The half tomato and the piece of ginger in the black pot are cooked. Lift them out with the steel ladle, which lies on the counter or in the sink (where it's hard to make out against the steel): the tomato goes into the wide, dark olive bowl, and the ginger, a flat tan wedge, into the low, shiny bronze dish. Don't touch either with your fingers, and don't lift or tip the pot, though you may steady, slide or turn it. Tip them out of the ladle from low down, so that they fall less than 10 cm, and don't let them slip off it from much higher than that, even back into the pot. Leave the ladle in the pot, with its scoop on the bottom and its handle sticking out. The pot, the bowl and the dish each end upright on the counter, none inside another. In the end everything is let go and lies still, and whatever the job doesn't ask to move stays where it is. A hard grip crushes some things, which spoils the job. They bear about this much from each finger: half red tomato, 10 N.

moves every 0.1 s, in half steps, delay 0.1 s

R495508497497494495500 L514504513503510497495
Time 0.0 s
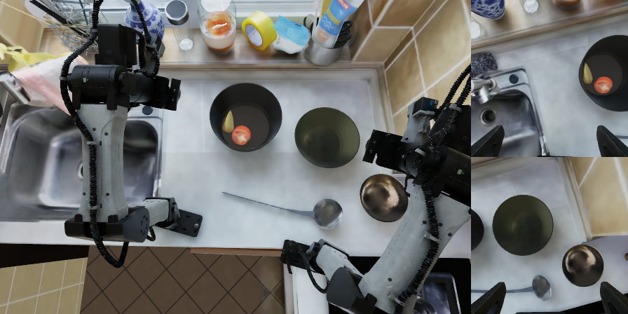C573 R587649298520589542594495466094 L453654339512589544597500474094

R488514495493486489500 L528506528509522494495
R468534488489472482488 L554522548512540489485
R453544479485462473488 L577534565516556483487
R430558468483448465480 L601556581517572479474
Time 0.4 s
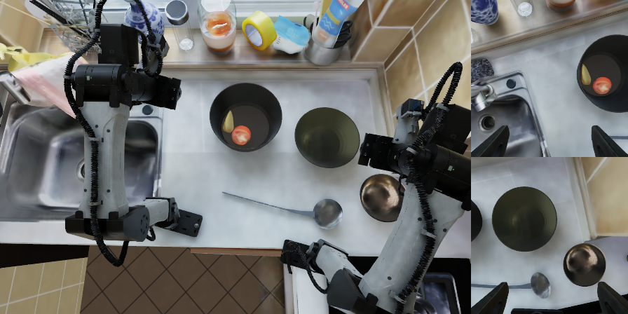C573 R581656298518591538597490478083 L456658343519588543593497464077

R419564465484440461485 L618566591523584476480
R412578463482432461478 L630576597526590473474
R410584463482430461485 L634582594527592470483
R411588465484428463479 L631584584527588468482
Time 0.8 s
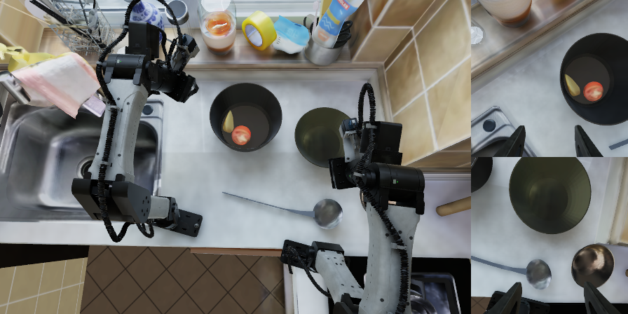C573 R563669291517593533595476519055 L472674356542584533573490432042

R409590466489428464485 L625586575527584468490
R410590463491428465484 L608576559523570469492
R408590464494426469491 L592566546520560472500
R410590461494428470491 L570544530513542478500
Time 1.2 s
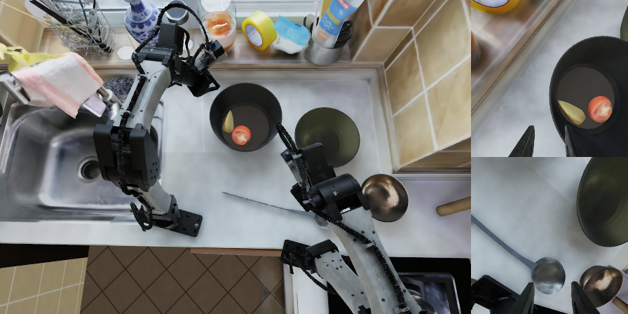C573 R544686284517594530571467562033 L487692366560578519546486412030

R411590461495430472495 L553528520508530482500
R428582463495440474500 L538500513509520485500
R442572467496450476500 L530484511509514485500
R467548477499466482500 L525476508509512487500
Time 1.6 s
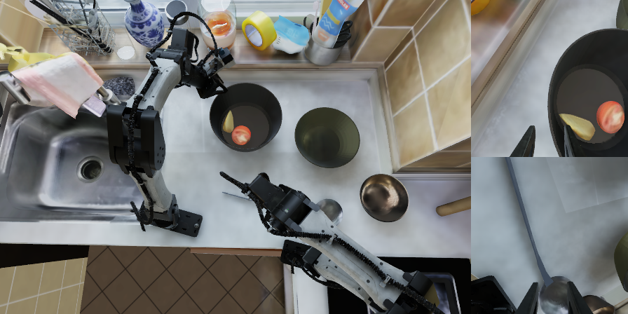C573 R529701276517594530536465587029 L491699367563576514537485408030

R483534482498476484500 L522476507507510488500
R500518492501488487500 L520478507505510488500
R509510496501494489500 L520478507505508488500
R515506500502498491500 L517482504504508491500
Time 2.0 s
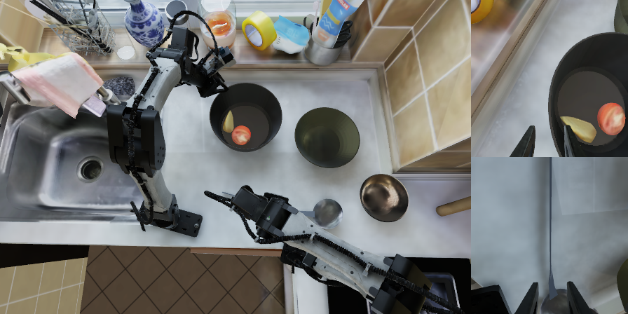C573 R525705274516594531527466590029 L492696369566574514535487407030

R516504500502498491500 L512494497500506494500
R516504500502498491500 L508500498
R516504500501498489500
R514502498502498491500
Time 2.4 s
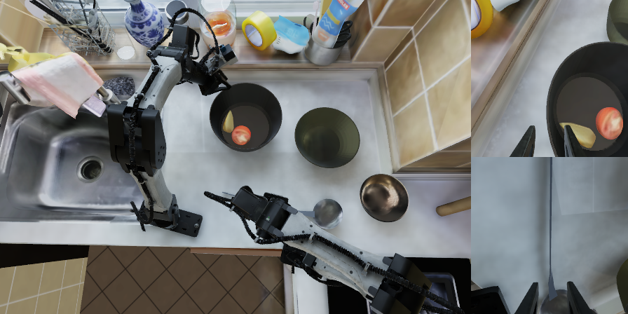C573 R525705274517593532526465590029 L494696369568572513532486406030

R510500499500500494500
R509500496
R507500496
R507502494
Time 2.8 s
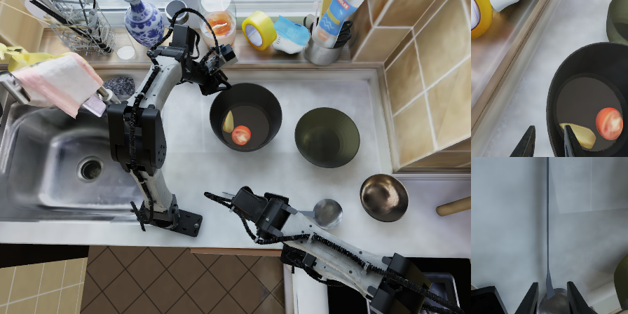C573 R526705274518593533526463589029 L494695369568572513532486406030

R507502494
R505500495
R503500497
hold
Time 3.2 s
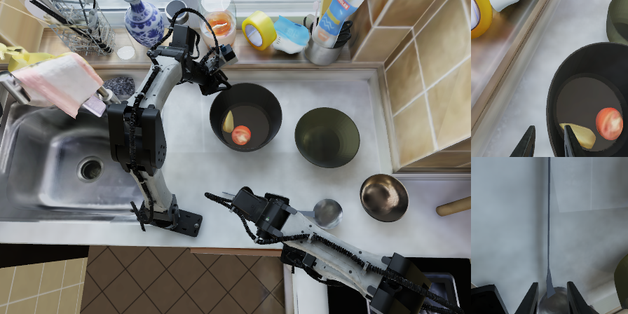C573 R527705274519593532525464590029 L494695369568572513532486406030

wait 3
R491506506503500503500 L501504504500498502500
R485516512504500507500 L507508511502496501500
R484534519506500509500 L516518514
R482550525507500511500 L524526521
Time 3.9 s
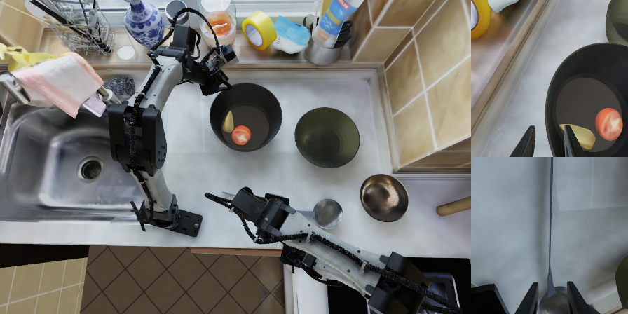C573 R527707273520593532524464590029 L495695369569571513531487406030

R482556527506500509500 L526538520
R483554531506502509500 L526544520500494502500
R483544531507502511500 L520542515500494502500
R487536528507500511500 L518544512499494502500
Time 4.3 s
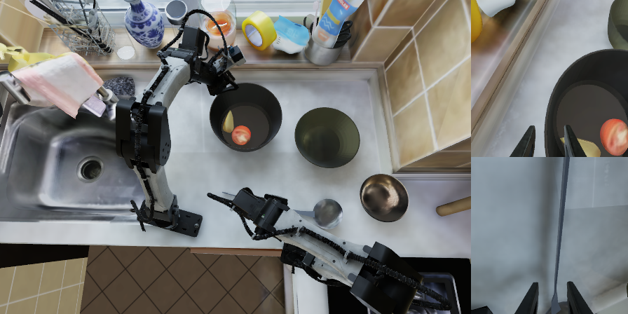C573 R528717275522593530525465590029 L501699371570571513530487405030

R488528526506500509500 L509542504497494505500
R489526521506500507500 L504540499495494505500
R490520517503500505500 L498534499497494505500
R493516514503500505500 L494528501497494505500
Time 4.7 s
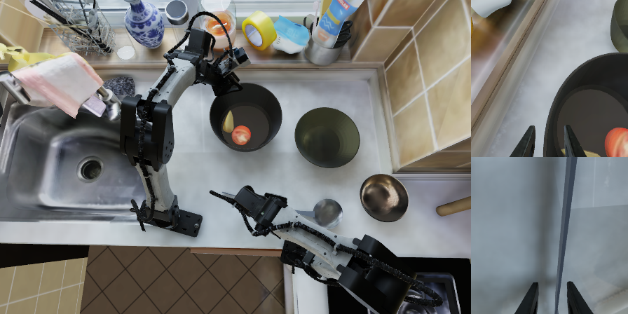C573 R528720276522593531524465590029 L503701371570571512530487405030

R497514513 L492526502497494505500
R497514511503502505500 L492526500497494505500
R497514511503504505472 L492526500497494505470
R497514511503504505472 L492524500497494505470
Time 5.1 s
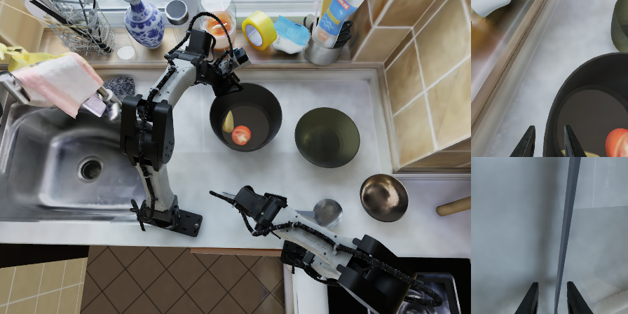C573 R528720276522593531524464590011 L503702371569571512530487406010

R493506512503504505490 L492520500497494505490
R492506510503502505500 L490520502499496504500
R494506510503502505500 L490518502
R492506510503502505500 L492518500
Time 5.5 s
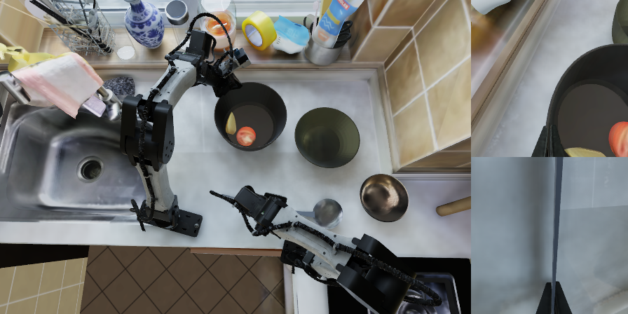C573 R528720276522593531524464590003 L503702371570571512531486406003

R500496500500504502498 L487516505501490504497
R508488490498506499498 L480514511503480503497
R510466483497506497498 L467514507503468503497
R512442474497508495498 L457512501501460504497
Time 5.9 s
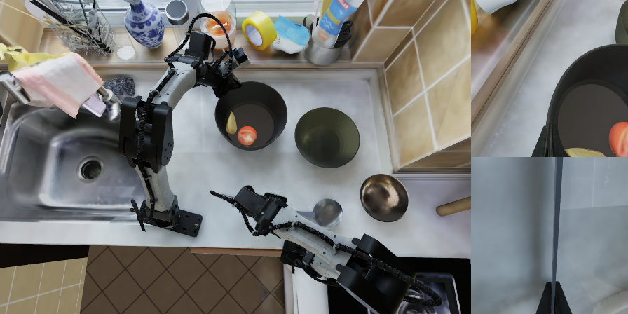C573 R529720275523593530525464590003 L503702371569570518537487408003

R504422474498504499498 L448512489499454504497
R491414482503504503498 L439514480497450505497
R483428492504504509498 L437514471495448505497
R481444497504502509498 L437514465495450505497
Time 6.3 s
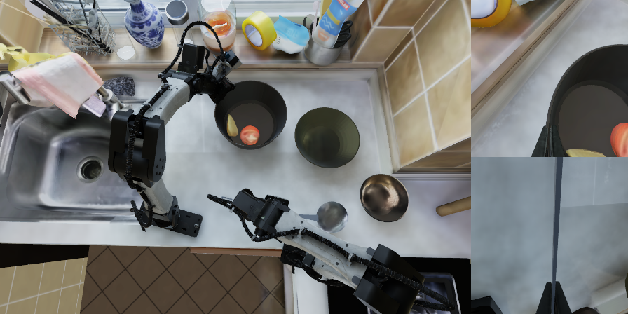C573 R528710273523592531524464590003 L496702369563569535558488419003

R487464499504502507498 L438516460493450506497
R490474501504502507498 L439518456491450506497
R492478502504504507498 L440518451491450506497
R491478504504504507498 L439518448491450506497
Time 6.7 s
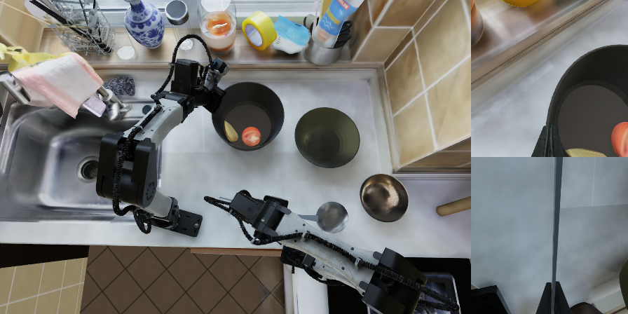C573 R527708272523592531524464590003 L488702364553569549575487436003

R491480504504504507498 L442520443489450505497
R489480505504502509498 L447520439489450505497
R491482504504502507498 L453522438489454507497
R494490501 L458522441489458507497
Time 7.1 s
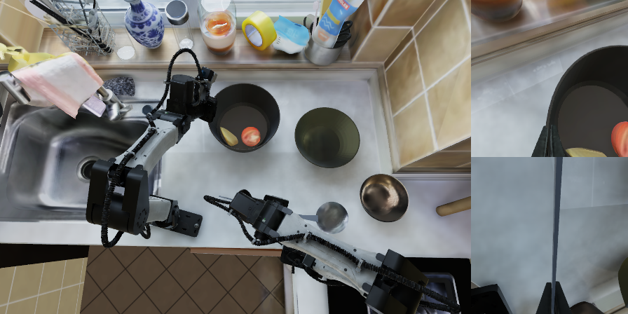C573 R527706272521592532525463589003 L481702357540569560589487456003

R498496500 L462522448487466505497
L467524453487472505497
L472524454487476505497
L476524455487480507497
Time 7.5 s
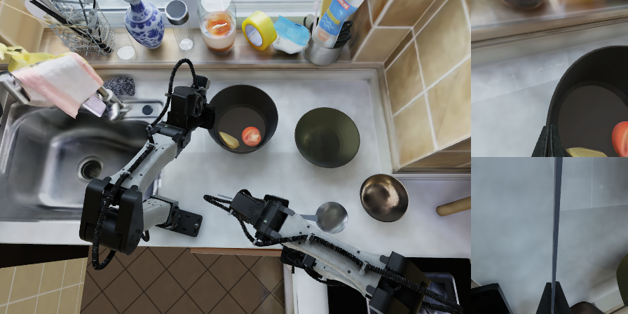C573 R527705273521592532526463589003 L478702353531569566594487469003

L478524454487484507497
L481524457487488505497
L487524456487492505497
L492524454487498505497
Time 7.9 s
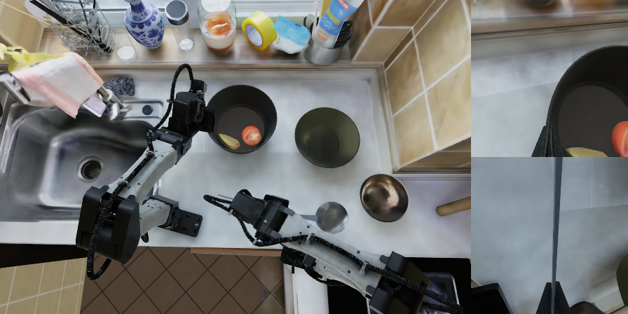C573 R527705273521592532526463589003 L476702351526568568596487476003

L497524455487502507497
L496524460487504507497
L496524462487504507497
L495526464487504507497
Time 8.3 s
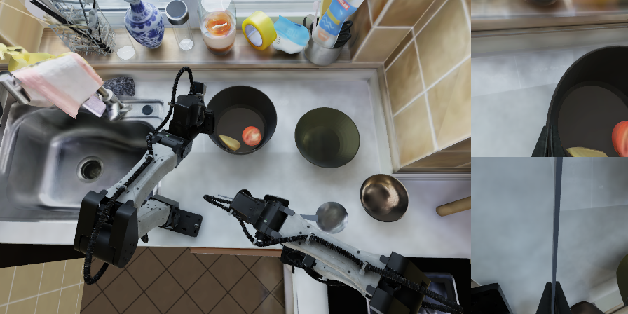C573 R527705273521592532526463589003 L476702350525568569597487477003

L495524464487504505497
L495526466487506505497
L495526466487506505497
L496524468487504507497
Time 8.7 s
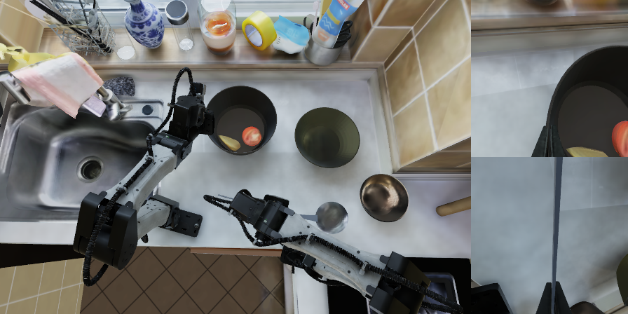C573 R527705273521592532526463589003 L476702349525568569597487478003

L495522474487504507497
L495522479489504507497
L494522483489502507497
L494520485491502506497
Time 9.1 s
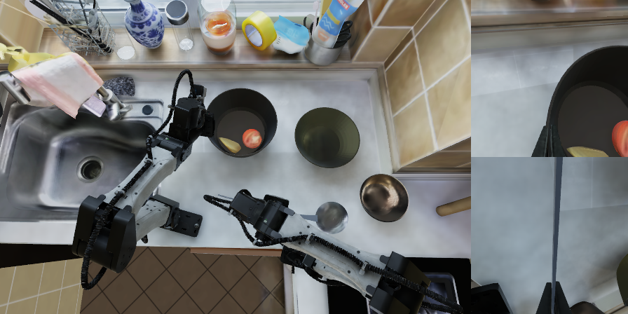C573 R527705272521592532526463589003 L477702348526569568596487477003

L495520487491502506497
L495520487491502506497
L495520487491502506497
L495520487491502506497
L495520487491502506497
L495520487491502506497
L493520487491502506497
L495520487491502506497
L495520487491502506497
R485498504500498506498 L495520487491502506497
R469494508499498511498 L495520487491502506497
R440482515497498519498 L495520487491502506497
R415474524496500526498 L493520487491502506497
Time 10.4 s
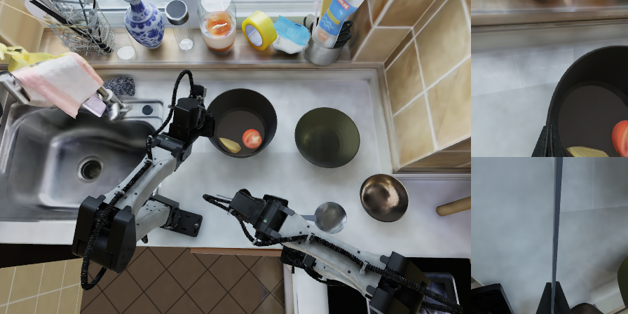C573 R524704273518593531527465590003 L477702347526569568596487477003

R389466524494508534498 L495520487491502506497
R375462520493516539498 L495520487491502506497
R371458504490532540498 L495520487491502506497
R373458487486542541498 L495520487491502506497
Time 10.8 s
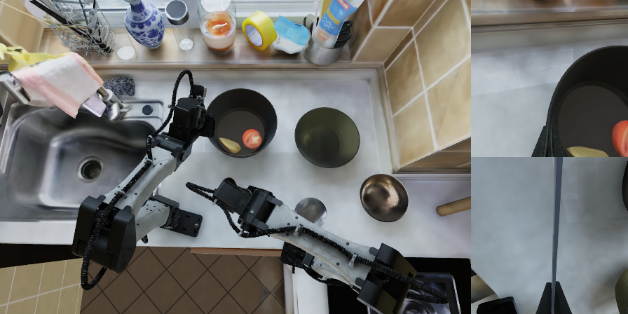C573 R507697277504596528537472589003 L477702347526569568596487477003

R391466468480556536498 L495520487491502506497
R412474454476566529498 L495520487491502506497
R444486444471572518498 L495520487491502506497
R470496440468574510498 L495520487491502506497
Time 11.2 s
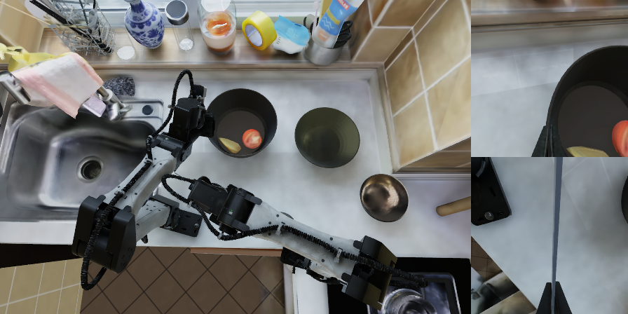C573 R491692273493597522561487578003 L477702347526569568596487477003

R498508443466576503498 L495520487491502506497
R515514445464574497498 L495520487491502506497
R526520448465574491498 L495520487491502506497
R534526448464572487498 L495520487491502506497
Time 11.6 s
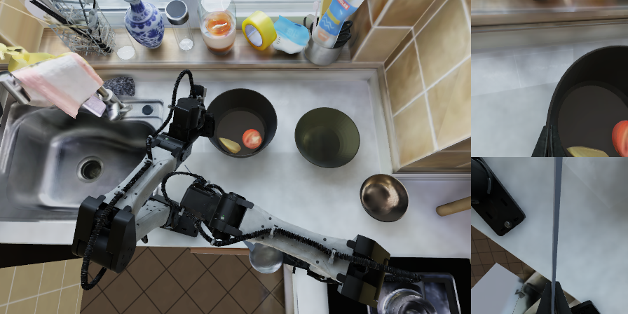C573 R491692266496599510584498554003 L477702347526569568596487477003

R545532451464572482498 L495520487491502506497
R556538453463572478498 L495520487491502506497
R567540456465572476498 L495520487491502506497
R573536463467574475498 L495520487491502506497
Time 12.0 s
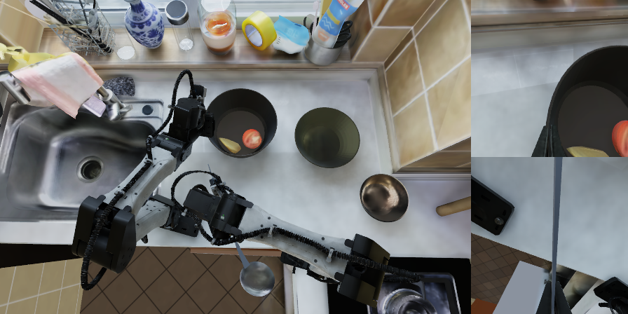C573 R496696261503600496597498524003 L477702347526569568596487477003

R575530472469576475498 L495520487491502506497
R577522478473576476498 L493520487491502506497
R577516486478576477498 L495520487491502506497
R578512490480574478498 L495520487491502506497
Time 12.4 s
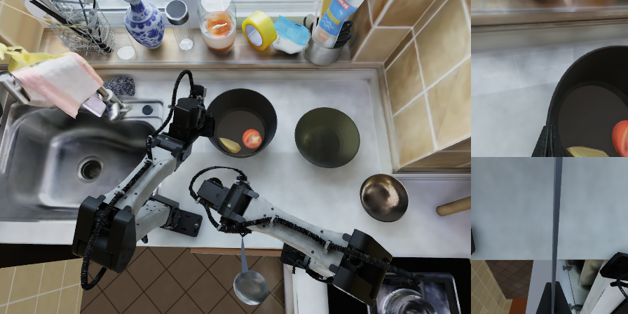C573 R505700261510598484599488489003 L477702347526569568596487477003

R579508494482574480498 L495520487491502506497
R580508496482574480498 L495520487491502506497
R578508499484574479498 L496516491493502504497
R574510500484574479498 L498512492495502503497
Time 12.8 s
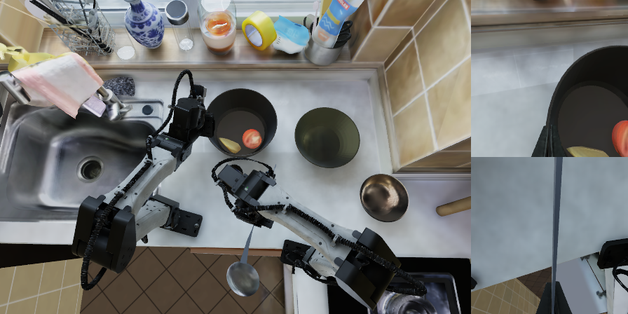C573 R515702266510597476587480455003 L477702347526569568596487477003

R573512504485574481498 L503506497496506501497
R572514508487574481498 L509500502498510500497
R570518517487572481498 L515494511500518500497
R569524526489572482498 L523490519502528500497
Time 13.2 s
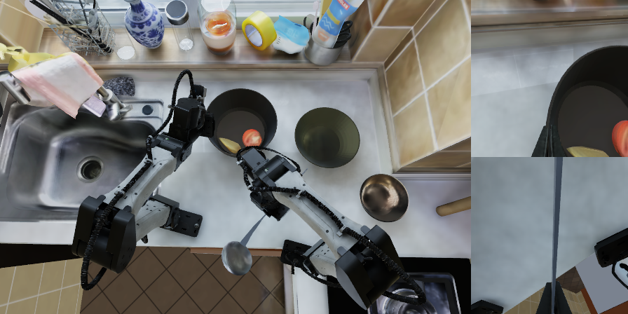C573 R525703272505596471562474426003 L477702347527569568596487476003

R561536530488564485498 L528488528502536500497
R555548531488558486498 L530484538502540500497
R540556521491542490498 L526488539503540497497
R534560510494530491498 L525488539503538497497
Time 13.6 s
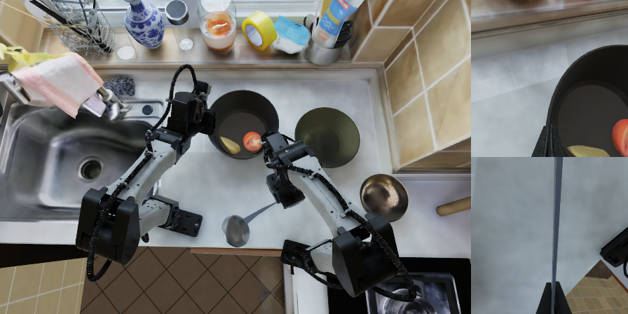C573 R533708279500594467535469412003 L480702350536570561591487461003

R523558492494516493498 L516492531505528497497
R518556481492510494498 L509496529505520497497
R516548473492506494498 L501500520503510497497
R515540471490504494498 L495504520501502498497
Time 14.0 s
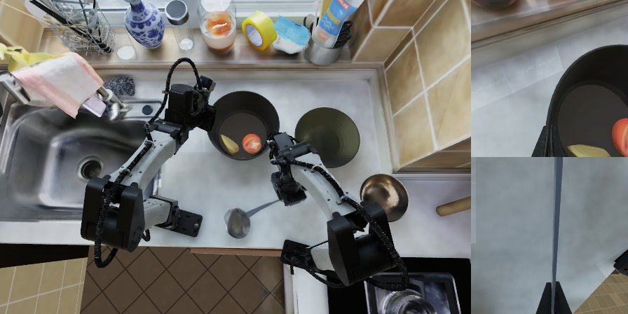C573 R534715279499594466530468410003 L482702352544570557586487450003

R516528473490504494498 L493504520
R514522474490504494498 L491504521
R514518476490504494498 L491504521501496498531
R514516476490504494498 L491504521501496498531
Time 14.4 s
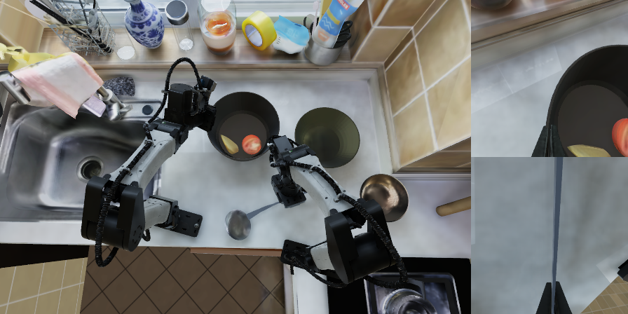C573 R535717278499594466530468410003 L482703351544571555585486449012

R514514476490504494498 L491498523503496497521
R514512476490504494498 L495472536513494495500
R514512476490504494498 L495472536514494497500
R514512476490504494498 L497472536514494497500
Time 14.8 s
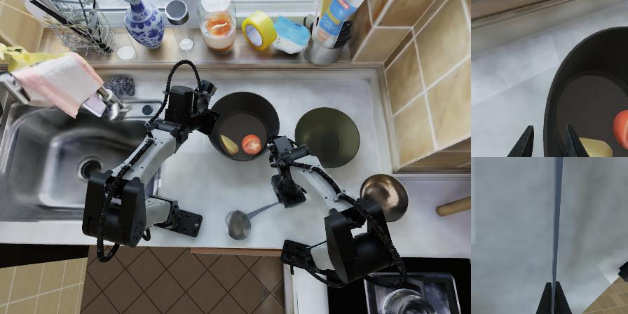C573 R535718278499594466530467410003 L481706349545573551585483449033

R511510479492504494526 L498472533515494496500
R507506486495502495526 L500472531516494498500
R504502493497502497518 L501472527514496498500
R503500495 L504474522512498497500
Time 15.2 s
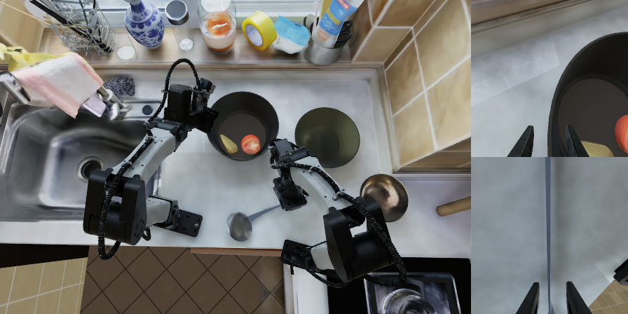C573 R536719276500593463528464411028 L480706351544572553585485450033

R503500495 L504476517510498498500
R503500497 L505480513507500496500
R503500497 L501486496501502498500
R503500497 L498492478496504499500
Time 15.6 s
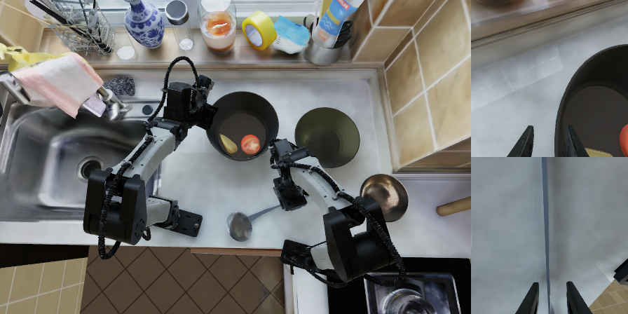C573 R536719276500593463527464411028 L480704354543570557586487451033

R504488493496500499500 L488484460492504500500
R505478488491498498500 L481474441487506499500
R504456491491500496500 L472462423486506502500
R500436500491500498500 L471458410484510502500
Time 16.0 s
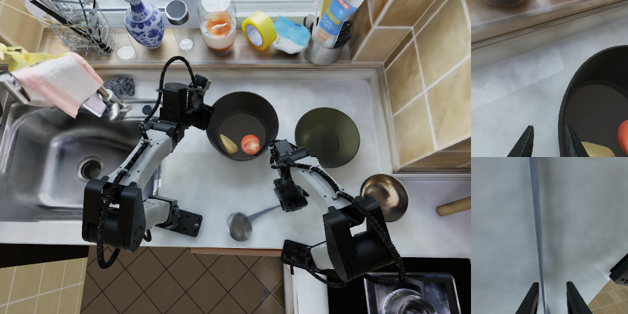C573 R537718274502591459527460412028 L476700351541571558588487454033

R494418518498500500500 L486464398477516506500
R492410527 L501474390471520509500
R504418524507508502500 L532488376459530517500
R518428520513516503500 L552498363452538523500
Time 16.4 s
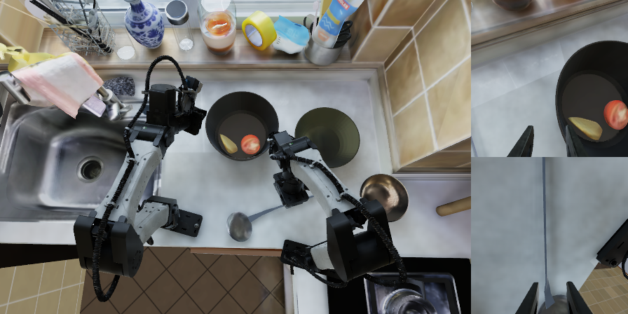C573 R536708278502591459526460412028 L474691342540574553587488451033

R549444506519532503500 L577504348444548533500
R568452501526544506500 L581508341442552540500
R592464489532558504500 L585518340437554545500
R605474473532564502500 L579526341438550549500
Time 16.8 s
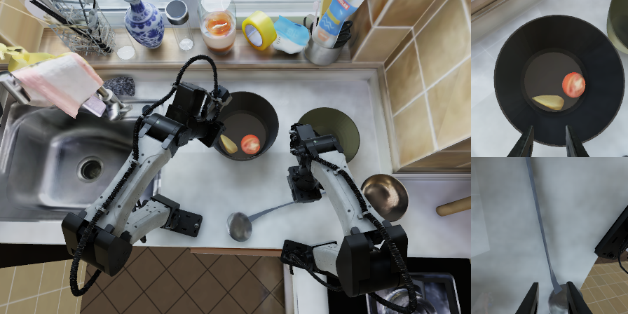C573 R546701279491595470505471405028 L493686324542587526569488429033

R606482469535566501500 L573538343439548551495
R600484472539566498500 L568540346443546552495
R585488476536556497500 L562556356446546555500
R572490484536546495500 L559564361448546557500
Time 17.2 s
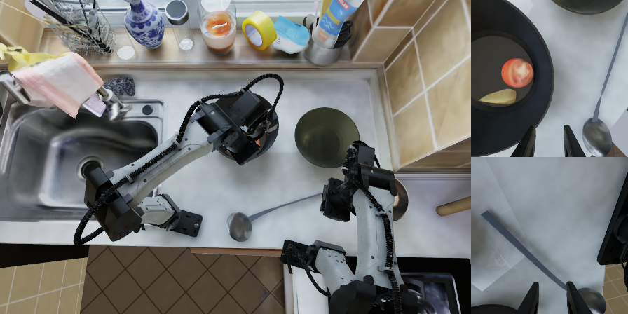C573 R564699270483598489462483409028 L512690305527596496548483414029

R550494495530530494500 L553578367452544556500
R536496503527520493500 L547582370452542556500
R520494515523506494500 L534576382457534550500
R512492522521498495500 L523568395461530547500
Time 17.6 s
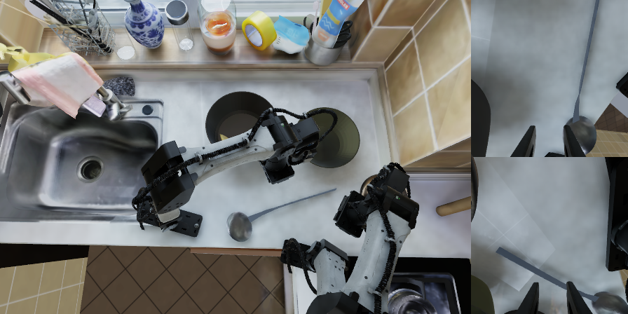C573 R570700265484599497445489417028 L529704291503597478531478408029

R507490527519494495500 L501546415469522539500
R507492527519494495500 L488530431474516534500
R507492527519494495500 L467510444478510528500
R505492528519494495500 L457498453480508526500
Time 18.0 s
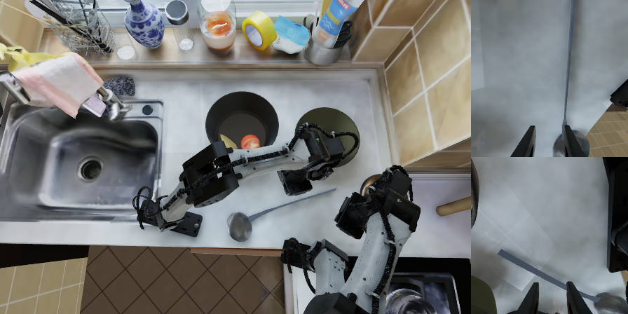C573 R570700265485599499445491417028 L536712285494596472526475407029

R504492524515496496500 L450494457481506523500
R503494518510498499500 L450494457481506523500
R501498510506498500500 L450496457481506523500
R501498506 L450496457481506523500
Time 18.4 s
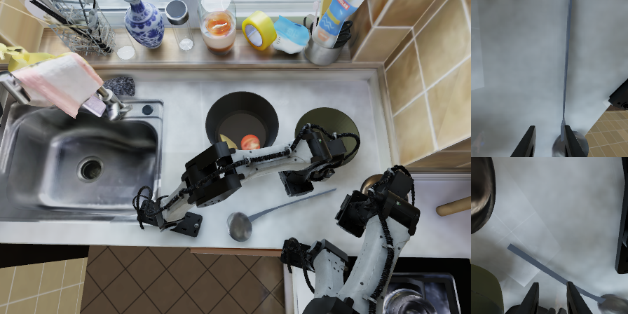C573 R571699268486599505446497416028 L536711284493596471525474407029

L451496463483506523500
L455498470487504522500
L462500481490502519500
L468500488494500516500
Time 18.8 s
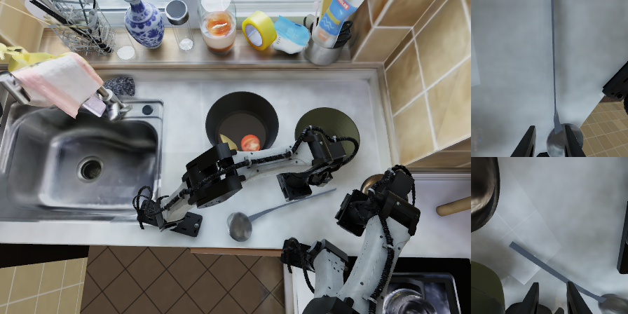C573 R571699268486599506447497415028 L533711280487593466525470408029

L478500493497500511500
L485500498500500506500
L492502500
L496502501
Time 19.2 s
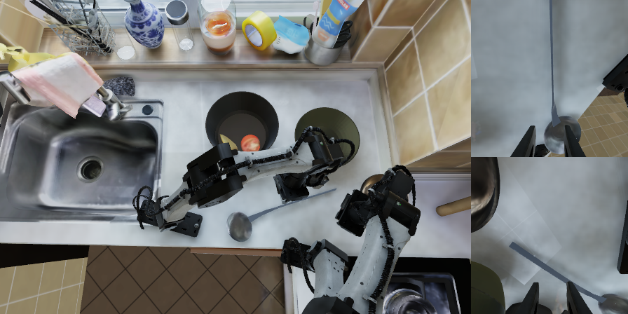C573 R571699268486599506447497416028 L530710279483592464526469408029

hold
hold
hold
hold
hold
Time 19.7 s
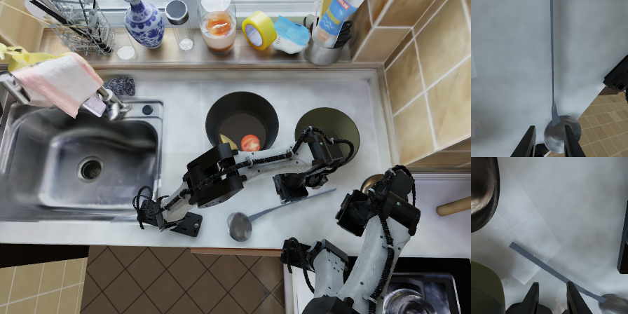C573 R571699268486599506447497416028 L530710279483592464526469408029

hold
L508508500501498498500
L516516500503496495500
L525532494502492493500
L537548491504490491500
L540558488504490491500
L542562487502490491500
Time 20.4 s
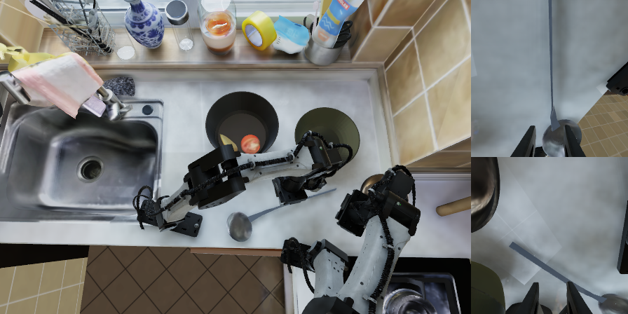C573 R571699268486599506447497416028 L530715277482592465527470408029

L536556489502492491500
L531548492500492492500
L529538493500494492500
L528534495500494492500
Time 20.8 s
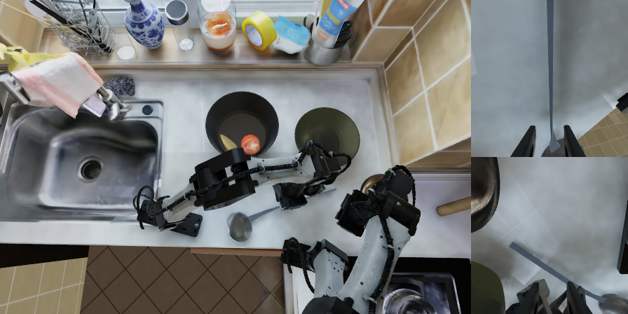C573 R571699268486599506447497416028 L531723275481592465528471409029

L525530494500494492500
L523530492500494492500
L521530493500496492500
L518532491499496494500
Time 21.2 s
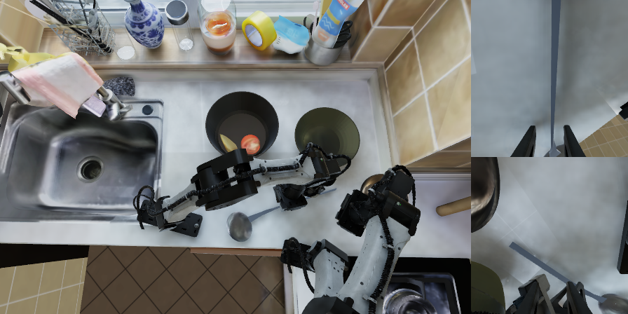C573 R571699268486599506447497416028 L531724275481592465529471409029

L518532491498496492500
L518532491498498492500
L518532491498498492471
L518532491498498492471
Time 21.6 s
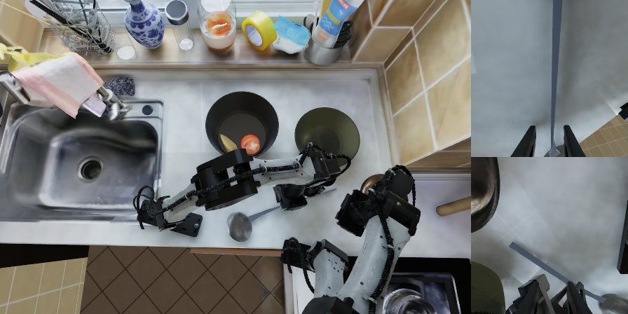C573 R571699268486599506447497416028 L531724274481592465529471409010

L520528491498498492490
L520526497500498494500
L520526497502498493500
L520526499502498493500
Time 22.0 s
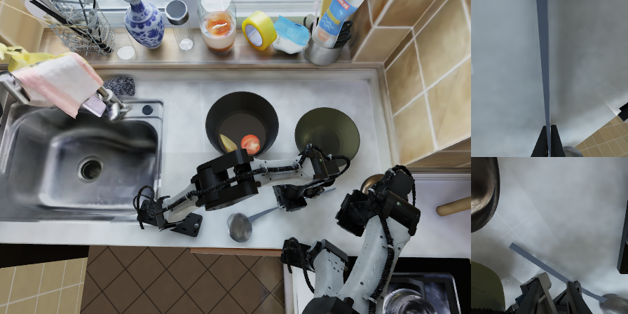C573 R571699268486599506447497416028 L531725273482591464529470409003

L515518500501498496497
L508510500501500498497
L503492505500500500497
L498476509
L496454516
L495434522
L498418523
L502410531
L504420530502498493497
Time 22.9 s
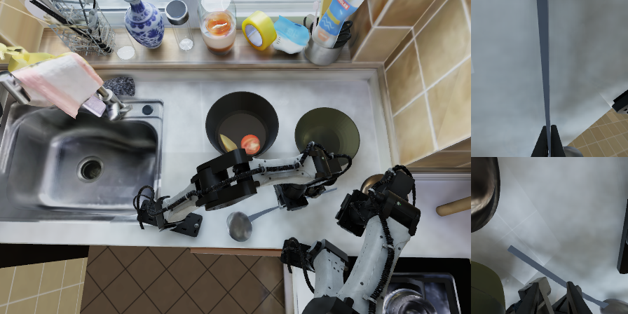C573 R571699268486599506447497416028 L532720274481591463529469409003

L501432529504496493497
L497444521503498495497
L501446518504498493497
L503448518504498493497
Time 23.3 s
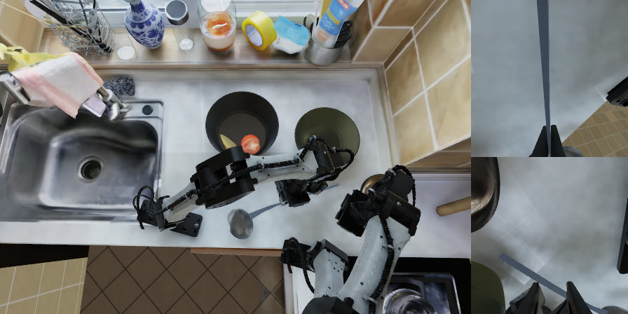C573 R571699268486599506447497416028 L532717276481591463529469409003

L503452518504498493497
L503452518504498493497
L503452518504498493497
L502456516504498493497
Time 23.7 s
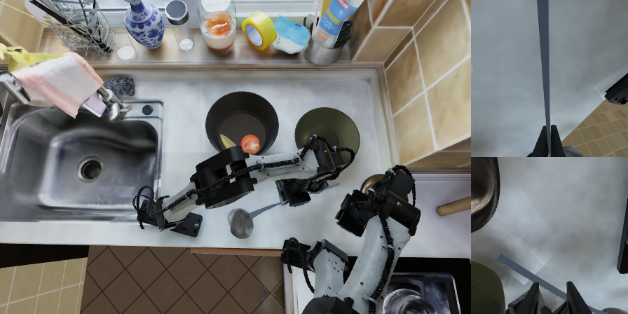C573 R571699268486599506447497416028 L532715277481591463530469410003

L499466511504500493497
L499480504
L498496500
L500506500
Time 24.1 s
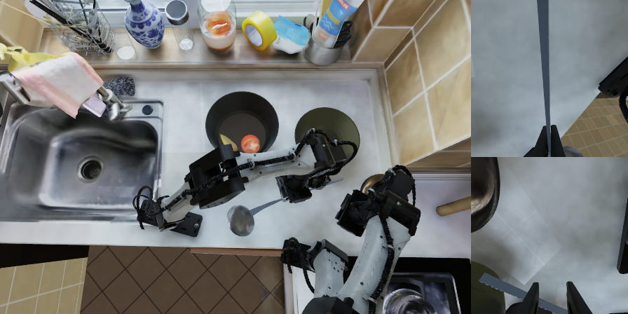C573 R571699268486599506447497416028 L532710278484592465529470409003

L502508500
L502506500
L502506500
L502506500
L502506500
L502506500
L502506500
L502506500
L501502504502498500497
L501496510506496499497
L499482519511494495497
L497468528516490492497
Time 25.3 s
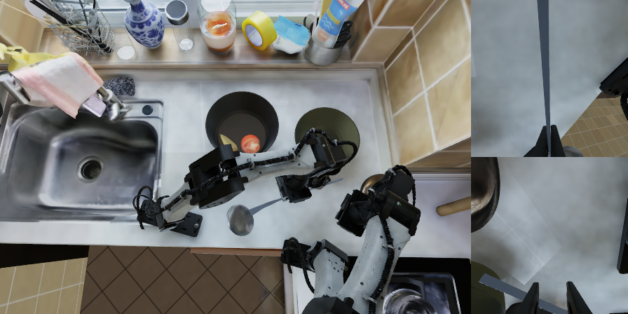C573 R571699268486599506447497416028 L532711279484593466528471409003

L493448539523484486497
L490430548528480480497
R498498509504492499500 L486420559531474477497
R496496517508484498500 L484420566535472476497
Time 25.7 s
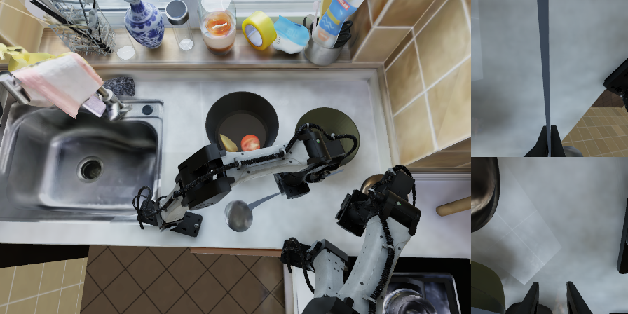C573 R571699268486599506447497416028 L530702284492597476532479407003

R491492535514468497500 L478420576539466475497
R489488552521454495500 L476420583542462477497
R482482575529436491500 L472412594545456474497
R480480590534426489500 L468408601548452471497
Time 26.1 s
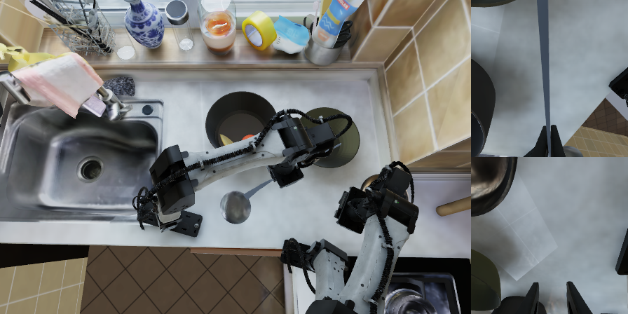C573 R569697272487599509462503408028 L525689295505600492544491410003

R475478603540416488500 L464404608552448470497
R472476608542412487500 L460400609554446470497
R467474614544410485500 L459400612556444469497
R464472617545410484500 L459400614556442467497
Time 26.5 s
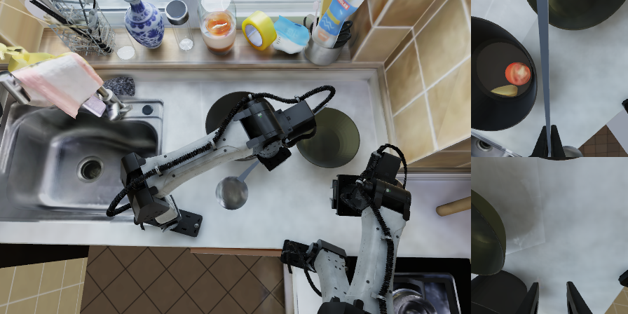C573 R565694284485597517503518402028 L517674308514597517563505422003

R460472618547410484500 L459398614559440464497
R458470618549410483500 L459396614559440464497
R456470619549408483500 L459396614561440464497
R452468620551408483500 L457398614562438461497
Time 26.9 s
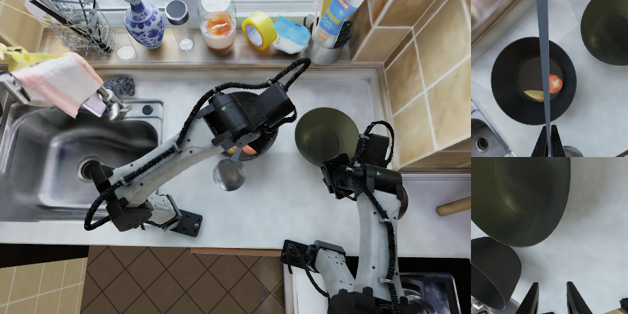C573 R559691298482595527544532416028 L508662322516589543581513442003

R450470618553408482500 L457400612564436461497
R445470617555408482500 L454400609566436460497
R443470616555408482500 L455406607568434460497
R439470617557408481500 L452410603570434459497
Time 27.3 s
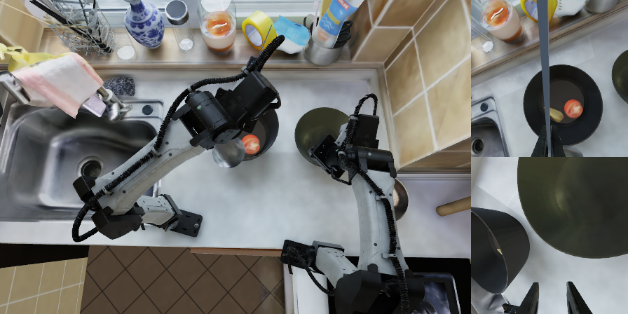C573 R553688312475590534576540450028 L499653335509574566594516469003

R437474617559408481500 L453418597571432461497
R437476615559408481500 L449420592573432461497
R434480614561410482500 L451426583571434461497
R434482612561410482500 L451434575569438462497
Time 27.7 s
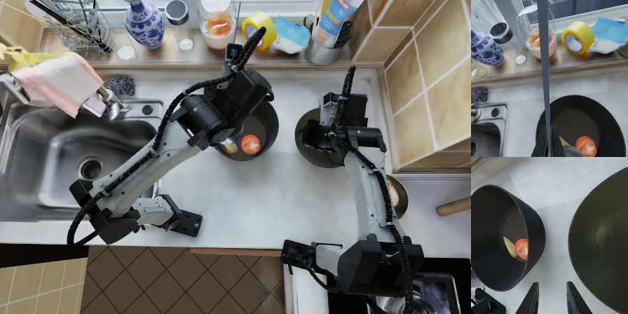C573 R545686326467585540592539494028 L491651347493557582599515498003

R430490607563410482500 L458440560561446466497
R428494605564412484500 L463446549554454468497
R428502599562416484500 L474452536544466472497
R431508594559420487500 L480462528535474476497
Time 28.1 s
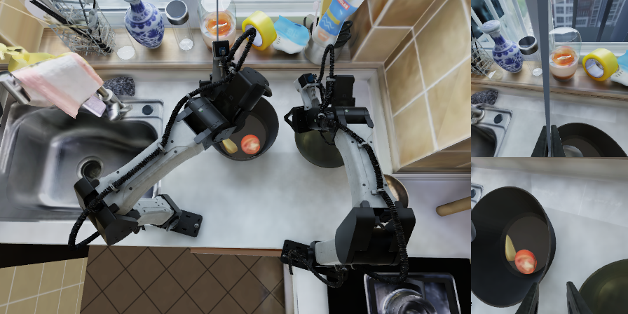C573 R537687340457580543588527538028 L486650353480544588598509518003

R438510582551432489500 L489464521530480480497
R444510572546444492500 L492460517528484478497
R454508555534460497500 L494460516526486479497
R462506545527470499500 L494462516524486481497
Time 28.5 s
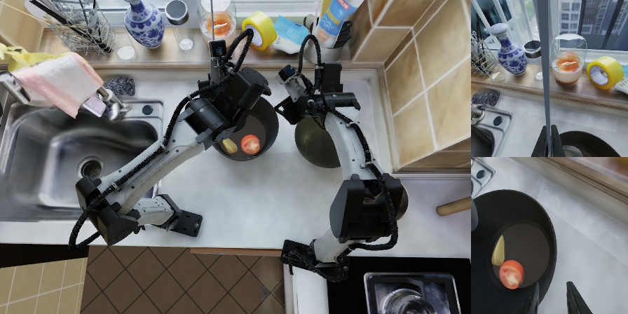C573 R531689349451576542576514563028 L486650354478541588598508521003

R470502535519480503500 L493464514522486482497
R474500527517486504500 L493464514522486482497
R475500523514488505500 L497468513520488482497
R477500522514490505500 L501472510517492485497
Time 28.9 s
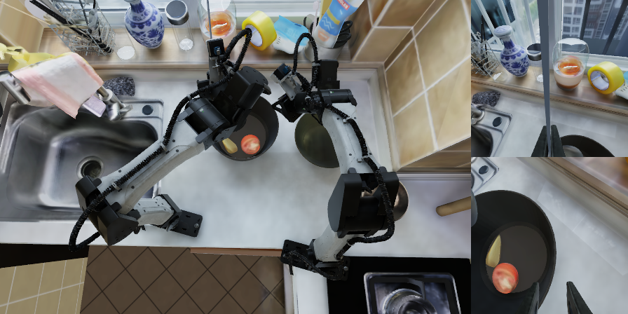C573 R531690350450575543574511567028 L484648355475538589597504525003

R476500521512490505500 L504478509514496488497
R477502522512490505500 L503486505508500492497
R480500520512492505500 L503492503505500495497
R487498516509494504500 L502494501
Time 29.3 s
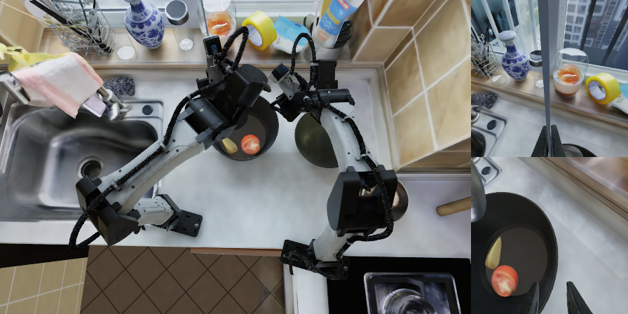C573 R528690352447573543571511569028 L485646356475534591596498527003

R495494512507498502500 L502496500
R498498507
hold
hold
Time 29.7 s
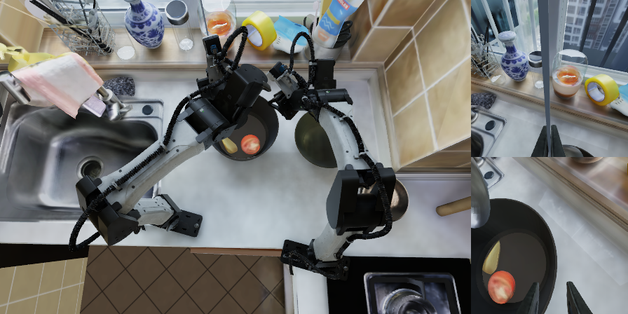C573 R528690353446571545570509571028 L485646357475534591596498527003

hold
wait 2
R497504505
R493506512502502500500
R485518520
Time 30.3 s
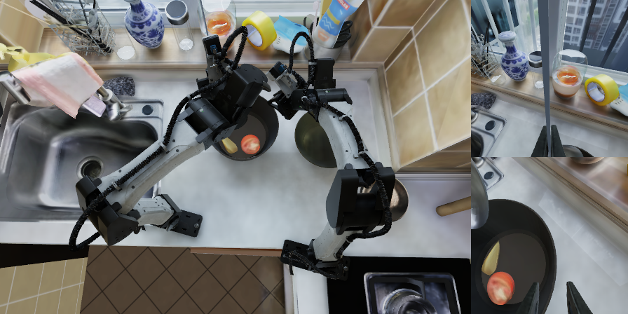C573 R527690354445571544570509571028 L485646356475534591596498527003

R477526524
R474534527
R476534529500506500500
R482530525501508498500
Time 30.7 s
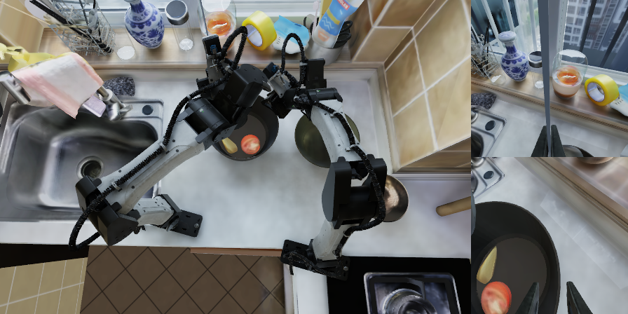C573 R521695357444571543568510573028 L485646356475534591596498527003

R488526524501508498500
R495520520501508496500
R500520515499508494500
R505514511499508494500
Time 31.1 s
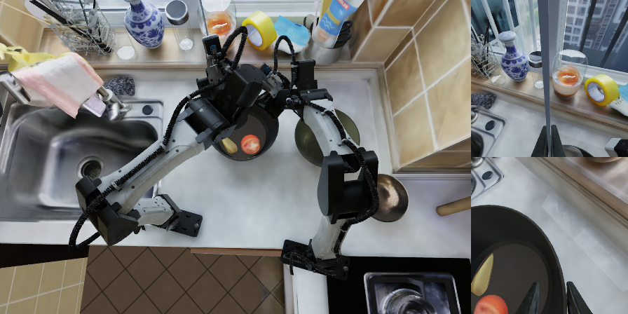C573 R518699358443570543567511573028 L485646356475534591596498527003

R509508510499508494500
R511504510501508496472 L516504506502504500497
R513506509501508496472 L532508512504508499497
R511508503497508497490 L547532515504508499497
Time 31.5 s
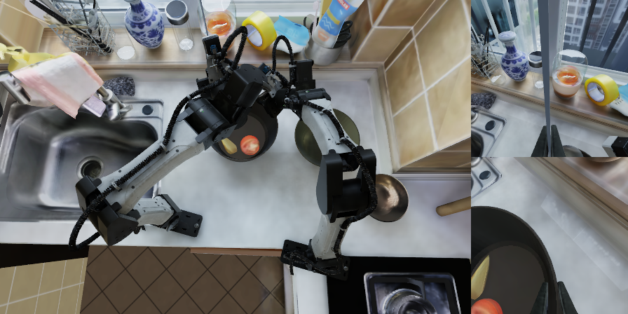C573 R518699359443570543568510573005 L485645357475533591596497527003

R511508503497506497500 L562558517502510501497
R511508503497506497500 L555566515499508504497
R511506503499506496500 L548588508498506507497
R509506504499506496496 L535596501499502502497
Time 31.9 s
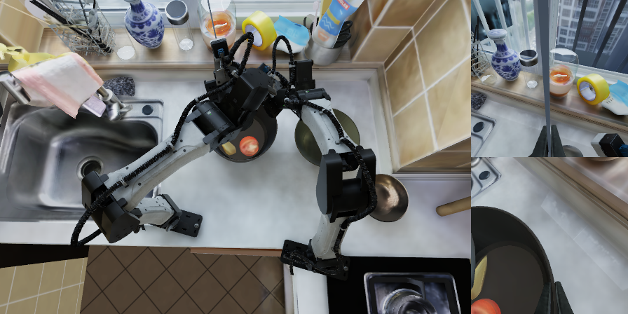C573 R518699359443570543568510573005 L491650358479532592597495524003

R507506502499504496496 L527580499
R506504500 L524582496
R506504500 L523586494
R506504500 L519580495
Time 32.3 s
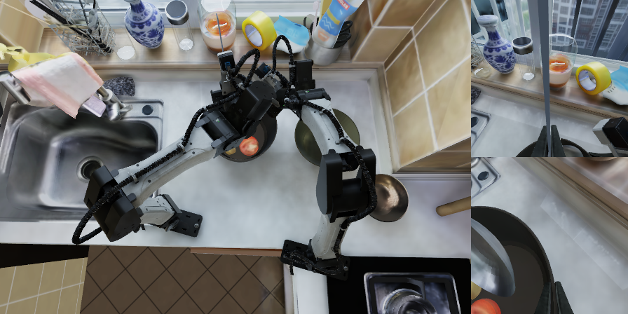C573 R518699359444570544569510572005 L493661356481533592597495522003

R504504499 L517588494501498504497
R504504499 L515588494501498504497
R504504499 L508592490498496507497
R504504499 L501592489495496512497
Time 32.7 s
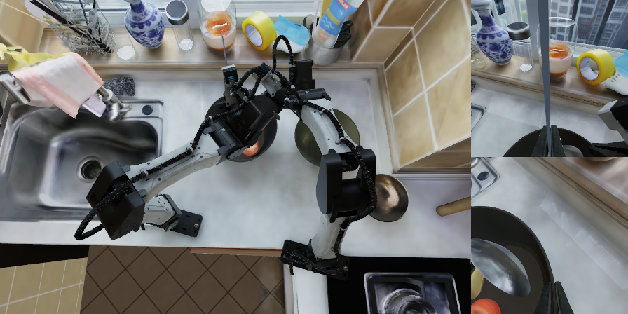C573 R518699359444570544569510572005 L495672354481534592598497521003

R504504499 L495576479495492512497
R504504499 L492566467497490511497
R504504499 L496552453497490513497
R504504499 L494550444494490516497
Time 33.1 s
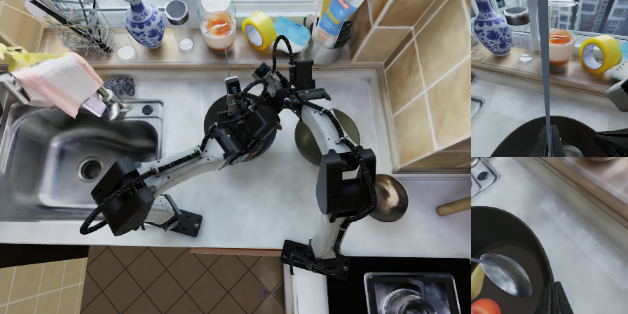C573 R518699359444570544569510572005 L496678350480535592597497522003

R504504499 L493546440495490520497
R504504499 L493538442495492520497
R504504499 L499526447498492517497
R504504499 L504522450498494515497
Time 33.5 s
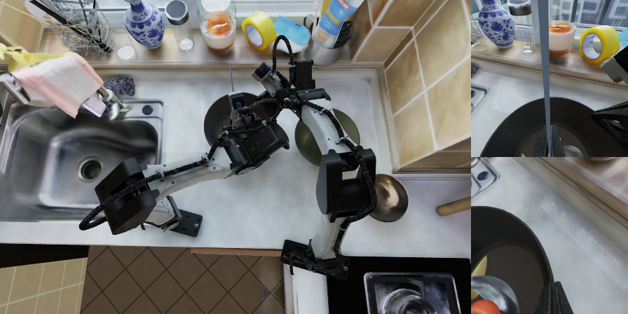C573 R518699359444570544569510572005 L498681342479536591597498523003

R504504499 L507520455495496514497
R504504499 L504520460495498514497
R504504499 L505522462495498512497
R504504499 L507520463495500512497
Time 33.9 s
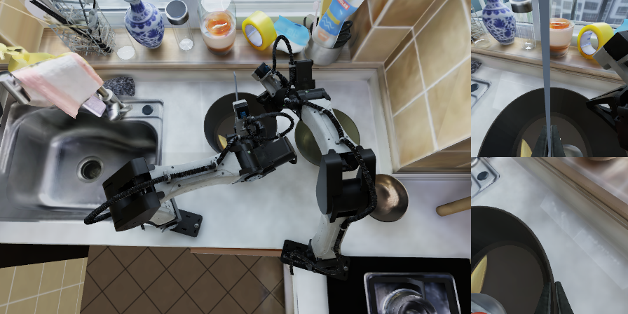C573 R518699359444570544569510572005 L500681336479536591597498524003

R502504500 L509520465495500512497
R502504500 L509520465495500512497
R502504500 L517522469492502510497
R504504499 L522524472488506511497
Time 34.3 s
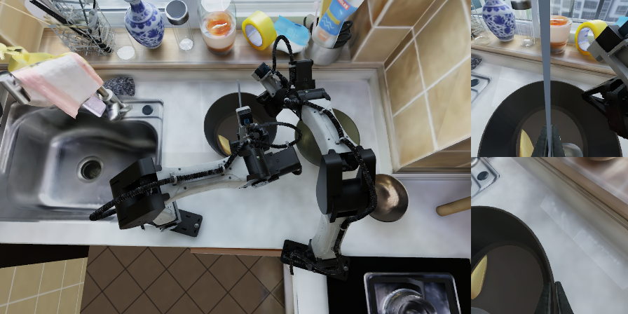C573 R518699359444570544569510572005 L503681332479537590597497523003

R504504499 L523530486482510509497
R504504499 L526536495472514505497
R502504500 L517540508463516499497
R502504500 L511542518455516493497
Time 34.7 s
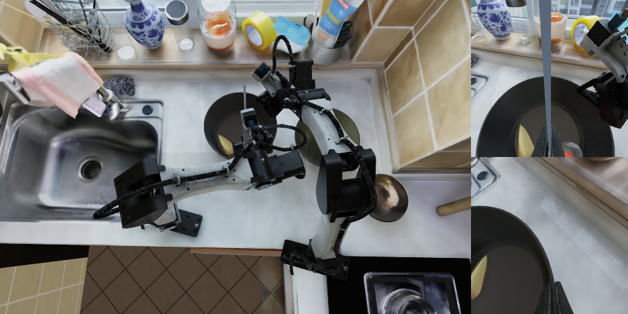C573 R518699359444570544569510572005 L505681332481541589598499521003

R502504500 L501544520449516488497
R504504499 L500544516448516484497
R504504499 L500542515450516484497
R502504500 L499540513452516481497
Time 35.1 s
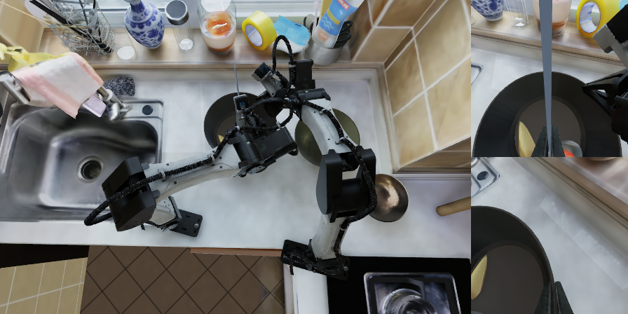C573 R518699359444570544569510572005 L501684337485559579597495522003

R502504500 L503538512452516481497
R502504500 L506534509451516479497
R502504500 L510532508451518478497
R502504500 L510532506450518476497
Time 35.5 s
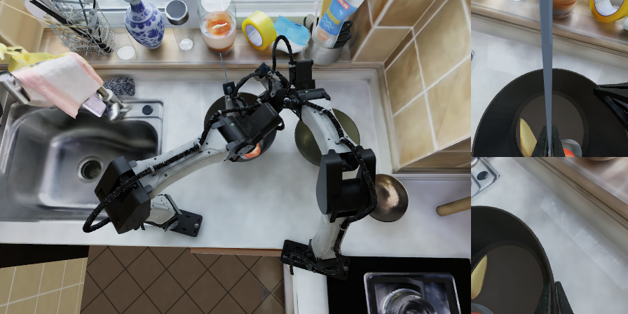C573 R518699359444570544569510572005 L497688342491573567597490524003

R502504500 L505534505446518477497
R504504499 L501536504445516477497
R502504500 L493536504446514483497
R502504500 L484540502446510491497
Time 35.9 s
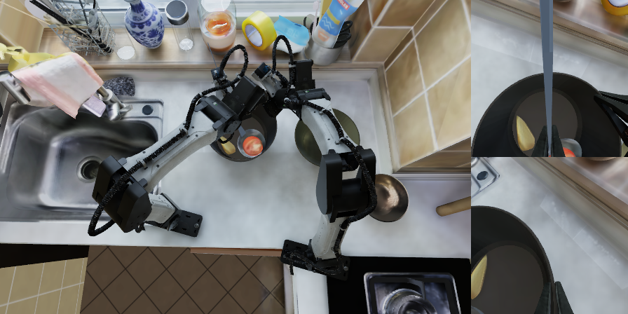C573 R518699359444570544569510572005 L495687347503585553595481526003

R502504500 L477522500452508500497
R502504500 L475500498459506502497
R501504498500500498530 L483482498469506502497
R501504498500500498530 L489484499476506502497
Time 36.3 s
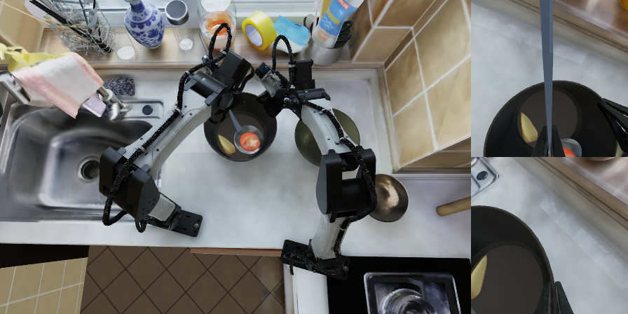C573 R519700360447572545570508571013 L491683351505590543593481530003

R497500495499498502520 L493496496478508504497
R481492490497492513500 L496510493478508504497
R477490489498490515500 L499516494482506503497
R477488489498490515500 L503518497484506502497
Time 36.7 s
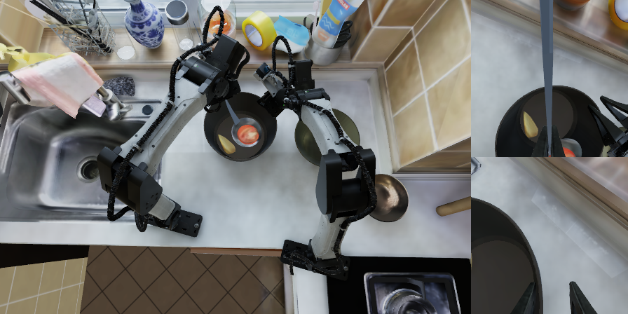C573 R521701361452575547573504568034 L489678353505591542593481530003

R477488489498490515500 L506518500488504501497
R479490491500490515500 L507518504488504501497
R482490492499492513500 L506518507489504499497
R486492495500494508500 L506518509489504499497
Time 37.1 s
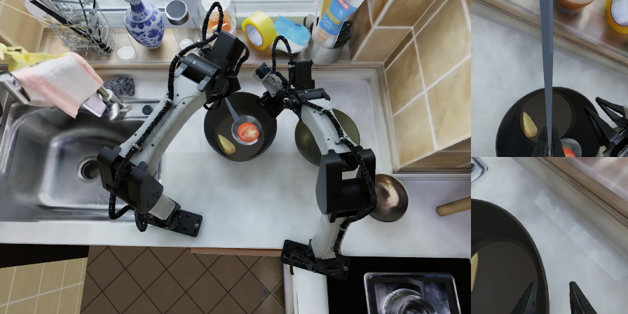C573 R519700360448573545571508570034 L490676354506590543593480530003

R491496496500496506500 L508520506489504499497
R496498499 L509522504490504501497
L510526499488506501497
L510528499488506501497
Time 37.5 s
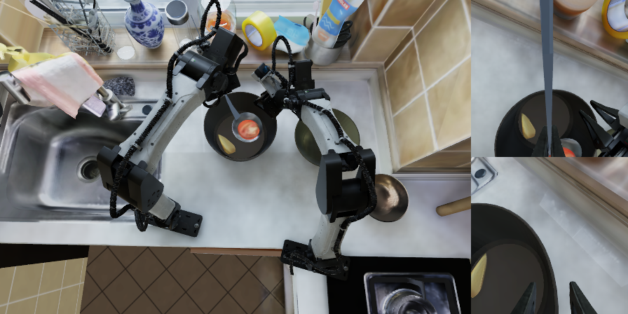C573 R518699359445571543569510571034 L489675355506590544593479531003

L510528498488506501497
L510526499488506501497
L508524498490504501497
L503514495492504500497
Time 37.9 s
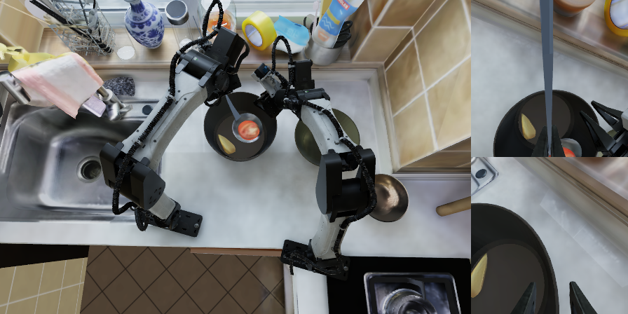C573 R518700359445571543569510571034 L490677356506591541593481530003

L499506494
L499502496
L500500498
hold
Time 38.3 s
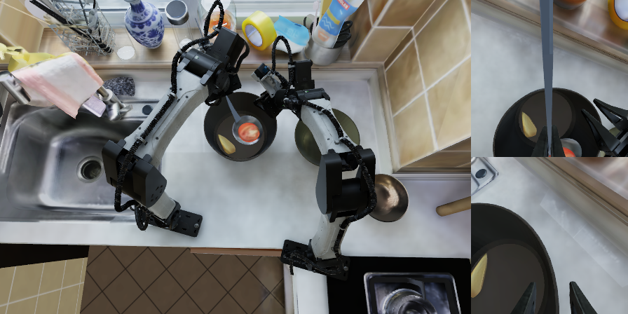C573 R518700359445571543569510571034 L490678355506592539594481530003

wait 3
R508494492500500498500
R514488482498498499500
R531470467496498499500
R545450451494496500500
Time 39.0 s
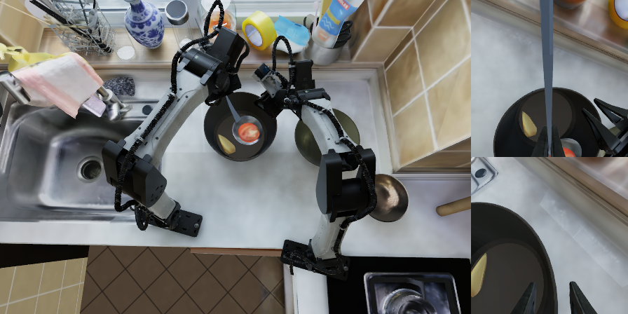C573 R520700359445572543569511571034 L490678355506592539594481530003

R553426441
R554402437
R554396420504498501500
R554406404502500501500
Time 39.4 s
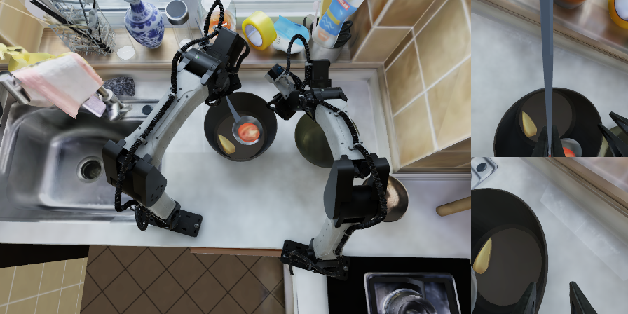C573 R530692353447574542571511570034 L490678355506592539594481530003

R562422371497502503500
R569430352495506505500
R573438335493508506500 L500494494498498499497
R570438329495510505500 L503488489495496497497
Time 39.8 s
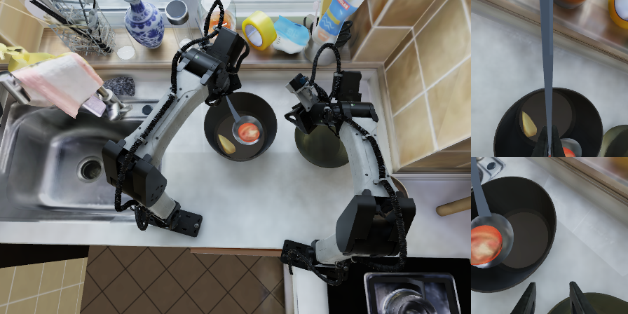C573 R544683334450574545576512564034 L490678355506592539594481530003

R561440327497512505500 L515472488492492494497
R554446325500514506500 L530464486491490490497
R547454331501518506500 L555464488492490485497
R541458339503520505500 L572470484492490485497
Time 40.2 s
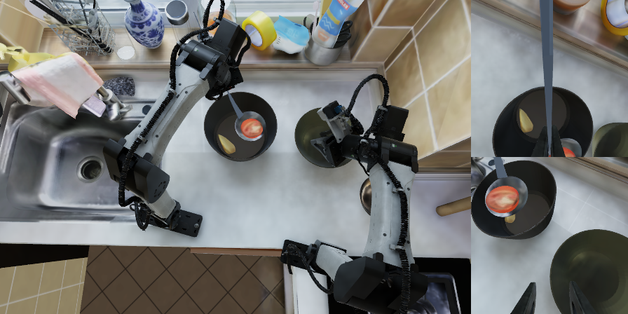C573 R559675310457573553584511553034 L493671356508592539592478533003

R526466378505518503500 L593486482490492486497
R515474414504516501500 L601498484491494488497
R493486448503504503500 L604514488493494489497
R481492468500498506500 L607522489496494491497
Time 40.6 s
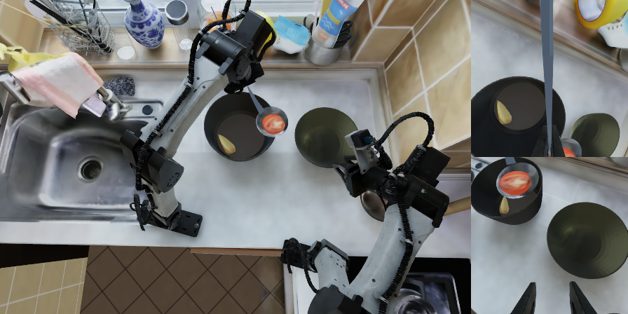C573 R567670297467572561591506541034 L510669356514592537590473533003

R478496477500496506500 L608526493502496491497
R476494479500496506500 L612526500508496490497
R479494481501496506500 L612524509516498490497
R479494483501496506500 L619518523528498487497
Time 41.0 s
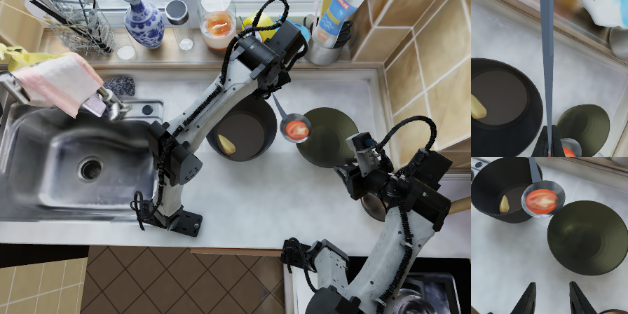C573 R566671296466572560590507542034 L527675353517592535591471530003

R481494484 L620506533541500481497
R487494491 L619496536548502477497
R493498496 L608484534556504475497
R498500499 L594482529558504477497
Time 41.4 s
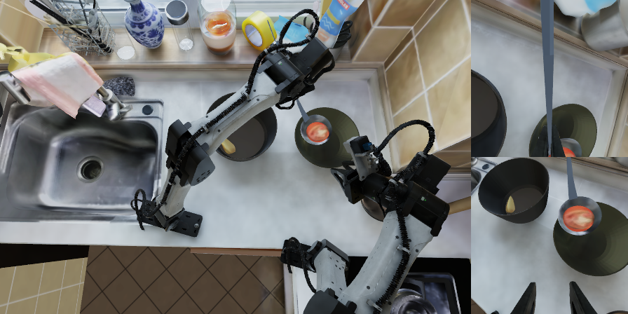C573 R564670294464571561590508543034 L544678354525585547590462520003

L576468522562506476497
L562442515566510475497
L544410509569512470497
L534380506574514465497
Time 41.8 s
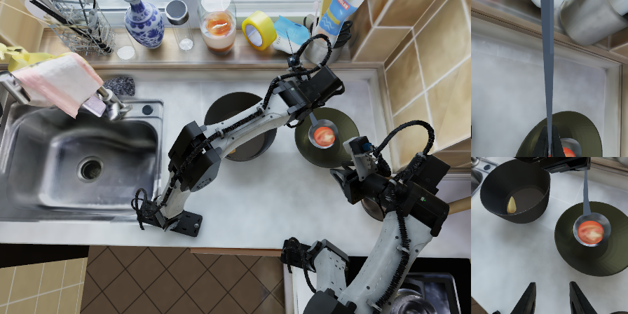C573 R564670294464571560590509544034 L552688353529576558592460505003

L527368501575514462497
L524370496575514462497
L520380489574514465497
L514386484574514465497
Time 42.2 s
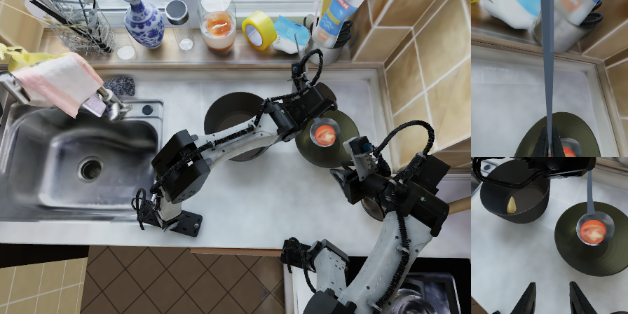C573 R564670294464571560590509544034 L554683351542557571588456483003

L509386479574514465497
L506380474573514463497
L502372468572512459497
L496368462572512457497
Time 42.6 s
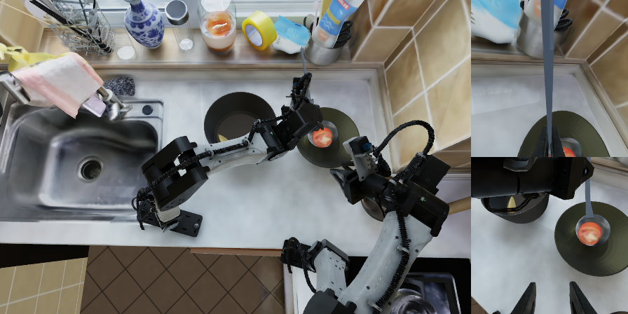C573 R564670294464571560590509544034 L556683347553539576584461462003

L491366457572512457497
L484368453572512457497
L479370450571512455497
L475372444571514455497
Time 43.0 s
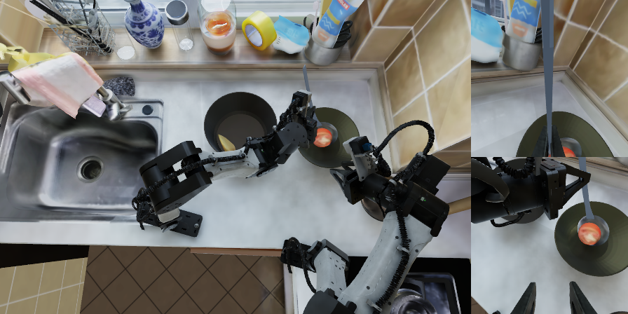C573 R564670294464571560590509544034 L555681341562517577577469445003

L476384440568516458497
L475402436564516461497
L481432441552516470497
L482460447542514477497
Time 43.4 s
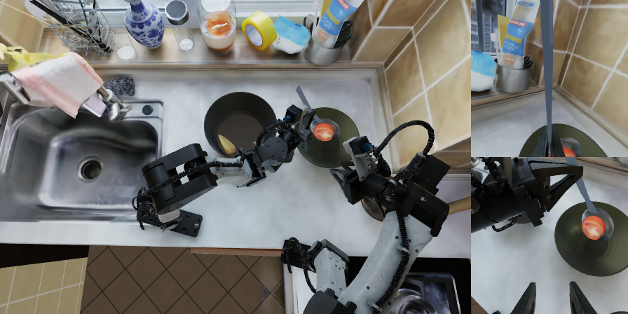C573 R564670294464571560590509544034 L554674336568493573571479433003

L483468459529510482497
L486470469520508482497
L487468474513506486497
L490472478508506490497
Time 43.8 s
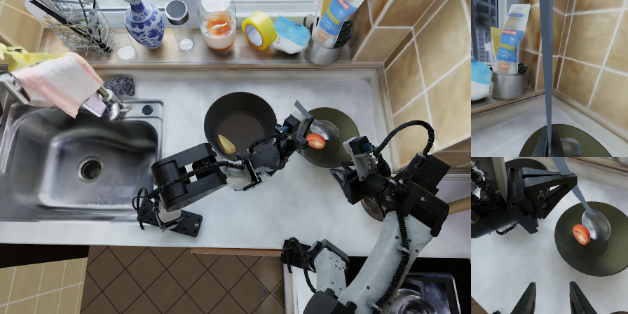C573 R564670294464571560590509544034 L554674333570487571569484429003

L491460480505506495497
L491444480503504495497
L491416480504504493497
L491388480507504488497
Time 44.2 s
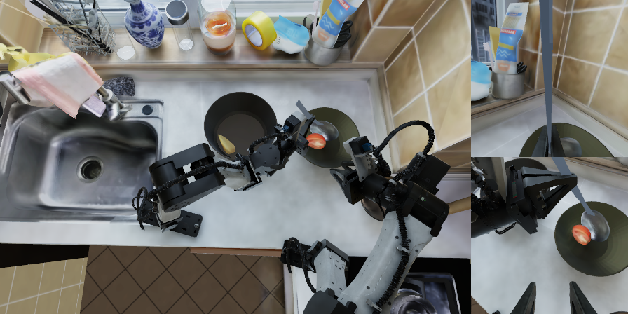C573 R564670294464571560590509544034 L553674333570491570569486429003

L491382482510504481497
L491386480511504477497
L489418480510504481497
L491440482509504485497
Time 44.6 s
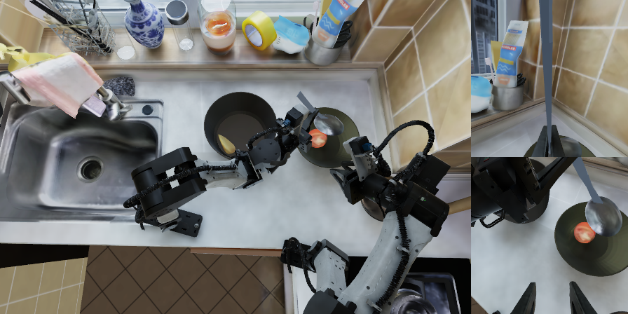C573 R564670294464571560590509544034 L553663333570487570568484429003

L491448482507504486497
L491446482509504485497
L491444482508504483497
L491442482508504483497
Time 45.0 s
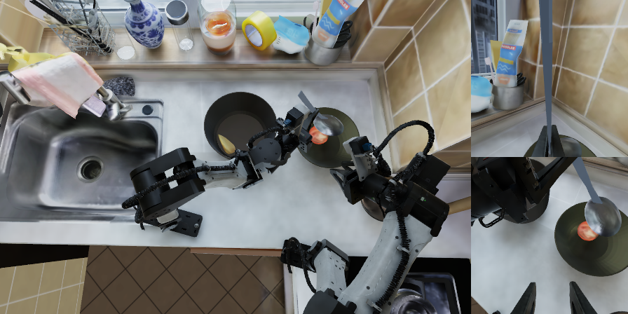C573 R564670294464571560590509544034 L553663333570488570569485429003

L492446484508504483497
L491456488507502486497
L494472493506502490497
L497486497502500493497
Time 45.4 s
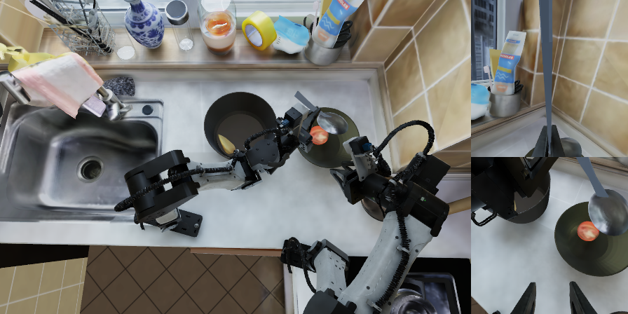C573 R564670294464571560590509544034 L553657331570482569567483427003

L498494499
hold
hold
L499504502
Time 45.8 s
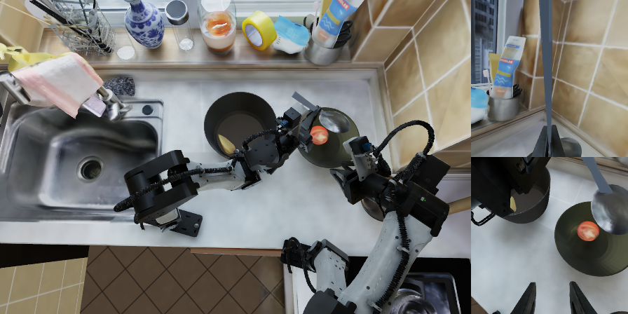C573 R564670294464571560590509544034 L553655331570480568566482427003

L500506502
L500506502
L500506502
L499506502
L500506502
L500506502
L505520505495508514497
L510534508490516525497
L501536520481526540497
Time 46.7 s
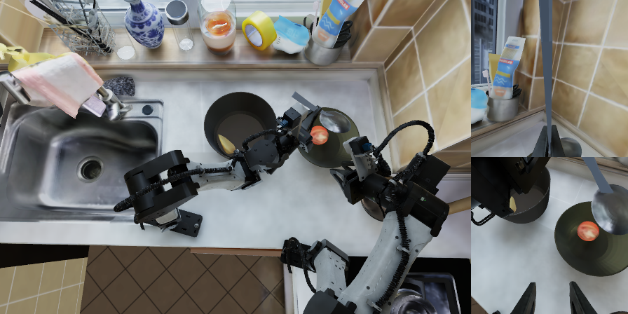C573 R564670294464571560590509544034 L553656330573482566564484425003

L489534536475530548497
R508502516496518499500 L466510554470532551497
R514506531491536498500 L457498557466536552497
R510508553493556498500 L447490557465538550497
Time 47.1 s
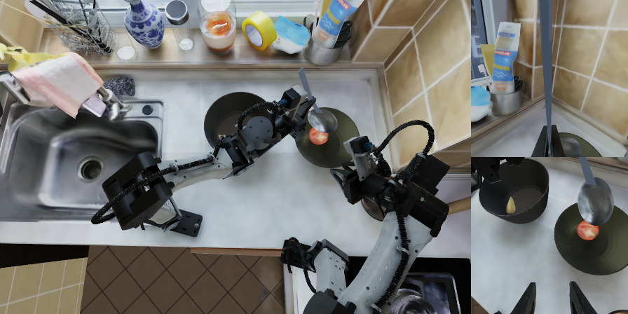C573 R564670294466572560592511538034 L548653340580500560559489420003

R504506571497572497500 L439492553465536550497
R488506590504588499500 L436504541469534547497
R479500604510602499500 L436510531470530545497
R460506609519608501500 L435520519473528540497
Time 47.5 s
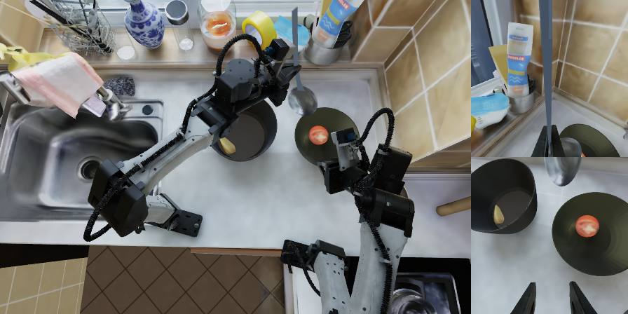C573 R554675301483578561598511515034 L536643353584518551553491416003

R448508612526612504500 L436528514475526538497
R442520604528602503500 L436546514476522537497
R441524594530594503500 L435562519476520537497
R450526577529576501500 L439570520475516533497
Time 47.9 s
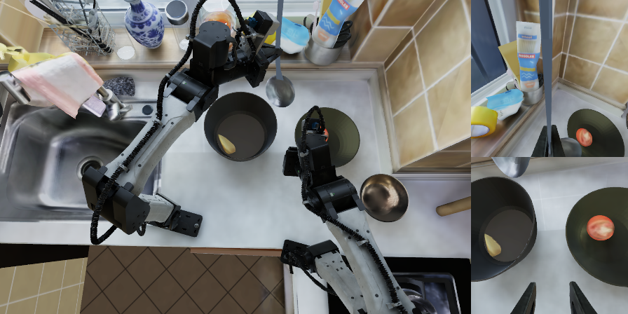C573 R537684311506578562598508481034 L525638357585529545548495413003

R454518563529562499500 L445568518478512528497
R466506552526542497500 L460556512481510521497
R468498545522528496500 L470544510483506515497
R480476542523518500500 L483536506484506510497
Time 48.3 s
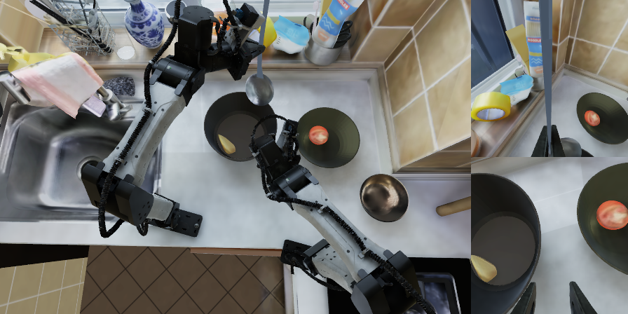C573 R529693313520577560593504464034 L517641361582538543547497412003

R488466540523514502500 L490536502485506508497
R493464537521512501500 L496536499485506506497
R494466534519510501500 L498538499485504506497
R494466533518508499500 L496536501485504506497
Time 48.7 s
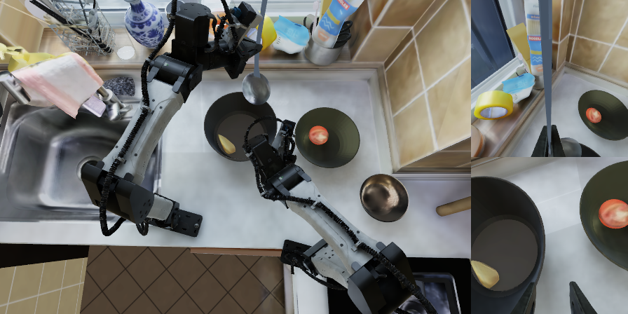C573 R528693314521576561592506461034 L516641362582538542547498412003

R494470533516508500500 L496536501485504506497
R494474526514506498500 L496532501485502506497
R496484517510504499500 L498522499488502503497
R500494508506502499500 L499508496
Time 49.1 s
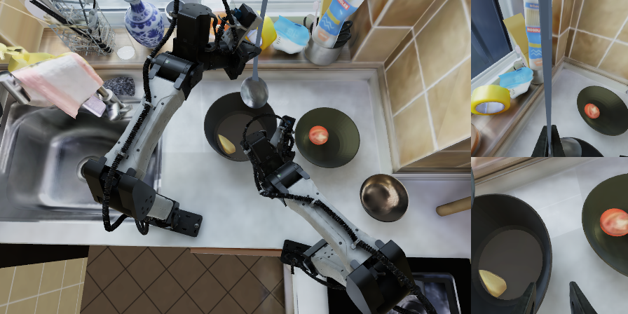C573 R527690318523572566591508459034 L515646362581543539546493412003

L499498496
hold
hold
R501504498
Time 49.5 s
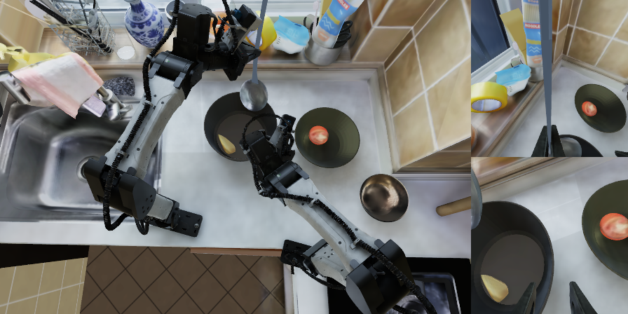C573 R527689319524571567591509459034 L515646361582543538545492411003

R501504498
R501504498
R501504498
R501504498
R501504498
R501504498
R498504507500498500500
R495506514502498501500
R494516526
R495526536502494501500
R502534539 L503498505507498496497
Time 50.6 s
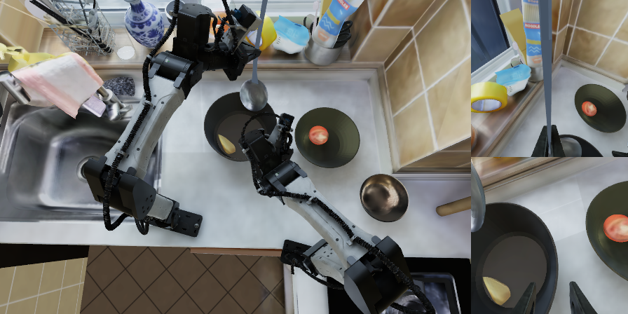C573 R526690322523570568591509459034 L515646361582543538545492411003

R506538538 L504498509514496490497
R504540530496496501500 L500526502514496488497
R504540524496496501500 L494554491512496489497
R502534514494496501500 L486560479512496491497
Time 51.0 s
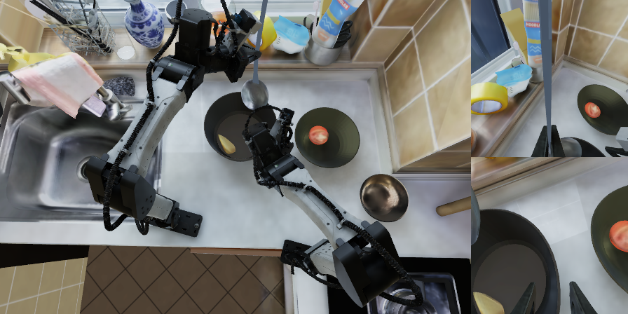C573 R528696327525569567590509458034 L515654362582543538546492411003

R502526508494496501500 L482548478514498490497
R502522501494496501500 L486518485518498489497
R502518500494496501500 L484518487516500492497
R500516498496496501500 L483528484516500492497
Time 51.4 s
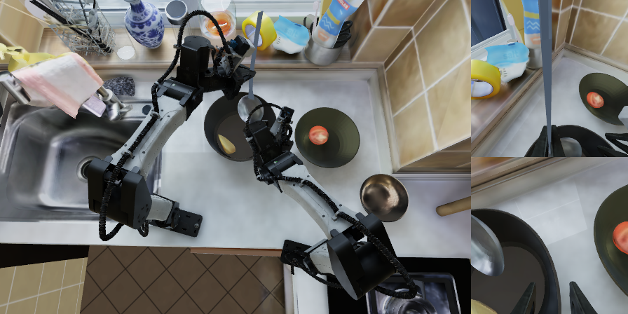C573 R529697329525570567590509457034 L513665359582542540547492412003

R499516496496496501500 L485526481513500493497
R499516496494494501466 L485538481509500496497
R499516494494494501466 L487540483509500496497
R499514496494496501487 L487546481507502496497
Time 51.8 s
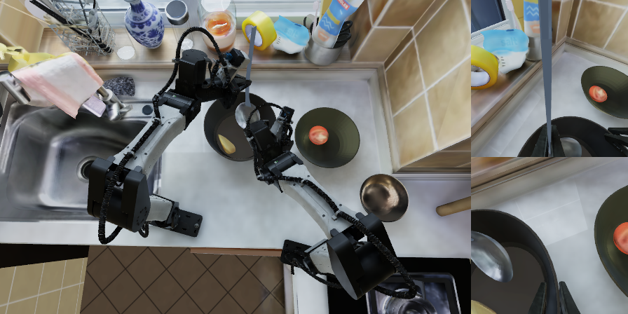C573 R528697329523570568591510459006 L510675357582542540547491412003

R504514491494498500495 L488550478503502497497
R504514491495498497495 L486534470504504499497
R504514491495498497495 L482528463502504500497
R504512491495500497495 L471524452
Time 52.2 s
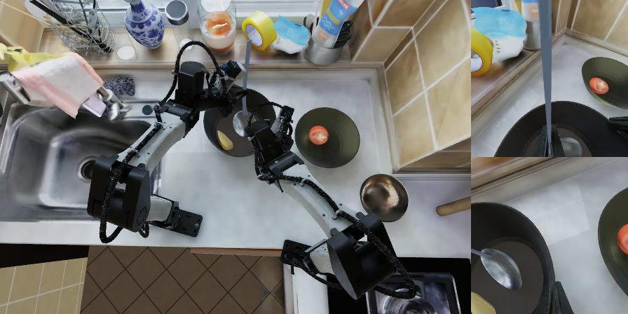C573 R528697329523570568591510459005 L508681354582542539547490412003

R504512491493500498496 L462528442497504503497
R503512489493500498496 L457532437493504504497
R503512489493500498496 L457532437491504504497
R504512491493500498496 L461534436489504505497
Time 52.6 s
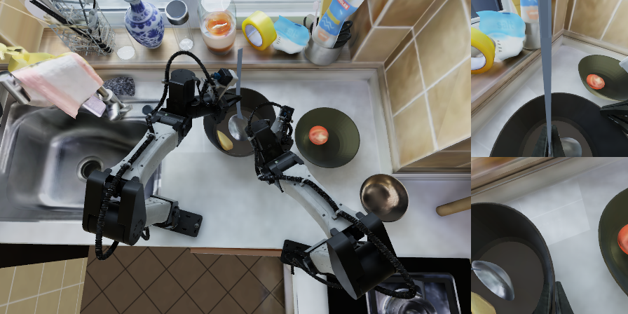C573 R528697329523570568591510459005 L502681349583540540546492412003

R504512491493500498496 L463534437487502507497
R504512491 L468536440487502507497
R502510491 L471536443485502506497
R502510491 L474536447485504506497
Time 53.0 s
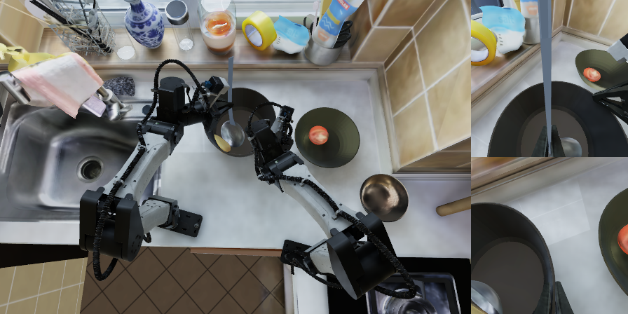C573 R528697330523569568591510459005 L497681344582541540547492412003

R502510491 L476534446485504506497
R502510491 L476534446487504505497
R502510491 L475532444487504505497
R502510491 L474534449485502506497
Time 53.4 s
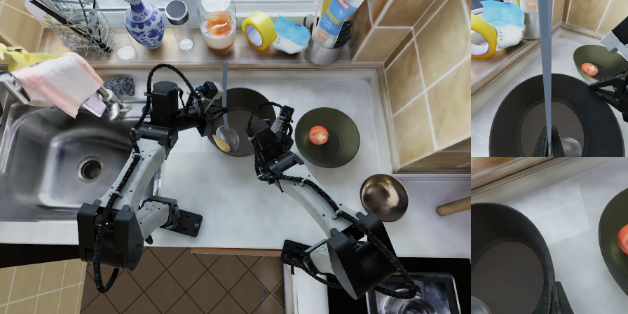C573 R528697330523570568591511459005 L493681340581543540547492412003

R502510493 L476536455485500506497
R502510493 L480548462476494512497
R502510491 L482558470470490518497
R502510493 L493564479460488529497
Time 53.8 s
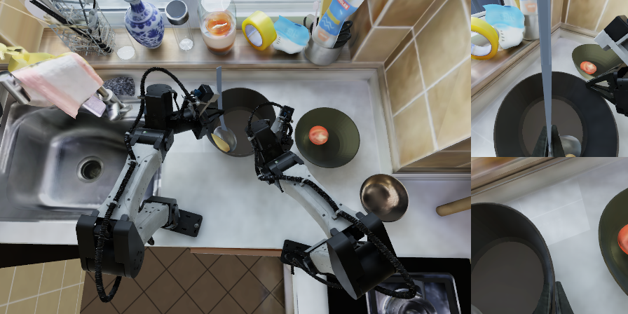C573 R528697329523570568591511459005 L491680339581542540547494412003

R502510493 L499570488452486539497
R504510493 L507572494447488544497
R504510493 L506576492446488547497
R504510493 L505574488446488547497
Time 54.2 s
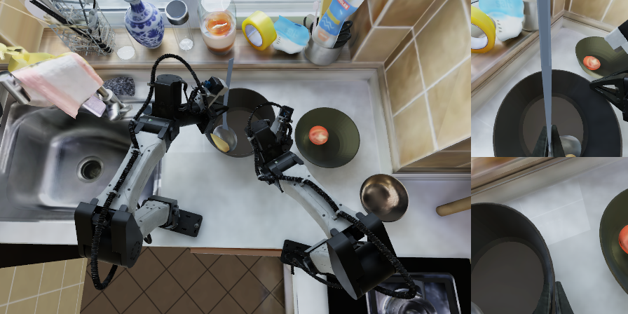C573 R528697329522570568591510460005 L495681343575556536549492413003

R504510493 L502570485446488547497
R504510493 L499570482446488547497
R504510493 L496568478446488549497
R504510493 L495568472445490551497
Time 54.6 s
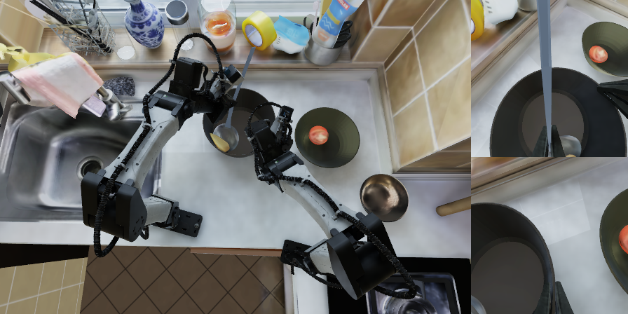C573 R528697329522570568591510460005 L501683347565570528550488414003

R504510493 L492568467443490552497
R504510493 L491566465442490554497
R504510493 L492562463442490556497
R505510495 L496550462444494554497
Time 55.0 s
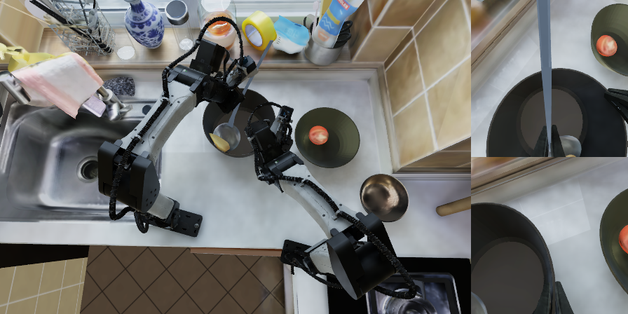C573 R528697329522570568591511460005 L505687351552584517553483417003

R504510493 L496538462447496551497
R504510493 L494508462455496541497
R507510494 L495482464465498532497
R505510495496500499530 L493464465473498523497
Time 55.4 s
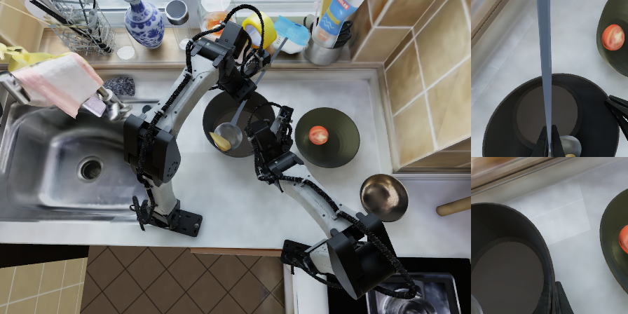C573 R528697329522570568591511460005 L510685353541591504555479419003

R505508495498500499530 L492466467480498520497
R503504497500500498520 L487480466482498517497
R497482511507500502500 L485500465480498518497
R497480511509500502500 L488510470482496517497
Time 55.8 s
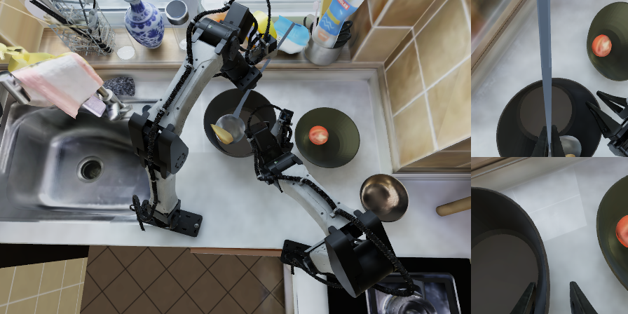C573 R529701327523573564591507459034 L511675354541591505555479419003

R497482511509500502500 L492514477486498516497
R497482511509500502500 L495516481489498513497
R497482511509500502500 L496516483491498513497
R497482511506500500500 L496516485491498513497
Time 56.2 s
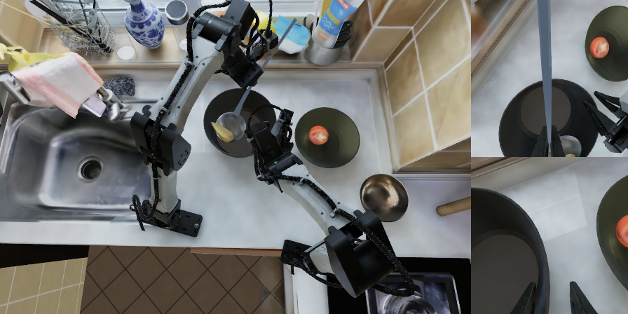C573 R529701327523573564591507459034 L512674355541591505555480419003

R497482511506500500500 L499512488492498510497
R497482511506500500500 L499512490494498510497
R499484511506500500500 L496518485490498511497
R499484511506500500500 L496522483489498513497
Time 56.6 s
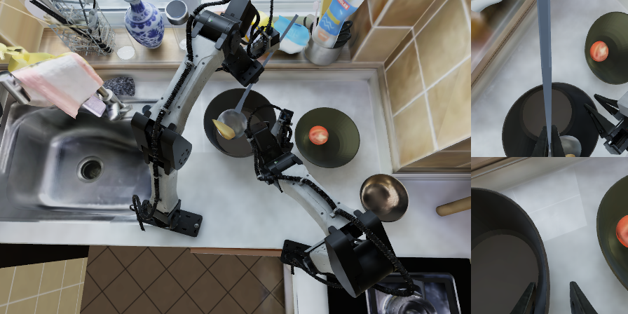C573 R529701327523573564591507459034 L513672356542590507555481419003

R498484509506500500500 L495524481489498513497
R498484509 L492526477487498514497
R498486509506500500500 L492528475487498514497
R498486509506500500500 L492528475487498514497
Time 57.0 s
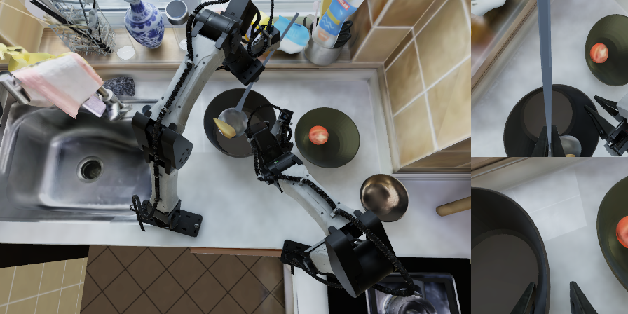C573 R529701327523573565591507459034 L513672357542590508555481419003

R498486507507500502500 L493526479489498513497
R498486507505502503500 L492522484490498511497
R498486507505502503500 L491516490493498506497
R500488506505502503500 L493510496
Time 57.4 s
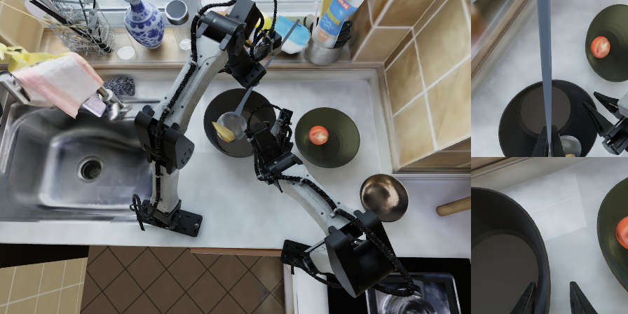C573 R529701327523573565591506460034 L513674354538593504556481420003

R500488506505502503500 L495506497
R500488506505502503500
R498488507
R498490507
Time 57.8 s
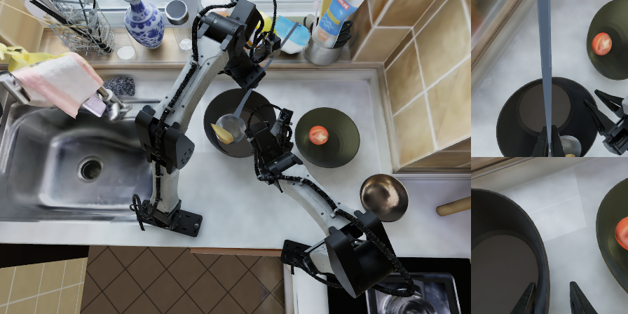C573 R529700327524572565591506460034 L512675354537593503556480420003

R497492505 L500496500
R497494505 L500494500
R497496503 L502494500
R497498503 L502494500
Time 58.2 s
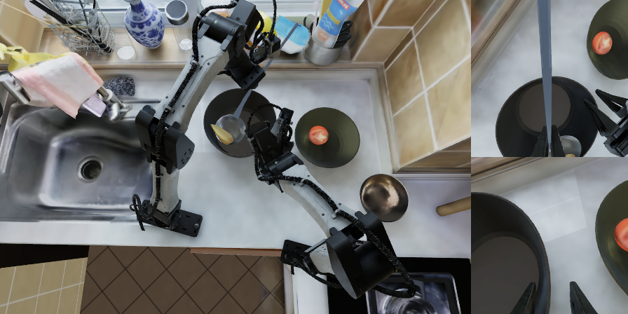C573 R529699328524572566591507459034 L512676354537593502557480420003

L502494500
L500494500
L500494502
L502494500
L502494500
L502494500
R501496489498502499500 L500494500
R506494474495504497500 L500494500
R504476451493504496500 L500494500
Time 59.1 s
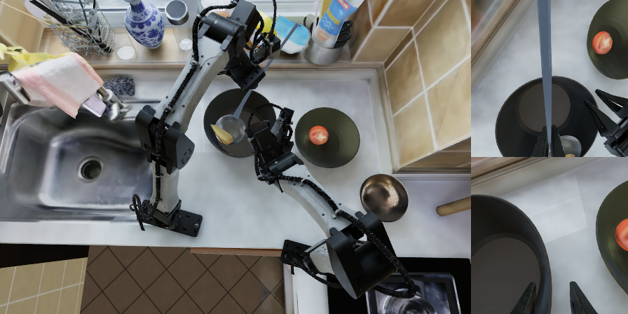C573 R529699328524571566590509458034 L512676354537593502557480420003

R507464432490504492500 L502494500
R497454422489502490500 L502494500
R496454419489500490500 L502494500
R485466411489490488500 L500494500
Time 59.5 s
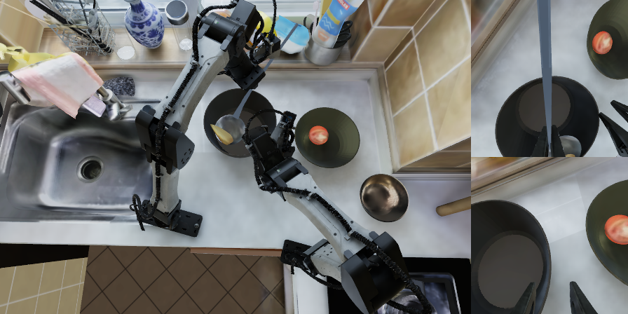C573 R526688320522570568590511458034 L512676354537593502557480420003

R479478400489482488500 L500494500
R461494380488466486500 L502494500
R451506364490456484500 L502494500
R447524350489446482500 L505490495498492499497
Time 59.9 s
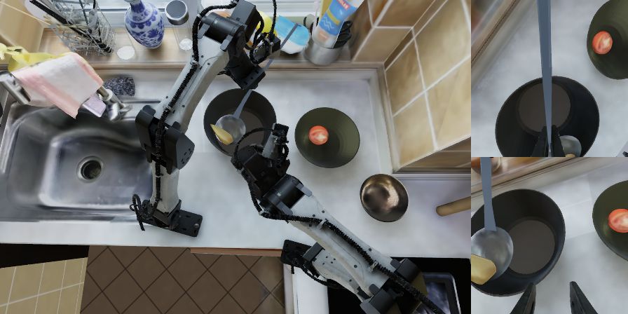C573 R516680305508569572596515475034 L512676354537593502557480420003

R452538345488444478500 L508488492494484500497
R454542347488442478500 L519478485491474496497
R455540348493440479500 L529470476490466494497
R457542350496440483500 L541468467488462495497
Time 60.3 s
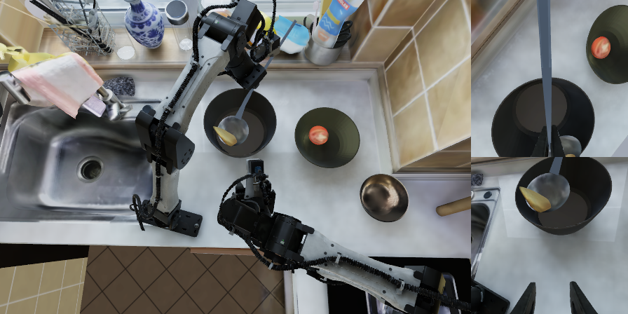C573 R502679280481569570598515511034 L514674352538593503563477426003

R460540353498440484500 L548464463490458494497
R462538353500440484500 L551468466493456496497
R463536355502440485500 L552474468493454498497
R469538361506442484500 L553484472495452497497
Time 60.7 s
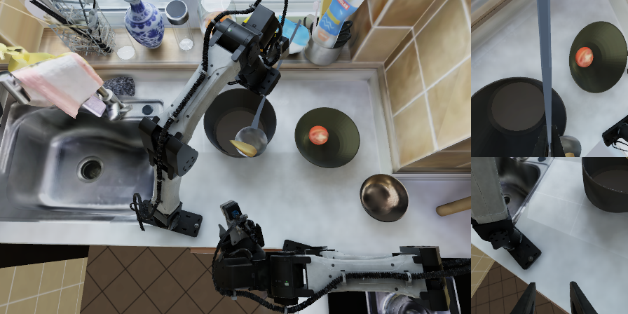C573 R491680255455569557586517547034 L523670344539592503574470440003

R471538371508446483500 L556490477499452496497
R480538404509460485500 L561496480501452498497
R486532431509472487500 L563506482501454498497
R495522466508484490500 L566518485501454498497
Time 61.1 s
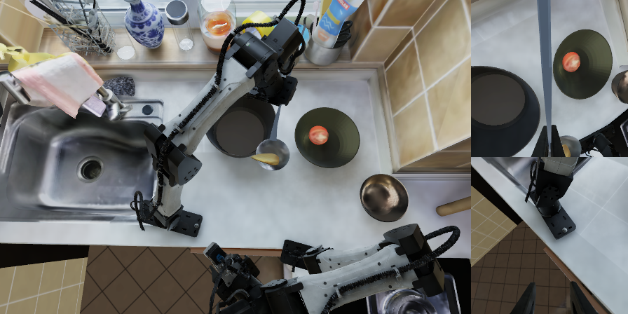C573 R486682236445570544572514568034 L533669336538592507584468455003

R500520485508492490500 L567526487502454500497
R501516496508496492500 L569530486504454499497
R501516498508496492500 L573532487503454497497
R501516498508496492500 L576542489503454497497
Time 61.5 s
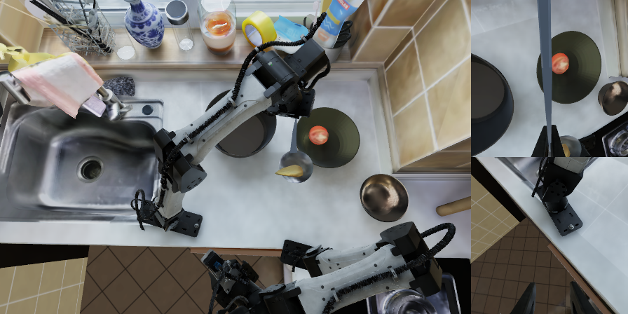C573 R486683235444570543571513570034 L543669328538592511589467470003

R501518498508496492500 L578552490503454497497
R502516500506496492500 L580564492503454497497
R504510501505498495500 L585572493503454497497
R505508503503498495500 L587574492503456495497
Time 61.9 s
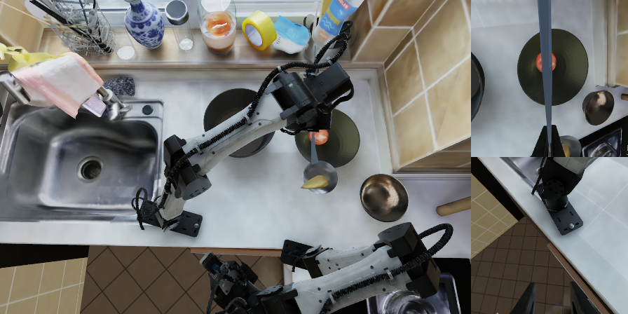C573 R486684234445571544570511571034 L553672320538591517592464485003

R504506501 L589568494506456492497
R504506501 L591564493507456488497
R504506501 L595558492511456485497
R504506501 L600552495512458481497
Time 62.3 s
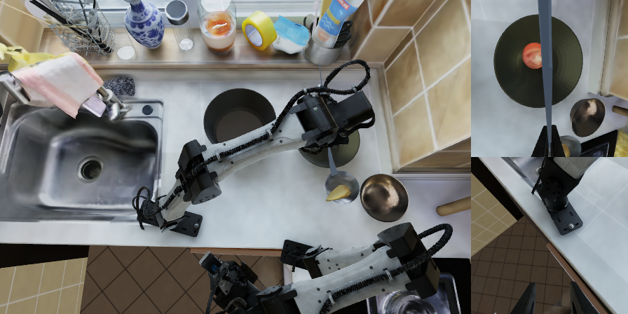C573 R486684234445571544570509571034 L564678313538590522592461500003

R505504503 L604548496514458476497
R504504501 L612534502516460467497
R504504501 L619520507520462458497
R504504501 L622508510522466449497
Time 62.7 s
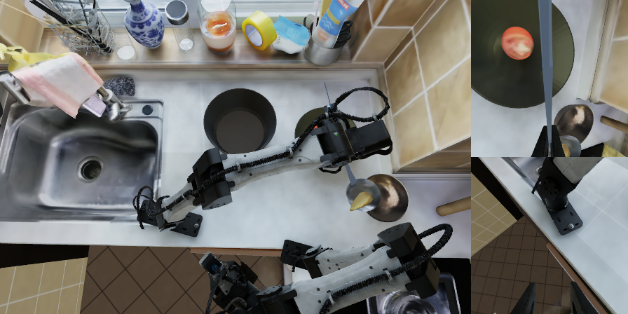C573 R486684234445571544570509571034 L576684308542586530588453512003

R504504501 L625504511524468442497
R504504501 L609508513530472439497
R502504501 L595514515532474438497
R502504501 L566508514535480437497
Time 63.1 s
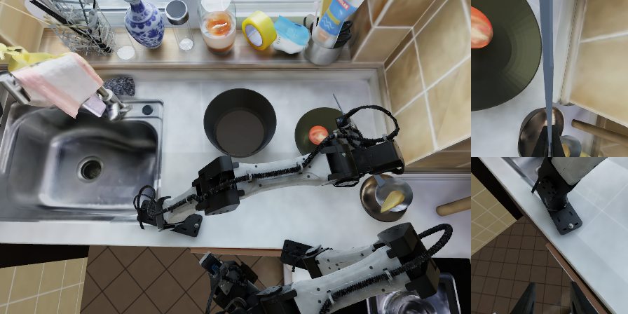C573 R486684235445571545570509571034 L589688305556573541575435514003

L548474517540482430497
L530442519545484425497
L523410519548486420497
L517398516549488417497
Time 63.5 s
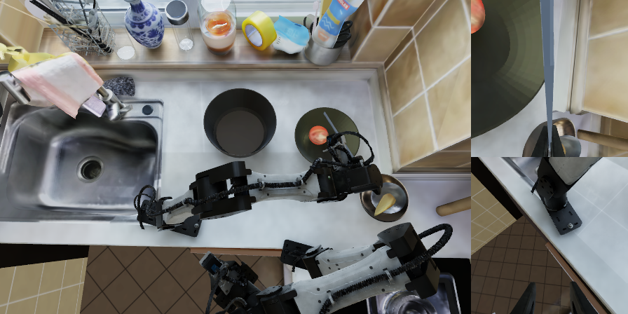C573 R486684235446571545570509571034 L590700304565557550563423505003

L510402514549488417497
L498412509548486422497
L489418507546486422497
L482434503543486427497
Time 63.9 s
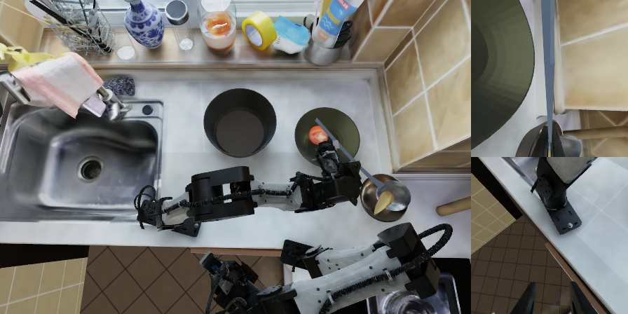C573 R486685235446571545570508571034 L590695304577528557541409489003

L476460502541486434497
L471500501533486450497
L469520500527488462497
L473520501518488473497
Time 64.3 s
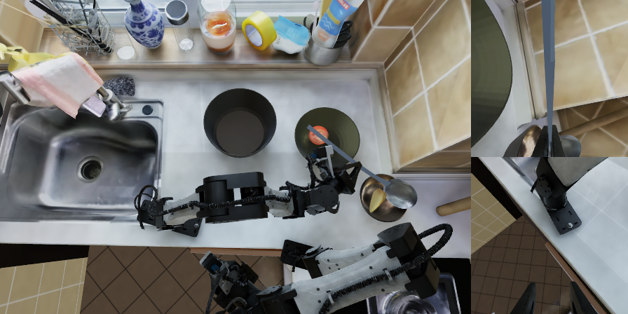C573 R486685235446571545570508571034 L589695303580503560522406475003

L478516504512490481497
L481506505507490488497
L483506506505490495497
L483494506503490497497
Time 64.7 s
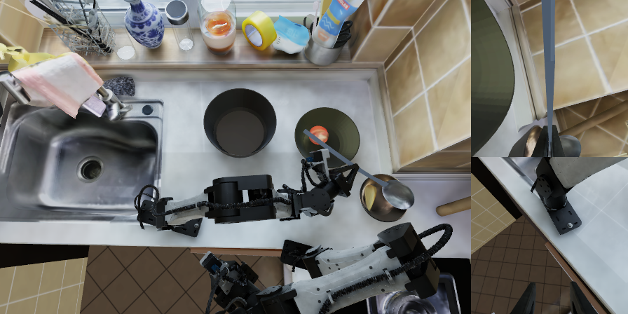C573 R486685235446571545570508571034 L589695302580498560519406471003

L483476506502490500497
L485452506501492498497
L485424504503492495497
L485412506503492489497
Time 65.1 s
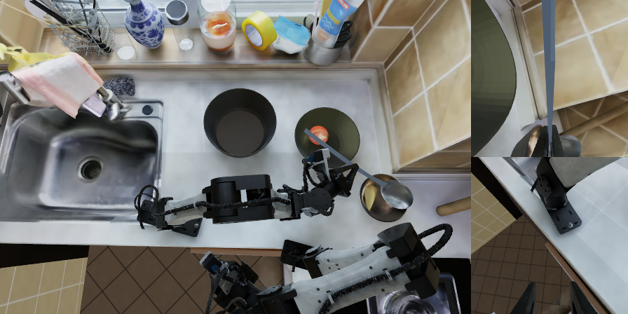C573 R486685235446571544570508571034 L589693302580500560521407471003

L485420506502492485497
L487454505503492489497
L489478505502492493497
L489486505503492495497
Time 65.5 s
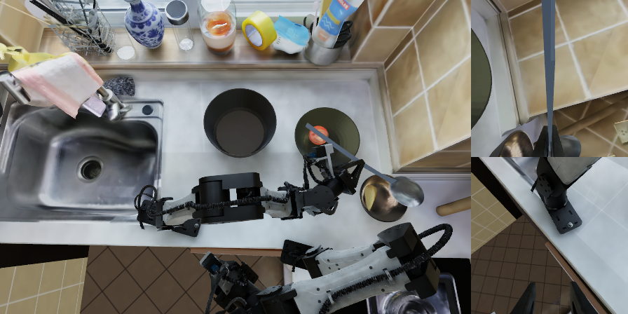C573 R486685235446571544570509571034 L588684302580497560518406471003

L489484505502492493497
L489482505502492493497
L489482505502492491497
L489482505502492491497
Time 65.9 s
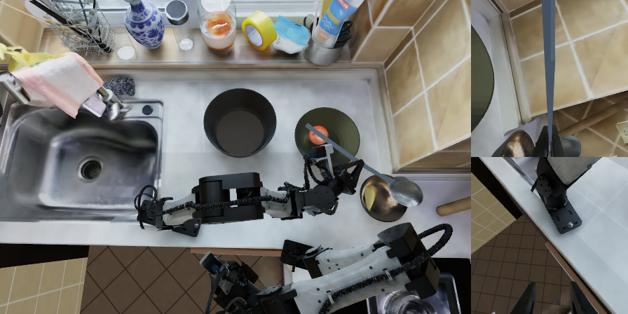C573 R486685235446571544570508571034 L588685303579497561519406471003

L491482504502494491497
L493482504502496491497
L496486501502498493497
L498492500
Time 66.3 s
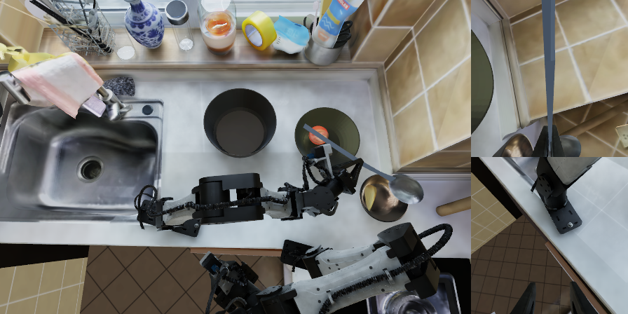C573 R486685235446571544570508571034 L587683303577495563517406471003

hold
hold
L500504498
L500506498
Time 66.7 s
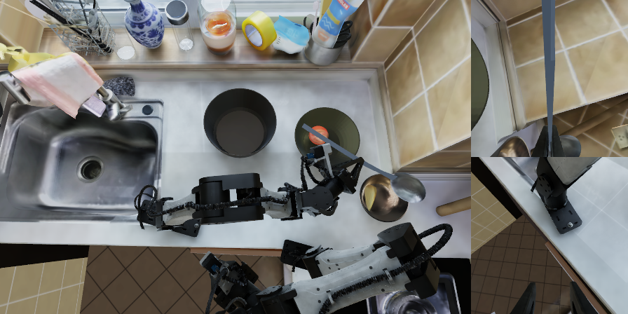C573 R486685235446571544570508571034 L587682303577493564516406470003

L501504498
hold
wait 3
L492508502496504507497
L485516504491506515497
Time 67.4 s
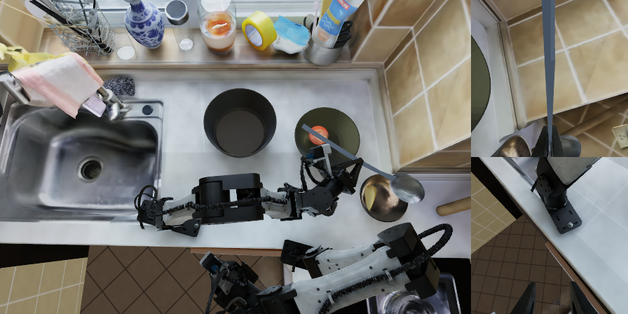C573 R486685235446571544570508571034 L586682303577493563516406470003

L456520513486508526497
L437522520480510534497
L452522521482508527497
L448524530480504528497
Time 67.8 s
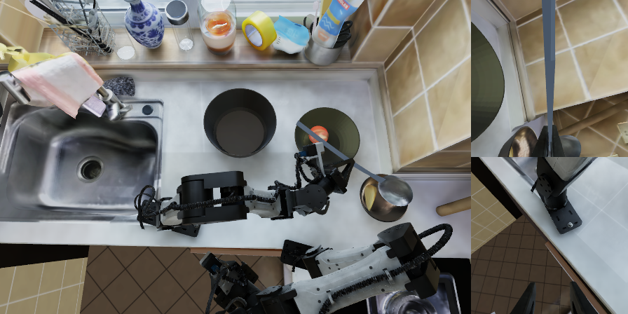C573 R486685234446571544570508571034 L578680304579504562525407474003

L442536531477504531497
L422546534475506539497
L441538529479504530497
L441530529480502528497
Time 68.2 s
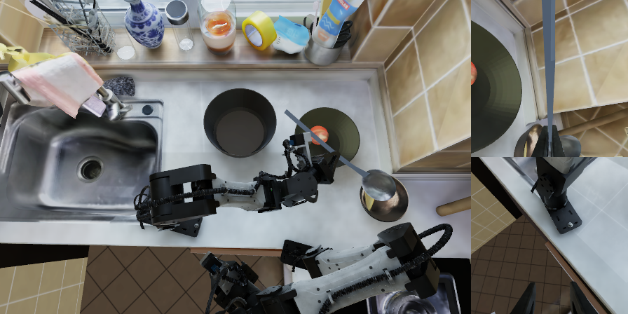C573 R486685234446571544570508571034 L568679309578516561535408480003

L439536528478502528497
L423538536475500533497
L436532533478498526497
L436528533478496526497
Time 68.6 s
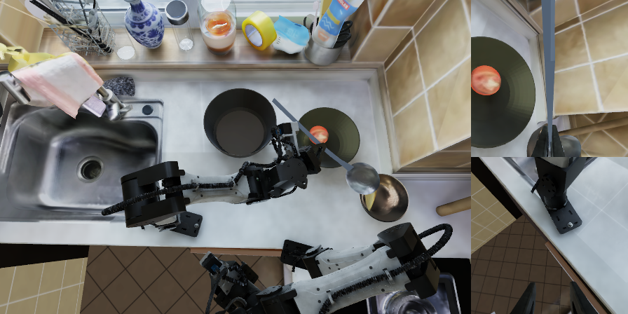C573 R486685234446571544570508571034 L558678315575527560543411486003

L433534530476498529497
L421532537475496531497
L436526531477496524497
L437522529477496522497
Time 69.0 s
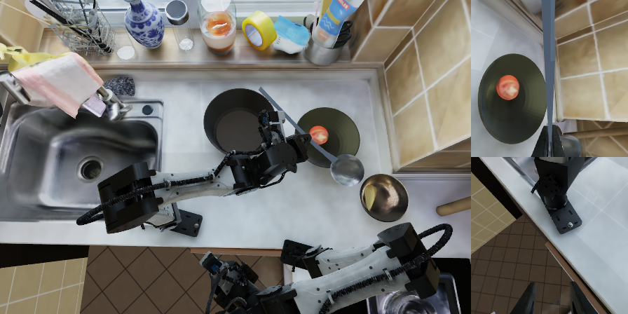C573 R486685234446571544570508571034 L548677320571537560551414494003

L435522529475496523497
L425510536475494523497
L445498528479496516497
L447488526481496513497
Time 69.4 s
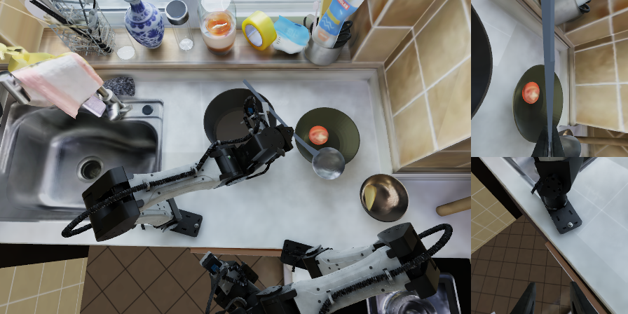C573 R486685234446571544570508571034 L537679326564548560559419503003

L443492527479496516497
L426492535478494520497
L445494527482496517497
L444492523482498517497
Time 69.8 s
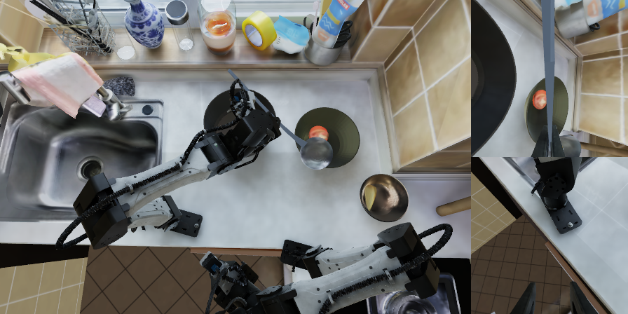C573 R486685234446571544570508571034 L527676332558555559562422511003

L439496520480498518497
L421492531478494520497
L439492520484496517497
L440494517482496517497
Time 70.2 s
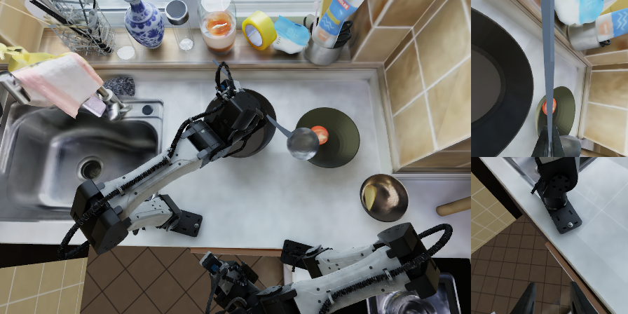C573 R486685234446571544570508571034 L517674338552562559566427519003

L436498516480496518497
L419496529476492519497
L437500520481494515497
L440510517480496518497
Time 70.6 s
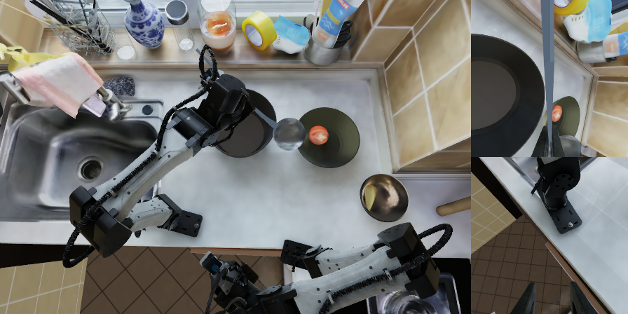C573 R486685234446571544570508571034 L507670343545567559568432526003

L438522516476494521497
L423522528473490523497
L440522524476492519497
L443542521475490523497
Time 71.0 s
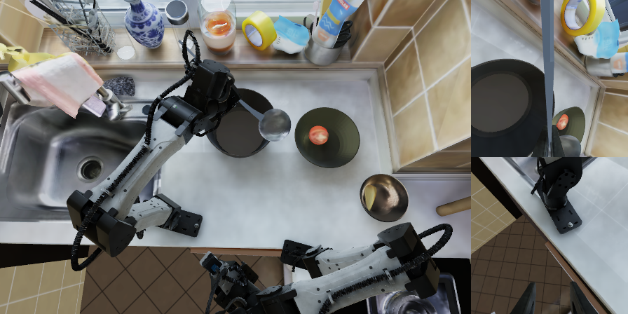C573 R486685234446571544570508571034 L497669348536572559571437533003

L441558519472488526497
L439560526472486528497
L445574527474484529497
L454588522475484531497
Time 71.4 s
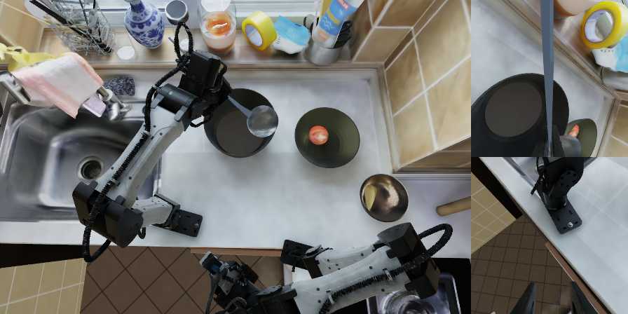C573 R486685234446571544570508571034 L490675352527579554574447542003

L463582516478484528497
L471596509478486526497
L481606505477488524497
L485596500480490520497
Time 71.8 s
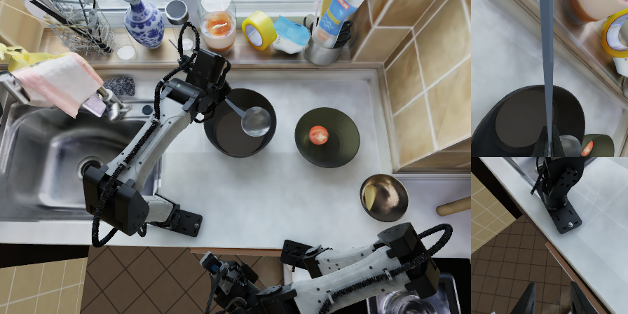C573 R486685234446571544570508571034 L487684354517585551577456547003

L489594499481492515497
L495584495486494512497
L495576495488494509497
L492574494486494510497
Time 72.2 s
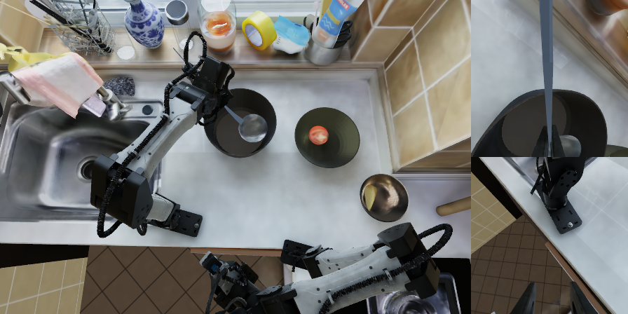C573 R486685234446571544570508571034 L487693353513587547578462549003

L490560492485494508497
L488552493485492508497
L487544491487492507497
L487544491485494508497
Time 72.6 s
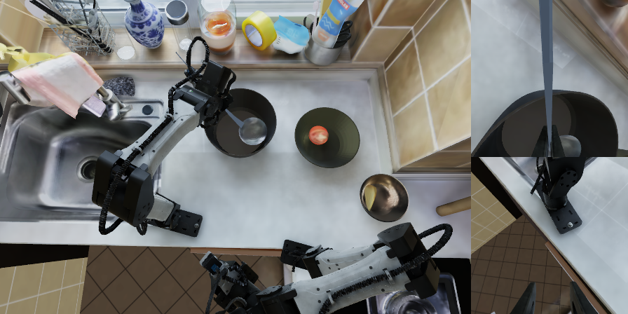C573 R486685234446571544570508571034 L487696353513587547578462549003

L487542491485494508521
L487540491486494510521
L487540491485494508515
L487542489486494510500
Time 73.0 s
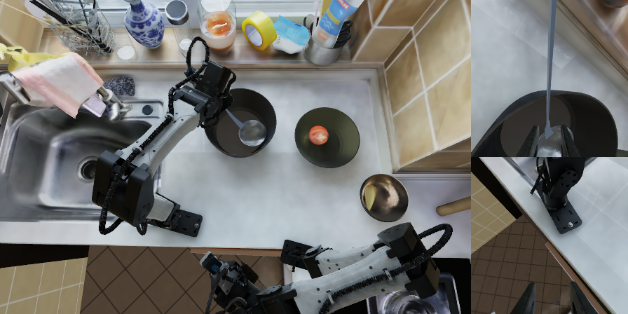C573 R486685234446571544570508571034 L487697354513587547578462549023

L487538489486494510500
L487526489489496507500
L482512480489498507500
L478500472487498507500
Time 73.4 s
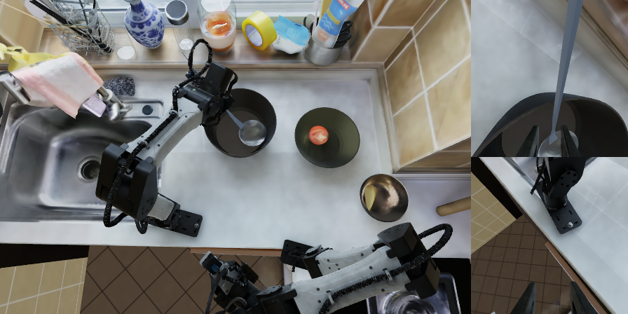C573 R486685234446571544570508571034 L487700353510589544578465552023

L473478466488500509500
L468456463487500507500
L467420467493502504500
L466388474
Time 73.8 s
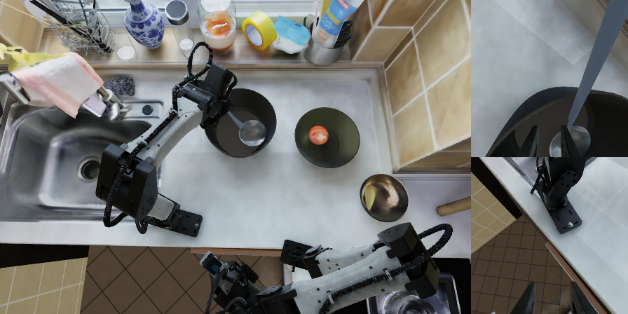C573 R486685234446571544570508571034 L484700348506593536579474555023

L468380479506502499500
L470390481505502497500
L478416485505504497500
L483432492505504497500
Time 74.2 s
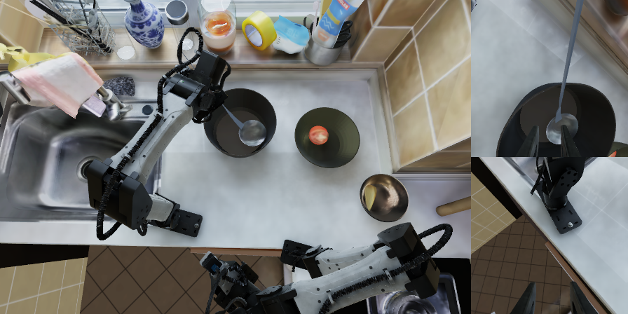C573 R486685234446571544570508571034 L481685349507591540578470555023

L489452490503504497500
L494460491503504497500
L494466491503504497500
L494466491503504497500
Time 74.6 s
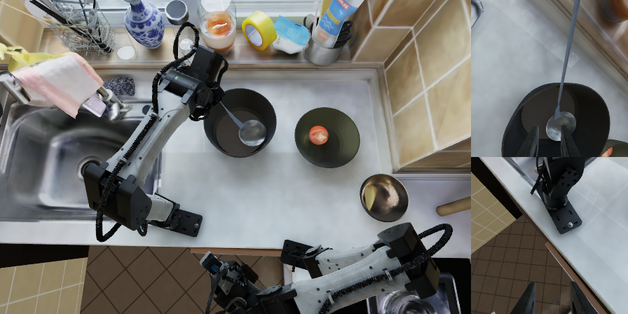C573 R486685234446571544570508571034 L480683348507591540578470555023

L494466493505504497500
L497466495505504497500
L497470497505504497500
L499480496503504497500
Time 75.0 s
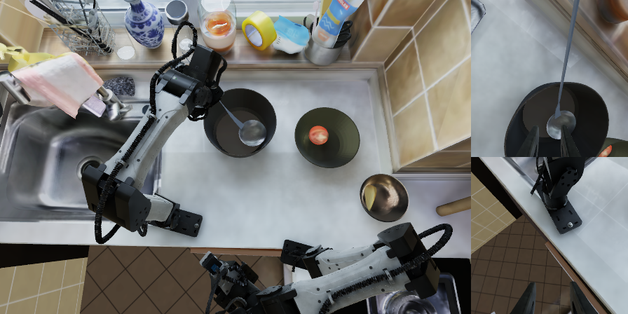C573 R486685234446571544570508571034 L479680348507591542578469554023

L501492496
L503502497
L504502499
hold
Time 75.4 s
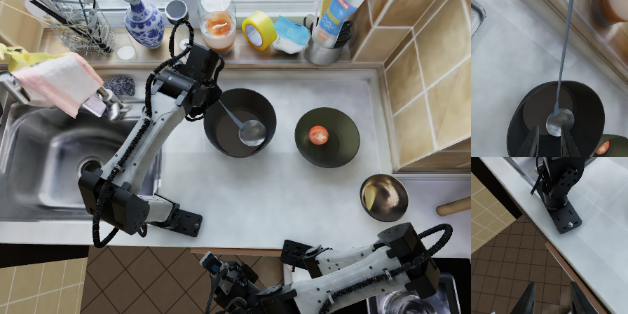C573 R486685234446571544570508571034 L479679347508590542578468553023

hold
hold
hold
hold
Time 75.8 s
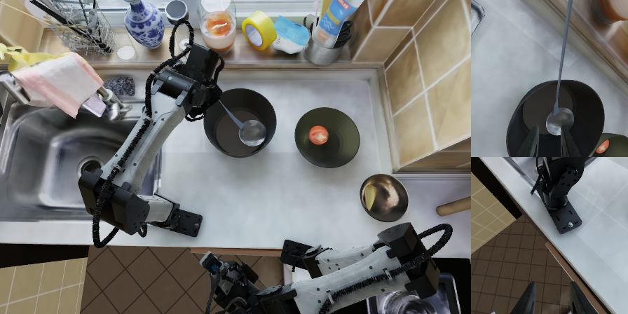C573 R486685234446571544570508571034 L479679347509591542578468553023

hold
hold
hold
hold
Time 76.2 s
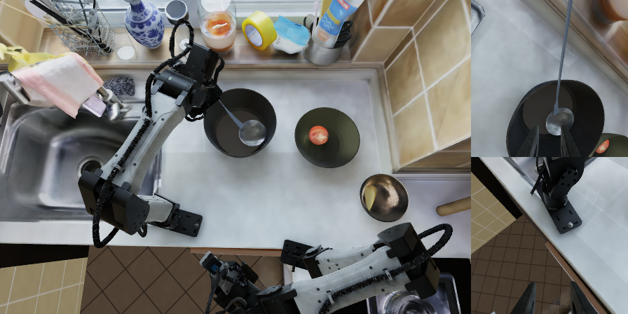C573 R486685234446571544570508571034 L479679347509591542578468553023

hold
hold
hold
hold
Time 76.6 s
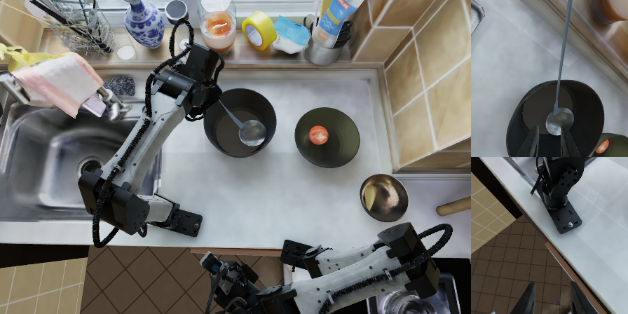C573 R486685234446571544570508571034 L479679347509590542578468553023

hold
hold
hold
hold
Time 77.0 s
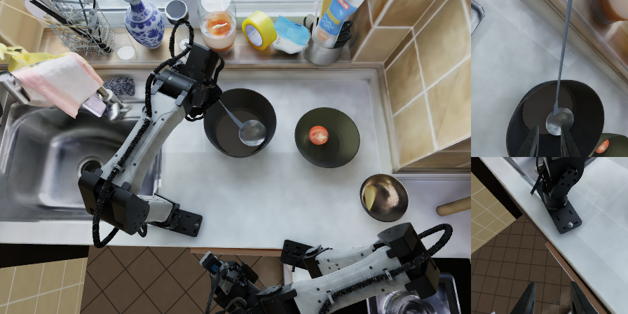C573 R486685234446571544570508571034 L479679347509590542578468553023

done
